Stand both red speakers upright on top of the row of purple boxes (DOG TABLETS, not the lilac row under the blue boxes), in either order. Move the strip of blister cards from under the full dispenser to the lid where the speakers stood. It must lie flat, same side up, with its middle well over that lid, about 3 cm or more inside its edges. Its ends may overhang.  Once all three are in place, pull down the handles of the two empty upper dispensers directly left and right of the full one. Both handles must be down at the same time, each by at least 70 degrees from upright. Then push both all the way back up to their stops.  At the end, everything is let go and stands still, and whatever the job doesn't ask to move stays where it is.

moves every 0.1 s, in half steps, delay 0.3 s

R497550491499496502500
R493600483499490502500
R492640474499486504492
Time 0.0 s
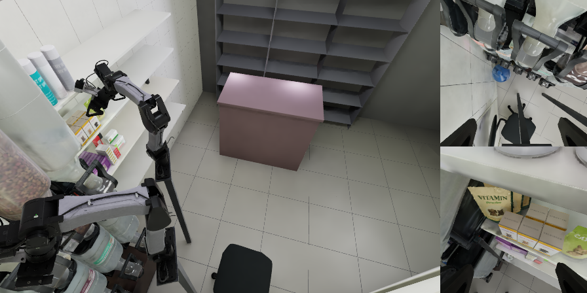C549 R349667450418556487486502599092 L383665285453588491478498598092

R485636470503480511492
R476618471510478520491
R472608472512476527495
R467608472511476529500
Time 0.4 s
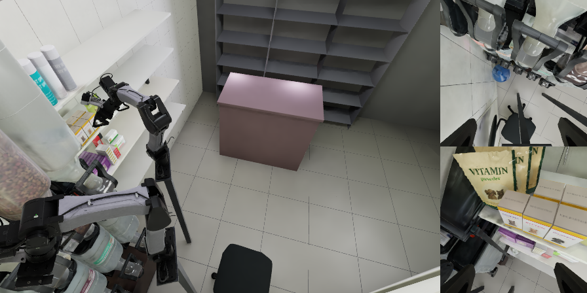C549 R350688448422560483485509599087 L383665285453588491478498598092

R465614473510476527500
R465618473508476526500
R464614475510476528500
R465602480511476531500
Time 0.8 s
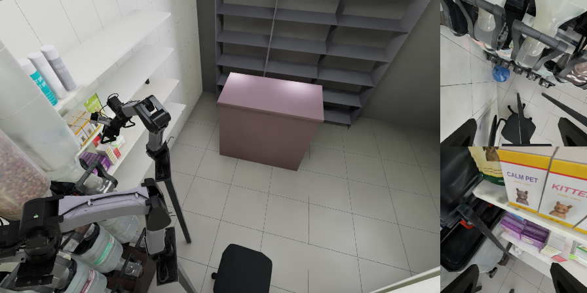C549 R349712443422558477477509597080 L383665285453588491478498598092

R464590482512476534500
R463560486514480534500
R466540487512482534500
R472504491511486529500
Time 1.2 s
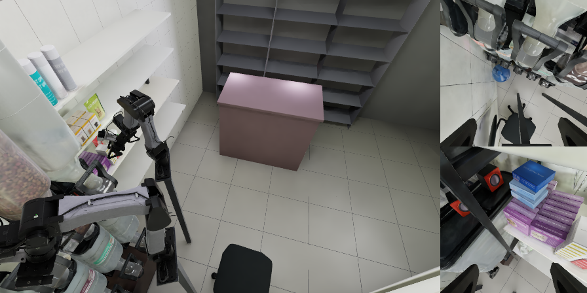C549 R348738438424557469470511595080 L383665285453588491478498598092

R479486493509488524500
R487478489506488519500
R494486485503490511500
R499492483499490508500
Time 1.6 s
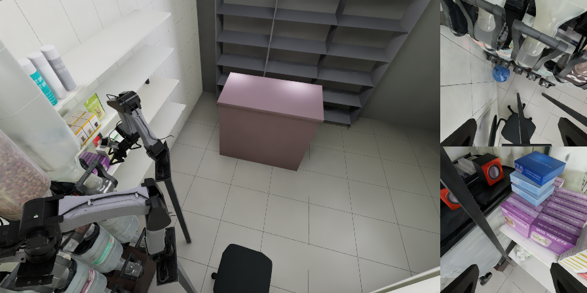C549 R345748438422553467465506594080 L383665285453588491478498598092

R502494482498490506500
R503498484499492504500
R504502487
R503504491
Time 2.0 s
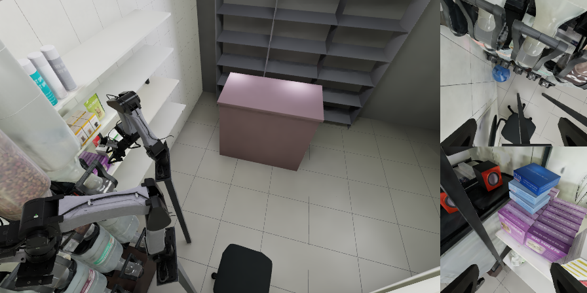C549 R343745438419548468463500593080 L383665285453588491478498598092

R503504497
hold
hold
hold
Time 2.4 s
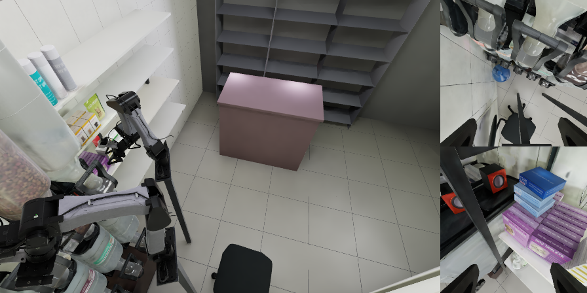C549 R343745436419547465460500592080 L383665285453588491478498598092

R499510483499496496492
R500520462500492494492
R498536430501482492482
R496546410501478490486
R492552403504476489479
R488550403503478491486
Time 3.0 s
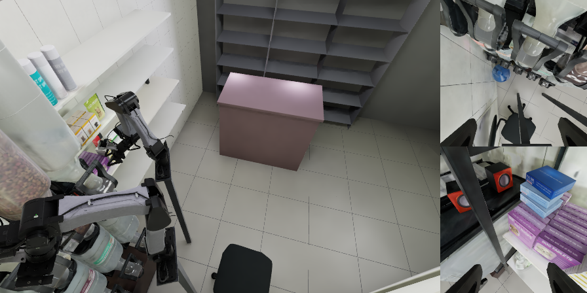C549 R343747432422547460455501589070 L383665285453588491478498598092

R482540420504484493486
R473532436505490497493
R458518450505496504494
R451514452503498505500
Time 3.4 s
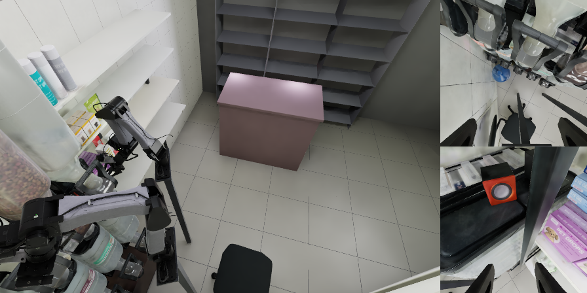C549 R346756412435552445438506578045 L383665285453588491478498598092

R447510449499498504500
R445508444496500505500
R440506440492504504500
R440504438489506501500
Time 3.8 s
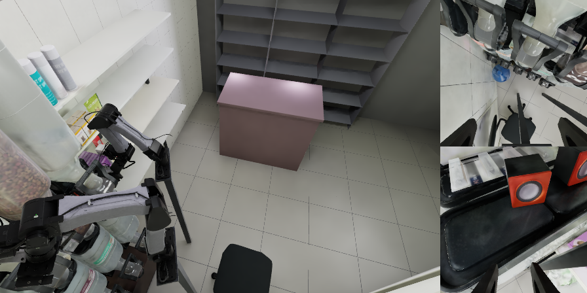C549 R345761399442554438430506571038 L383665285453588491478498598092

R436500445484514497500
R432494452479518493500
R436492470478524491504
R440490484477526488500
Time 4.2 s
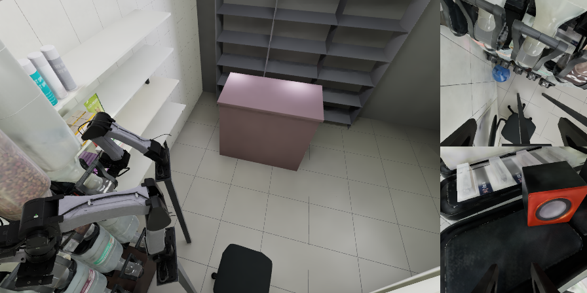C549 R340763387446551433426509566038 L383665285453588491478498598092

R446488497480526489526
R449488502482526492524
R456488504487522496513
R465490505492516499500
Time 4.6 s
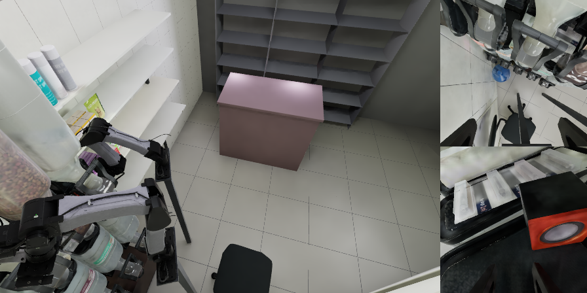C549 R334763381446547430430520568046 L383665285453588491478498598092

R469490504496514501500
R471492505499512504500
R471492505499510504500
R471492505501510504500
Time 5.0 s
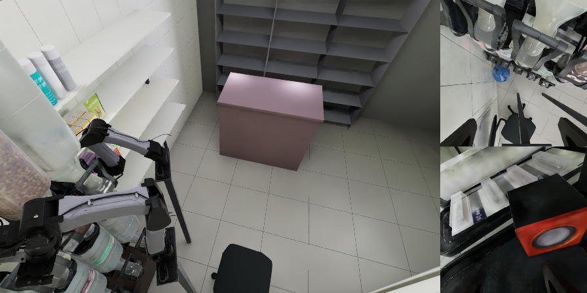C549 R332763381444545431435528571064 L383665285453588491478498598092

R477494505501508504500
R486496504501506503500
R489496503
R491496501
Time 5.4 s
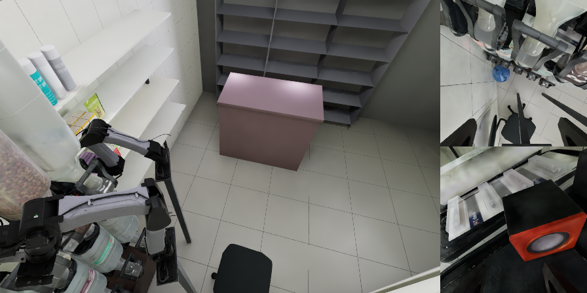C549 R330762381442544432436528572064 L383665285453588491478498598092

R494494500
R494494500
R494494500
R496494501
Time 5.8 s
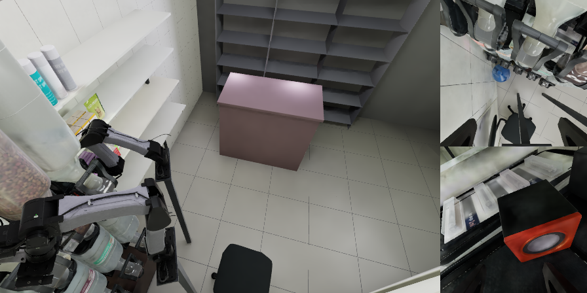C549 R329763381440545433438527574064 L383665285453588491478498598092

R496494501
R496494501
R496494501
R496494501
R496494501
R496494499
R496494499
R496494501
R496494501498498506500
R494494500500498506500
R494494498499498508500
R495494496499496508500
R494494498499498510500
R496494499499496510500
R497492497499496510500
R499494497499496508500
R501494498501496509500
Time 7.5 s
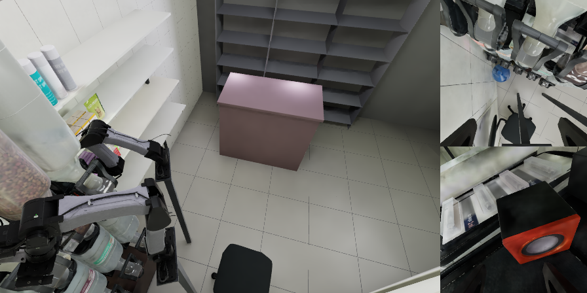C549 R328763381440544433438527574064 L383665285453588491478498598092

R501494498501496509500
R501494498501496509500
R501494498501496509500
R500496500501496509500
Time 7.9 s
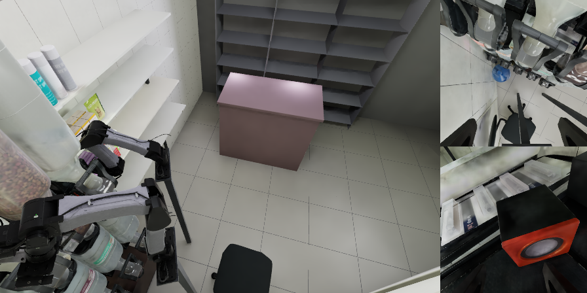C549 R328762381439542433437525574064 L383665285453588491478498598092

R500496500501498509500
R499496502500498506500
R499498502501500504500
R499498502501500504500
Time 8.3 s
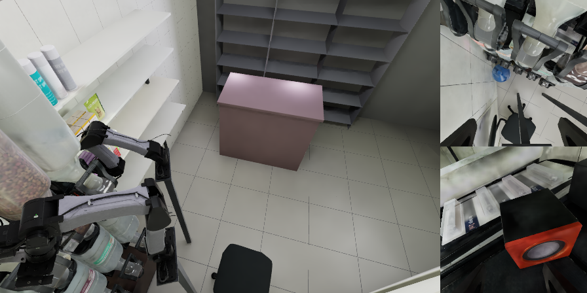C549 R328762380438540432435523572064 L383665285453588491478498598092

R497498503
R497498503500500506500
R497500503500500506505
R497498503500500506505
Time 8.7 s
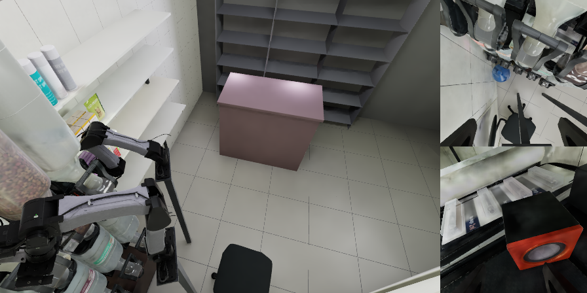C549 R328761380438539432434521572064 L383665285453588491478498598092

R497500503
R497500503499500502500
R495500503499500504500
R495500503
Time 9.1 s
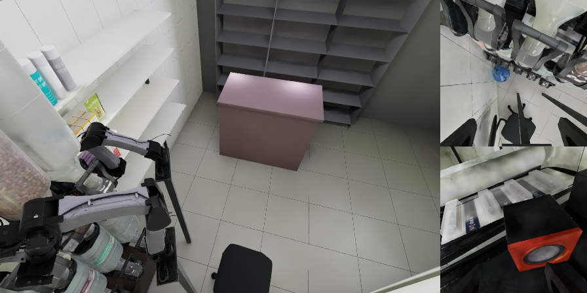C549 R328761380437537431432518571069 L383665285453588491478498598092

R493502502499502504500
R491502503
R493502502
R495502503
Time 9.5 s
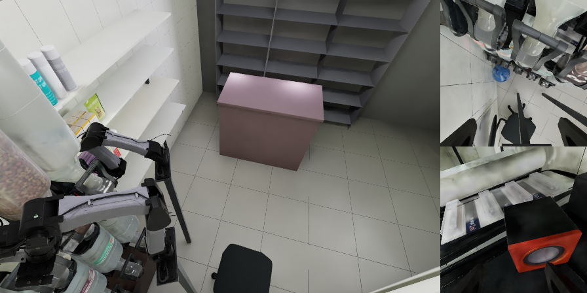C549 R327761380437535431432517571069 L383665285453588491478498598092

R495502503
R495502503
R495502503
R495502503
R495502503
R497502503
R497502503
R497502503
R497502503
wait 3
R495500503500502500505
R493500502498504499505
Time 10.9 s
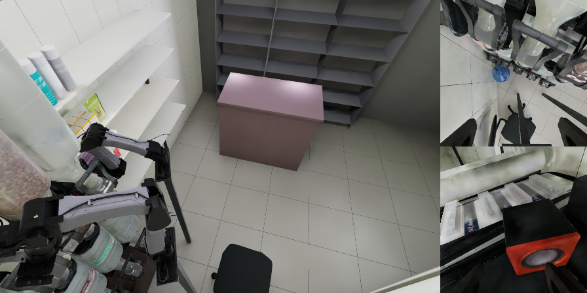C549 R327761380436534431431516571069 L383665285453588491478498598092

R491500503498504499507
R489498503498506499505
R489498503496506499509
R489498503496506499506
R487496502497508497507
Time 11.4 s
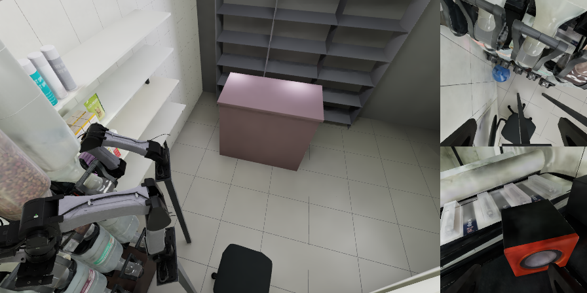C549 R326761380436533431431516571076 L383665285453588491478498598092

R489496503497508497500
R489496503495508496500
R487496502495508496500
R487496502495508496500
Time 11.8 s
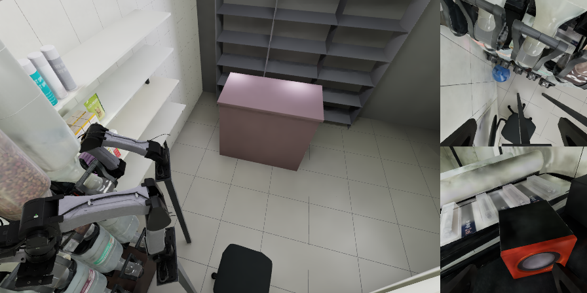C549 R325761380436533431432517571086 L383665285453588491478498598092

R487494502495508496500
R487494502495508496500
R487494502495508496500
R485492501495508496500
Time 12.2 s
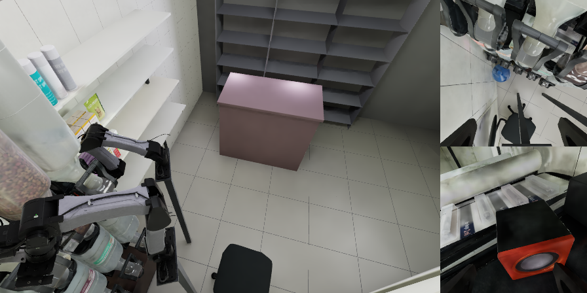C549 R325761380435533431433518572087 L383665285453588491478498598092

R485492501495508496500
R485490501495508496505
R485490501495508496505
R485488501494508498500
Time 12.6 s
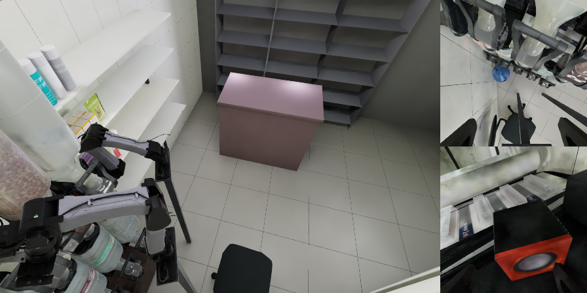C549 R324761381435533432434520572087 L383665285453588491478498598092

R485488501494508498500
R485486501492508497500
R483486501492508497500
R483486501492508497500
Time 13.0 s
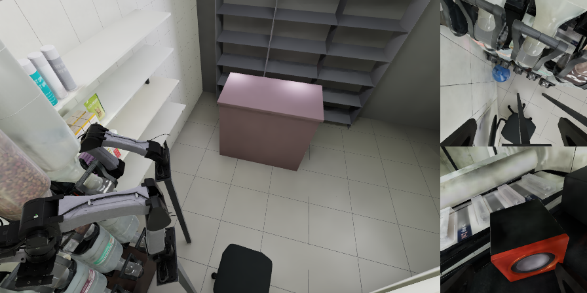C549 R324762381435534432436522573091 L383665285453588491478498598092

R483486501492510499500
R481484500494508500500
R483484501494508500500
R485484499495506503500
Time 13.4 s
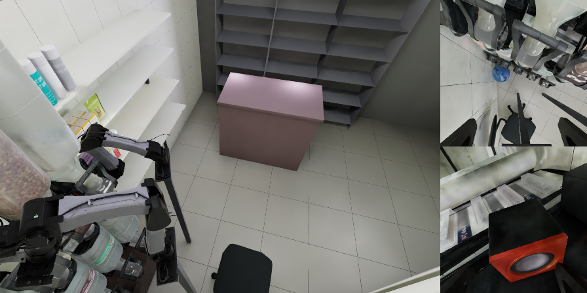C549 R323762381435534432437525574091 L383665285453588491478498598092

R485484499495506503500
R485484499495506503500
R485484499497506503500
R490484499
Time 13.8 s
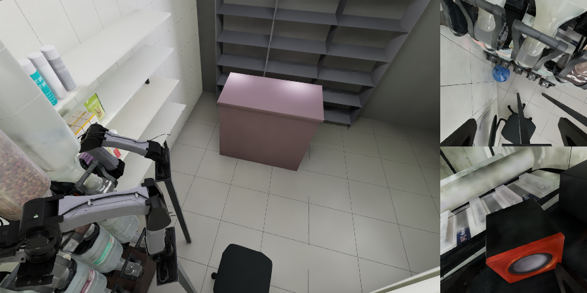C549 R323762381434534433438527574091 L383665285453588491478498598092

R497486495500498506500
R500486494500496506500
R500486494500496506500
R500486494500496506500
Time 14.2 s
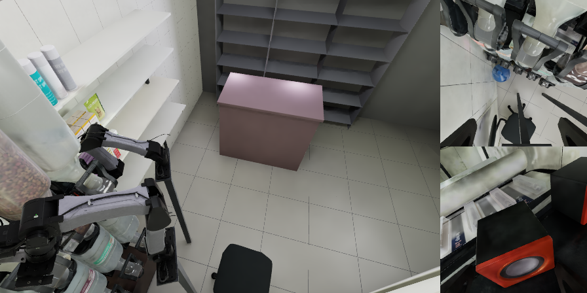C549 R321762382432534435443529576091 L383665285453588491478498598092

R500486494500496506500
R500486494500496506500
R499488496500496506500
R499488496500498506500
R499488497500498506500
R499488497500498506500
R498488499500498506500
R499488497500498506500
R499488497500498506500
R499488497500498506500
R499488497500498506500
R497494497502496507500
R497500497504496506500
R495502496505492510500
R496502494508490513500
R494502492511486523500
R495502490515482532500
R493502489517482537500
R492500491520480542500
R493500489521480545500
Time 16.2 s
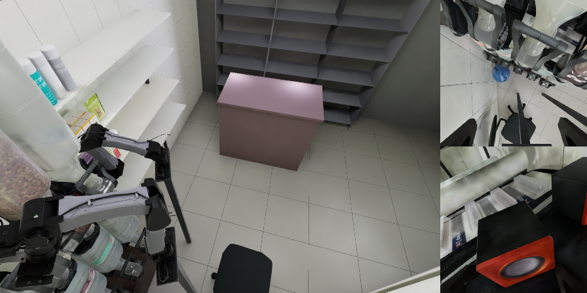C549 R321762382433534434441529575091 L383665285453588491478498598092

R491498489522480547500
R491498489516482539500
R500500500500500500500
R500500500500500500500
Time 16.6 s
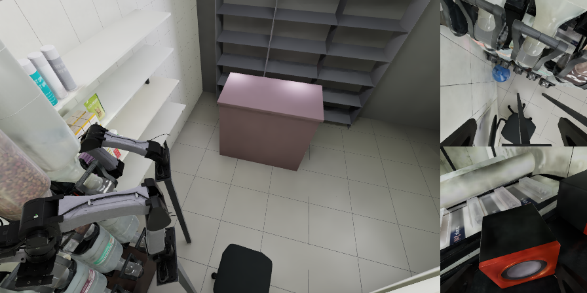C549 R321762381433532432434517573091 L383665285453588491478498598092

R505504510
R505506510
R506504506
R507504504
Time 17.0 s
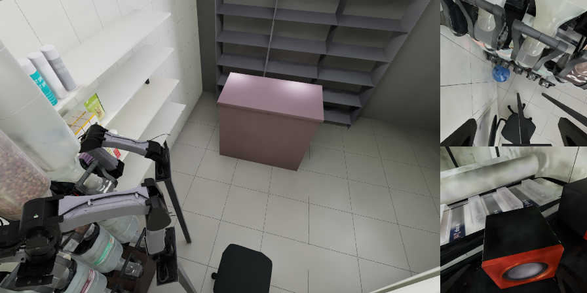C549 R321762381434531432432513572091 L383665285453588491478498598092

R507506504
R507506504
R507504504
R507504504
R507504504
R505504504
R503506503
R501506503
R501506503
R501506503
R501506504
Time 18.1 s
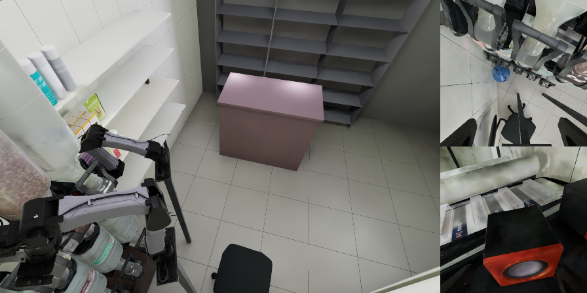C549 R322761381434531431432514572091 L383665285453588491478498598092

R501504503
R501504503
R501504503
R499504502
R499504502
R499504502499502502500
R497504501498502506500
R496506501497500508500
R494506500497498508500
R494508498499494508500
R493510496501492509500
R493510496504490512500
R494510494505490516500
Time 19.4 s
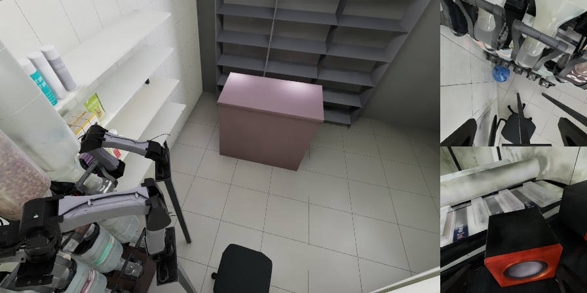C549 R322761381434528430431514571091 L383665285453588491478498598092

R496512494506492515500
R496512494507494511500
R499512496506496508500
R500514494506496506500
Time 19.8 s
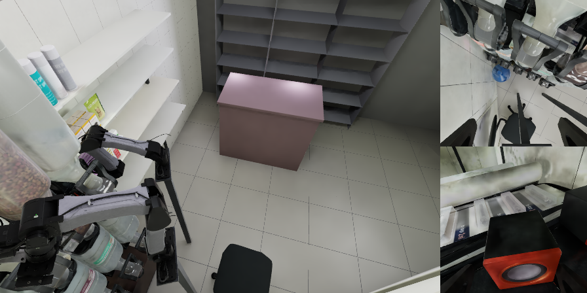C549 R321760381435525428428512569091 L383665285453588491478498598092

R500512494506496506500
R502512494504496506500
R504514495
R506514496
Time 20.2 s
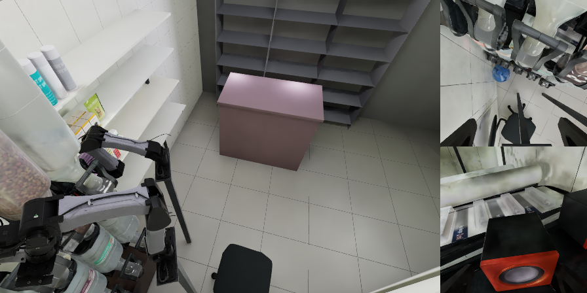C549 R320760381435524428428510568091 L383665285453588491478498598092

R508514496
R508514496501498492500
R508512496501500492500
R507512498501500492500
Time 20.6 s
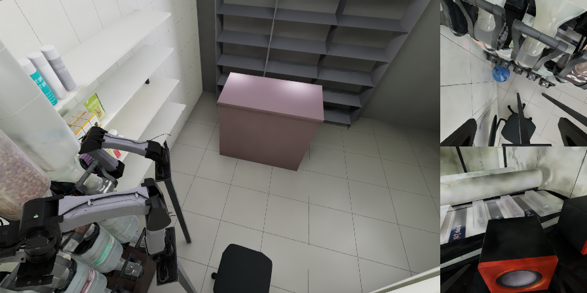C549 R319760381435522427426505567091 L383665285453588491478498598092

R506512500501500492500
R506512502501500492500
R506512500501500492494
R506514500501500492494
R506512500501500492488
R506512502501500492488
R506514500501500492488
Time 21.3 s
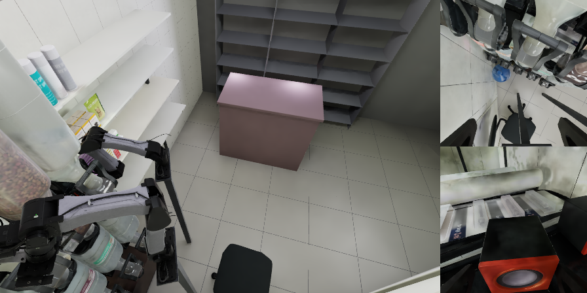C549 R319760381435522427426505567089 L383665285453588491478498598092

R506514500501500492488
R506514500501500492488
R506514500501500492488
R506514500501500492488
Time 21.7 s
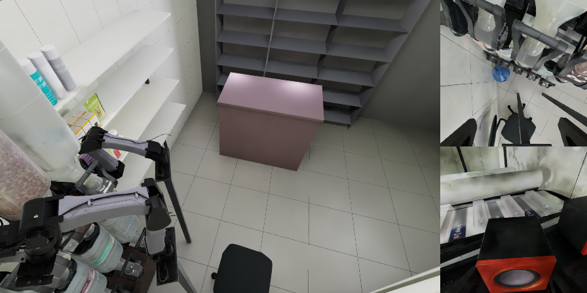C549 R319760381435522427426505567070 L383665285453588491478498598092

R506514500501500492494
R506514502501500492494
R506512502501500492494
R506512500501500492504
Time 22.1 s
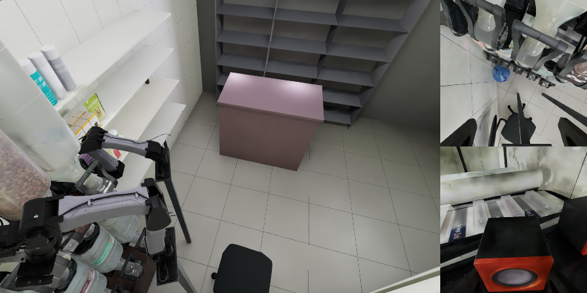C549 R319760381435522427426505567067 L383665285453588491478498598092

R506512500501500492500
R506512500501500492500
R504510501500500494500
R504508499
R504508499
R504508499
R502508501
R502508501
R502508501
R503508499
R503508499
R504508499
R509508499501496496500
R516506497501490498500
R521504492502484501500
R528502486501478504500
R530500485500474506500
R533498484499472508500
R535498482499470508500
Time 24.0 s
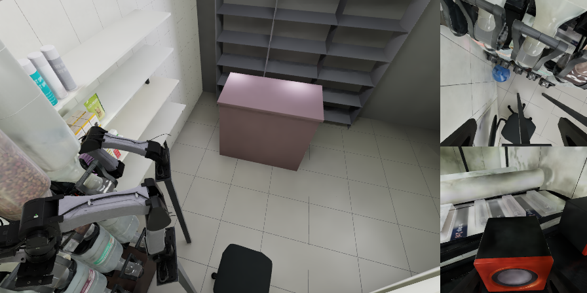C549 R320760381436522426425504566067 L383665285453588491478498598092

R538496481499470510500
R540492482496470511500
R542490482496470513500
R544484481491468514500
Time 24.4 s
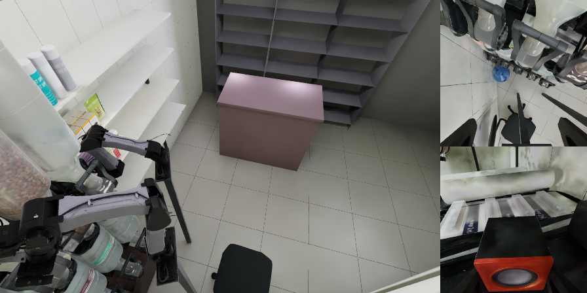C549 R323760380443521420419504559067 L383665285453588491478498598092

R546480482489466513500
R556476483484464510500
R563472483482462504500
R569472495484466505500
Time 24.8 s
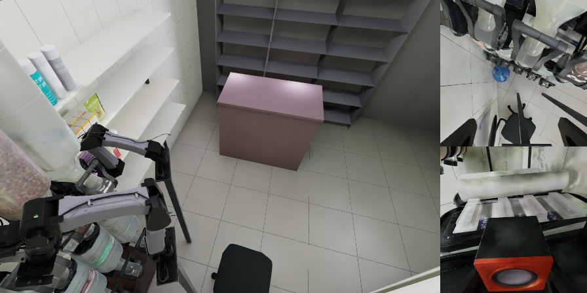C549 R327760379452519414413505550067 L383665285453588491478498598092

R570472511485474506500
R564470536493488508500
R556468552499500510500
R543466567504512512500
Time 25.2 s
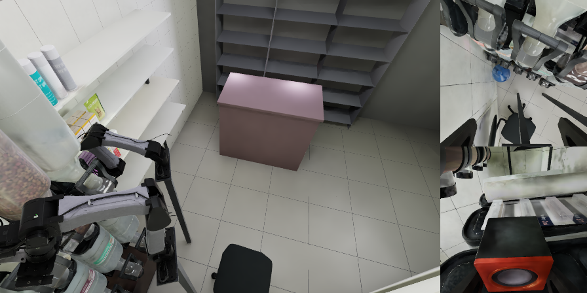C549 R336759377466515407407511536067 L383665285453588491478498598092

R525464576508520520500
R517462583513526523500
R510462590518530529500
R504462596523534533500
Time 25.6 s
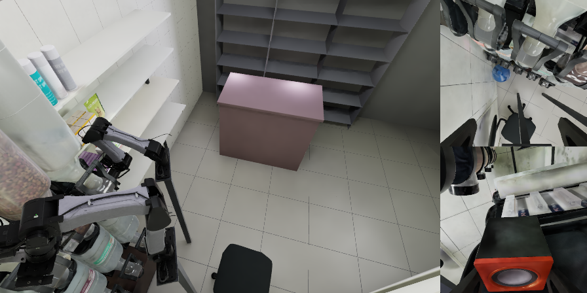C549 R347758385466517408410521537067 L383665285453588491478498598092

R498464602526536536500
R489468604529536533500
R482472606530538531500
R467474601530534529500
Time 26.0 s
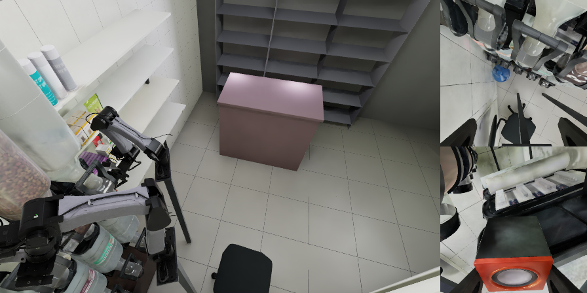C549 R354757399450523416420526555067 L383665285453588491478498598092

R455476597529534527500
R434472596531534527500
R420470600530536525500
R402464604531540527500
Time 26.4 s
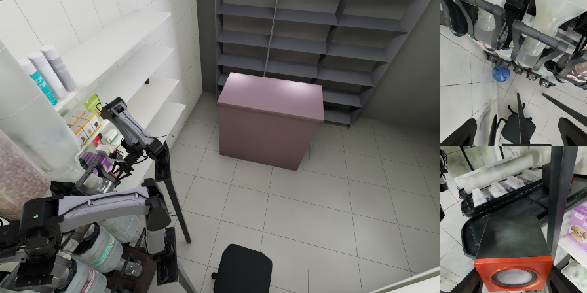C549 R356756414434530431435523572067 L383665285453588491478498598092

R389458606530542529500
R384454601530542531500
R384452594527540532500
R407452570525528532500
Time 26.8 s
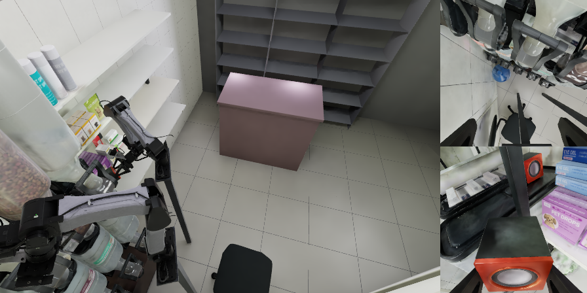C549 R352759423426538444449523583067 L383665285453588491478498598092

R429450550523516533500
R442446540522508535500
R446444535523504537500
R447442533523502539500
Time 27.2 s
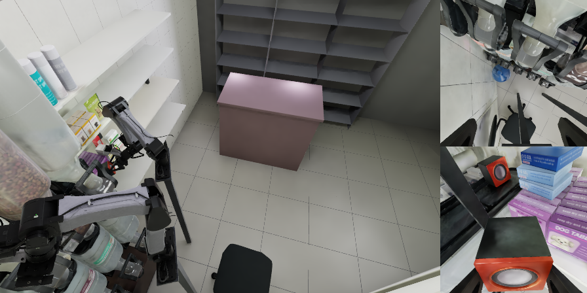C549 R343760432419542459465521591067 L383665285453588491478498598092

R448442531525502540500
R451444528523502537500
R461450523520500534500
R468456519520500530500
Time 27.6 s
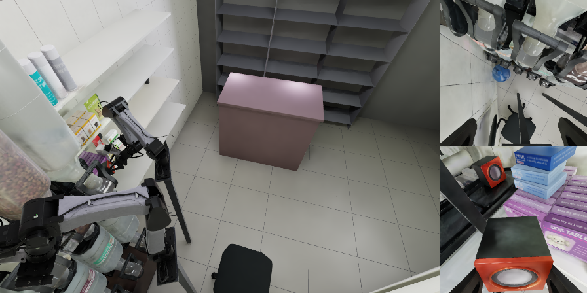C549 R342759433418542461467521592067 L383665285453588491478498598092

R473460516516500527500
R479464514516500522500
R484468511513500519500
R487474508511500516500
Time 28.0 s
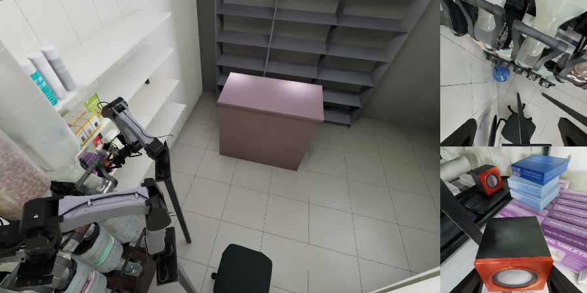C549 R338757435415538463467515593067 L383665285453588491478498598092

R489480507508500513500
R492486504506500508500
R497492501
hold
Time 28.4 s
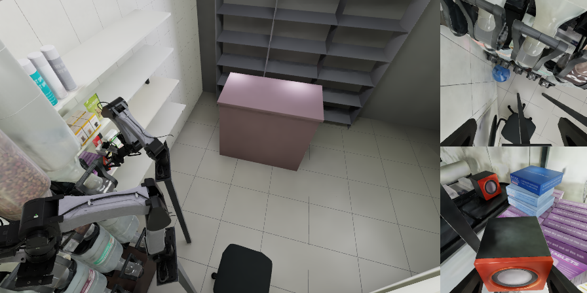C549 R337755436413535465466510594067 L383665285453588491478498598092

hold
hold
R482498511499508502500
R464496520501518504500
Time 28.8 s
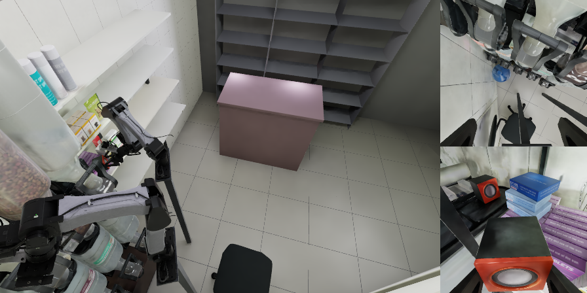C549 R336753437412532466466506594067 L383665285453588491478498598092

R448498531501530503500
R440504541500540500500
R444506547499546496500
R450508549498548493500
R457508547498550493500
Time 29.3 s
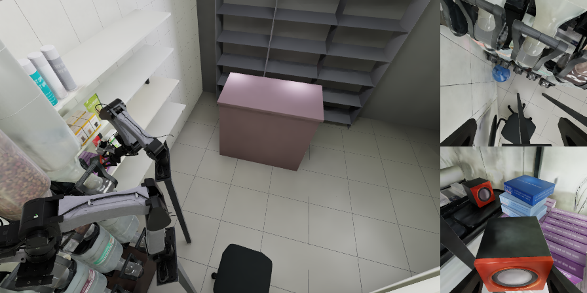C549 R331753438410532471471506596067 L383665285453588491478498598092

R460508546499550496500
R460506546501550498500
R460504546502550501500
R461500546501552503500
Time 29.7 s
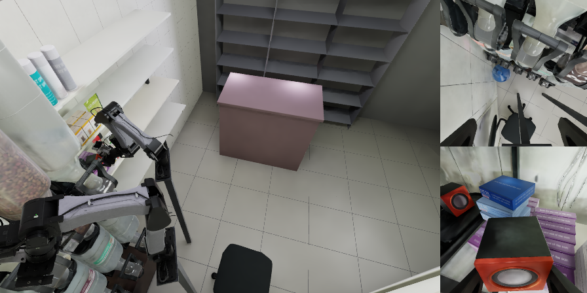C549 R324754441407535487489507599067 L383665285453588491478498598092

R461496546503552505500
R460494546502552507500
R460496546503552509500
R459496547504550512500
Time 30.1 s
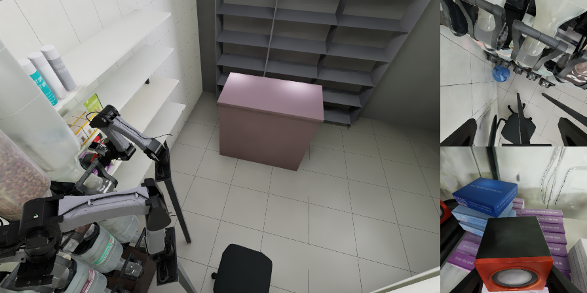C549 R319756443407537505508508599067 L383665285453588491478498598092

R459498547504550514500
R456496551505546516500
R453492552507542517500
R456496549506532513500
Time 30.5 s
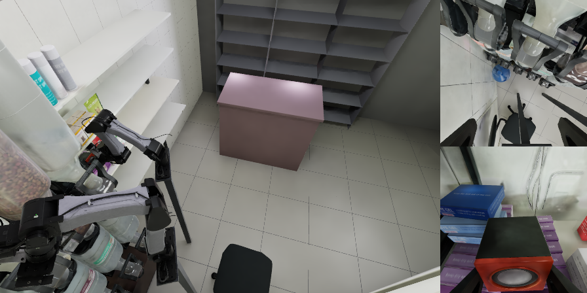C549 R313756444408534520523507597067 L383665285453588491478498598092

R461502546505524510500
R471512537503514503500
R479520531503508497500
R491518527502508494500
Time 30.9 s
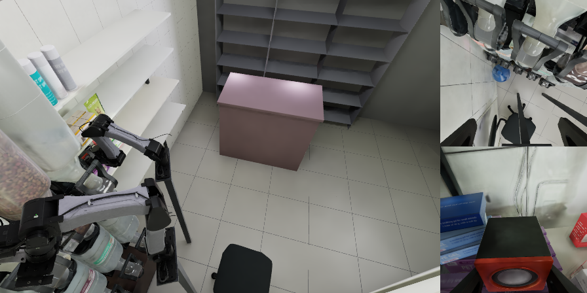C549 R304756449410526535538507592067 L383665285453588491478498598092

R495514522501506496500
R499510521503508497500
R499508521503508497500
R499506521503508499500
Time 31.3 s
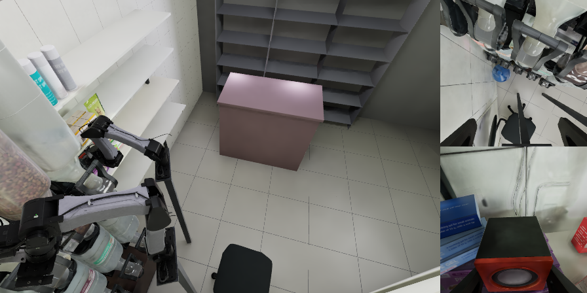C549 R300757450410525536539507592067 L383665285453588491478498598092

R500504519503506499500
R500504519503506499500
R503504518503506499500
R504504514501506498500
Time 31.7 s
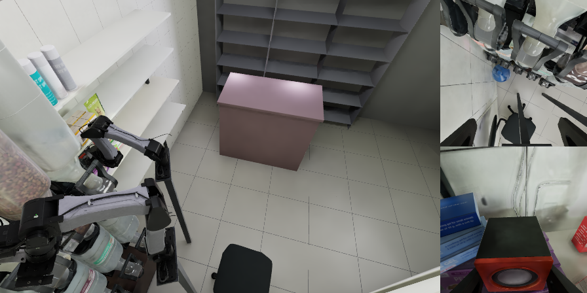C549 R300757450410526536539507592067 L383665285453588491478498598092

R504504508
R503504503
R503504503
R503504503
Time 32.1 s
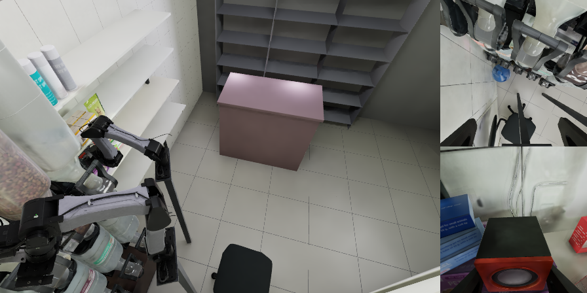C549 R300758452411525538541507591067 L383665285453588491478498598092

R502504501
R502504501
R502504501
R502504501
R502504501
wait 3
R502504501501500498514
R502504501501500498511
R503502499501500498507
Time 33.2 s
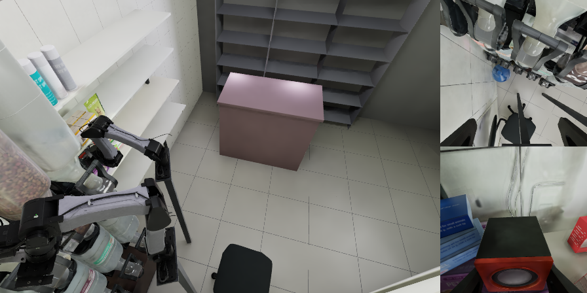C549 R300757452411525539542507591067 L383665285453588491478498598092

R499498496
R498498493
R497496495
R508498488498498499500
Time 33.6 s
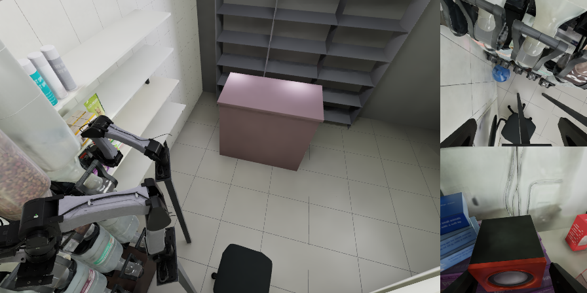C549 R300758453412526540543506590078 L383665285453588491478498598092

R518500483499498496500
R528500480497498495500
R532494481496498494500
R525482481497496497500
R520470479496494499500
R513464473494490500500
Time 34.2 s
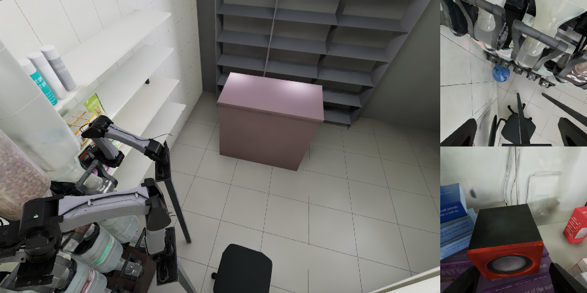C549 R304761453414531540543505590078 L383665285453588491478498598092

R511468468492486499500
R503474472494488500500
R498478474495490503500
R492480479495492503500
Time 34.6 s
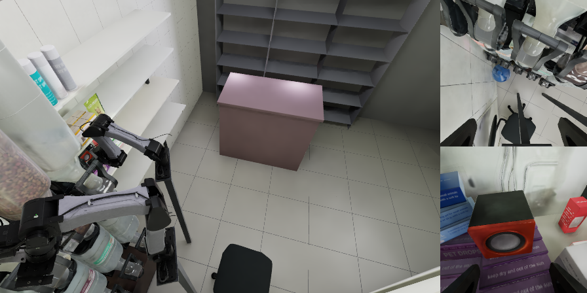C549 R309761452415535539543504590078 L383665285453588491478498598092

R492478479496492505500
R492476480496492505500
R490474480496492505500
R491476482496492505500
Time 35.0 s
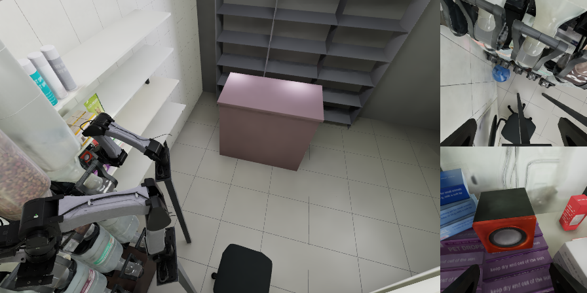C549 R311761451415538538542504591078 L383665285453588491478498598092

R492486485496494505500
R499498491
R501504496
hold
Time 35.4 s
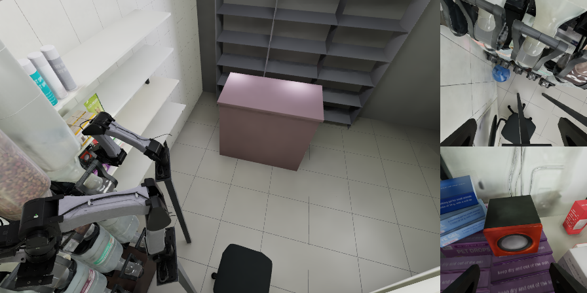C549 R309758449413536535539505592078 L383665285453588491478498598092

hold
hold
hold
hold
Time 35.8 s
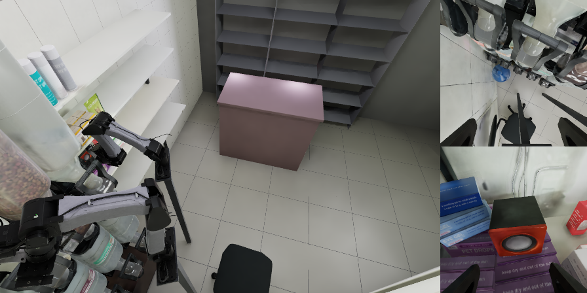C549 R309758448413536533538507592078 L383665285453588491478498598092

hold
R501502492503490499495
R499504483503478497495
R497506472504464495492
R494504466506454496495
R495504465508444494492
R496506461510438495494
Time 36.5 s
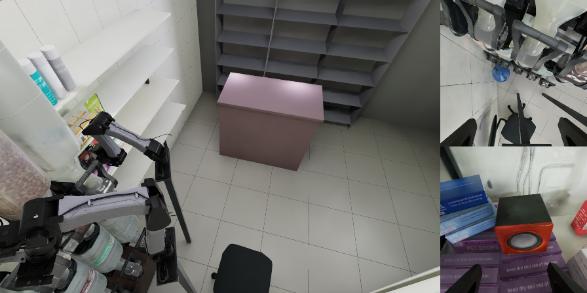C549 R309759445411537528533508594073 L383665285453588491478498598092

R498508449512426496493
R498504436513416500500
R495500431511412504495
R495496431512410508500
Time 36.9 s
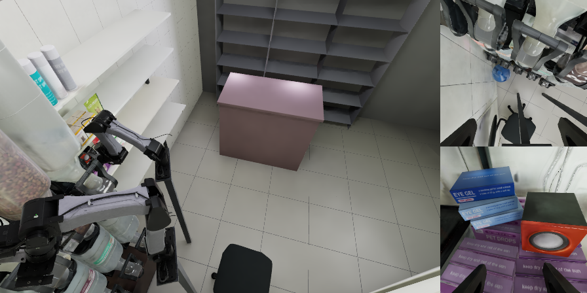C549 R309760440408539506509507599063 L383665285453588491478498598092

R501498429511410510500
R509502429511410512500
R513506430508412513500
R518512432508416513500
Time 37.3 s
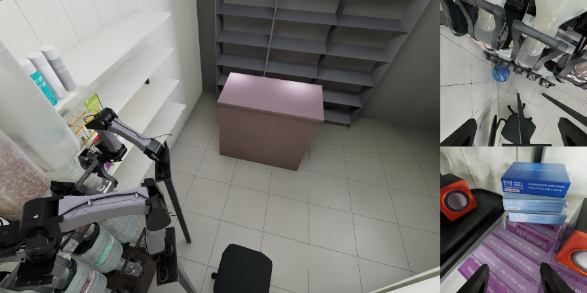C549 R308761430412538471470503595058 L383665285453588491478498598092

R520518435507426511500
R523528436506434506500
R511522442504448506500
R506518445503458503500
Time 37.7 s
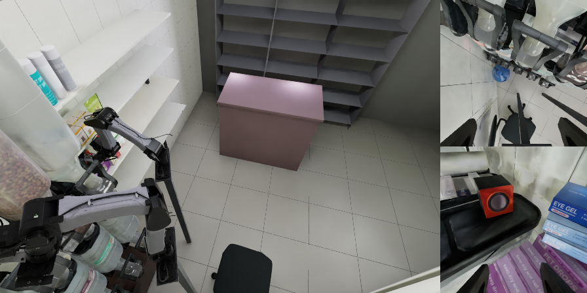C549 R307759420427534441436493576058 L383665285453588491478498598092

R515528442500468494500
R514532446499474489500
R502526450500482487500
R492520442500486487500
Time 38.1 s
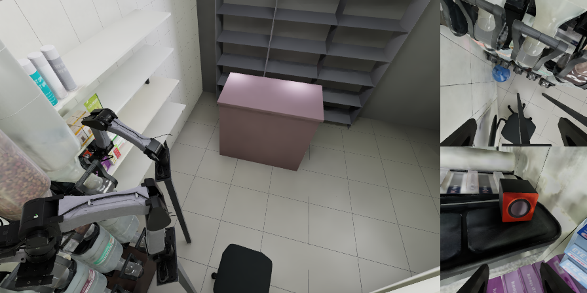C549 R305759415438533429422485561058 L383665285453588491478498598092

R481512437498490487500
R467506428497494489500
R456496435492502491500
R446486455491508497500
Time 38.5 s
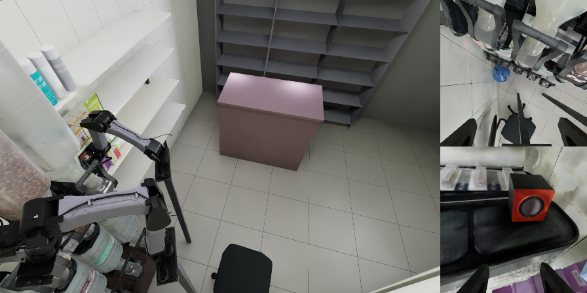C549 R305763410445537425417489555058 L383665285453588491478498598092

R437478468487514502506
R432474477485516506506
R439484486482518503510
R449498489482520496507
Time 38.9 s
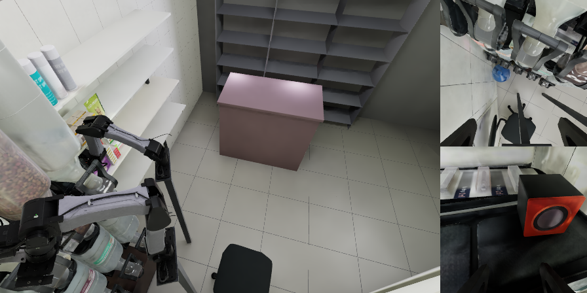C549 R302765399448539424417496555059 L383665285453588491478498598092

R466506495487514496500
R477506499491510495500
R482506503496506499500
R485508506
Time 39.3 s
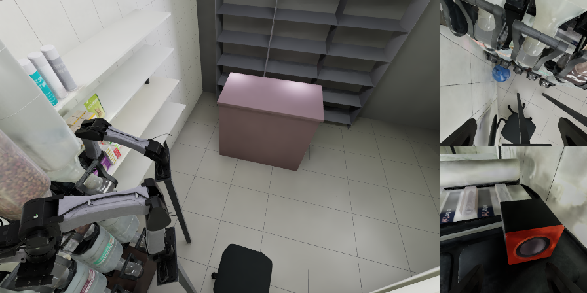C549 R294761396441532425421498561069 L383665285453588491478498598092

R488512504
R490514505
R494514504
R497510501
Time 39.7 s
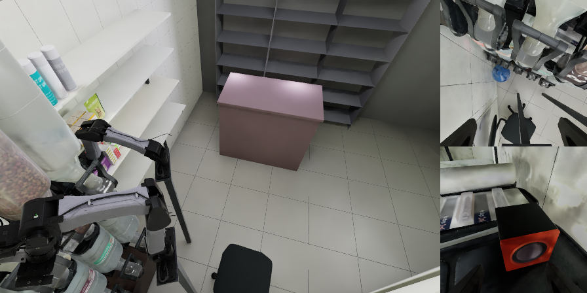C549 R293760395440530426422500563069 L383665285453588491478498598092

R499504502
hold
hold
hold
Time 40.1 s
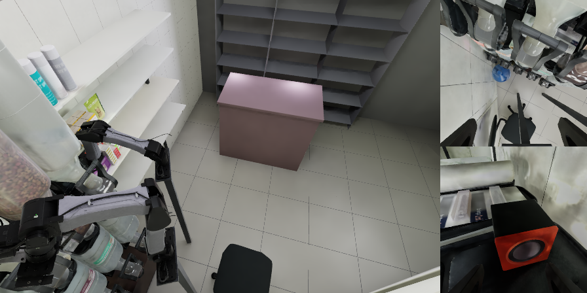C549 R292761396439530427423500564069 L383665285453588491478498598092

R494498500494500504500
R486494497487500508500
R482492496484502510500
R485486495482502509500
R486478491480502508507
R483474488481502506507
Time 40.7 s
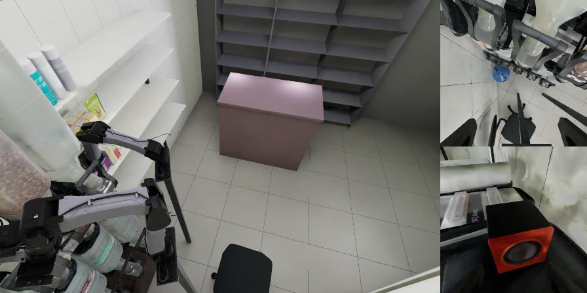C549 R290762396438528427424501565069 L383665285453588491478498598092

R485478487485498506506
R488482485490496505500
R493488483492490504500
R498492480494482500500
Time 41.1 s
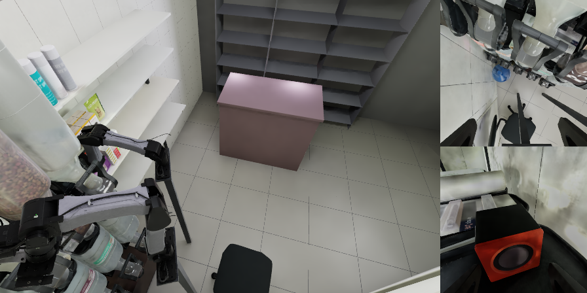C549 R287762396435521427426504568076 L383665285453588491478498598092

R503496478497478501507
R508500477500476500507
R515510475506474502511
R522520472511470506507
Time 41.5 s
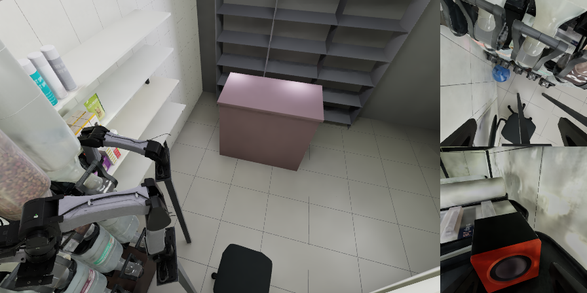C549 R285760395436517425424505565079 L383665285453588491478498598092

R525522477509476503500
R519516481508482503500
R511504487503488503500
R508498488503490503500
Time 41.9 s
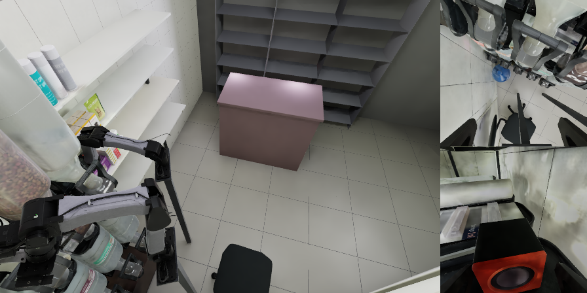C549 R285760392443517420419502558091 L383665285453588491478498598092

R506496489501490503500
R506496489501490503500
R503494491501492503500
R498490493501496504500
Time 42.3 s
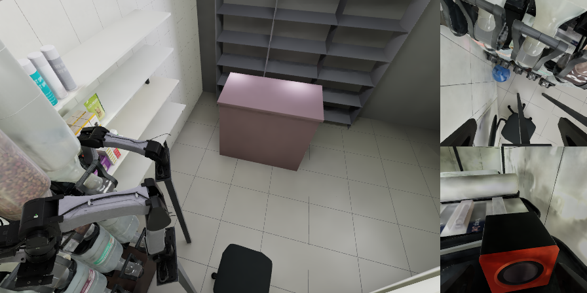C549 R286762392445519418417501556091 L383665285453588491478498598092

R496490494
R496488494
R496488494
R495490496
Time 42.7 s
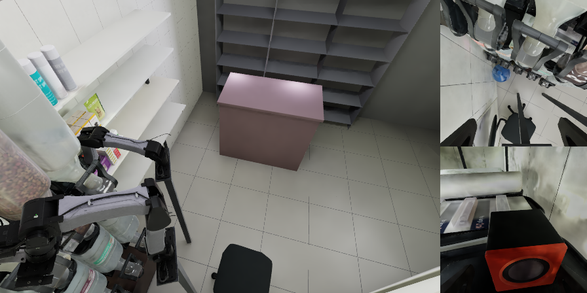C549 R287762391447520417416501554091 L383665285453588491478498598092

R495490496
R498494493500500500500
R501500492
R501500492
R501500492
R501500492500500500494
R501500492501500498494
R501500492501500498488
R501500492501500498488
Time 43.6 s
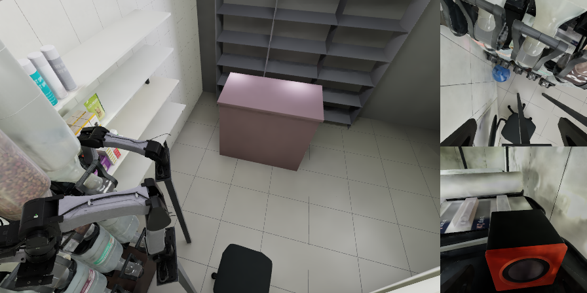C549 R287762391448519417415501553090 L383665285453588491478498598092

R503500492500500500488
R503500492500500500488
R503500492500502500488
R503500492501500498488
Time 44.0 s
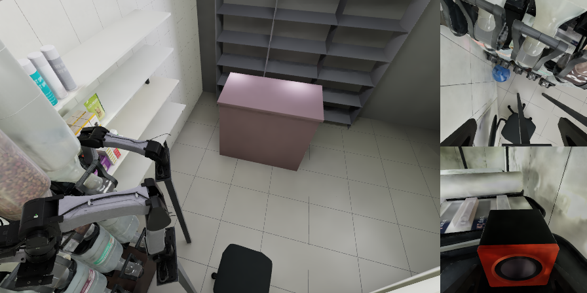C549 R287762391448520417415501553074 L383665285453588491478498598092

R500500500500500500488
R500500500500500500494
R500500500500500500494
R500500500500500500494
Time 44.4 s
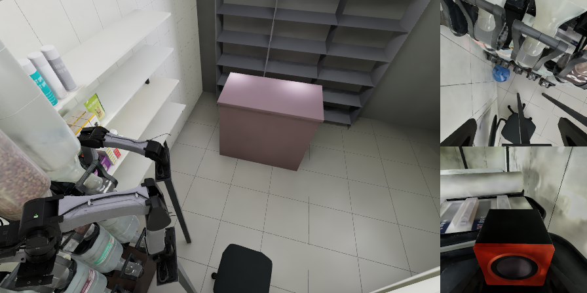C549 R287762391448519417415501553067 L383665285453588491478498598092

R500500500500500500504
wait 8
R507494504498502499490
R513488506498504499490
R520484509
R528480511497506501490
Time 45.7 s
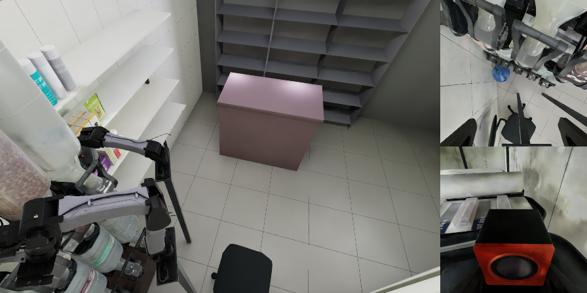C549 R287762391448519417415501553067 L383665285453588491478498598092

R539478517498506499490
R544476521
R550480527500502500490
R556484535503498503490
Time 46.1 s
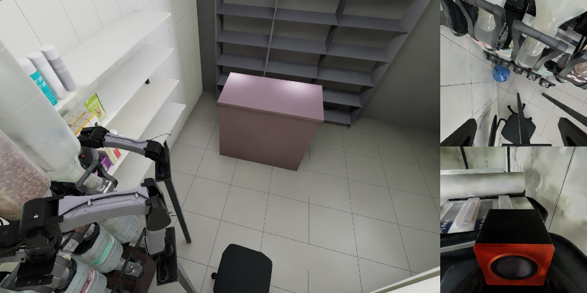C549 R289762390448519417415500553067 L383665285453588491478498598092

R552486540502498507490
R547488547501496511490
R537488554498500512490
R534486556497500514490
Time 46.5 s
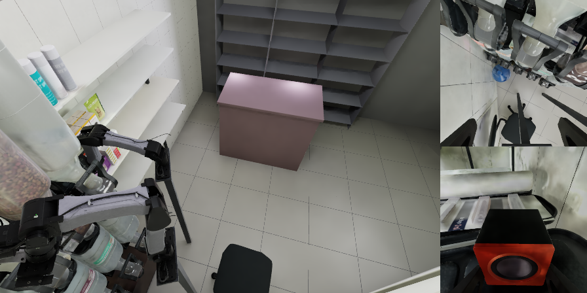C549 R296762389450520416414501551067 L383665285453588491478498598092

R530486554497502514490
R530484550495502515490
R530486548493504515490
R532490549492504512490
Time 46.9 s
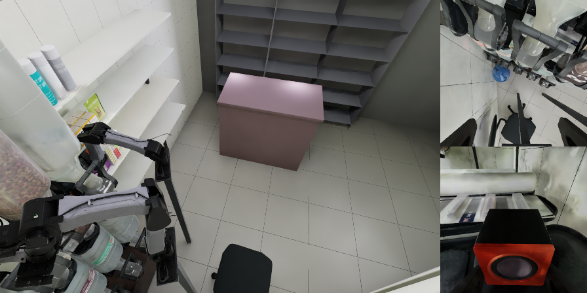C549 R299762394451518414413498549067 L383665285453588491478498598092

R532492549491506508490
R531492552490508505490
R529490552487512500490
R529488554487514500490
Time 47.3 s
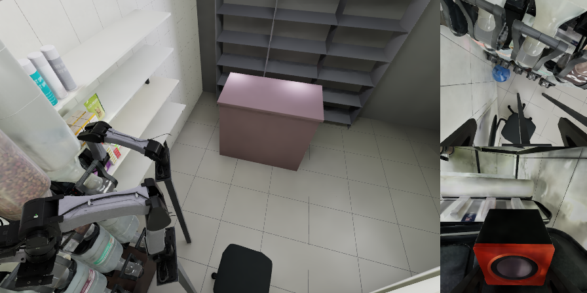C549 R300760397451512414413493549067 L383665285453588491478498598092

R527486553488516498490
R527488553489520494490
R529492552488524492490
R529494552489526490490
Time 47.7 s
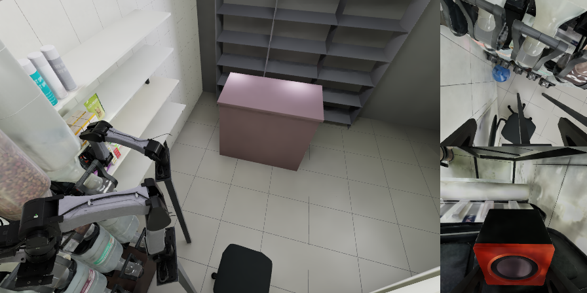C549 R301758401449508415414494551067 L383665285453588491478498598092

R527492559492534491490
R523492569495542490490
R533492585501550490490
R537482597507556492490
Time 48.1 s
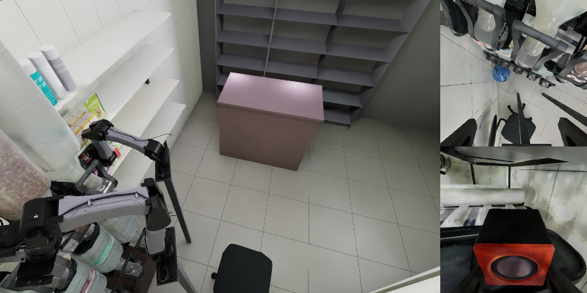C549 R303756406444505417417497556067 L383665285453588491478498598092

R544470609513564492490
R544464616521568494490
R539470606523566493490
R532476593523560495490
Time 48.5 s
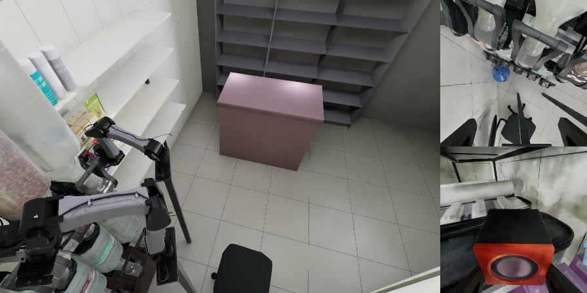C549 R310759413432511428428507569067 L383665285453588491478498598092

R519478570519544500490
R511478554514532503490
R508474545511522506490
R510472539508518507490
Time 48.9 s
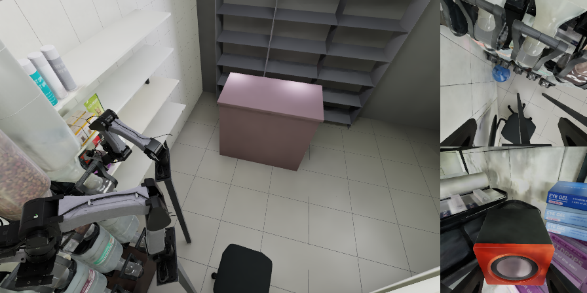C549 R315758423418522448448506585067 L383665285453588491478498598092

R511472535508516507490
R512474534508516507490
R508474528506512508490
R503480518506508508490
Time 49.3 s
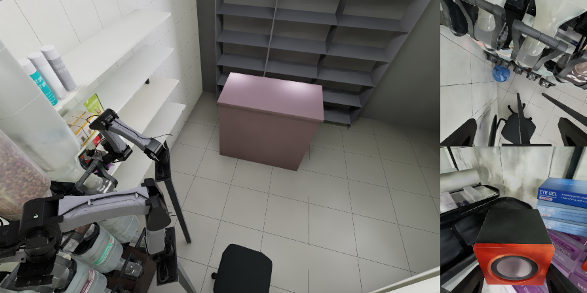C549 R315758426415524453453505588067 L383665285453588491478498598092

R502488507503502505490
R503496499
hold
hold
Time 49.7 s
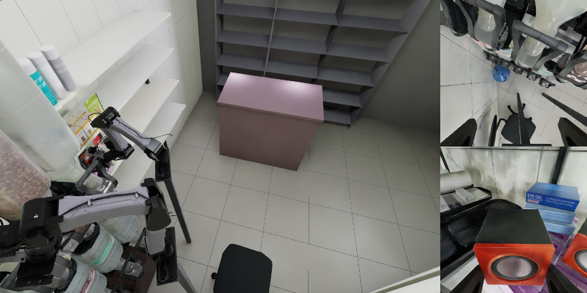C549 R316755430412523459458501591067 L383665285453588491478498598092

hold
hold
R507502511502512494490
R512502521503524491490
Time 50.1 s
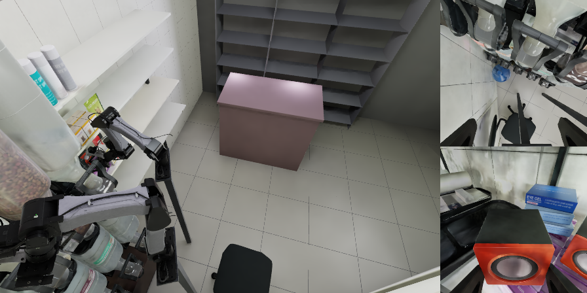C549 R316755430411522459458500591067 L383665285453588491478498598092

R514502534505538485490
R510502546506548483490
R507502549505554485490
R503504547501556484490
R500506538499556485490
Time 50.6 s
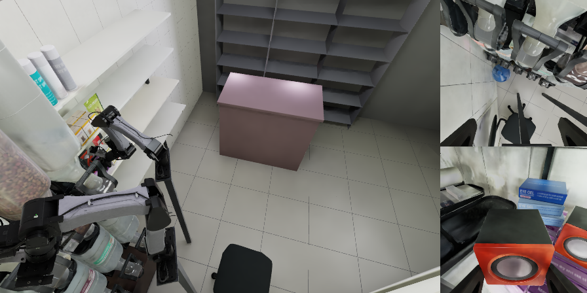C549 R319755433409528470468500595067 L383665285453588491478498598092

R498504537499556489490
R496506537496556492490
R498512537496556492490
R495510534497552497490
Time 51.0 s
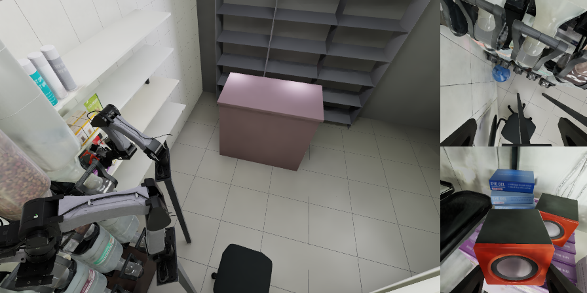C549 R320755439407535494493497600067 L383665285453588491478498598092

R494508530496546499490
R493510527497540501490
R490512524499536502490
R487514521499534504490
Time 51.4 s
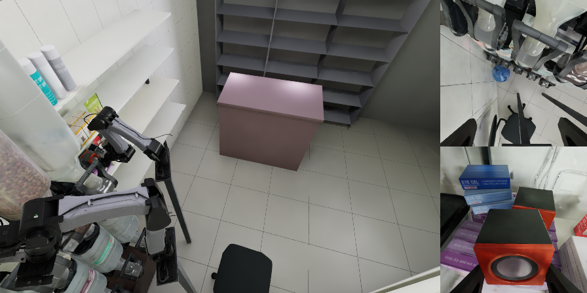C549 R320756443409539515515496599067 L383665285453588491478498598092

R486520516499532504490
R492526512497524501490
R499528508496518499490
R503526505496512499490
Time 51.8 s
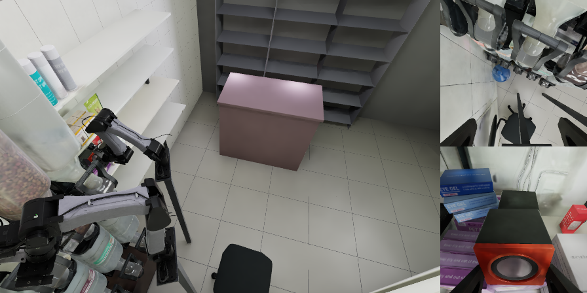C549 R319755446412537529529495595067 L383665285453588491478498598092

R499524502496508499490
R499524497496506499490
R499524497496504499490
R499518496
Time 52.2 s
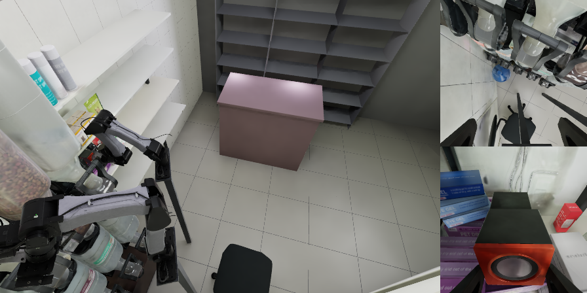C549 R318755448414536535536495593067 L383665285453588491478498598092

R499508497
hold
hold
hold
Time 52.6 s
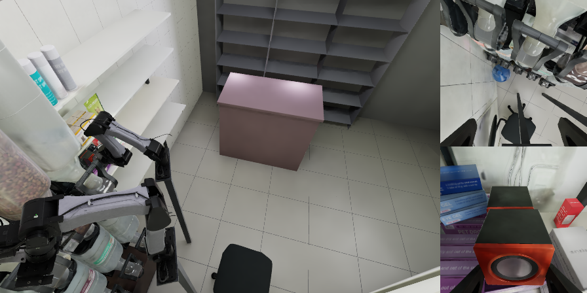C549 R318758448415537536537495593067 L383665285453588491478498598092

hold
hold
R501502498501500498514
R501502498501500498505
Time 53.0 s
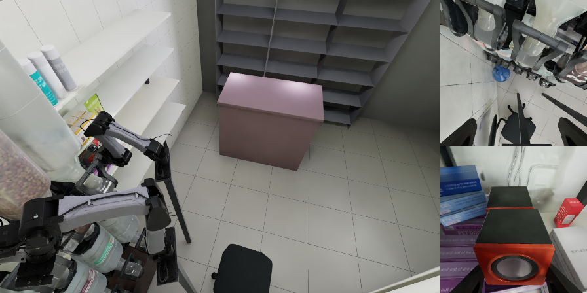C549 R318758448415537537538496592067 L383665285453588491478498598092

hold
R500502500501500498495
hold
hold
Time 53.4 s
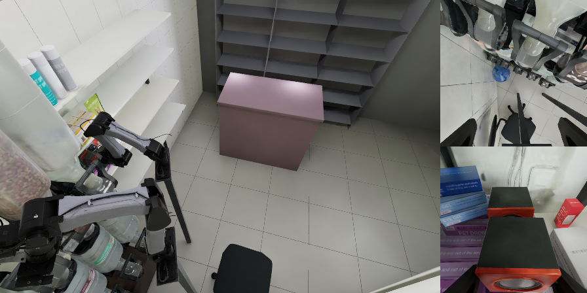C549 R318758447414536537538496592074 L383665285453588491478498598092

R502504501
R502504501499500497508
R502504501499500497508
R502504501501500498505
R502504501
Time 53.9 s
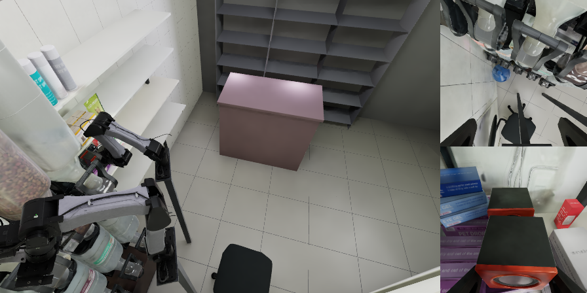C549 R318758447414536537538496592071 L383665285453588491478498598092

R502504501
R502504501
R512504496497500495500
R522504490496498492500
R534502486495498490500
R542498482493496489500
R537486478494492492500
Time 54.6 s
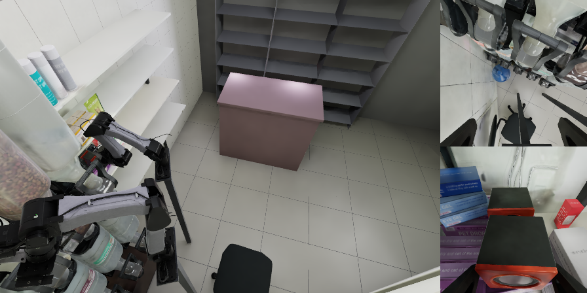C549 R318758447414537537538496592078 L383665285453588491478498598092

R531478477494486494500
R530478468494478494500
R532482462494468494500
R523486468496472494500
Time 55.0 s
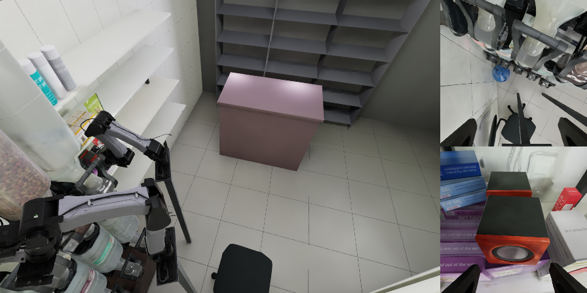C549 R325759446417543535537495593078 L383665285453588491478498598092

R513490479499480497500
R503488491500488500500
R502488494500492500500
R503488497500494500500
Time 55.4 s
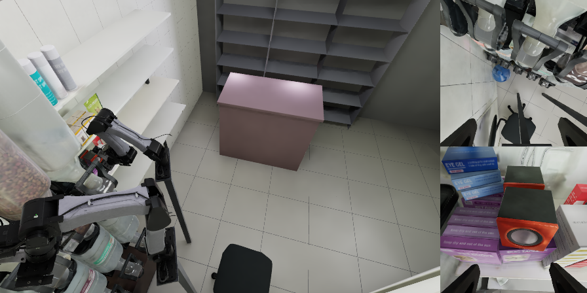C549 R329758441415547525527497596078 L383665285453588491478498598092

R503488499
R504488499
R504494499
hold
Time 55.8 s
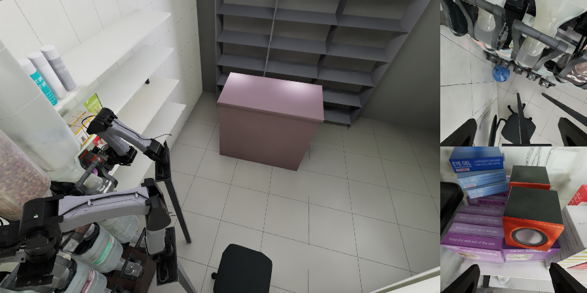C549 R329758440415547523524497597078 L383665285453588491478498598092

hold
hold
hold
hold
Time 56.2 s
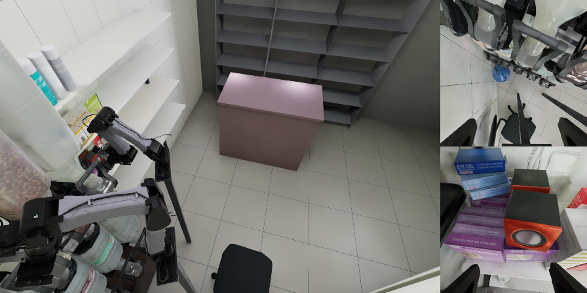C549 R329757440414547521523497597078 L383665285453588491478498598092

R520502498497502491500
R538504494496504482500
R561504489491506470496
R575510483488510460500
R589516475482514454492
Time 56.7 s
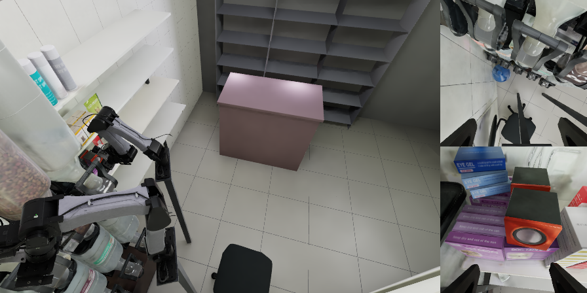C549 R330757440415549521522497597078 L383665285453588491478498598092

R602526473478518446494
R611534463475520443492
R621538460473522441495
R628536458472524438493
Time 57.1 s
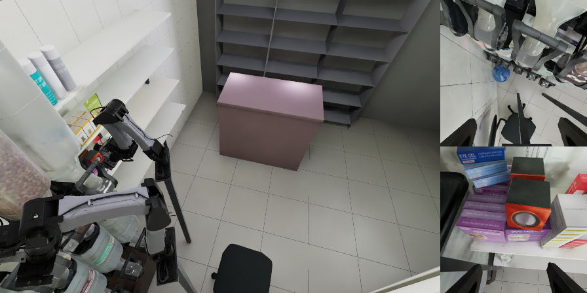C549 R339752437422560520524498597072 L383665285453588491478498598092

R634532458472526438495
R642524459474526439493
R649518457477526437495
R652518454477534442490
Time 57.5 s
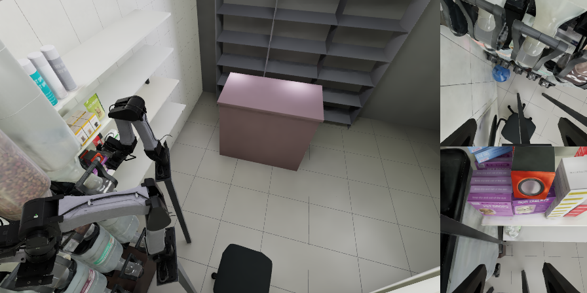C549 R351750431436575515529506595063 L383665285453588491478498598092

R656516450480544445493
R634520458486554460490
R613524472493564470493
R588528489499570483491
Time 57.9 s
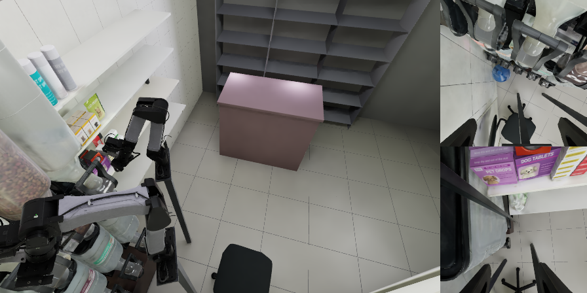C549 R367748422452587508538513592052 L383665285453588491478498598092

R570526498504574495494
R554526501509572503492
R547528503513572504494
R544540506525564500493
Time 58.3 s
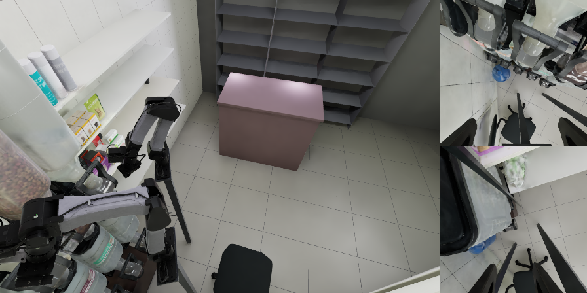C549 R380749411463593508556515582040 L383665285453588491478498598092

R539546502534556499500
R527552490542540499495
R518558478542528499500
R508572458535502508490
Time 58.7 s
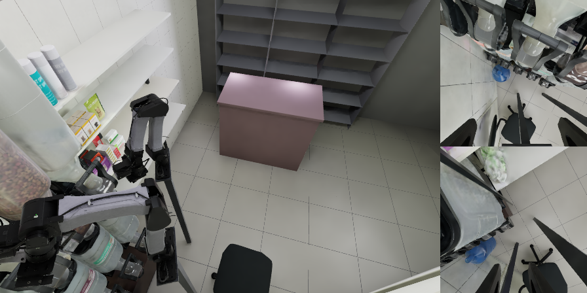C549 R391756408472593522573506568031 L383665285453588491478498598092

R504584442532480511492
R490572434521460532492
R475554430508448551500
R459522434496446570495
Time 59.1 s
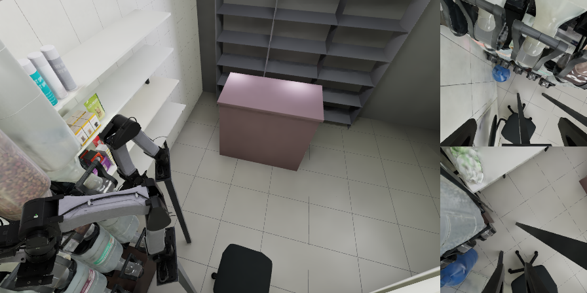C549 R396768402480589541576488563022 L383665285453588491478498598092

R447504432489448583500
R436484426482458593500
R433470423474468597500
R432454418462482597495
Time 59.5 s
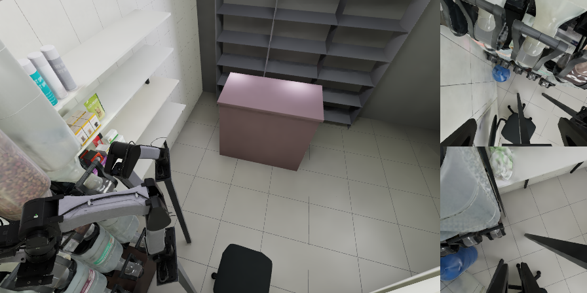C549 R395778389453582532557500582015 L383665285453588491478498598092

R436444407447492596495
R444438408433506587500
R451436414424514578500
R455434426417524567500
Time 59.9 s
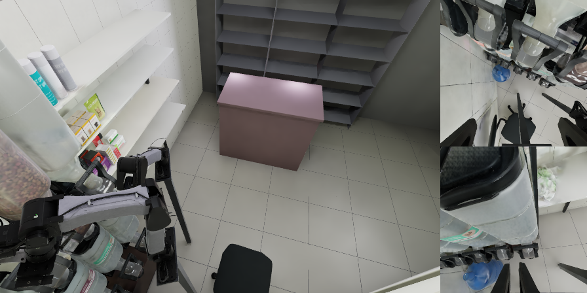C549 R387777377421561511536531588010 L383665285453588491478498598092

R459436438413528560500
R457440452412534551500
R454444466411538546500
R448450479411544540495
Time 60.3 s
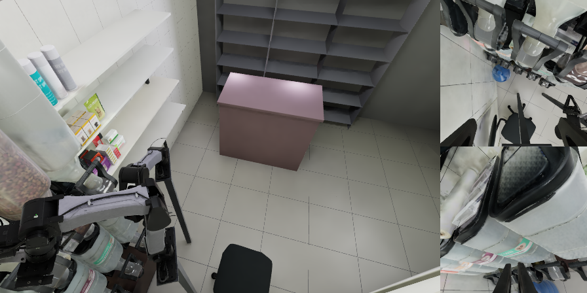C549 R380770361406535496524571567009 L383665285453588491478498598092

R444454484413544534495
R432468490429540525495
R418484498442536517500
R422506506468524506500
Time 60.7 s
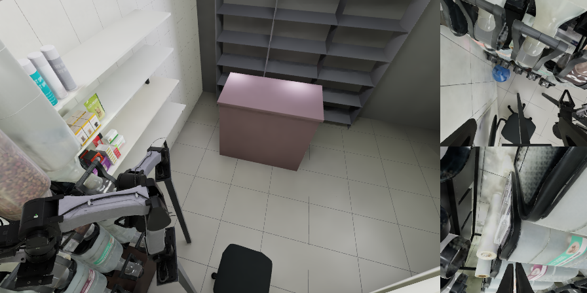C549 R372762351401517499516596523002 L383665285453588491478498598092

R434520508488512498500
R466530506
R491532503506498496500
R504530501507498498500
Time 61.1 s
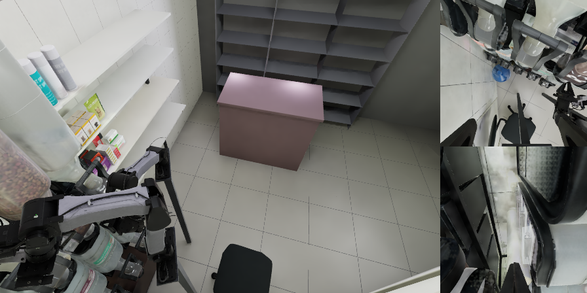C549 R358756348401511512510599491000 L383665285453588491478498598092

R506528502507500498500
R505528504507502498500
R506528506507502498500
R506526508507502498500
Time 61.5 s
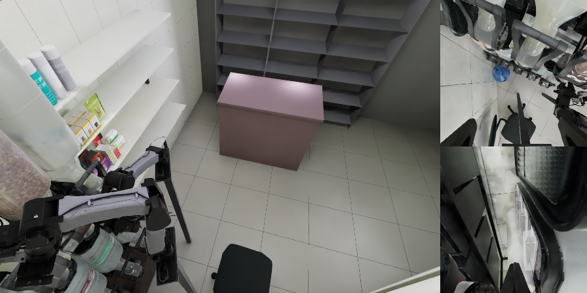C549 R355756348401512512511599488000 L383665285453588491478498598092

R506518508507502498500
R503508505
hold
hold
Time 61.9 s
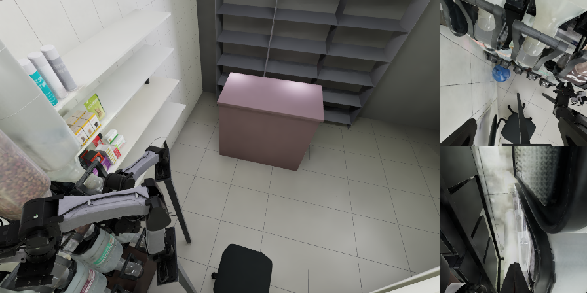C549 R355759348401512512511599491000 L383665285453588491478498598092

R501498504
R501498504
hold
hold
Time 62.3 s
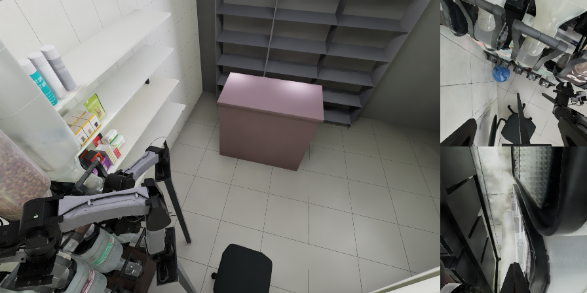C549 R355760349402513512512599492000 L383665285453588491478498598092

hold
hold
R494500498501494496500
R487502496503488492500
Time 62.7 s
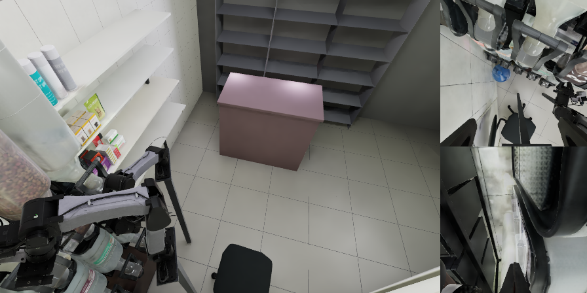C549 R355760349402512513511599492000 L383665285453588491478498598092

R482504492504482489500
R477504488504478487500
R472500482503476486500
R472494476503474486500
R472490472503474486500
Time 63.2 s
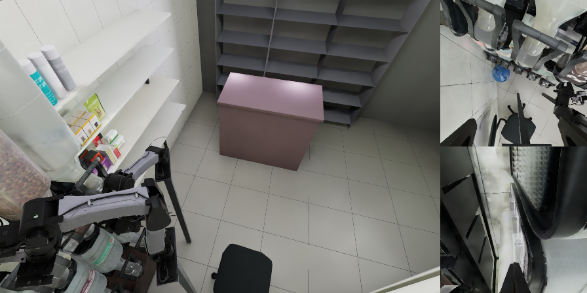C549 R354761349402515510514599493000 L383665285453588491478498598092

R471486467503474486500
R471486465502474488500
R471486465502474488500
R474492470504476489500
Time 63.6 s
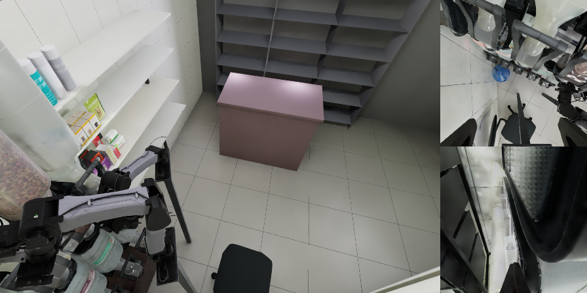C549 R351764349402521503521598496000 L383665285453588491478498598092

R473492472504478489500
R475490473503482491500
R476486471500484494500
R482480471499488497500
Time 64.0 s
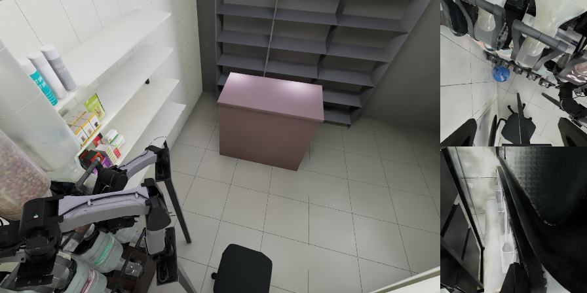C549 R347765347404527495527596499000 L383665285453588491478498598092

R484476472498490499500
R487476475498490499500
R489478475497490501500
R489476477497492501500
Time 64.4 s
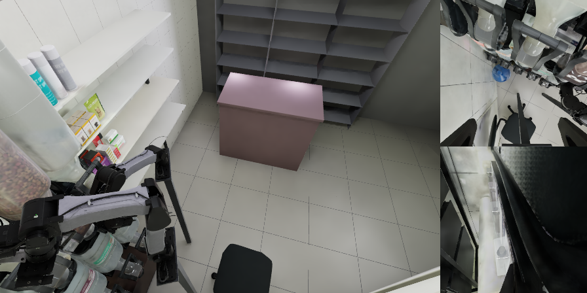C549 R345766346405531493531595502000 L383665285453588491478498598092

R489476477497492501500
R490478480496494501500
R492480485495496503500
R494488492
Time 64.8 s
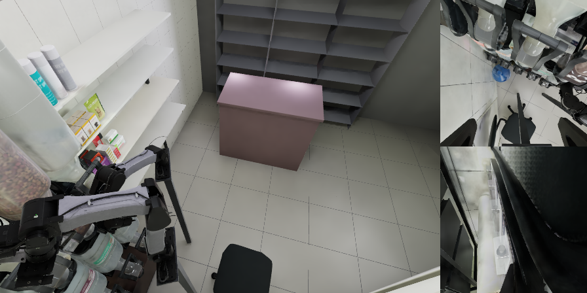C549 R345766345406532491531595503000 L383665285453588491478498598092

R499496497
R498496499
R498496499
hold
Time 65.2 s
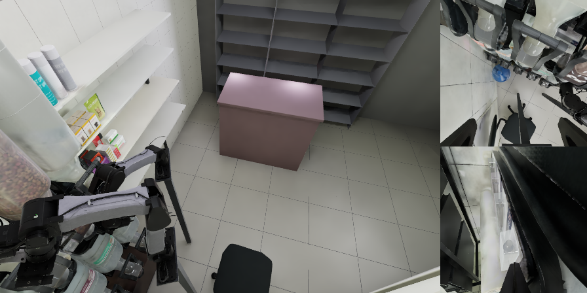C549 R344764343406531488531595503000 L383665285453588491478498598092

hold
hold
hold
hold
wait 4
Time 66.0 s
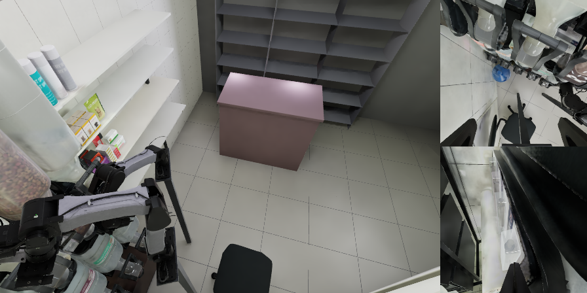C549 R344764342406531488531595502000 L383665285453588491478498598092

hold
R496502505
R492502506499502497500
R488502504
R486502504
R489502501499500496500
R492504497
R495508496498500493500
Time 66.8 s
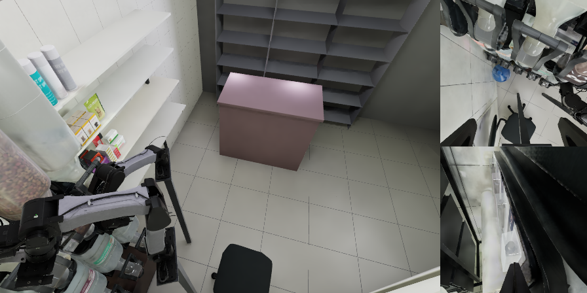C549 R343764343406531489531595502000 L383665285453588491478498598092

R496512494499498491500
R497516495499498489500
R502520494500498487500
R504518495499496489500
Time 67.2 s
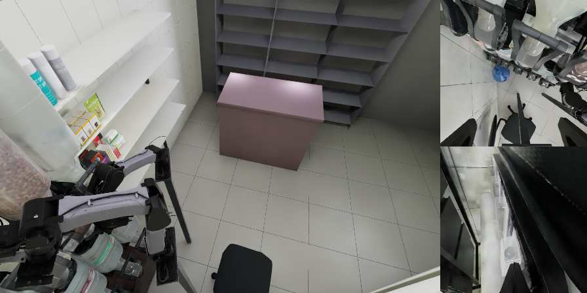C549 R342764344406532490532595502000 L383665285453588491478498598092

R504514493499496491500
R504514495501496492500
R506512496501496492500
R506514496501496492500
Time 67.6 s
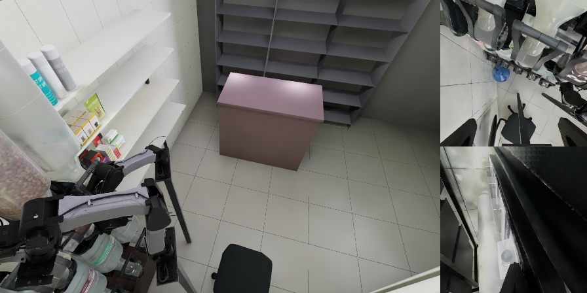C549 R341765344406533490533594501000 L383665285453588491478498598092

R506514496501496492500
R506512496503496492500
R505512497503496492500
R504512499504496495500
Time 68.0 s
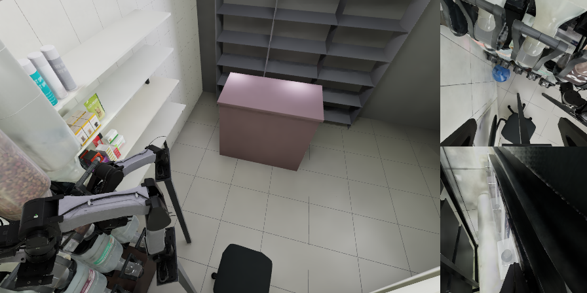C549 R341765344406534490534594500000 L383665285453588491478498598092

R505510497
R505510497
R503508497
R503508497
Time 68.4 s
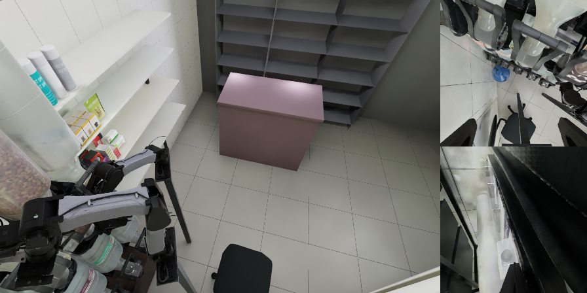C549 R341765344407535490535594501000 L383665285453588491478498598092

R503508497
R503508497
R503508499
R504508499
R503508497
R503508499
R503508499
R508508496
R509510497
R515510494503494497500
R520512492504494495500
R523512493504492495500
R528512492504492495500
R533512490506490496500
R537512489506488496500
R544512487506486494500
R549510485506486494500
R546508482506486496500
R544508483504488495500
R534510494505494497500
R516502509
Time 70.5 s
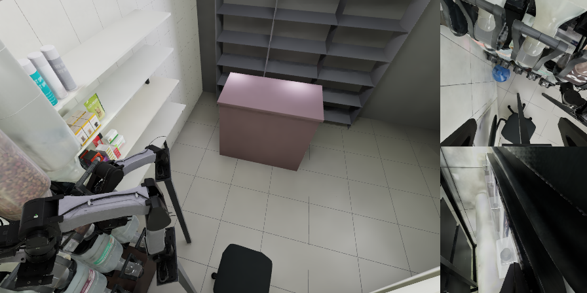C549 R342765343408536488536593502000 L383665285453588491478498598092

R513502513505502504500
R513504513505502504500
R513502513505502504500
R509502509
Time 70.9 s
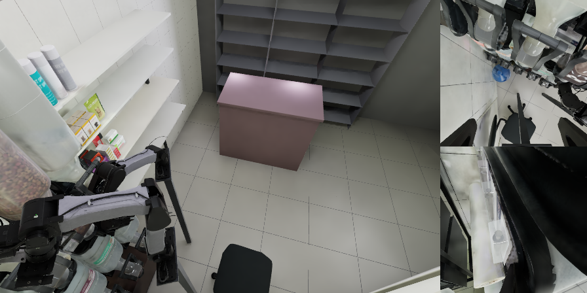C549 R346766340409539483539592504000 L383665285453588491478498598092

R505502510
R501504511
R498504512
R498504512504504501500
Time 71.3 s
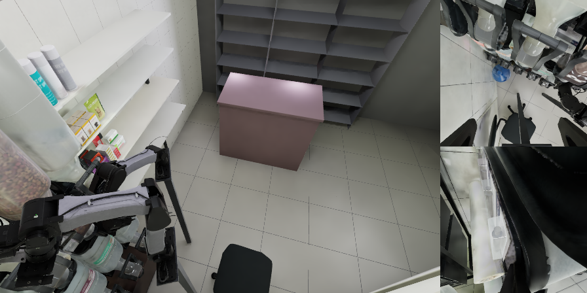C549 R348766340409538482538592505000 L383665285453588491478498598092

R498506512504504501500
R499506510
R499504510
R497504509
R497504508
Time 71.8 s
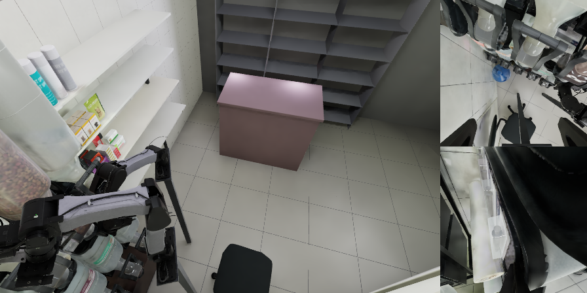C549 R348766340409538482538592505000 L383665285453588491478498598092

R498504506
R499504504
R499502504
hold
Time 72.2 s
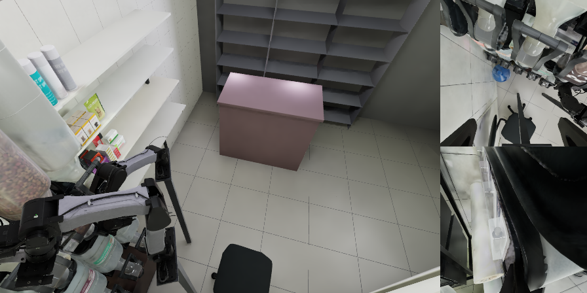C549 R348766340409538483537593505000 L383665285453588491478498598092

R499494502499502502500
R500484500498504506500
R496478501497506509500
R492474499496506511500
R481476500494508511500
R469476498492508512500
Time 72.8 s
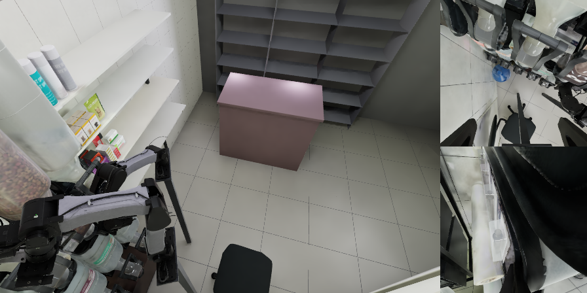C549 R348766341408537485537593506000 L383665285453588491478498598092

R461476498490510511500
R456476494489508509500
R458478492490506505500
R465482491491504503500
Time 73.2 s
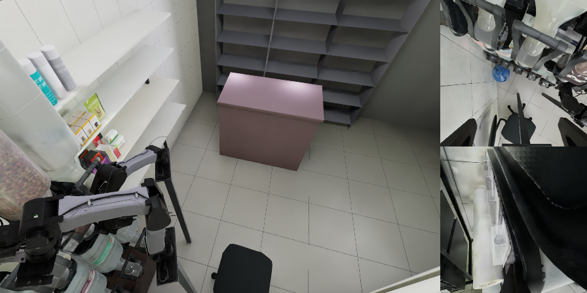C549 R347766343407535488535594507000 L383665285453588491478498598092

R477488482490500499500
R482494479491500495500
R484500480491498495500
R487504483494498494500
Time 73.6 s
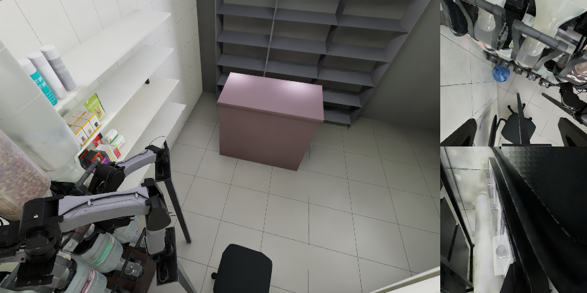C549 R344766345406534492534594506000 L383665285453588491478498598092

R492510487497496491500
R496518488499494489500
R496518488499494489500
R495516490499494489500
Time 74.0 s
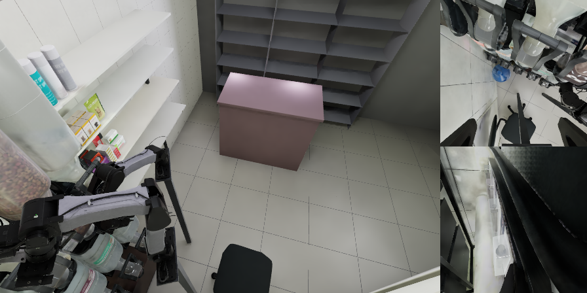C549 R343767345406534493534594505000 L383665285453588491478498598092

R495516490499496489500
R495516490501496490500
R495516490501496490500
R495516490501494490500
R495516490501494490500
R495516490501494490500
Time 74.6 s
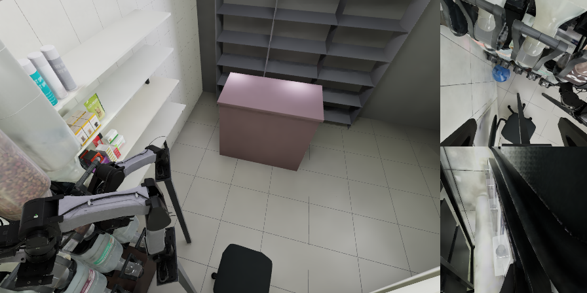C549 R343767345406534493534594504000 L383665285453588491478498598092

R495516490501494490500
R497516491501494490500
R497516491501494490500
R497516491501494490500
R497516491501494490500
R503510491500494494500
R511502491497496497500
R515492486495494503500
R518480483492492506500
R515472482491492509500
R515466473489492513500
R508466469489492513500
R500468468489492513500
R493468470488494511500
R487468468488494511500
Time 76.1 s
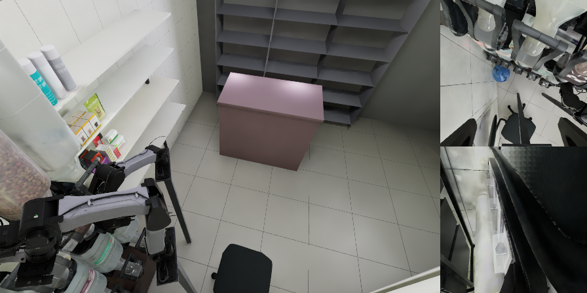C549 R344766345406534492533594505000 L383665285453588491478498598092

R480470470486494510500
R474470470485494512500
R474472470484494510500
R472472476486496510500
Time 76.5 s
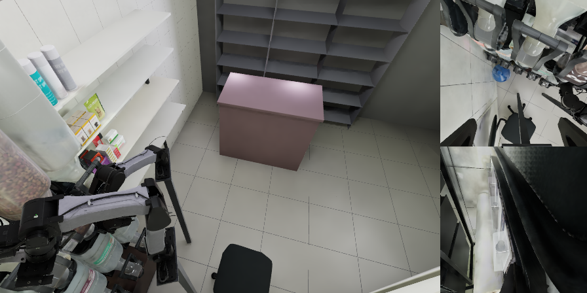C549 R344766345406532491532594507000 L383665285453588491478498598092

R473474479487496508500
R475474479487496508500
R481474481489496507500
R483474482489496507500
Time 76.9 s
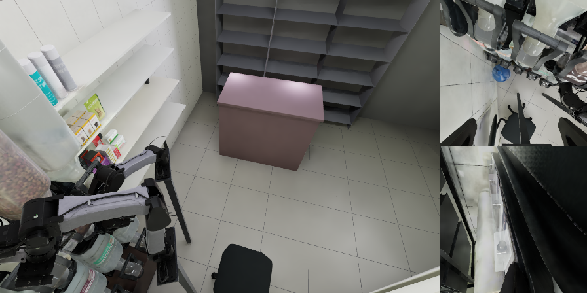C549 R343766344406531490531595506000 L383665285453588491478498598092

R485474482489498507500
R485474482489498507500
R485474482489498507500
R487474483489498507500
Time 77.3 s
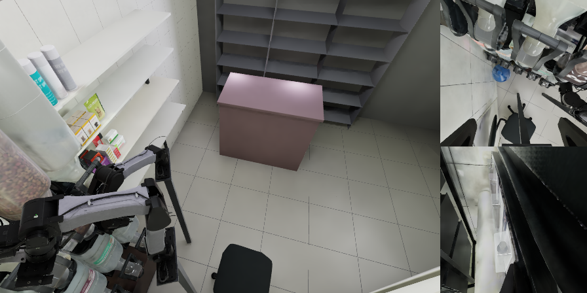C549 R342766344406531489531595506000 L383665285453588491478498598092

R490476484489498507500
R494478485489500507500
R495480490490500505500
R498486493492500504500
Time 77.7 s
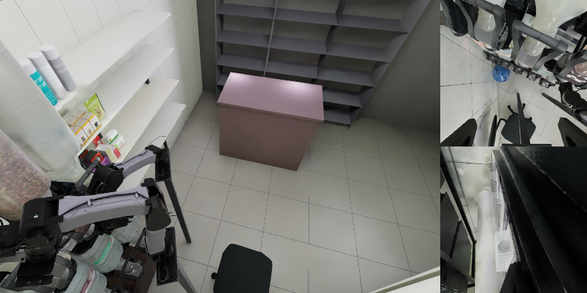C549 R341766343406531488530595506000 L383665285453588491478498598092

R499490497
R501494498
R501494498
R501494498
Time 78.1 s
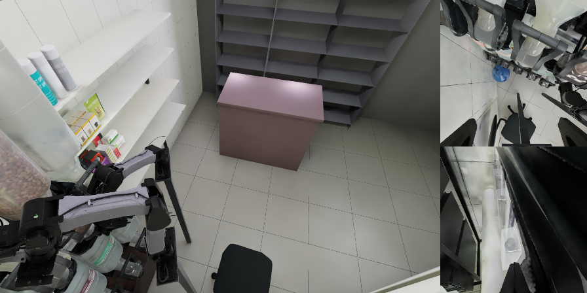C549 R340764342405528487528596503000 L383665285453588491478498598092

R501494498
R501494498
R501494498
R501494498
R501496498
R501496498
R501496498
R500496500
R500496500
R500496500
R500496500
R500496500
R500496500
R498496499
R497496501
R498496499
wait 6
R498498499
R497498501
R496500501499500502500
R496500501
R494500500
R494500500
R494500500
R494500500
R494500500
R494500500
R494500500
R494500500
R495500503
R495500503
R495500503
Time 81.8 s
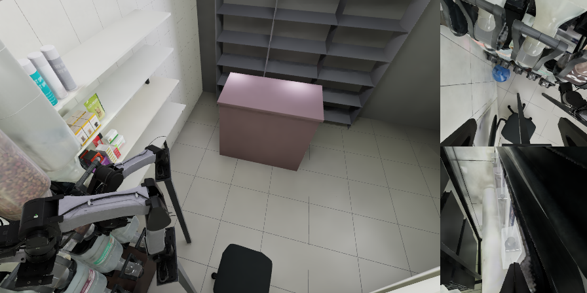C549 R340764341405528486528596502000 L383665285453588491478498598092

R495500503
R495500503
hold
hold
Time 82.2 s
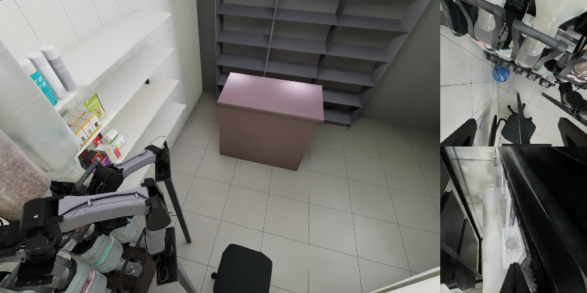C549 R340764341405527485527596502000 L383665285453588491478498598092

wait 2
R499500502501502503500
R502500501503502505500
R501502503503502505500
R505502504502502507500
R506502506503500505500
R506504506
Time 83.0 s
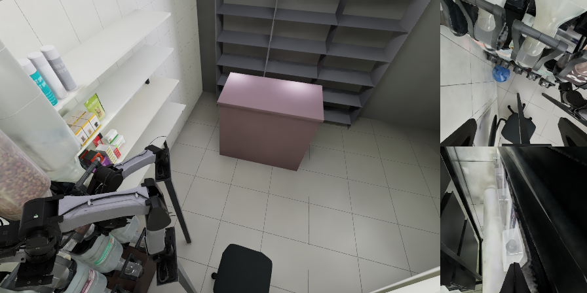C549 R339764341405526486526596502000 L383665285453588491478498598092

R506504508
R506506508504502501500
R506506508
R506506506
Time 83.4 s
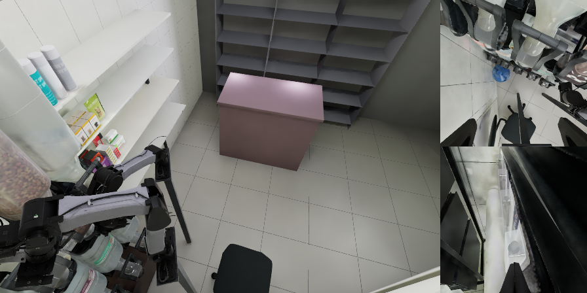C549 R338763341404524487524597502000 L383665285453588491478498598092

R506506506
R506506506
R508506507
R506506506
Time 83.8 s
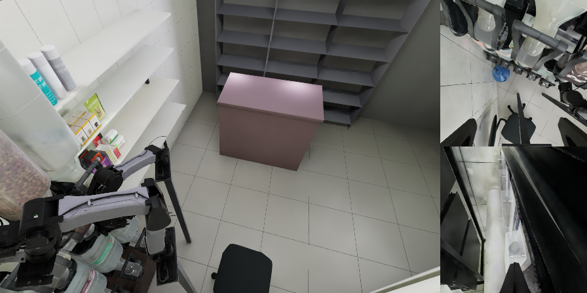C549 R338763342404523487523597502000 L383665285453588491478498598092

R506506506
R507506504
R507506504
R508506503
R506506502
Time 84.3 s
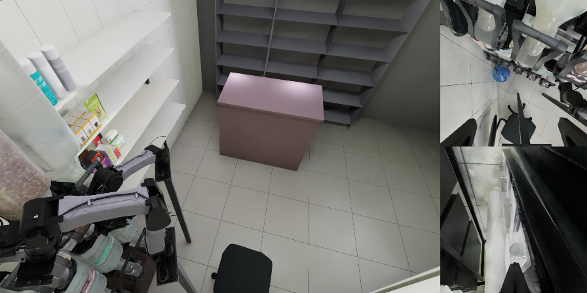C549 R338763342403523488523597502000 L383665285453588491478498598092

R506506502
R506506502
R506506502
R506506502
R506506500
R504506499
R503506499
R503506499
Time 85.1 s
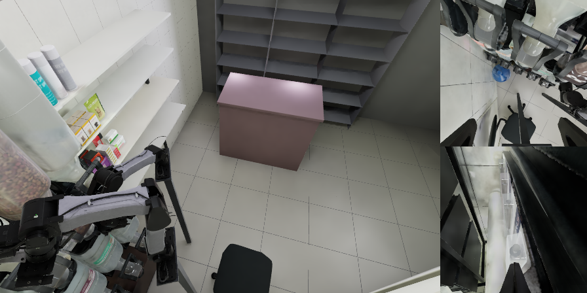C549 R338763343403522489522597502000 L383665285453588491478498598092

R503506499
R503506499
R502506501
R502506501
R502506501
R502506501
R500506500
R500506500
R500506500
R501508498501498496500
R501510498503498492500
R501514498503498491500
R501514496503498491500
R500508494501498490500
R499506491501498490500
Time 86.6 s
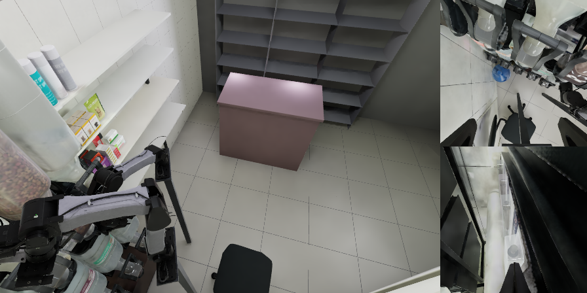C549 R339764343404524489524597502000 L383665285453588491478498598092

R499508491502496488500
R499510491504496487500
R499514491504494487500
R499518491507494485500
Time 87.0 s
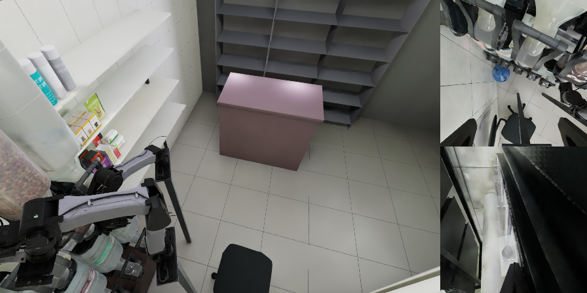C549 R339765343404526489526597501000 L383665285453588491478498598092

R501516492506494487500
R501516492506492487500
R500516494508492490500
R500516494508492490500
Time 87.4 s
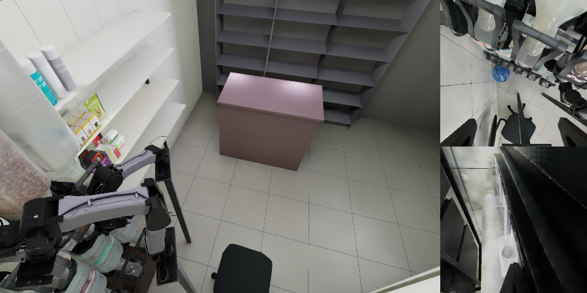C549 R339765343404528490528596500000 L383665285453588491478498598092

R500516494508492490500
R500516494508492490500
R503516497507494492500
R504516499506496494500
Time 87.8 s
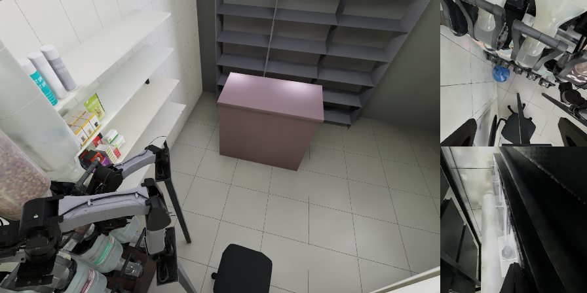C549 R339765343405528490528596500000 L383665285453588491478498598092

R504516499506498494500
R504516499506498494500
R504516499506498496500
R506516502506498496500
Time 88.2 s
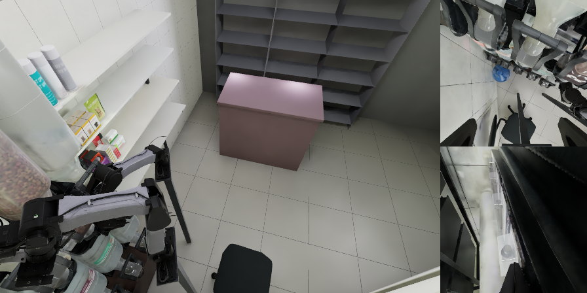C549 R338765342405530488530595501000 L383665285453588491478498598092

R504514501503498497500
R504514501503498497500
R504514501503498497500
R504514501503498497500
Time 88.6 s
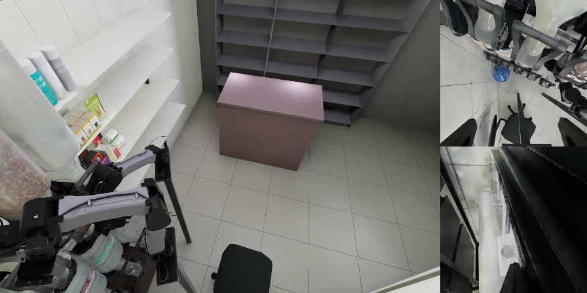C549 R338765342406531488531595502000 L383665285453588491478498598092

R504518501504498495500
R504520501504498493500
R506520500504496493500
R509522499504496493500
R513522498504496493500
R518522497505496491500
R522522497507494492500
R523522499507494492500
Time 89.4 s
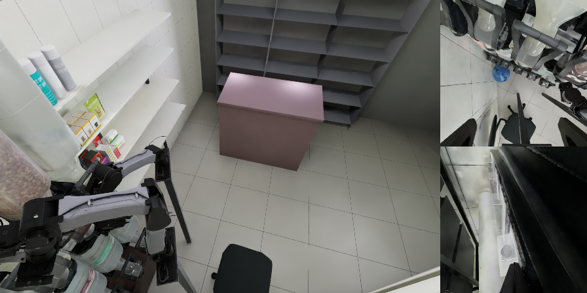C549 R338765342406531488531595501000 L383665285453588491478498598092

R528522499507492492500
R533522496507492492500
R536520493506490494500
R540520492507490492500
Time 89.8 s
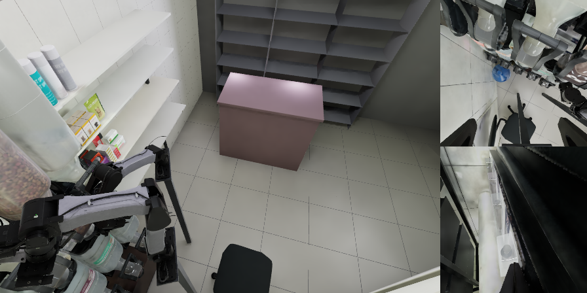C549 R338765342406532489532595501000 L383665285453588491478498598092

R546520490507488492500
R550520489507488492500
R549520491504488493500
R546520490506488494500
R531512496503494497500
R521512501
R521512501
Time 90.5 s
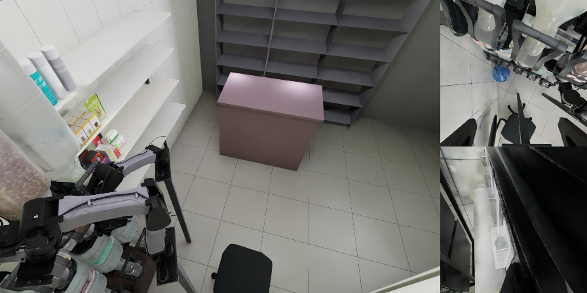C549 R342767341407535485535594503000 L383665285453588491478498598092

R522512499505496497500
R519512500505498497500
R519512500505498497500
R519512500505498497500
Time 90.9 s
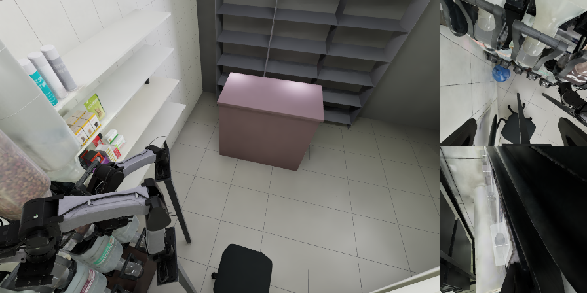C549 R342766341407535485535594502000 L383665285453588491478498598092

R516512501505498497500
R514512503505498497500
R514512503505498497500
R514512503507498498500
R514512503507498498500
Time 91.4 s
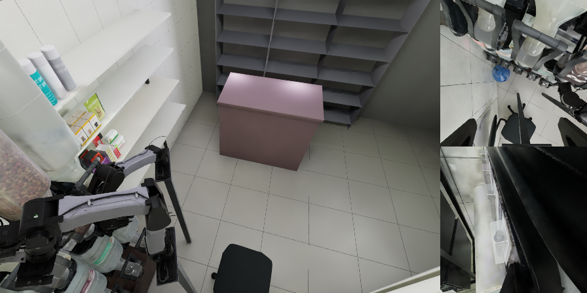C549 R343766340408535484535594502000 L383665285453588491478498598092

R514512503507498498500
R514512503505498497500
R514512503505498497500
R514512503507498498500
R514512503507498498500
R514512503507498498500
R518492504506498506500
R522474505506498515500
R524470504503498516500
R520464503501500517500
R512462502496502518500
R510460501496504518500
R509456499494506519500
R508452496491508520500
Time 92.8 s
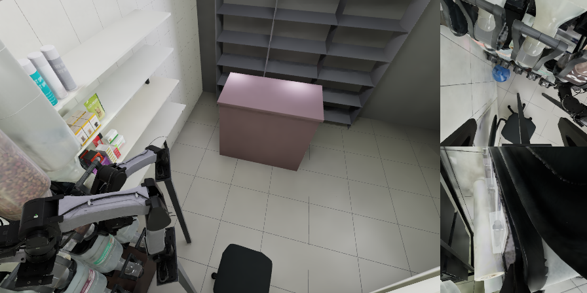C549 R348766340408534481534594507000 L383665285453588491478498598092

R509450497489510520500
R511446497485510520500
R519442494482512522500
R525438489480514523500
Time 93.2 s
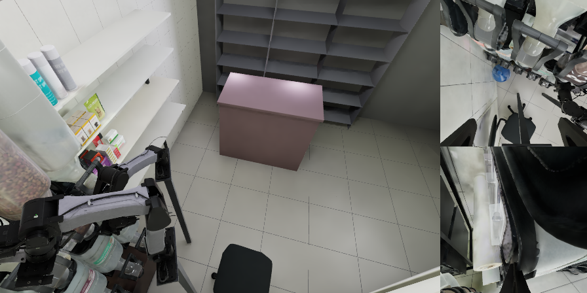C549 R352766340408534479533594510000 L383665285453588491478498598092

R525440475499514529500
R523446468518512533500
R511454468542510539514
R500464475558508540506
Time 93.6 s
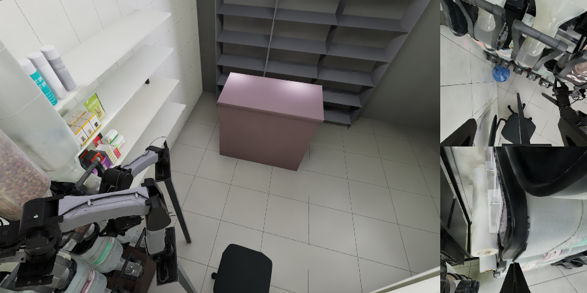C549 R359766337409533476531594514000 L383665285453588491478498598092

R491476489573510539506
R489480494580510539500
R490478492582508538510
R490476492583506536507
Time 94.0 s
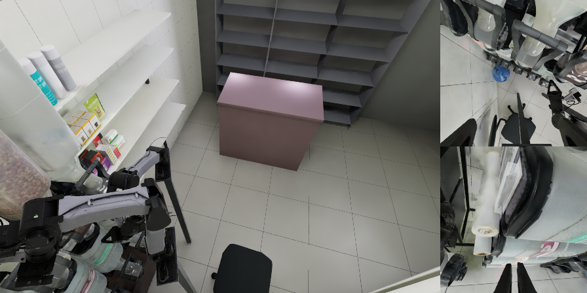C549 R365765330407528476518591536006 L383665285453588491478498598092

R487476494585506535511
R485474493585506535507
R485474493586506533511
R485474495586506533508
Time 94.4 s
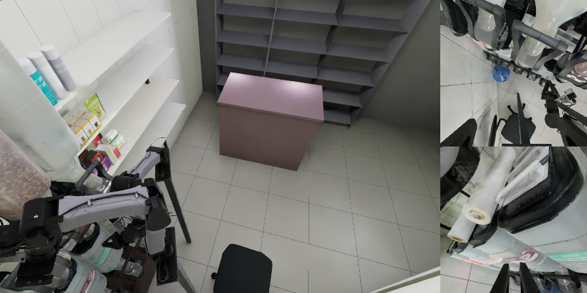C549 R365768328405525482504568573015 L383665285453588491478498598092

R483472494585506530512
R482472492585506530508
R480470491584506528512
R478468491584506526508
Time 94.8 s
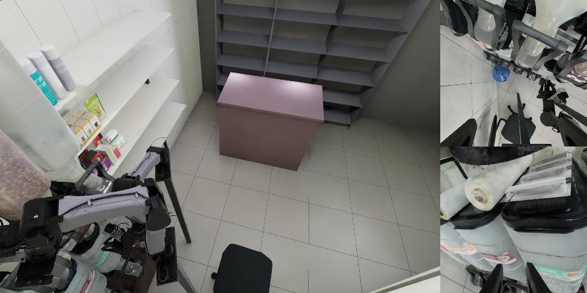C549 R365769326403522485492528596029 L383665285453588491478498598092

R475468492585504524513
R472468491585504524509
R464468488584502521513
R458470486584502521509
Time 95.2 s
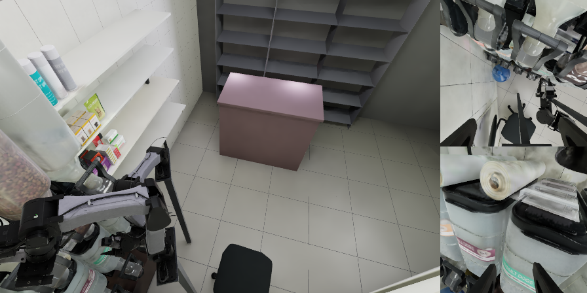C549 R364770324403520488484481597044 L383665285453588491478498598092

R453472484578498518512
R442474485575498514508
R437480487561496508511
R434480484547494503507
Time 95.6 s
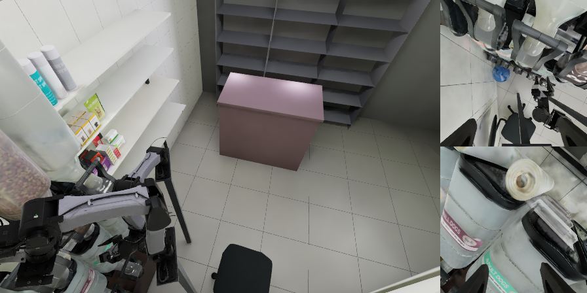C549 R363770320403520488478439576060 L383665285453588491478498598092

R438480484528494499509
R440472478509496497506
R443462475492498497507
R445452469482502498505
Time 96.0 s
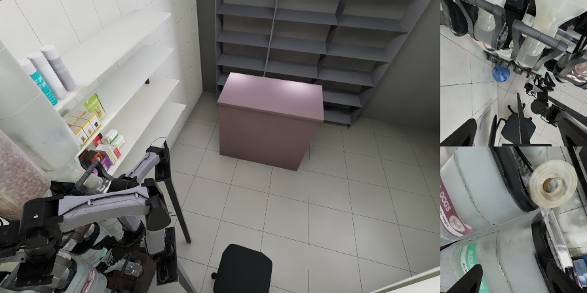C549 R357774320404526488471416545074 L383665285453588491478498598092

R444442465472504501506
R442434464466508501500
R435428466459512503508
R430426468456516504507
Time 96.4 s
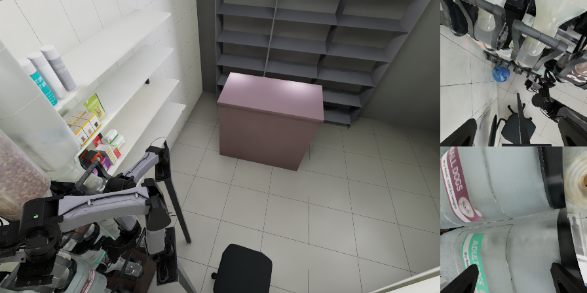C549 R355781321409538486459415532082 L383665285453588491478498598092

R431422473459520510500
R429418479463522515500
R430416483467524518500
R429414485468524521500
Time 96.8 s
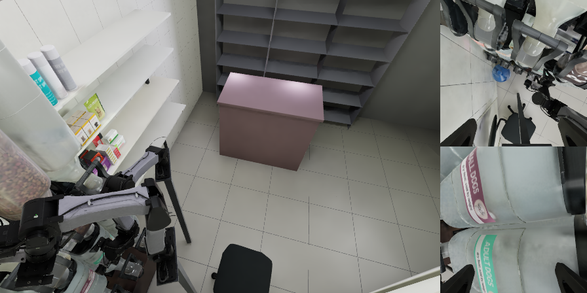C549 R355783319414547481449420532091 L383665285453588491478498598092

R429414485468524521500
R429414485467524523500
R432416488470524522500
R439422494473522523500
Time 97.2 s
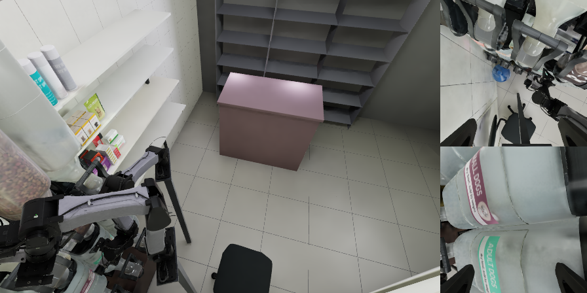C549 R355784319415549480447422534091 L383665285453588491478498598092

R442430502478522522500
R444432504480524523500
R444434504480524523500
R444432504480524523500
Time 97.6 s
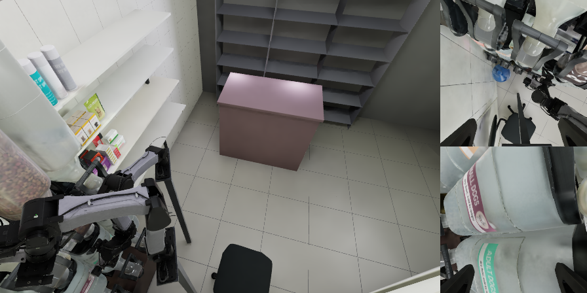C549 R354782316415548478447424537091 L383665285453588491478498598092

R444432504480524523500
R444434504480522523500
R444434504480524523500
R444432504480524523500
R444432504480522523500
R444434504480522523500
R444434504480522523500
R500500500500500500500
hold
R497498501
R492490497496502505500
R491484497494504506500
R491482495493504508500
R491482495493504508500
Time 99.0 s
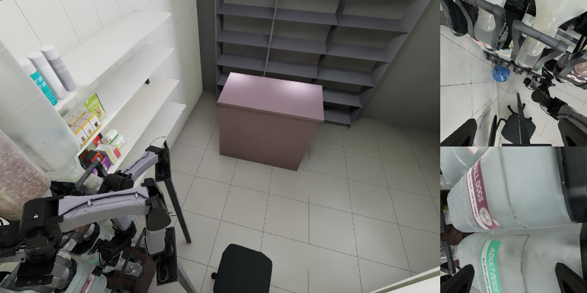C549 R354783317417551478444425535091 L383665285453588491478498598092

R491482495493504508500
R491482495493504508500
R491482495493504508500
R491484495493504508500
R492486497496504507500
R494490500496504505500
R496494501
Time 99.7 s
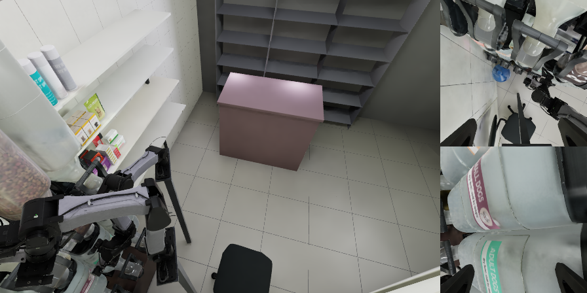C549 R354783316417551478445425536091 L383665285453588491478498598092

R497496503
R497498503
R497498503
R499498504
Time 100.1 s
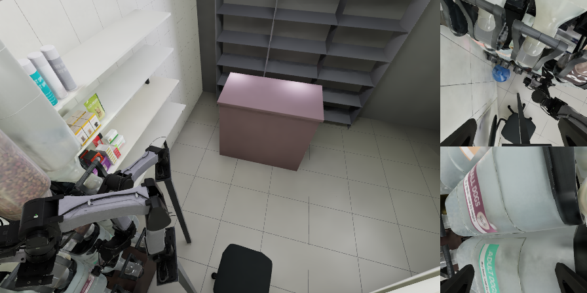C549 R354782316416549477446425538091 L383665285453588491478498598092

R497498503
R497498503
R499500504
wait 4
R515502499504496499500
R533504496504492499500
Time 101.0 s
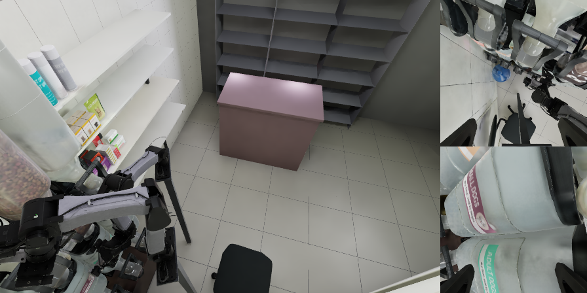C549 R354781316415548477447425538091 L383665285453588491478498598092

R543498491505492504500
R553494486504492508500
R554490484505494510500
R552490483504494512500
R551486481501494509500
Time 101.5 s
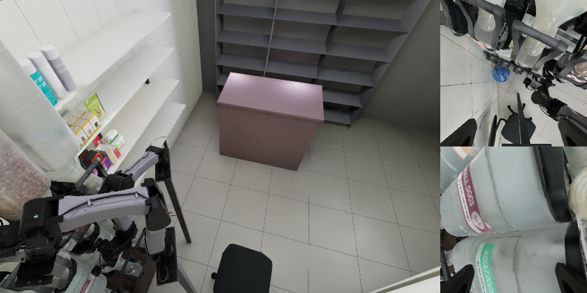C549 R354780317413545481451422539091 L383665285453588491478498598092

R544482481499492508500
R532480481499490502500
R523474480497488497500
R524484478498484493500
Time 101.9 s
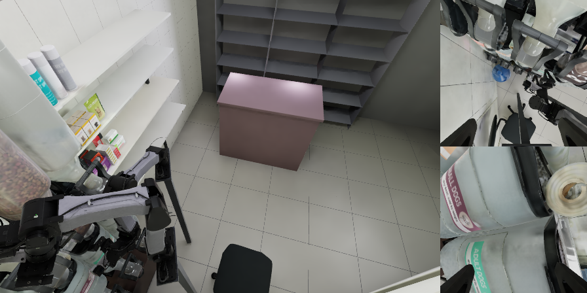C549 R356775318408536486462417541091 L383665285453588491478498598092

R526492473499482491500
R531506470501480490500
R532516475504480487500
R532516475504480487500
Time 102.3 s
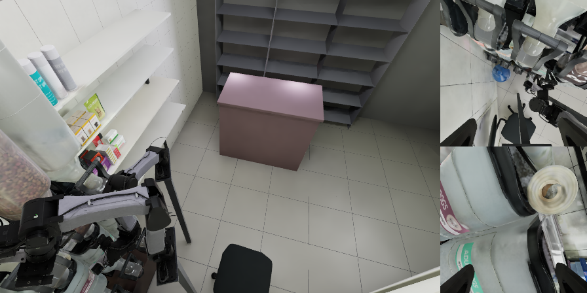C549 R356770319405530490469416544091 L383665285453588491478498598092

R532516475504480487500
R529516476504480487500
R527518475504482489500
R522518478504484489500
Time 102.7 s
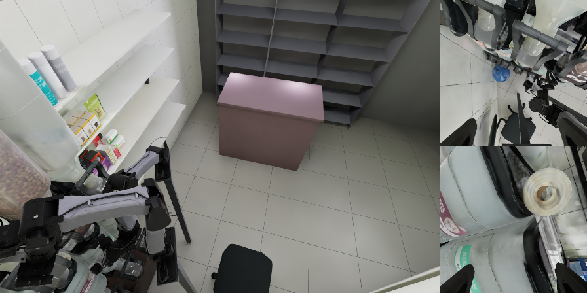C549 R355769319405529490470416545091 L383665285453588491478498598092

R513516485503488491500
R504510493502492494500
R501504496
hold
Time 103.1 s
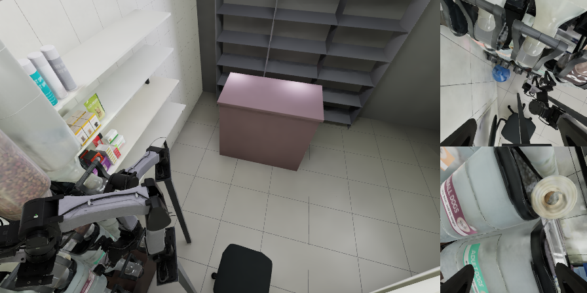C549 R358770317407533485464417543091 L383665285453588491478498598092

hold
R497496501
R496496501
R497496501
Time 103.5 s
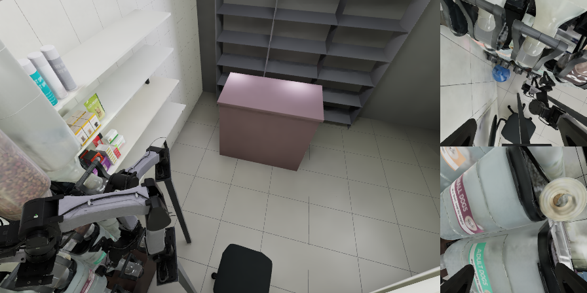C549 R359771316408535482461417540091 L383665285453588491478498598092

R497496501
R497496501
R498496499
R496496499
R496496499
R484494505496498499500
R472494510495494496500
R462498513494496492500
R450504511493500489500
R449504500491504491500
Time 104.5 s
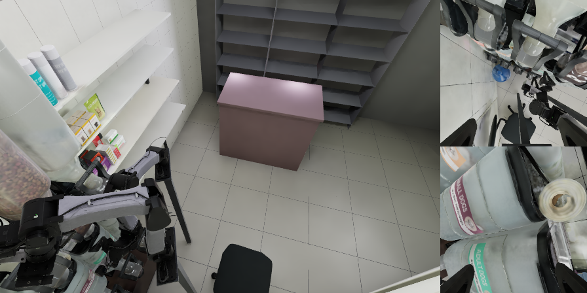C549 R359771316408535481461417540091 L383665285453588491478498598092

R453502491490504492500
R455504483489506496500
R453508484486508497500
R459518497489506494500
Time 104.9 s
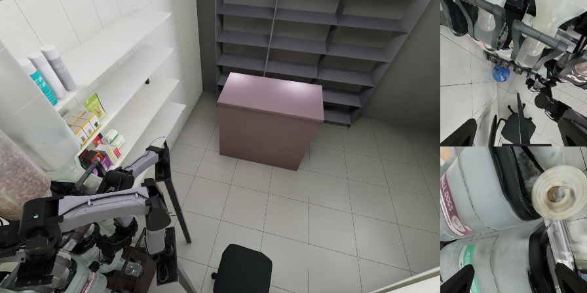C549 R352771319409537483459420543091 L383665285453588491478498598092

R466532512492500487500
R479538514496498488500
R487534513497500489500
R497530509498500493500
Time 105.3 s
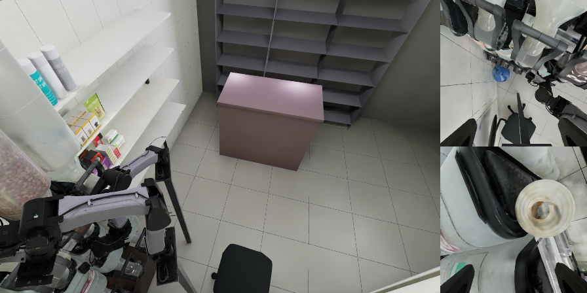C549 R345767316408535482461423550091 L383665285453588491478498598092

R502530507498500493500
R502530507500500494500
R502530507500500494500
R501528509
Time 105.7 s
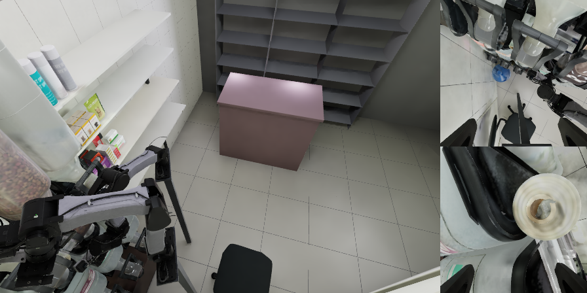C549 R343768317409537482459424550091 L383665285453588491478498598092

R501528509
R501526509
R502520507
R499508502
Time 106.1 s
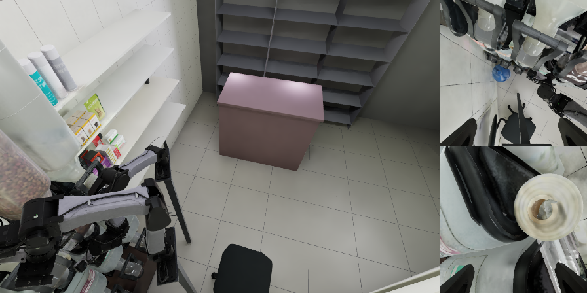C549 R343769317410538481458426552091 L383665285453588491478498598092

hold
R499498497
R499496497
R499496497
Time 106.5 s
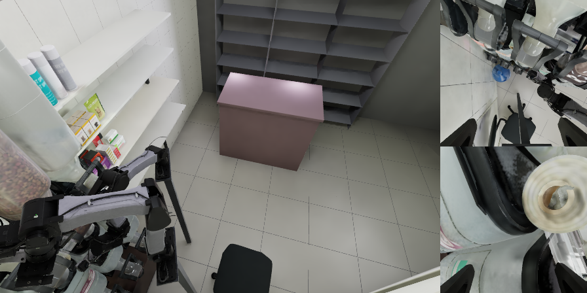C549 R343772318410540482456425551091 L383665285453588491478498598092

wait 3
R493498502
R490498505498502499500
R485498508
R483498507498504499500
R483496507
R484498505497502497500
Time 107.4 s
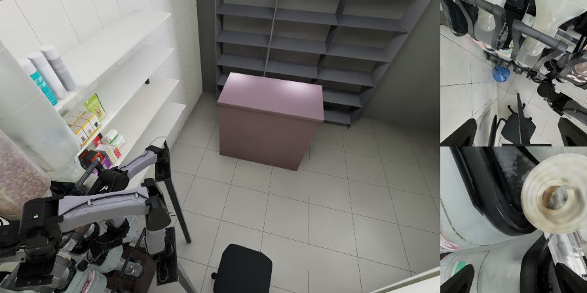C549 R342772319410540482457425551091 L383665285453588491478498598092

R485500508
R485498506497502497500
R491496501
R497494497
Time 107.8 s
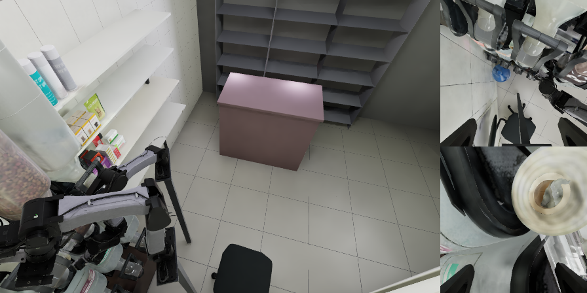C549 R340772320410540484457426552091 L383665285453588491478498598092

R499494496
R500494494
R499492496
R499492496
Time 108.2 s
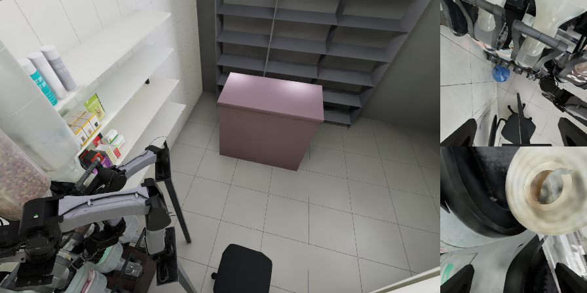C549 R338773322410542485457426552091 L383665285453588491478498598092

R499494496
R499494496
R499492496
R499492496
R499492497
R499494497
R499494497
R498498499
R497502503502500501500
R497506503
R497508503
R497512503
R499516504503500499500
R502522507505500497500
R504528512508500496500
R506532515508500494500
R509538518509498492500
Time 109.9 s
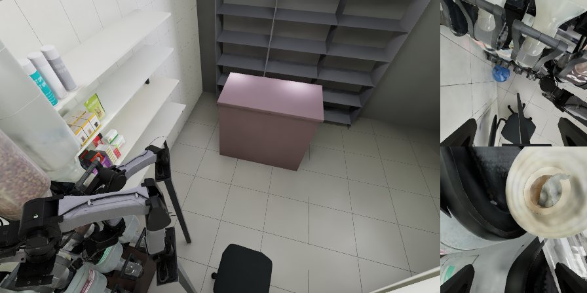C549 R338772321410541484457427553091 L383665285453588491478498598092

R508536515508498494500
R508532515508500494500
R505532516508500496500
R505530516508500496500
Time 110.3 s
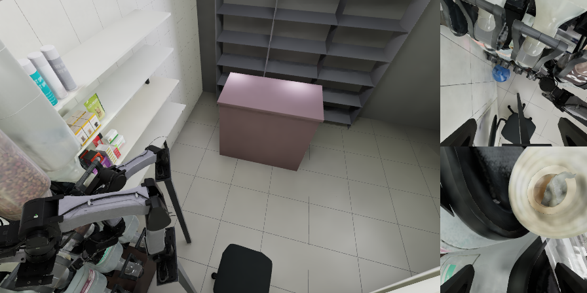C549 R338773321411542484456427552091 L383665285453588491478498598092

R505528516508500496500
R505528516507500498500
R505528516507500498500
R504526514505500497500
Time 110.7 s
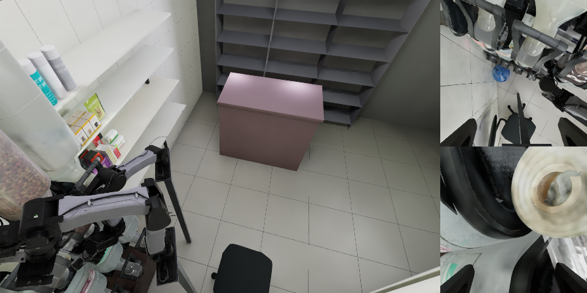C549 R339773321411543484455427552091 L383665285453588491478498598092

R504526514508500496500
R506524515508500496500
R506524515508500494500
R508524515508500494500
R508524515508500494500
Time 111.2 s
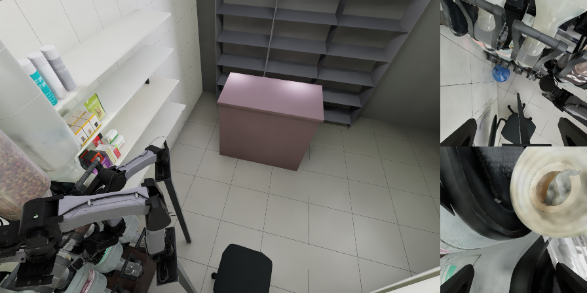C549 R338774321411542484456427553091 L383665285453588491478498598092

R508524513508500494500
R506522513508500494500
R506520513508500494500
R506520513508500494500
R506520513508500494500
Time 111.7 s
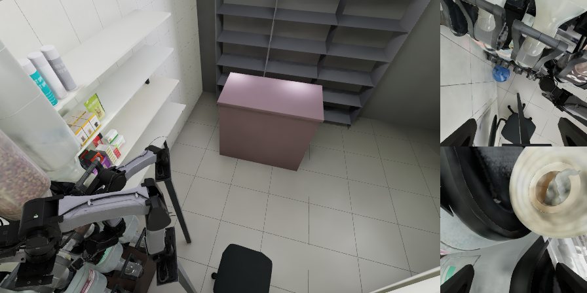C549 R338774321410542484457427553091 L383665285453588491478498598092

R506520513508500496500
R506520513506498496500
R506518513506498496500
R508520513506498494500
R508520513506498496500
R508518513506498496500
R508520513508498494500
R508522513508498494500
R508522513508498494500
R508522513508498494500
R508522513508498494500
R508522513508498494500
R508522513508498494500
R508522513508498494500
R508522513508498494500
R508522513508498494500
R508522513506498494500
R508522513508498494500
R512524515508498494500
R515526513508498494500
R518528515510498495500
R521530513510498495500
R525532515512498496500
R528532516512498496500
R533532515513496494500
R535532516515496494500
R536532518515496494500
R542534518516496495500
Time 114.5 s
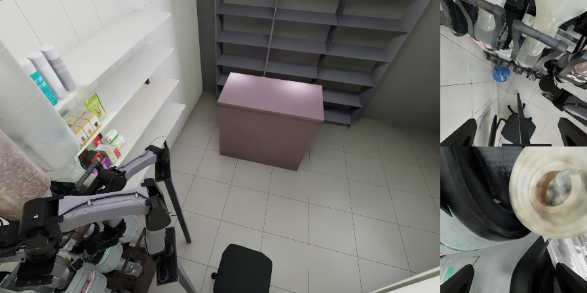C549 R338774321410541484458427553091 L383665285453588491478498598092

R546534520516496495500
R551534519516496495500
R554532516516494495500
R554532514516494495500
R549532510515492494500
R546530509513492492500
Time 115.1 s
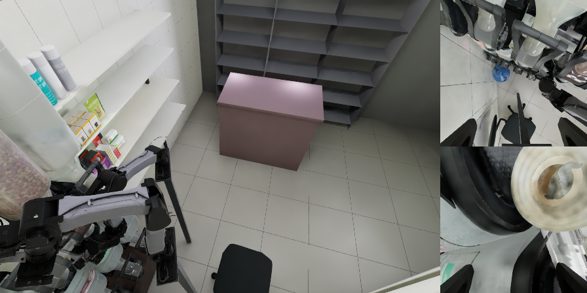C549 R339774322409540487459425552092 L383665285453588491478498598092

R542530508511492491500
R540530507509492491500
R540530505509492491500
R540530507509492491500
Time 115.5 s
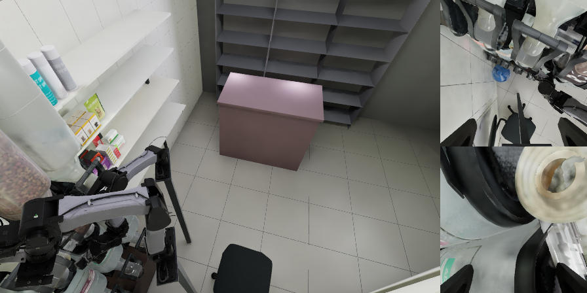C549 R341774323409539488460423550092 L383665285453588491478498598092

R540530507509492491500
R540530507509492491500
R540530507509492491500
R540530507509492491500
R540530507509492491500
R540530507509492491500
R540530507509492491500
R500500500500500500500
hold
hold
R508502496
R508502496
R508502496
R506500496
R505500497
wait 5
R501494496
R503488492497498501500
R501486492
R501484492
R501486490497494501500
R500484487498494499500
R499484485498492499500
R499484483496490499500
R497484482496490499500
R499482478496488501500
R497482476494486498500
R498482474494486498500
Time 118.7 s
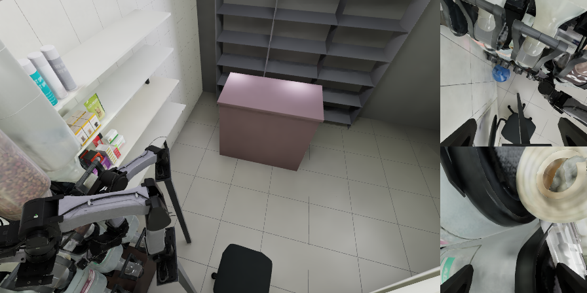C549 R341774323409539488460423549092 L383665285453588491478498598092

R499482470492484497500
R498482468491484497500
R499480466490482499500
R497480465490482499500
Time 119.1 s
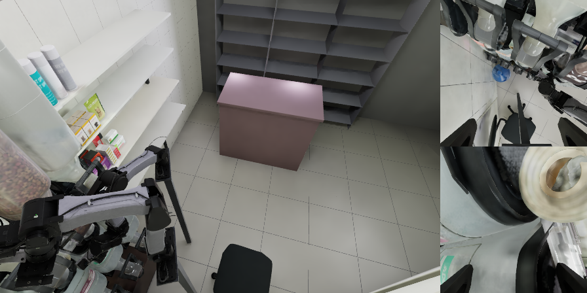C549 R341774323409540488460422547092 L383665285453588491478498598092

R497480463488482498500
R496478461488482498500
R496478463488482498500
R497478463488484498500
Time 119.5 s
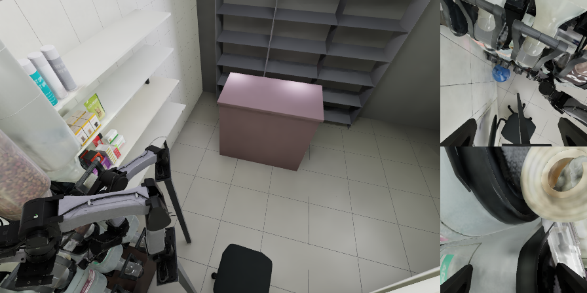C549 R341774323409540487459421546092 L383665285453588491478498598092

R497478465488484498500
R497478465488486498500
R497478465488486498500
R498480468490488499500
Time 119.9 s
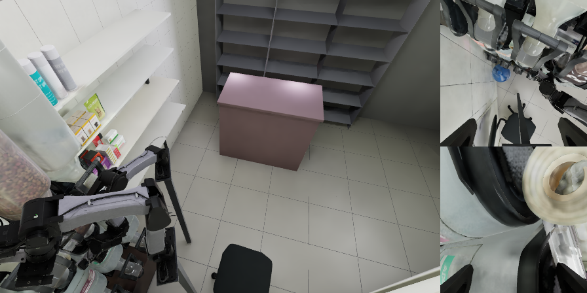C549 R341774323409540485458421545092 L383665285453588491478498598092

R492474479491494503500
R494474481491496503500
R495476484492498504500
R494476485493498502500
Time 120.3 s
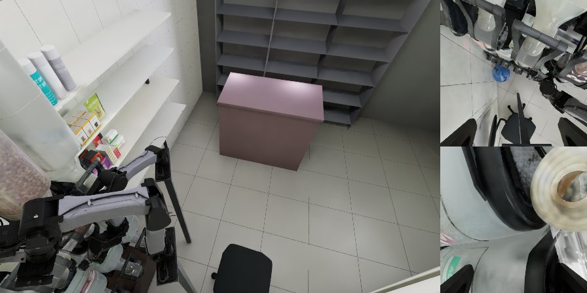C549 R341775321411542481454423544092 L383665285453588491478498598092

R494476485493500502500
R494478487493500502500
R494480492494502504500
R492480497496504505500
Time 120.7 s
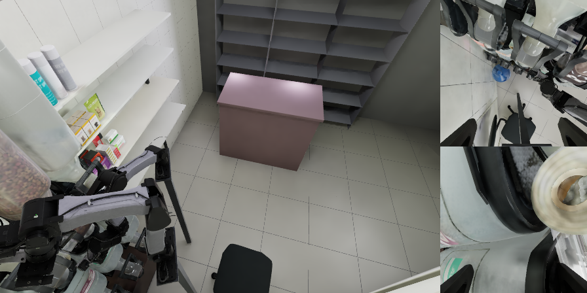C549 R341775320412542478453424544092 L383665285453588491478498598092

R492480499498506506500
R491480501498506506500
R493482502498506506500
R492486504498506506500
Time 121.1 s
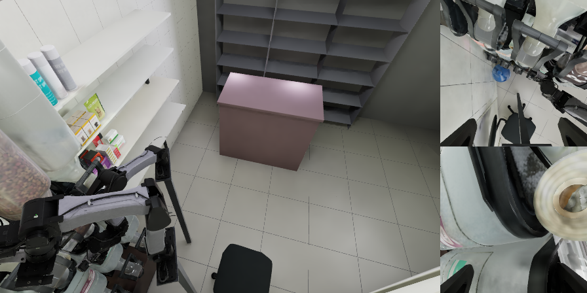C549 R341775318413543475451425544092 L383665285453588491478498598092

R494490506500506506500
R494492506501506504500
R494494504499506504500
R497496503
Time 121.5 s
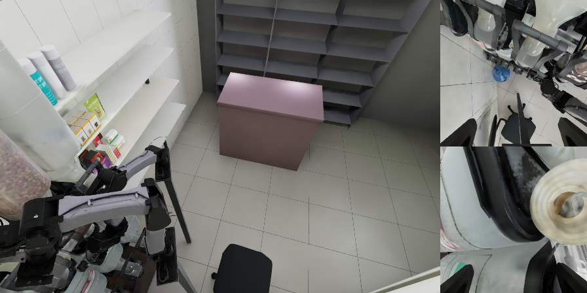C549 R341774318413542475451425545092 L383665285453588491478498598092

R498496499
R499496497
R499498497
hold
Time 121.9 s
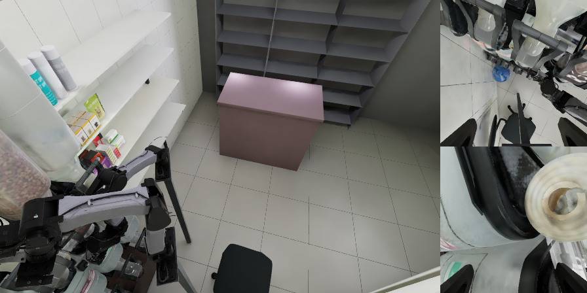C549 R341773319412541478453424545092 L383665285453588491478498598092

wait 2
R494500498
R491498497
R489498496497502501500
R486500497
R487502502
R487506506
R491508509
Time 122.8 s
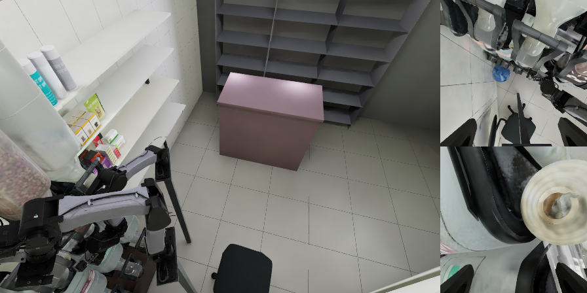C549 R340772318411540477454424547092 L383665285453588491478498598092

R493510508
R494510506
R496510505
R496510507
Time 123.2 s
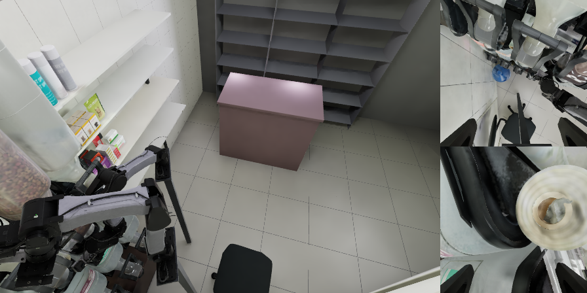C549 R339771317411539478455424548092 L383665285453588491478498598092

R496510505
R498510506
R499510502
R502510501
R504510501
R503512503
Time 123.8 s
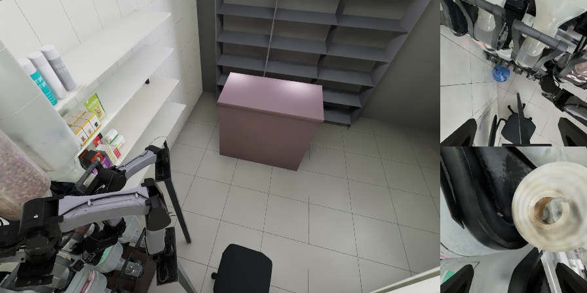C549 R338771318411539478455425548092 L383665285453588491478498598092

R505512504
R505512504
R505516504
R505518504
R503522503
R502522501
R503518499
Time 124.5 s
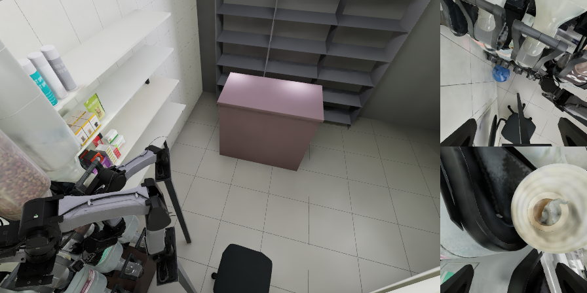C549 R338771318410539478455425548092 L383665285453588491478498598092

R501516498
R503516499503500497500
R504518499
R509524505506498494500
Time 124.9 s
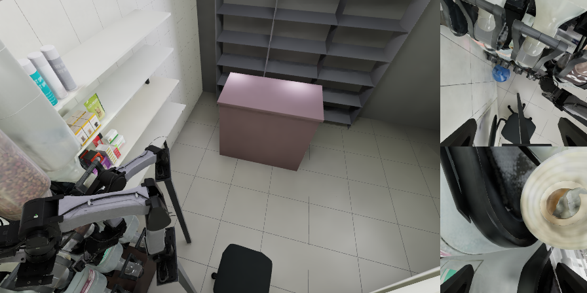C549 R338774318411540478455424547092 L383665285453588491478498598092

R511532510509498492500
R511530510509498492500
R511528510508498494500
R511528510508498494500
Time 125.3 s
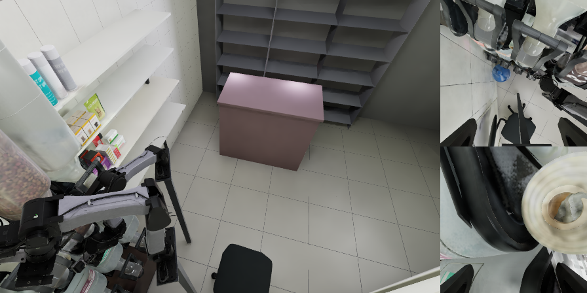C549 R337774317411539478455424548092 L383665285453588491478498598092

R511528510506498494500
R511528510506498494500
R511528510508498494500
R511528510508498494500
R511528510508498494500
R511526512508500494500
R511526512508500494500
R509526511509500492500
R509524511506500494500
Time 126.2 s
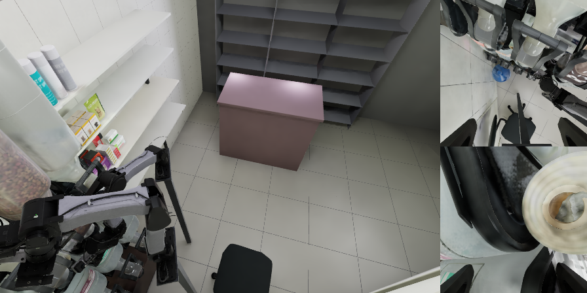C549 R337774317410539478456424548092 L383665285453588491478498598092

R509522509506498494500
R509522509506498494500
R509522509506498494500
R509522509506498494500
R509522509506498494500
R508520509506498494500
R508520509506498494500
R509520509506498494500
R509520509506498494500
R509520509506498494500
R510522508506498494500
R513524506506498494500
R515524505506498494500
R515526505508498494500
R515526505508498494500
R518526504508498494500
R520524503508498494500
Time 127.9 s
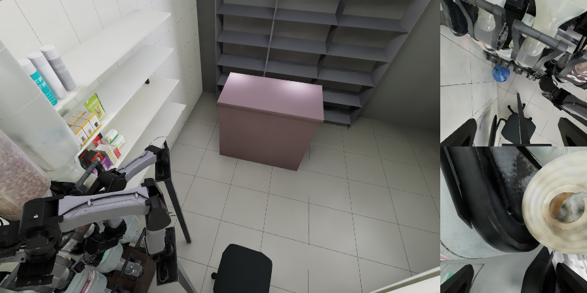C549 R337774317410538478456424548092 L383665285453588491478498598092

R524526504508496494500
R527524502508496494500
R529524501508496494500
R532524500508496494500
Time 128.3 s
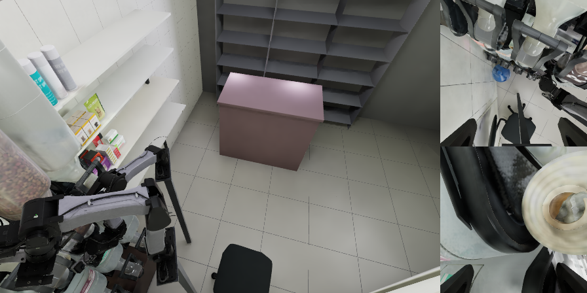C549 R337774317410538479457424549092 L383665285453588491478498598092

R534524501510494495500
R536524499510494495500
R538522500510494495500
R539522498510494495500
R540522499510494495500
R540522499508492494500
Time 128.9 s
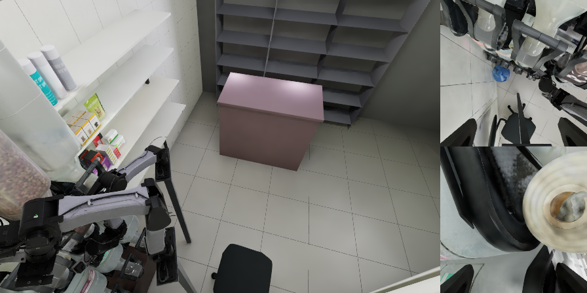C549 R338774317409537480458423548092 L383665285453588491478498598092

R541522497508492494500
R541522497508492494500
R541520497508492494500
R539520498508492494500
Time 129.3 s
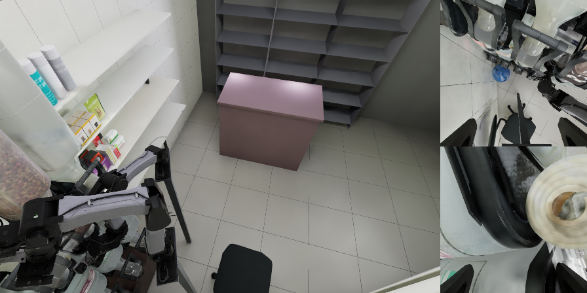C549 R339774317409537481458423548092 L383665285453588491478498598092

R536520499508492494500
R534520499506492494500
R534520499506492494500
R534520499506492494500
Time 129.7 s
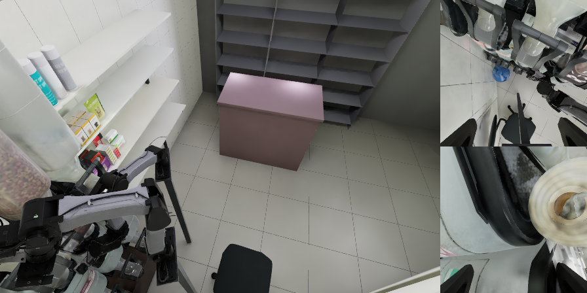C549 R340774317409537481459422547092 L383665285453588491478498598092

R534520499506492494500
R534520499506492494500
R534520499506492494500
R534520499506492494500
R534520499506492494500
R534520499506492494500
R534520499506492494500
R534520499506492494500
R534518499506492494500
R537516497506492494500
R539514498508492494500
R541512497508490496500
R544512496508490496500
R544510496508490496500
R544510494508490494500
R544510494508490496500
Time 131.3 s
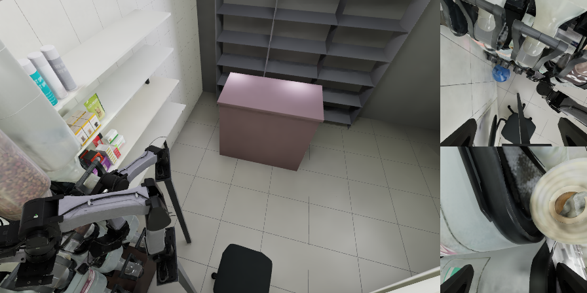C549 R341774317409536481459422547092 L383665285453588491478498598092

R545508492506490496500
R545508492506490496500
R545508492506490496500
R537502489505492497500
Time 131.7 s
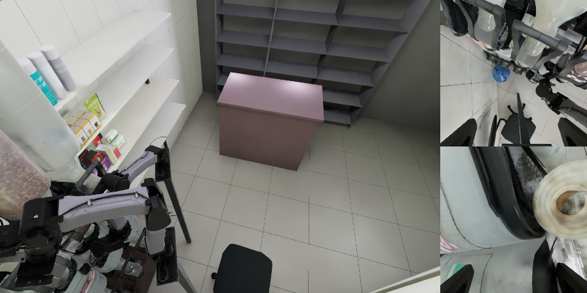C549 R343774317409536482460421545092 L383665285453588491478498598092

R533500490503492497500
R532500492503492497500
R532500492503492497500
R532500492503492497500
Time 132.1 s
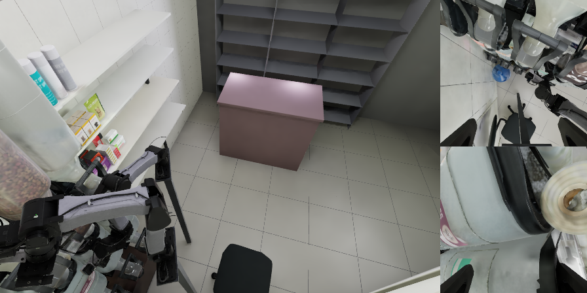C549 R345775317409537481458420543092 L383665285453588491478498598092

R533500490503492497500
R533500490503492497500
R532500492503492497500
R532500492503492497500
R532500492503492497500
R532500492503492497500
R532500492503492497500
R532500492503492497500
R532500492503492497500
R524490491501494498500
R517478493498496499500
R510476495
R503474497497500501500
R498468493498498506500
R496462492502498513500
R494458492503498518500
R492452493503500522500
R491452491502500526500
R489450490501502528500
R489448490499504529500
R487446489498506531500
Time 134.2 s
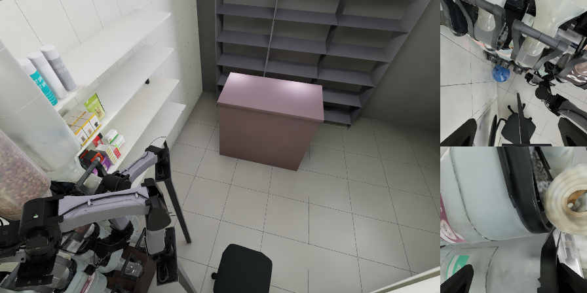C549 R345776318409536481459416537092 L383665285453588491478498598092

R489444490494506525500
R489442488491506522500
R490442486488508517500
R490442486486508516500
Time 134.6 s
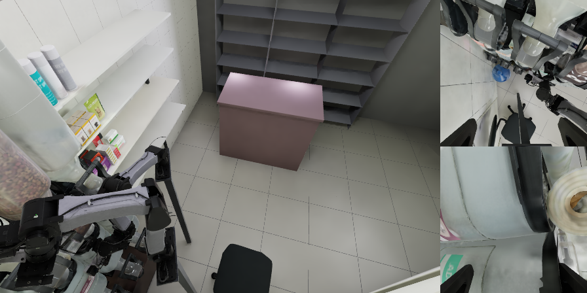C549 R345776318407530481465412531092 L383665285453588491478498598092

R490442484484508516500
R490442484484508516500
R490442484484506516500
R492444480483504513500
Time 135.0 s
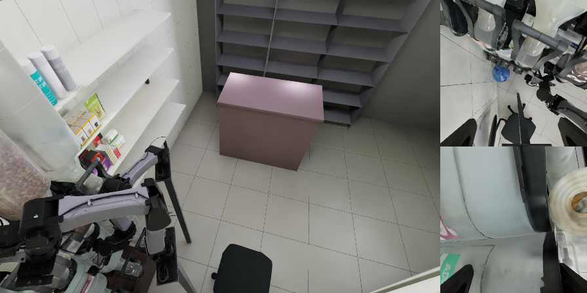C549 R345777319406529482467410529092 L383665285453588491478498598092

R490450480482504511500
R491458482485502508500
R493464483485500506500
R494472485491500503500
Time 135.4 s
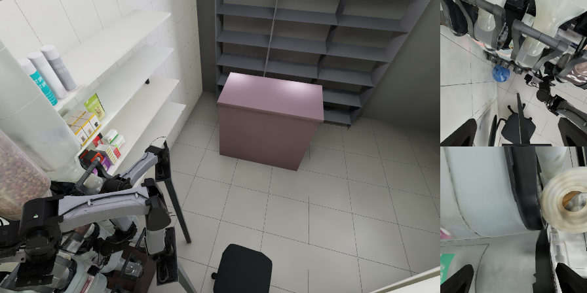C549 R344774319405526484471409530092 L383665285453588491478498598092

R496478488493498502500
R497482489
R497484491
R498490493
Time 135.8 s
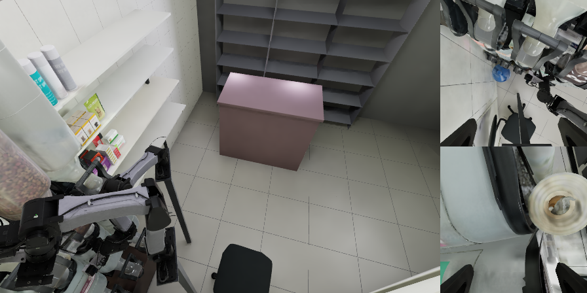C549 R344772318404522484473410534092 L383665285453588491478498598092

R499498496
hold
R502506501
R502506501
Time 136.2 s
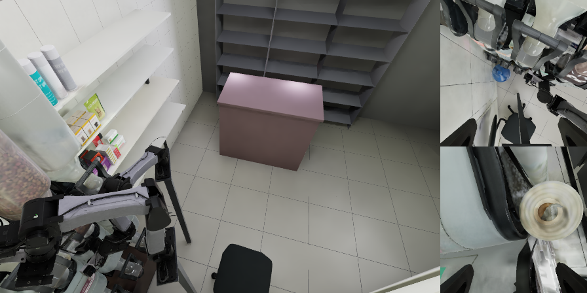C549 R343769317404521484474410536092 L383665285453588491478498598092

R500506500
R502506501
R502504501
R501504503
R501504503
R501504503
R493502502
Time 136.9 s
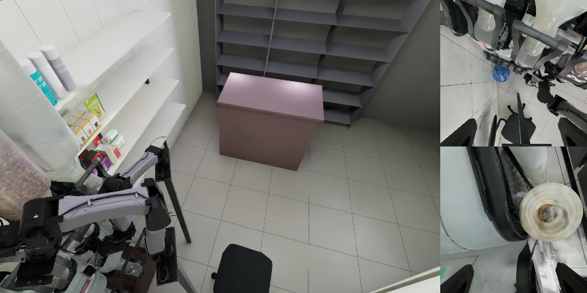C549 R343769317404521483474410536092 L383665285453588491478498598092

R486500504501502498500
R482500504499502496500
R480500504
R478500503498502493500
R475498506498502493500
R477496507496502492500
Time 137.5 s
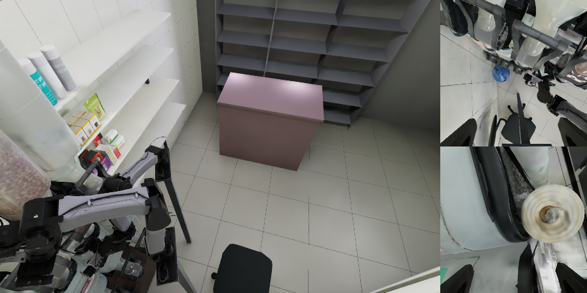C549 R344770316404522482473411535092 L383665285453588491478498598092

R479496506494504494500
R483498507494504494500
R485500508494502494500
R484502510494502494500
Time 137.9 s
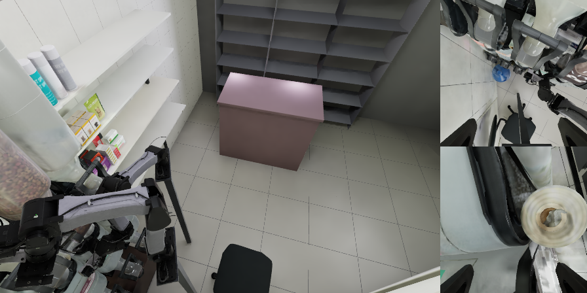C549 R342769316405524481471411535092 L383665285453588491478498598092

R484500511494502494500
R485502512494502494500
R487502515496502492500
R489506515496502492500
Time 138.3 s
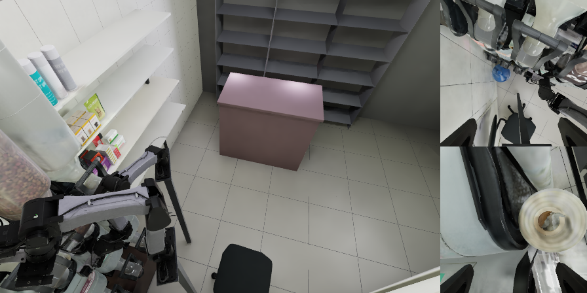C549 R341769315405525479469412536092 L383665285453588491478498598092

R490508518496502492500
R490508518496502492500
R490510518496502492500
R490506518496502492500
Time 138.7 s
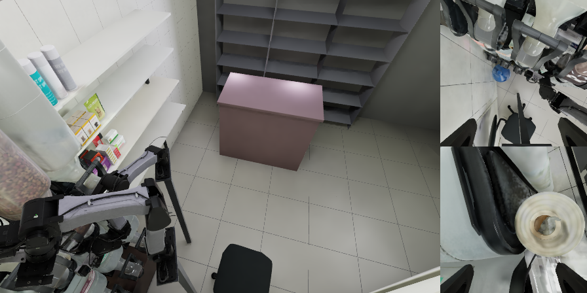C549 R340768315406526478467413538092 L383665285453588491478498598092

R490506518496502492500
R490506518496502492500
R490506518496502492500
R490508518497502491500
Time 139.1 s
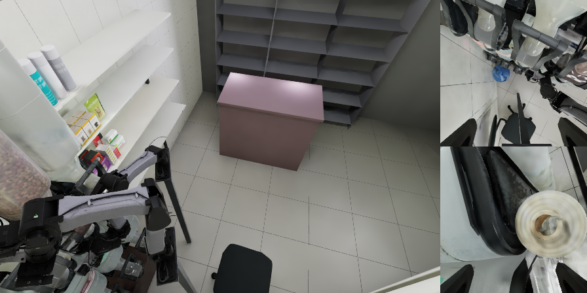C549 R339768315407527476465414538092 L383665285453588491478498598092

R492508518495502490500
R492506516495502490500
R492508516494502492500
R492508518496504492500
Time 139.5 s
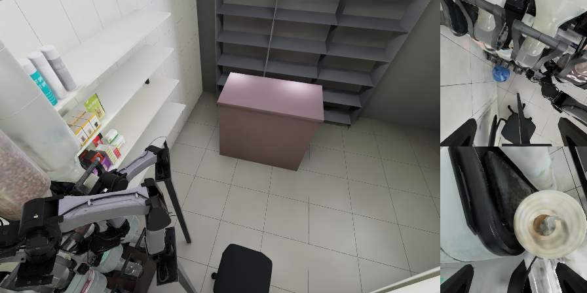C549 R339768315408528474463416539092 L383665285453588491478498598092

R492510518496504492500
R494508519498504493500
R492508518498504493500
R494508517498504493500
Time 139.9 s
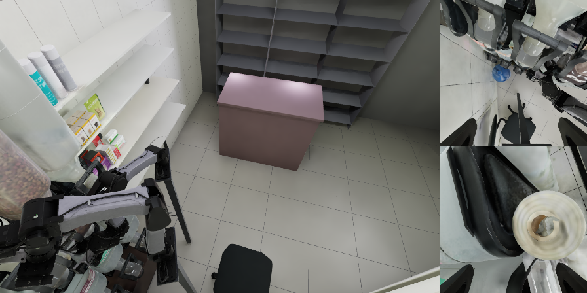C549 R338768315408530473461417540092 L383665285453588491478498598092

R493506515499504496500
R497506509
R501504504
hold
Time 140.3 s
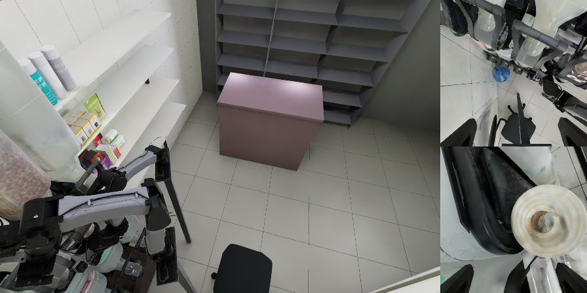C549 R338768317409531473460418541092 L383665285453588491478498598092

hold
hold
hold
R500504500
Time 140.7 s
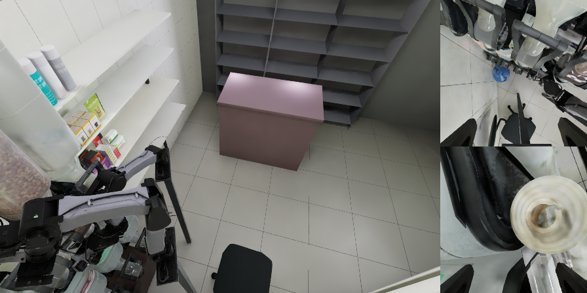C549 R337769318409532474459419542092 L383665285453588491478498598092

R500508500
R500514500
R500518500
R502524501503500499500
R502526501
R504530501505500497500
R503534503506500496500
R504532501505500497500
R504530501
R502528501
R502526501
R502526501
R502528501
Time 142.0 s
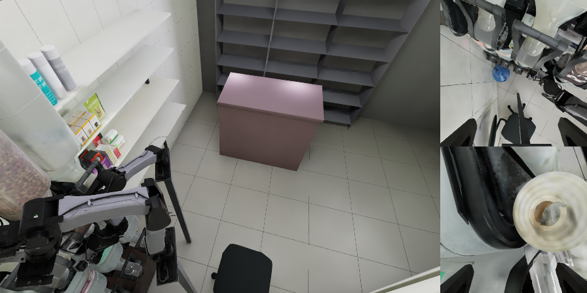C549 R338770318409533475459419541092 L383665285453588491478498598092

R504528501
R504526506
R505516504
R505512504
R504512506
R503510505
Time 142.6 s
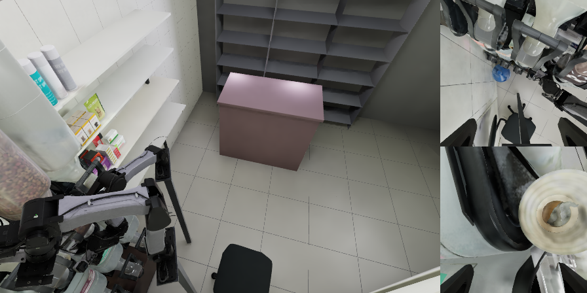C549 R337772317409533475459419541092 L383665285453588491478498598092

R503510505
R504510506
R502510507
R502510507
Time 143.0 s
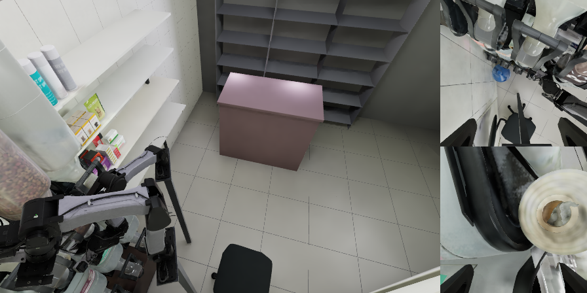C549 R337772317409533475459419542092 L383665285453588491478498598092

R502510507
R504510506
R504510506
R503510505
R503508505
R503508505
R504516508506498496500
R505522510508498494500
R508522509508498494500
R508520507506498496500
R511520506506498496500
R511520504508498496500
R514522503508498496500
R516524503508498496500
R518522502508498496500
R523522501508496496500
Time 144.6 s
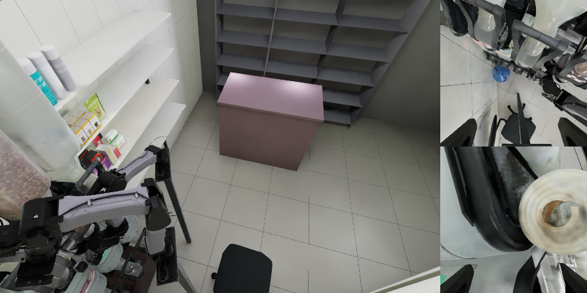C549 R337772317409532475459419542092 L383665285453588491478498598092

R525522500509496497500
R530522499509496497500
R533522496509494497500
R535522495510494495500
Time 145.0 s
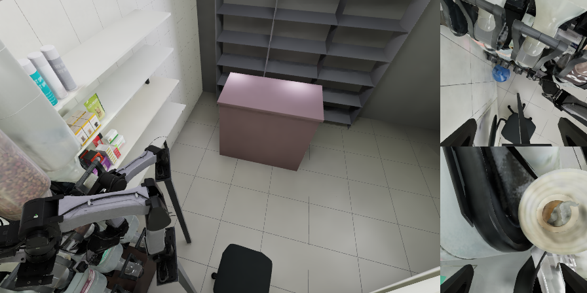C549 R337772317408532476460418542092 L383665285453588491478498598092

R535520495510494495500
R538520494508492494500
R540520492508492494500
R540520492508490494500
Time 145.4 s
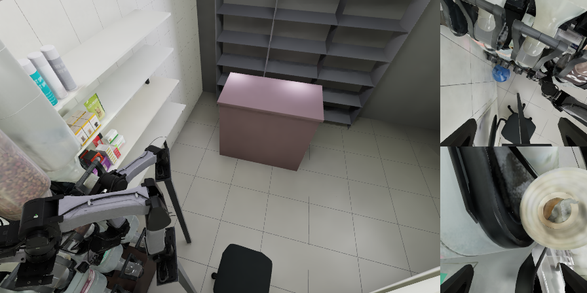C549 R338772318408531477462417542092 L383665285453588491478498598092

R540518492508490494500
R543518491508490494500
R545518492508490494500
R547518490508490494500
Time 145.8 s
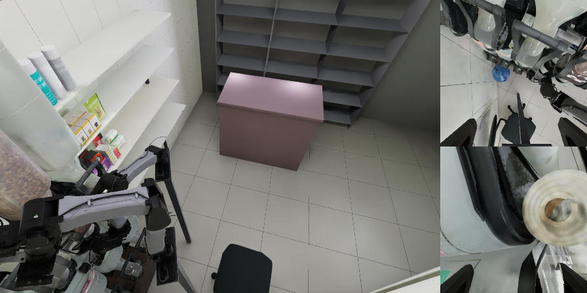C549 R340772318407531478463417541092 L383665285453588491478498598092

R548516489508488494500
R548516489508488494500
R549516487508488494500
R533496484500492500500
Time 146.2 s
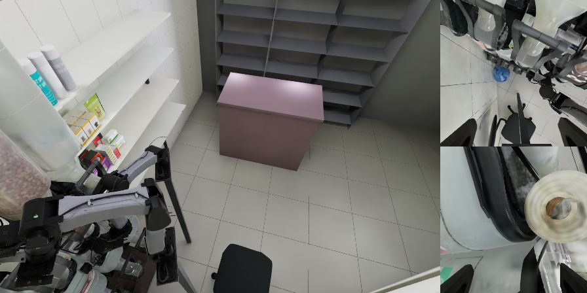C549 R341772318407530479464416540092 L383665285453588491478498598092

R527494484498492499500
R528494484498492499500
R527494484498492499500
R524494485498492499500
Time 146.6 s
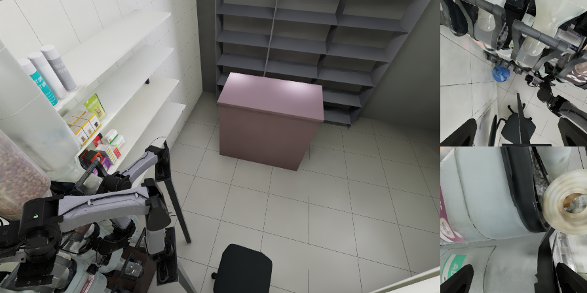C549 R346775318408533478461414534092 L383665285453588491478498598092

R520492485496492499500
R518492485496492499500
R518492485496492499500
R518492485496494499500
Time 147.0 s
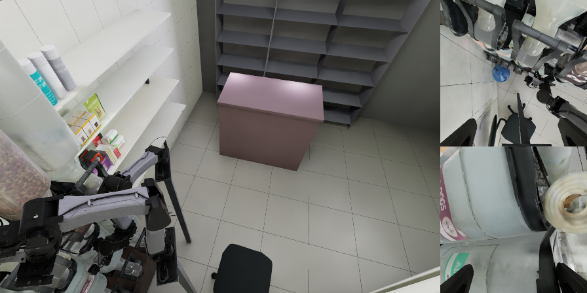C549 R347775318408533478461414534092 L383665285453588491478498598092

R515492486496494499500
R513494487497494497500
R508494488497494497500
R506494487
R506494489
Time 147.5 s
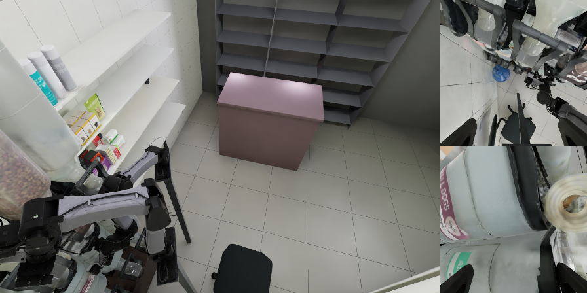C549 R349775317408532478461414533092 L383665285453588491478498598092

R506494489
R504494489
R501494490
R501494490
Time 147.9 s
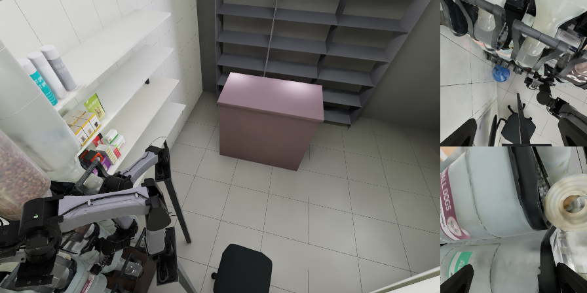C549 R349775317408533477461414533092 L383665285453588491478498598092

R501494490
R501494492
R497494495
R489488501498504506500
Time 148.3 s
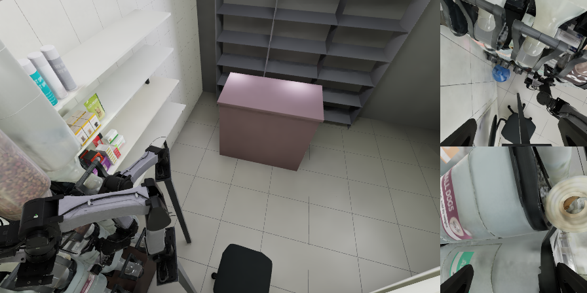C549 R349775317409533476460415533092 L383665285453588491478498598092

R491488501499504504500
R508486494498504506500
R525482489499502508500
R527480490504506512492
R520476492507512517492
R492470506509524524486
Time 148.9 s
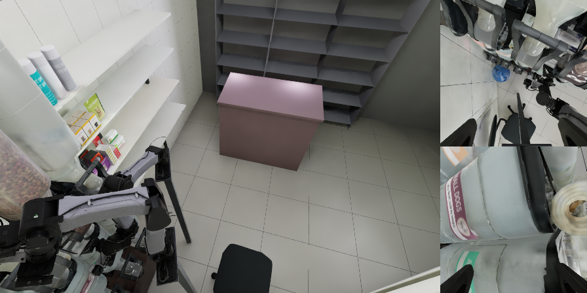C549 R351776316410535474457415532092 L383665285453588491478498598092

R469462511508532528490
R464464513509534530487
R470472520513534530491
R477484526518532527487
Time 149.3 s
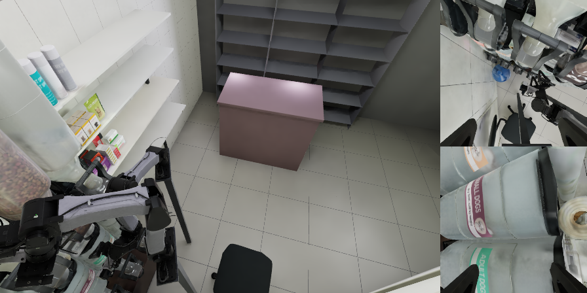C549 R358776312410535473458413526078 L383665285453588491478498598092

R477488530522532528491
R477488530522534528488
R476484528520534530492
R479482527520534530489
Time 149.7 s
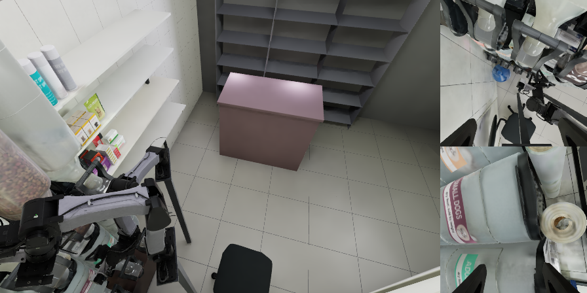C549 R355771310406527482468409527061 L383665285453588491478498598092

R480480527520532530493
R482480530520532528490
R484480530520534528493
R486478529516534527490
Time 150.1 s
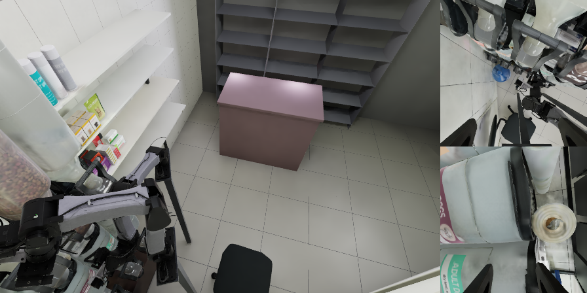C549 R354770310403520491478405523049 L383665285453588491478498598092

R489478528516534527493
R489480526517532525489
R489486526518532521493
R481488532515532518492
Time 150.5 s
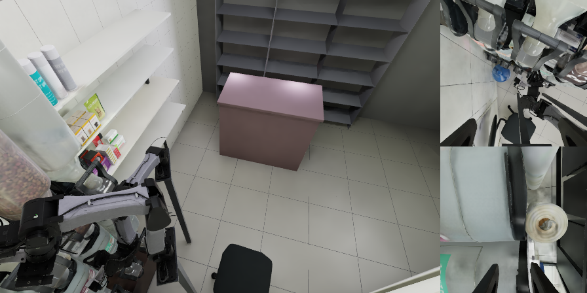C549 R352768310401511501489401512035 L383665285453588491478498598092

R473488537512532515495
R477490539504528512500
R482494540501524509500
R486496542498522506500
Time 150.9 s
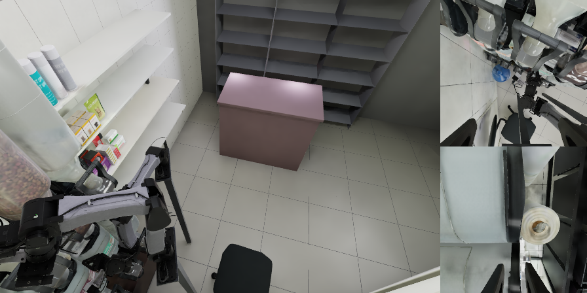C549 R351767309400502507498400503023 L383665285453588491478498598092

R487498540496520505500
R487502538495520503500
R486506537493518502500
R489508534493516502500
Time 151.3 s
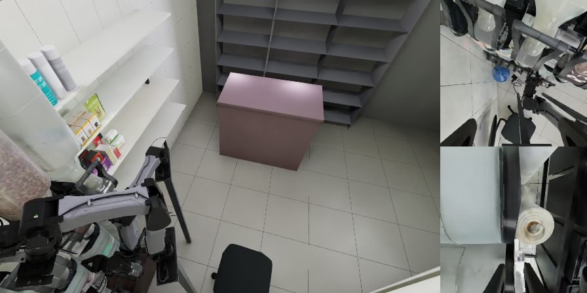C549 R350765309401498510502400499022 L383665285453588491478498598092

R491506527495512503500
R497506516496508501500
R501498504
R501492496
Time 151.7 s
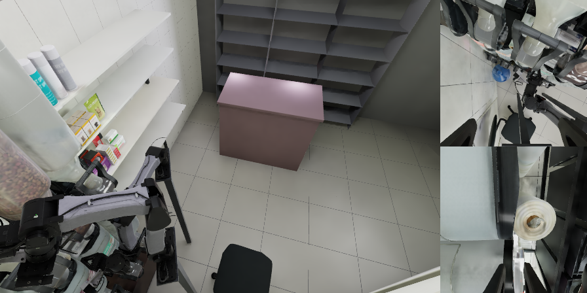C549 R349765312401497516503400500022 L383665285453588491478498598092

R500492494
R500492494
R500492494
R501490492
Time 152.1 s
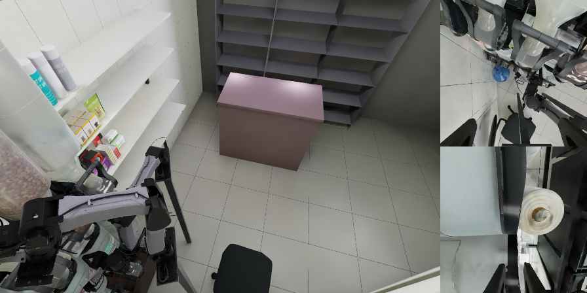C549 R349766315402497519503400502022 L383665285453588491478498598092

R499484489
R497482489
R499484491
R500492494
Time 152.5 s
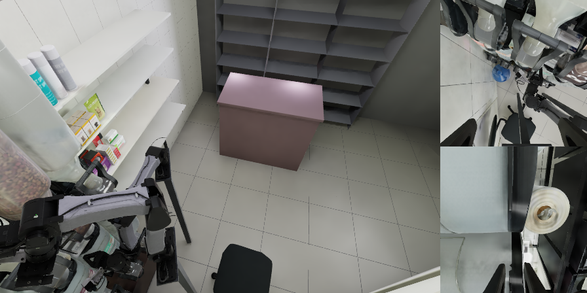C549 R349768315402497519503400500022 L383665285453588491478498598092

hold
R502506501
R502504501
R502504501
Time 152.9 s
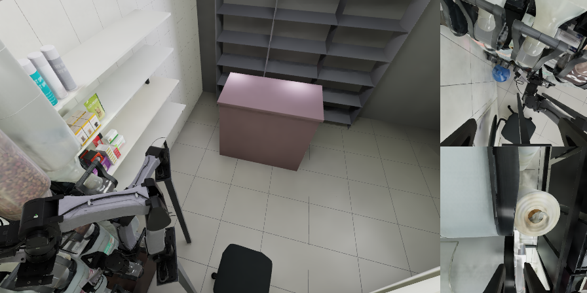C549 R349765314402497519503400502022 L383665285453588491478498598092

R499504502
R499504502
R499504502
R502504501
R502504501
R502504501
R499504502
R491504501
R485504501
R478502501
R472502503
R465502503
R465502503
R466502501
R469502498
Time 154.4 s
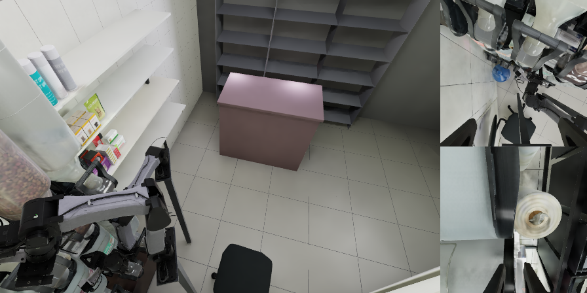C549 R347765314402497519503400501022 L383665285453588491478498598092

R469502498
R469500498
R477502499
R484502497
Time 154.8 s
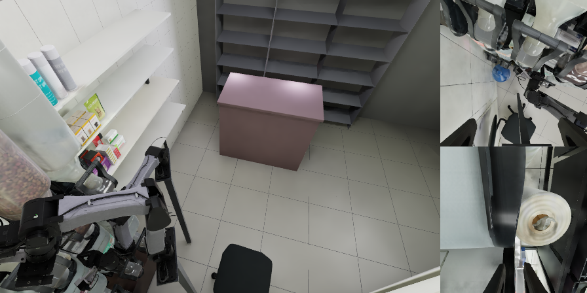C549 R343765316402497520503400501022 L383665285453588491478498598092

R489502494
R492502493
R492502493
R491502495
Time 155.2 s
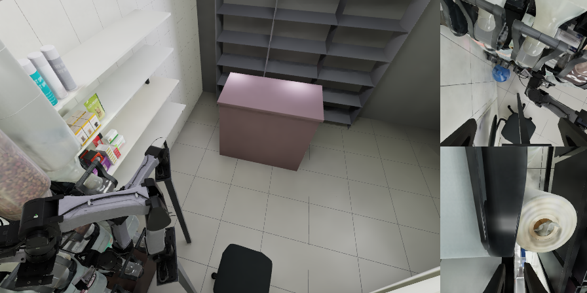C549 R340765316402497519503400500022 L383665285453588491478498598092

R494504498
R497510503
R498512506
R499510504
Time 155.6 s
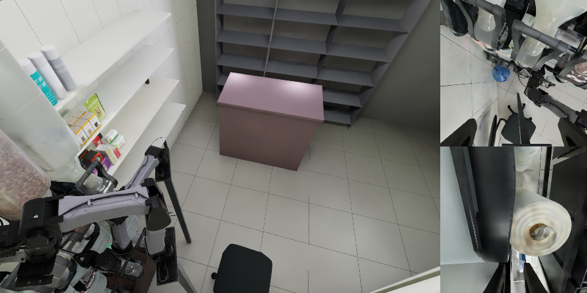C549 R340764315402497519503400502022 L383665285453588491478498598092

R501510504
R501510504
R501506503
hold
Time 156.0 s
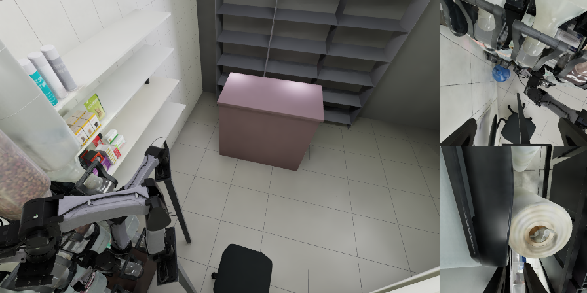C549 R339764315402497519503400502022 L383665285453588491478498598092

hold
hold
hold
R500498500497500501491
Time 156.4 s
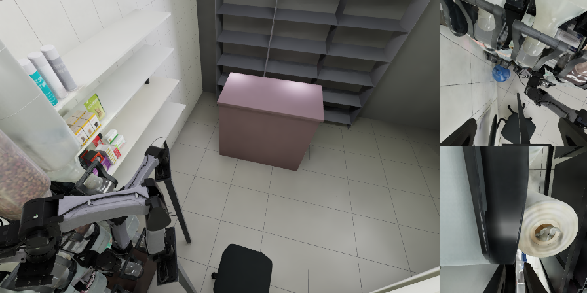C549 R339765315402497519503400501022 L383665285453588491478498598092

R500498500497500501491
R500498500497500501487
R500498500497500501489
R500498500497500501492
R500498500497500501495
R500498500497500501495
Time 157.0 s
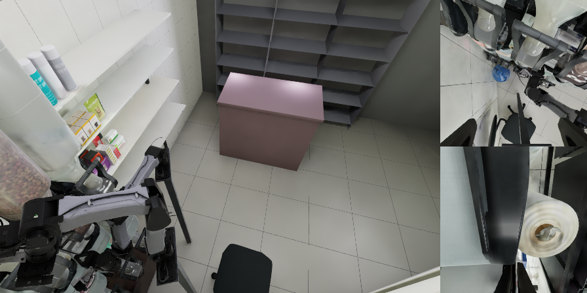C549 R339766315402497519503400501007 L383665285453588491478498598092

R500498500500500500495
hold
hold
hold
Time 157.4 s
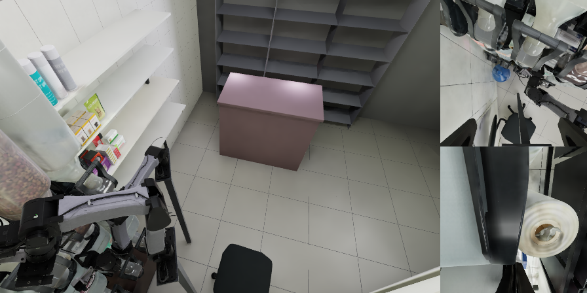C549 R339766315402497519503400502005 L383665285453588491478498598092

hold
R506492500
R511484499
R516478503
R520472503
R524466504
R524462504
R528458503
R531454502
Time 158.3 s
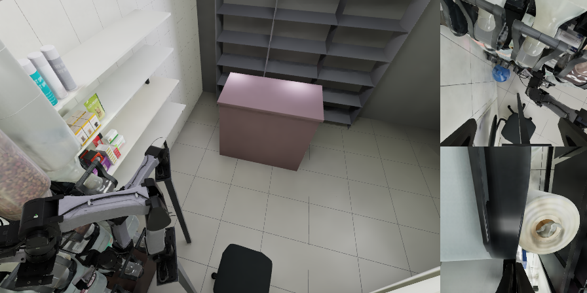C549 R340766317402497518503400501005 L383665285453588491478498598092

R526454498495504503495
R518454496493504502495
R511456493493506502495
R511458493496506501495
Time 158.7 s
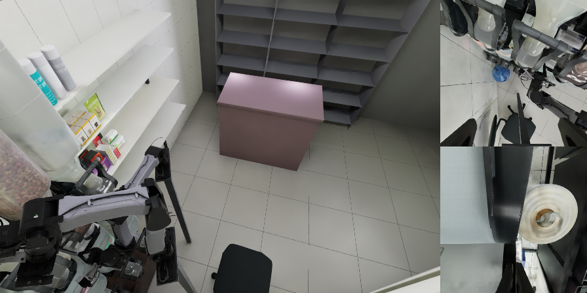C549 R342766318401498517502400499005 L383665285453588491478498598092

R509458492496506501495
R509458492496506501495
R507464492496504501495
R507478492
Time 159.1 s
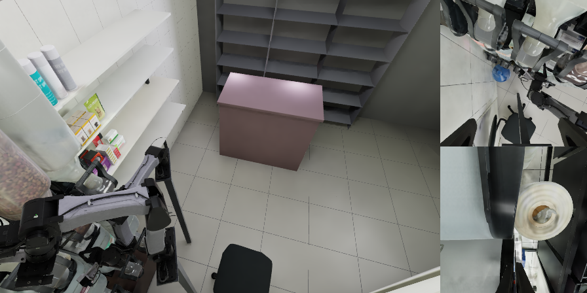C549 R343765319401498517502400500005 L383665285453588491478498598092

R506496496
R504510501
R501510503
R500506500
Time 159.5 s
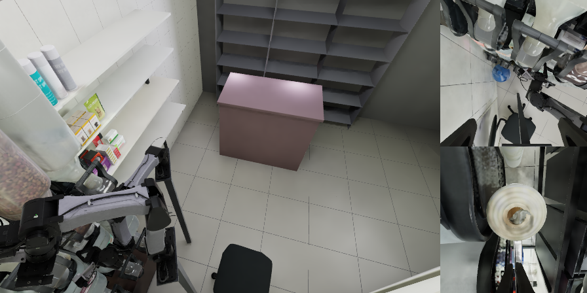C549 R344759318402497519504400504005 L383665285453588491478498598092

R500506500
hold
hold
hold
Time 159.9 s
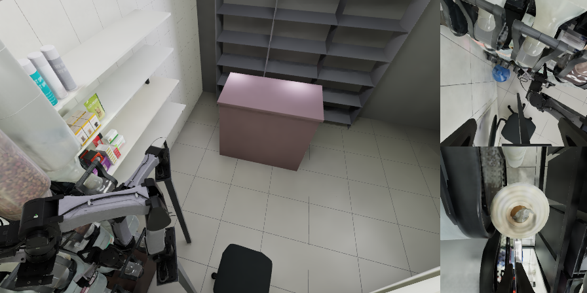C549 R344759318402498519503400502005 L383665285453588491478498598092

hold
R511498512
R521494526
R534490543
R540472545493500502495
R542458550486502504495
R543454554482504504495
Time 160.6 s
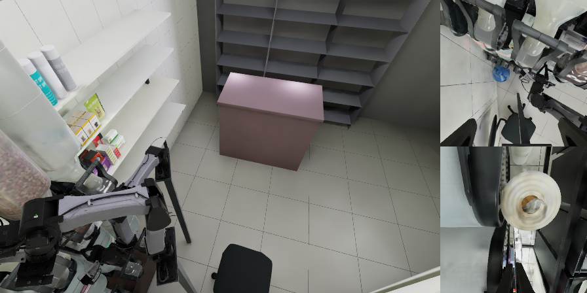C549 R345762320402498519502400498005 L383665285453588491478498598092

R541460560480504504495
R539470566480504502495
R539476568480502502495
R539480568482500503495
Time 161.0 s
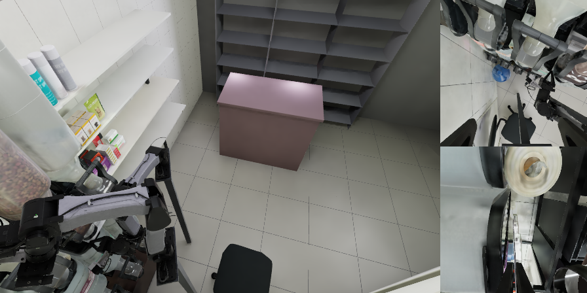C549 R353760330401499517500400493005 L383665285453588491478498598092

R537488565487500502495
R535494566489500503495
R530492561489502503495
R526490555486502504495
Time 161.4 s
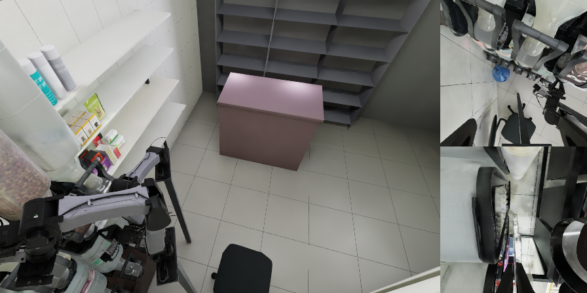C549 R359758340401501515499400497005 L383665285453588491478498598092

R518492540484502505495
R514496528482502504495
R510504520484504505495
R508516521491504503495
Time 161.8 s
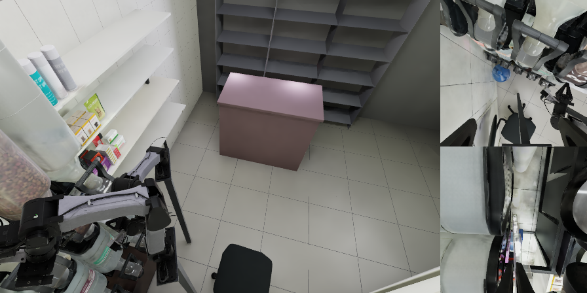C549 R365760352401502512497400496005 L383665285453588491478498598092

R506522519495504503495
R504530518
R504536518
R504536514
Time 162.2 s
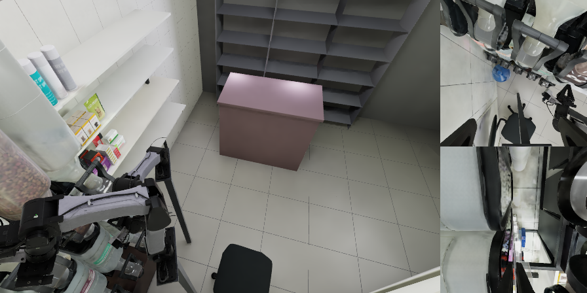C549 R366760353401502511498400503005 L383665285453588491478498598092

R503528511
R502524513
R504520514
R504520514
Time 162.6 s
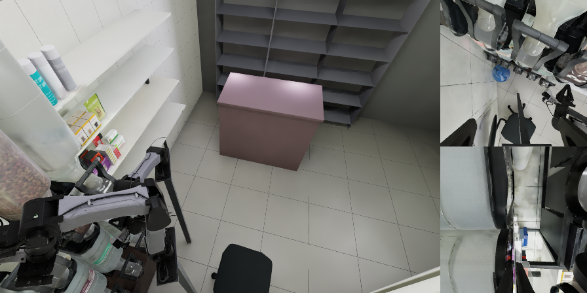C549 R366762354401502512499400504005 L383665285453588491478498598092

R502518513
R502518513
R502516513
R501510511
R499506510
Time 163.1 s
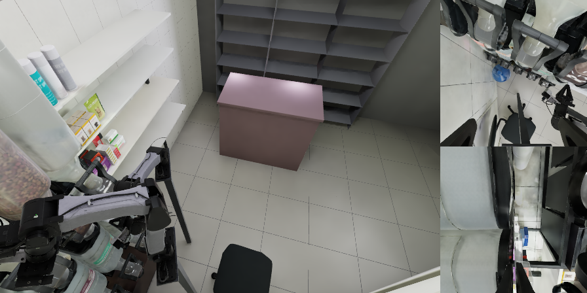C549 R366763354401502512499400504005 L383665285453588491478498598092

R499504508
R499502508
R500502506
R499502504
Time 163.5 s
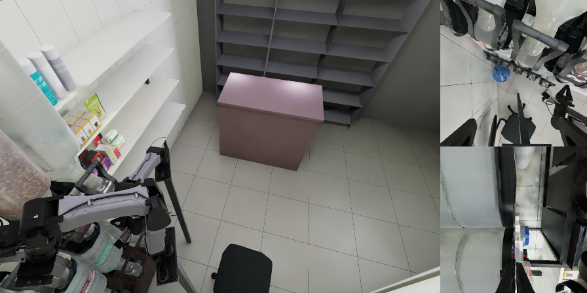C549 R367765354401501512499400504005 L383665285453588491478498598092

R501502504
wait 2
R499500502502500501525
R499500502502500501525
R500498500502500501519
R499488491
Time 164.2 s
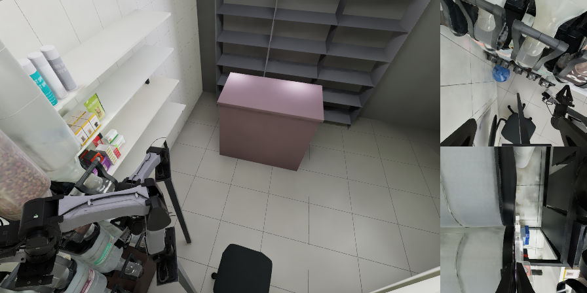C549 R367765355401501513499400504008 L383665285453588491478498598092

R499486491
R499488491
R498490493
R498492493
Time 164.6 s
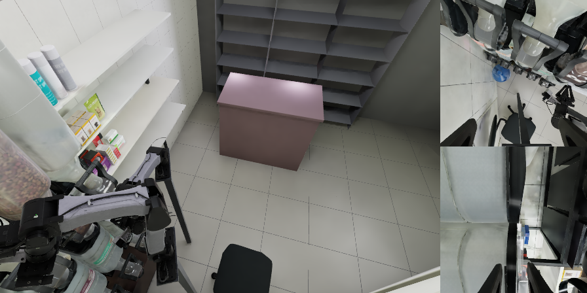C549 R367766356401501513499400500029 L383665285453588491478498598092

R498494493
R499494496
R499496496
R499496496
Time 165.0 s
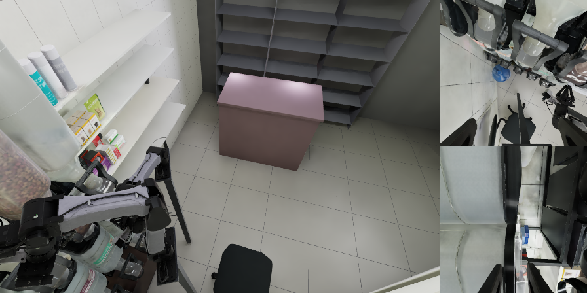C549 R367766356401501513499400501029 L383665285453588491478498598092

R499496496
R499496496
R499496496
R499496496
R499496496
R499496496
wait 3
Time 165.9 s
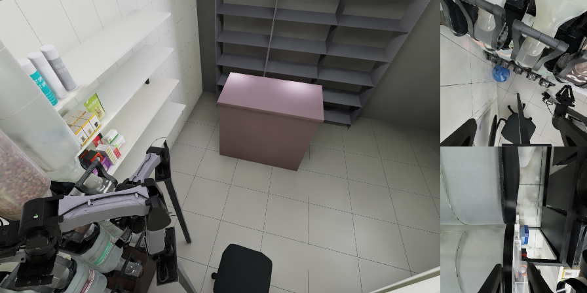C549 R367765355401501513500400502029 L383665285453588491478498598092

hold
R512502496503496499500
R527502490504490499500
R539502485505486497500
R550502483507482498500
R540484492508484496500
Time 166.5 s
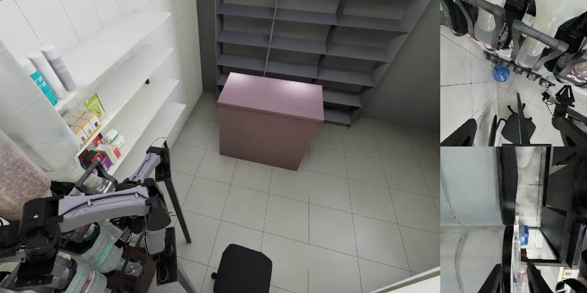C549 R367765355401501513500400503029 L383665285453588491478498598092

R528470503509488492500
R519454513508490490500
R516450509506490487500
R518454510510488482506
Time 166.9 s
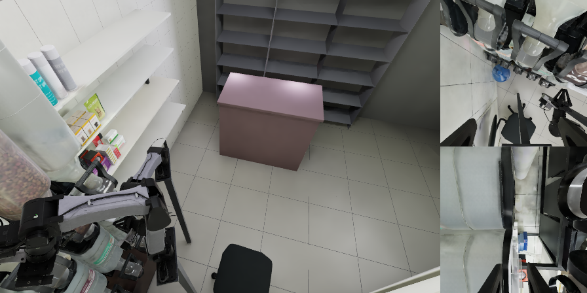C549 R373763350400501504499400502029 L383665285453588491478498598092

R520460515515488480506
R520458523520490477505 L492508504508494503500
R518456529523490476500 L485516506513488506500
R516452539525492475500 L469532511526478511494
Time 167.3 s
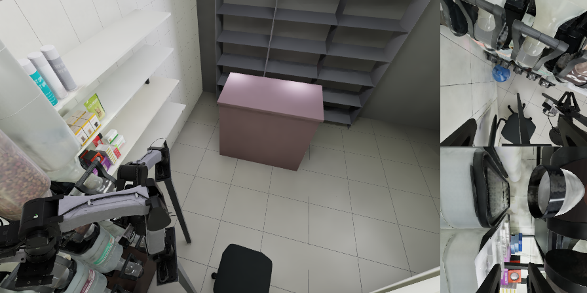C549 R375750350400505502495400504033 L383665285453588491478498598092

R517450546526494473500 L457540515534468518494
R515444549525496470500 L444536517542462525491
R514442553523498468500 L437530519546458528494
R513438561520504465507 L430522521549458531491
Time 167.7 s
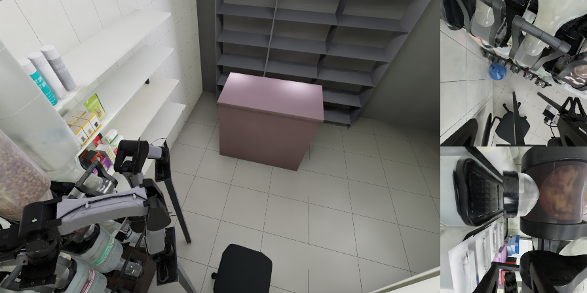C549 R376736350401514498486401504036 L382669286455589494472492596088

R510434566515512461507 L425520522551456532494
R508428572508522456506 L425518522551458532491
R503424585504530455500 L423516521553458532494
R497426598504534457500 L422514520553460532491
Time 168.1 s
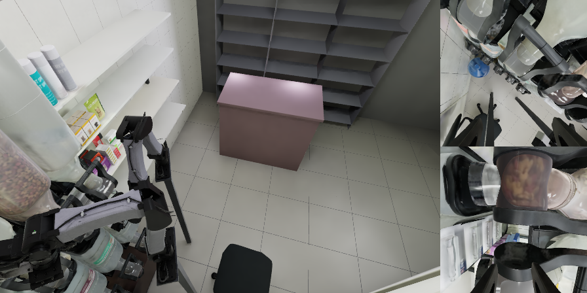C549 R378721354404526497473404504041 L376678288449586502454471584077

R493430603505536460500 L420510518554460533493
R484440594509530465500 L421508516555462531490
R475446580513522473500 L420508513556462529494
R472460566518512478500 L420510511556466527492
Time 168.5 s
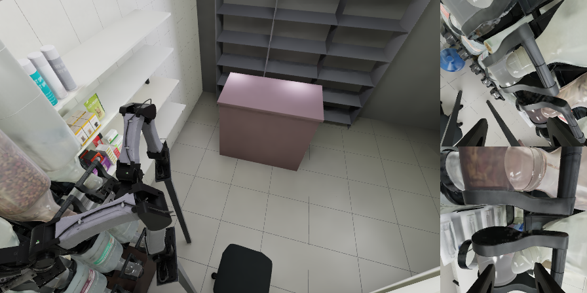C549 R376705362410543506458411517044 L367685290440580510441448562066

R469468555523502482500 L423512510557468525495
R468476540524496485505 L432508509549474523494
R467478529521492486505 L441502508541478522500
R480488515516492489500 L456492506528486518500
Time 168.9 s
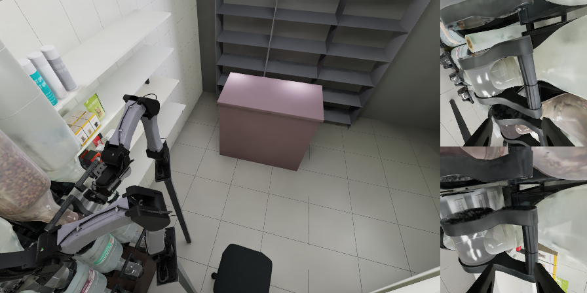C549 R371694373416552517453415525044 L359689291430570515437430534055

R491496503512492489500 L470490509516494514500
R497502495509492492500 L478490510509500509500
R500504494506494494500 L484496510506502506500
R499504496504496493500 L488500511504502506500
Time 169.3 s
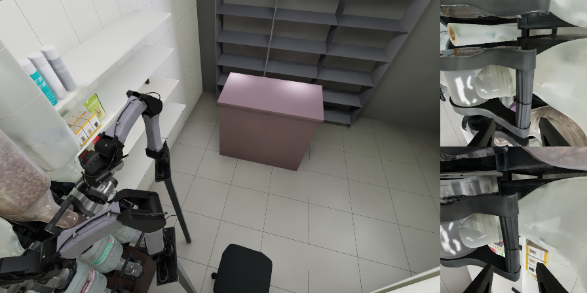C549 R366690379418553521450416518049 L352691291424562518439422513050

R499504496504496495500 L489502509503504505500
R499502496 L491502508
R499502497 L494502504
hold
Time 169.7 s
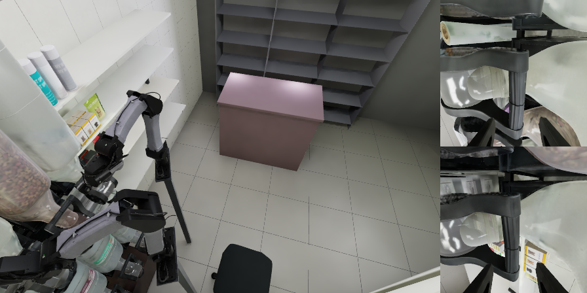C549 R366690378418554520448416515049 L351690292422560518441420511050

hold
hold
hold
hold
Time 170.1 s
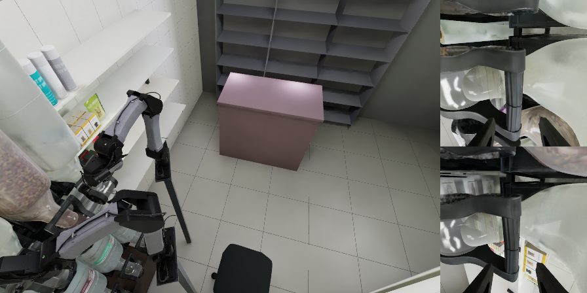C549 R366690378419555519447417514049 L350690292421559520442419511050

hold
hold
hold
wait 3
R489510503 L491510503
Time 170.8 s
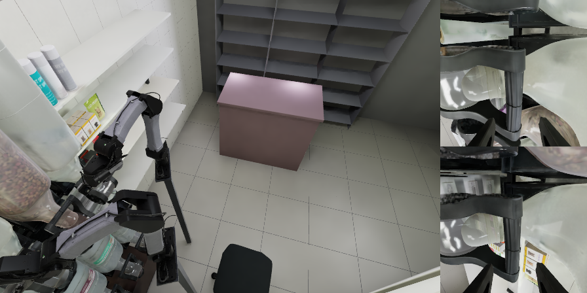C549 R366691378419555520446417514049 L350690292421559520442419511050

R478518503 L479518506
R469526504 L468524506
R469536504 L463524503
R471540505 L463520498499494502500
R472536503498494499500 L463516496497492503500
R481526500498494499495 L473506491496492505495
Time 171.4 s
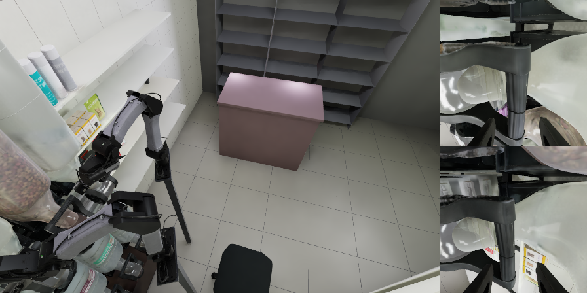C549 R362691379419555521447416515049 L347693295423560523441420512050

R491518497498494499495 L483498488496492505495
R500510494497494501493 L490494486497492503493
R503510497497496501493 L494496487497494503493
R504510499498496499493 L494498487497494501493
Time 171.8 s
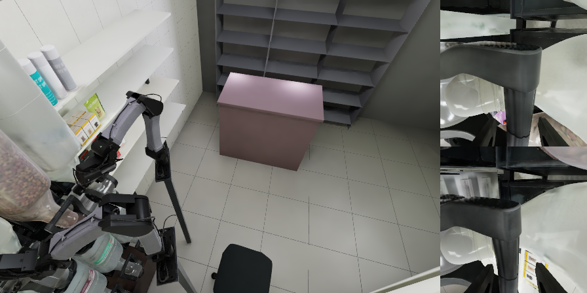C549 R358695381420555522447417514048 L343697296423560524441420511048

R504510501498498499493 L496498488497494501493
R504506501498498499493 L496498488497494501493
R502500501497498501493 L497498491498496499493
R502498501497500501493 L498500493498498499493
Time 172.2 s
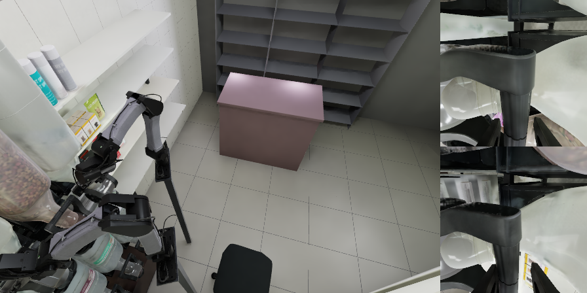C549 R358696380419555520446417514036 L343696296422559522442419511037

R502498501497500501493 L499500497500500500493
R500500500500500500493 L499498497500500500493
R500498500500500500493 L501496498500500500493
R500496500499500502493 L501496498500500500493
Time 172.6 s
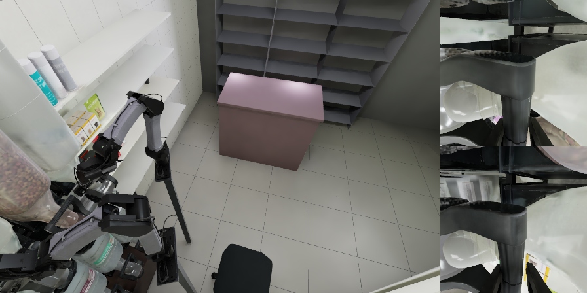C549 R358697380419555519446417514026 L342697295422559520442419511026

R498494499499502502493 L500494500499500502493
R498494499499502502493 L500494500499500502495
R498494499499502502495 L500494500499500502495
R498494499499502502506 L500494500499500502506
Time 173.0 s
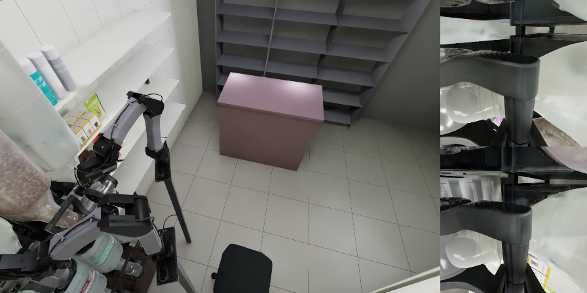C549 R358697380419556519445417514019 L342697295422559520442420511020

R514494496498502499500 L516494495499500497500
R532496492499502496500 L532494492497500495500
R557500487497504491500 L559500488497500491500
R578506482496502486500 L587506480497500484500
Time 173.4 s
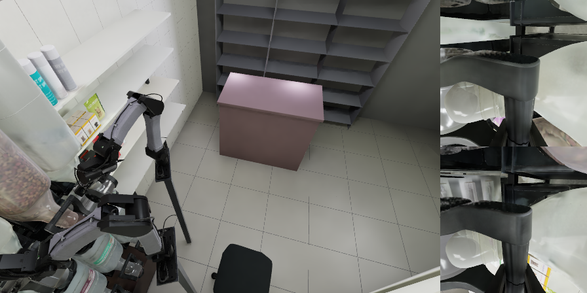C549 R358697380419556519445417514019 L342697295422559520442419511020

R587518480496502482500 L605518476496500480500
R590530482497504478500 L611530476495500477500
R588544483500506487500 L606544478498500487500
R591556480502504494500 L606558480502502494500
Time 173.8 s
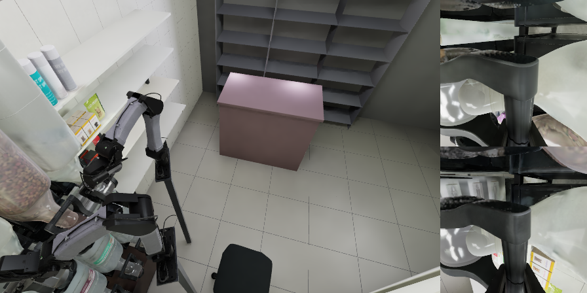C549 R366697378420558518444419515019 L347697293423561519440421512019

R588570483503504499500 L602572483504502499500
R582582487501506503500 L589582487505502504500
R570592492500508506500 L574592493506502506500
R561600495502508507500 L565598496506504508500
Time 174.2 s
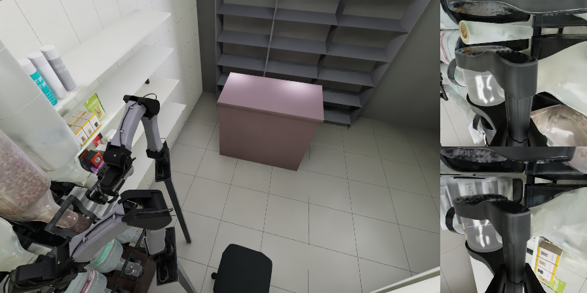C549 R377700375420557518444418514019 L360700289423561519440421512019

R551602498501510503500 L555602499505502504500
R542602501500510500500 L549606499504502499500
R527580507499512496500 L539590504505500491500
R518558510498510493500 L528572509504500487500
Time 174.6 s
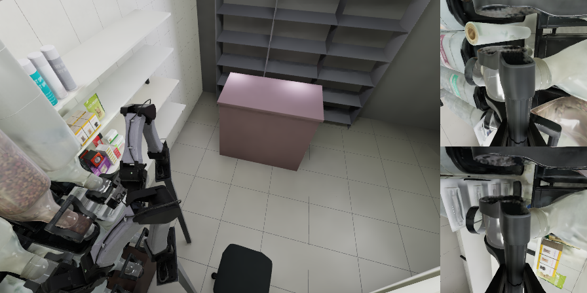C549 R386708372414548517453412511020 L369707287416551521451414511019

R509540509499510491500 L522558509502498482500
R509534511499508491500 L520552509502498482500
R508534513499508491500 L520552509502498482500
R508534513501508492500 L520552509502498482500
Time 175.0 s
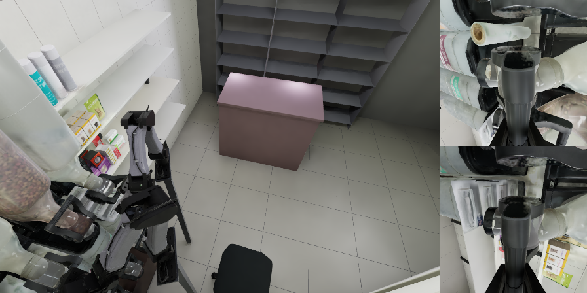C549 R390716370413547518455412511020 L373713285414546521455411510020

R506530513500508494500 L520552509502498482500
R504518512504506495500 L520552509502498482500
R500506513505504497500 L520552509502498482500
R500502513505502497500 L520552509502498482500
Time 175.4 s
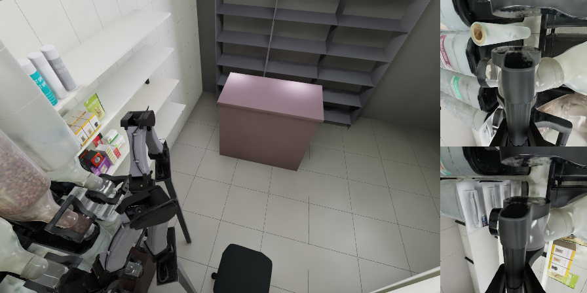C549 R391719370415549518453413514019 L373713285414546521455411510020

R500502513505502497500 L520552509502498482500
R500502513505502497500 L520552509502498482500
R500502513506502500500 L520552509502498482500
R498500512 L520552509502498482500
R498500512 L520552509502498482500
R500500513504502499500 L520552509502498482500
R500502513504502499500 L520552509502498482500
R500502513505502497500 L520552509502498482500
R500500513 L520552509502498482500
R500500500500500500500 L500500500500500500500
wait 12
L505510504501500496500
L509518505504500495500
L511526504504500495500
L514534503504500495500
L515542505504500495500
L517548506503500492500
L517550506503500492500
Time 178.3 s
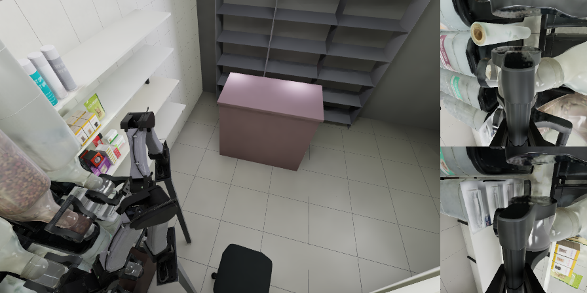C549 R391720370415550518452413515019 L373713285414546522455411510020

L518552502501498490500
L518554502502498488500
L516550503502498488500
L513540504501498490500
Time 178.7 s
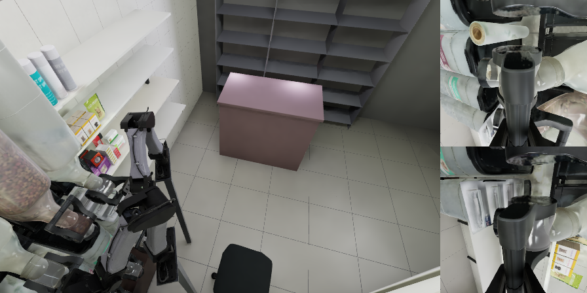C549 R391720370415550518452413515019 L373715285413544523457410509020

L513530506500500494500
L510524508500500494500
L510522508500500494500
L510522508500500494500
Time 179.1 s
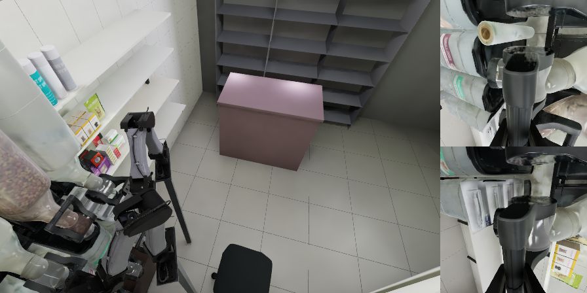C549 R391720370415550518452413515019 L374719285414546522455411508019

L510522508500500494500
L510522508500500494500
L508518507502500494500
L508514507
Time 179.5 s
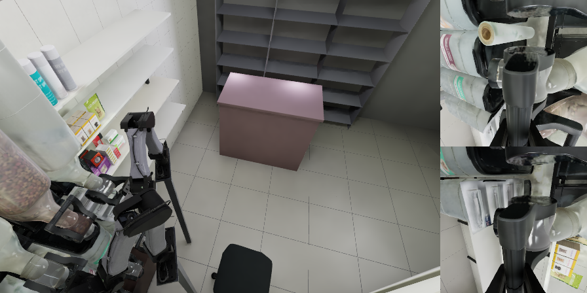C549 R391720370415550518452413515019 L374719285414546521455411509019

L506512508
L506510508
L506508508
L506508508
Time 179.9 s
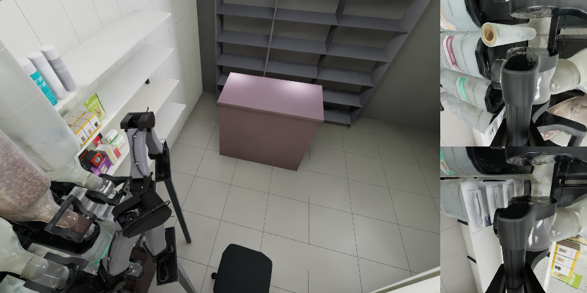C549 R391720370415550518452413515019 L375720285414547520454411509019

L506506508
L504506508
L504504506
L504504506
L503504505
L503504505
L503504505
L503504503
L503504503
L503504505
L503502505
L503502503
L503502503
L503502503
L503502503503502499514
L503502503503502499514
L496492499499502504509
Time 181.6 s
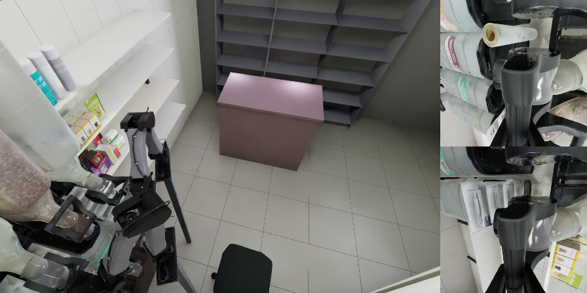C549 R391720370415550518452413515019 L375721285414547520454412510019

L478466482489502515500
L473460479485502518500
L473460479485502518500
R500500500500500500514 L485454474484500516500
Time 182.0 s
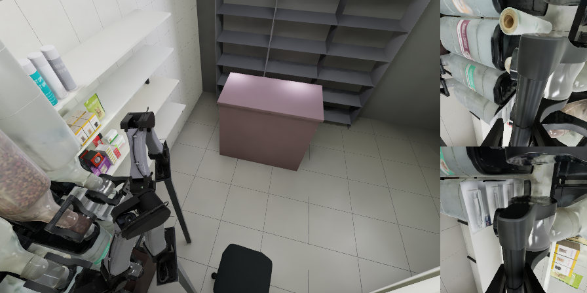C549 R391720370415550518452413515019 L379726288419553524445416503032

R500500500500500500513 L499450472485500512500
R518486496504498501506 L515448473487500508500
R534470488505496504500 L532454479491498501500
R544458487506496506500 L536462487
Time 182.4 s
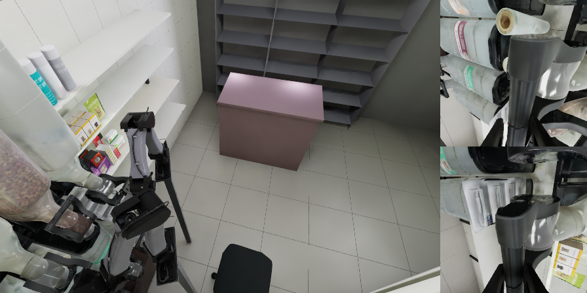C549 R391721371417552520451414516027 L378724288418552524448415505032

R551446485506496506500 L535470497
R535468490509498511495 L522500497503502499495
R519494494512498515495 L509522492505500504495
R508520496513498519493 L500540487506500508493
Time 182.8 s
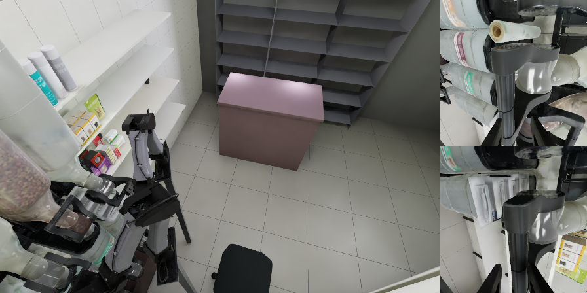C549 R396721370418553521450415518030 L381718284416551520450414509032

R507530492510494520493 L498554487504498514493
R508534490506492521493 L501558490501498517493
R504536487503490522493 L501550492497498522493
R503534486501488522493 L502534494494498525493
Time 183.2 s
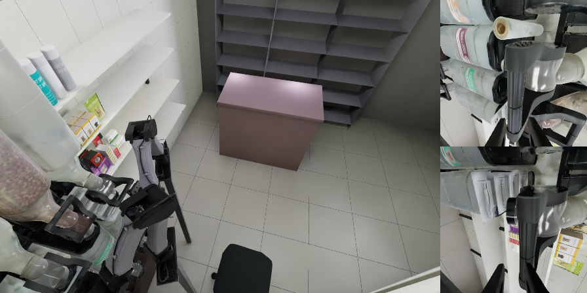C549 R399723370416549525454413516024 L383720284417551523450414507026

R500532487501486522493 L503524497493498527493
R483516488501484517495 L484508497492498523494
R466504489500484513495 L463498496492498516495
R454492491499486510495 L448488498491498514495
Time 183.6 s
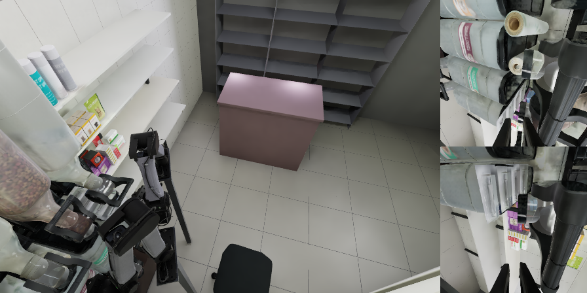C549 R400733372414541529461409513012 L385733286415546525454411503014

R446488491501486509495 L446490503494496511495
R461462483499484502500 L462476494494492500500
R480438472496482494500 L478456484492488493500
R490418467494480487500 L486436479489488484500
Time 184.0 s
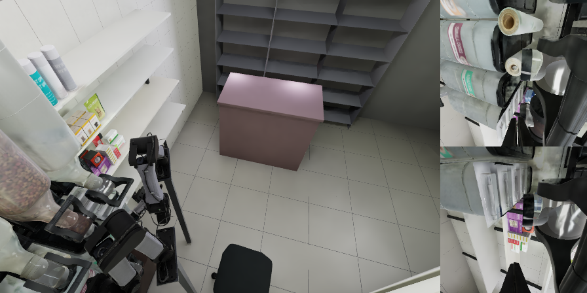C549 R397737374412538529464408513000 L381735287413540527460409505001

R492410474497482482506 L490434484492488472500
R485414489503486478500 L495452496498490461500
R482418498508486477500 L499464504499492458500
R478420503510486476500 L496470505500492456500
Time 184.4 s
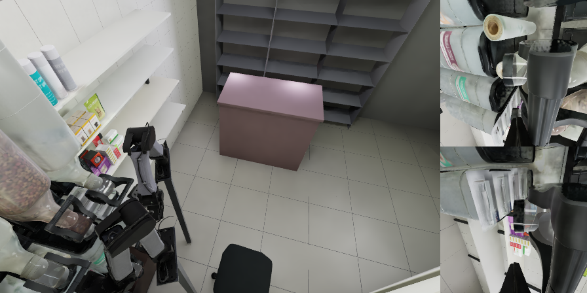C549 R394731373414545525459411519000 L376726287412541524460409511000

R472416503509486478500 L494468506497492457500
R463414504509484478500 L487464506494494460500
R459412503508484477500 L482460504494494462500
R454414504505484478500 L477460505493492464500
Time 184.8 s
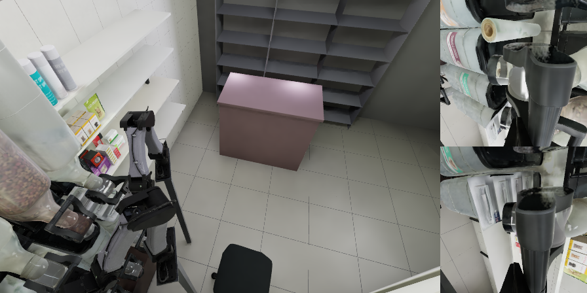C549 R392723373421558521446419524000 L373716287419554522447416512000

R452418505505482478500 L472466503493490464500
R448426506504482480500 L467478504493488464500
R446432505504480480500 L463484503495488465500
R442436504501480484500 L459488503494486466500
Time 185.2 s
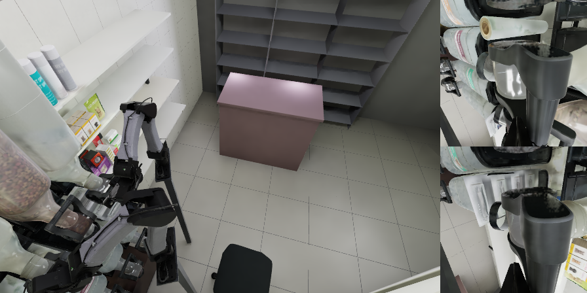C549 R385714374431569520436428526000 L367707289428566521436425517000

R438440503499480485500 L455488502496486469500
R435444499496482486500 L451494501493486470500
R432446496493482489500 L449498502493486470500
R429454491492480491500 L449504502492486472500
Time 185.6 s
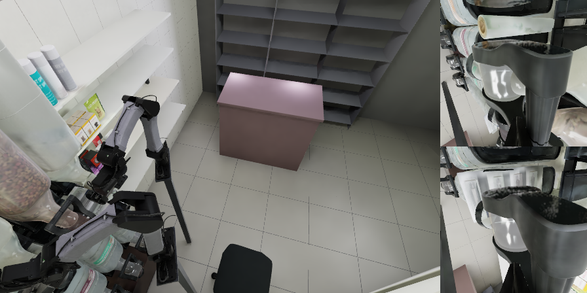C549 R377709378441578520427437526000 L359701292438576519427435520000

R427462491492480493500 L449508502492486474500
R430470487494480498500 L456514500492486479500
R434474484494482500500 L461516498493486483500
R452474480494482504500 L479514493494486487500
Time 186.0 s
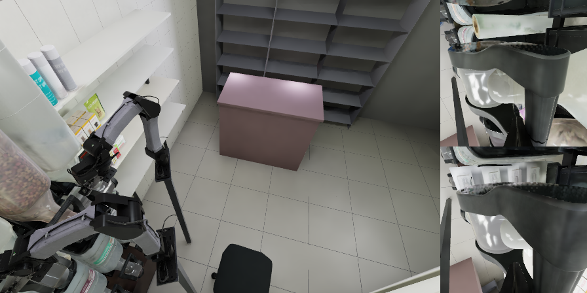C549 R368706382450584519420446527000 L349699294447583518420444522000

R464470475495484509500 L480508491494488494500
R473466472494484511500 L473508491494490498500
R475466475496486513500 L471508492494492500500
R475466475496488513500 L469508492493494502500
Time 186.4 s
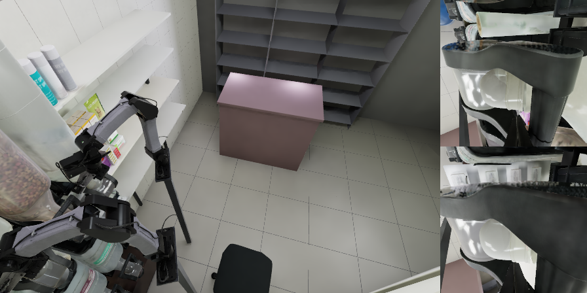C549 R362707383455588518416452526000 L346700295454587516415451520000

R476466477496490513500 L466508493492494504500
R477468480496492511500 L466508493494496504500
R484478486497494509500 L463506496494498506500
R489488494500496506500 L463506498496500507500
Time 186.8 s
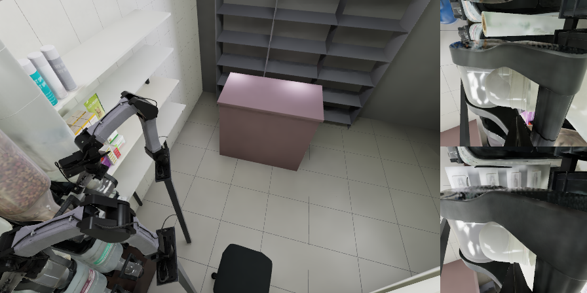C549 R361706382454587516416451524000 L347700295456589515413454518000

R494494500 L462506500495500509500
R494494500 L462506500495500509500
R494494500 L460506501495500509500
R494494500 L460506501497500509500
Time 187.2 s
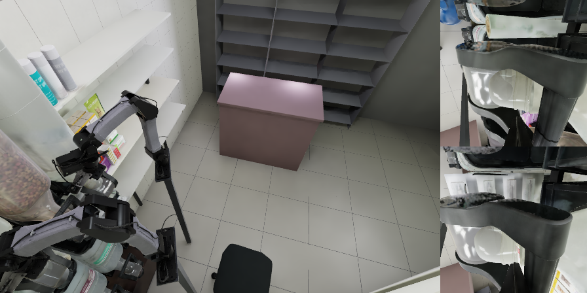C549 R359703380452587513416450522000 L348700294457589513412455517000

R494494500 L461506502497502509500
R494494500 L461506502497502509500
R494494500 L461504502497502509500
R494494500 L461506502497502509500
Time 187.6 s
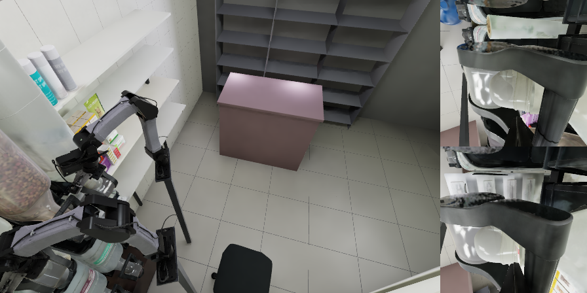C549 R359703380451586513416450521000 L348700294457590513412456517000

R494494500 L461506502497502509500
R496494501 L461506504497502509500
R491496501 L461506502497502509500
R489496503 L461506502497502509500
R487496502 L461506502497502509500
R485496501 L461506502497502509500
R485496501 L461506502497502509500
R485496501 L461506502497502509500
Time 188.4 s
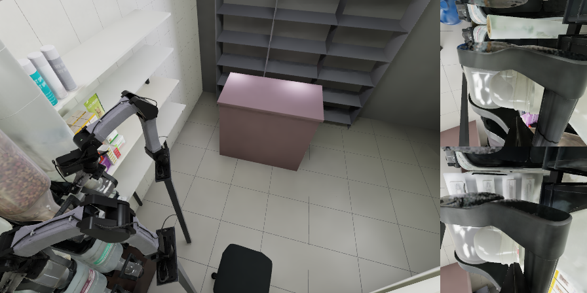C549 R359703380451586513416449520000 L348700294457590513412456517000

R485496501 L461506502497502509500
R485496501 L461506502497502509500
R485496501 L461506502497502509500
R485496501 L461506502497502509500
R485496501 L461506502497502509500
R485496501 L461504502497502509500
R485496501 L461506502497502509500
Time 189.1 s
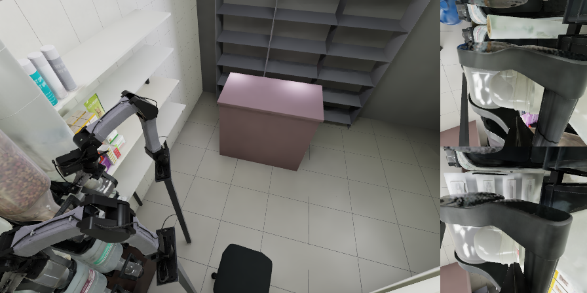C549 R359703380451586513416449520000 L348700294457590513412456517000

R485496501 L461504502497502509500
R485496501 L461506502497502509500
R485496501 L461506502497502509500
R485496501 L461504502497502509500
R510488495497504508500 L480500497498502512500
R536478487498502512500 L500494494499502516500
R563472481499502515500 L525484487500502519500
R589472481502504513500 L555474480501502522500
R609480490505504504540 L586456476504502520540
R617486503509508499540 L597440469503502524540
R612486518512510496533 L592444471503502522534
R605484526513510498511 L590462483503504518511
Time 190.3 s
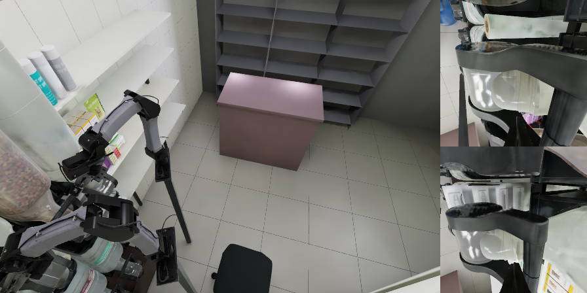C549 R364697374439579509424439521008 L350701294453587514414451517007

R578494538515510494506 L566482497503506509506
R554508547516510489500 L549496504503506503500
R537516552519508487500 L535502508504506499500
R533518547520504485500 L534506505505504497500
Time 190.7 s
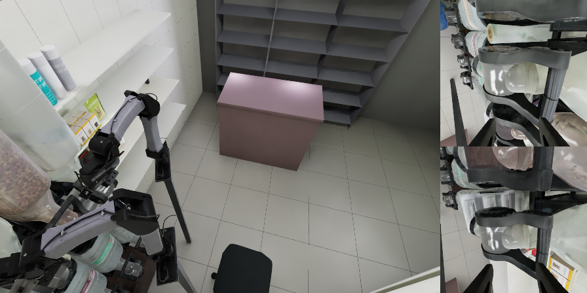C549 R376692368434575507428435523049 L361692288443581512421441516049

R532518542518502485500 L534506505
R532518542518502485500 L535506503
R531518540518500485500 L530506504
R529516535515500486500 L522500505
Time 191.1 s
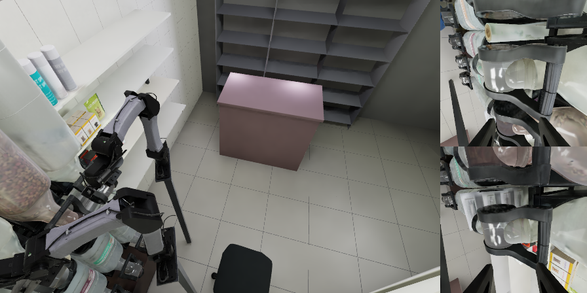C549 R378691369434574509429434525049 L362691289441580514422440518049

R524514529515498488500 L511500504
R518512523511498491500 L506502502
R511510516508498494500 L502504501
R505508510506498496500
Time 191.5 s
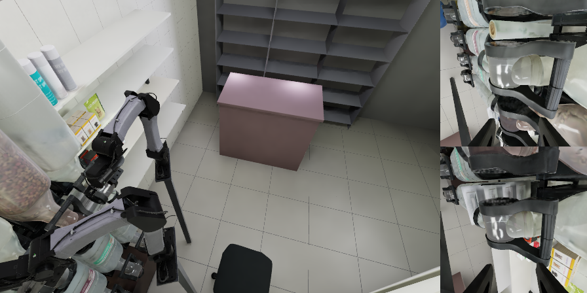C549 R380692371436576512428435524049 L365692289442580515422440517049

R503504503
hold
hold
hold
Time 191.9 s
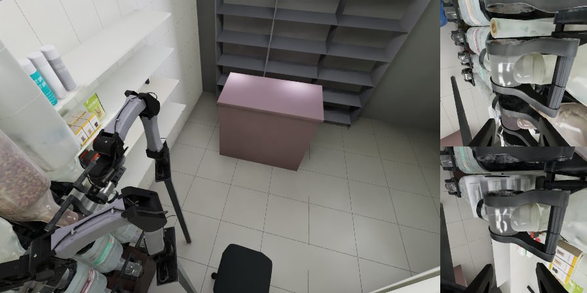C549 R382693374439578515425437521049 L366692289443580516421440517049

hold
hold
hold
hold
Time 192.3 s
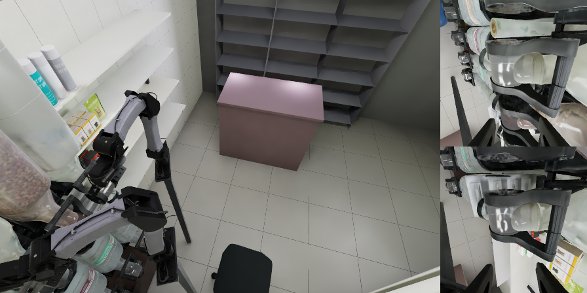C549 R382693374439578515425437521049 L366692289443580516421440517049

hold
hold
hold
hold
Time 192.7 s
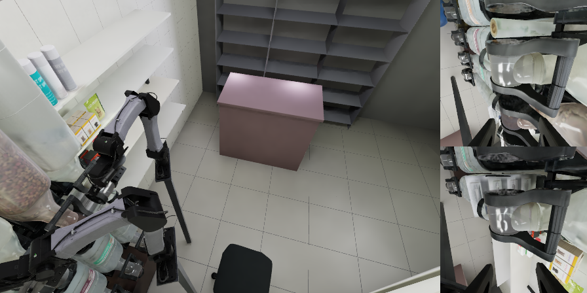C549 R382693374439578515425437521049 L366692289443580516421440517049

hold
hold
hold
hold
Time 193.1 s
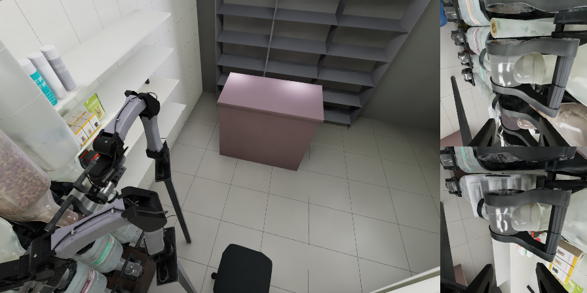C549 R382693374439578515425437521049 L366692289443580516421440517049

done
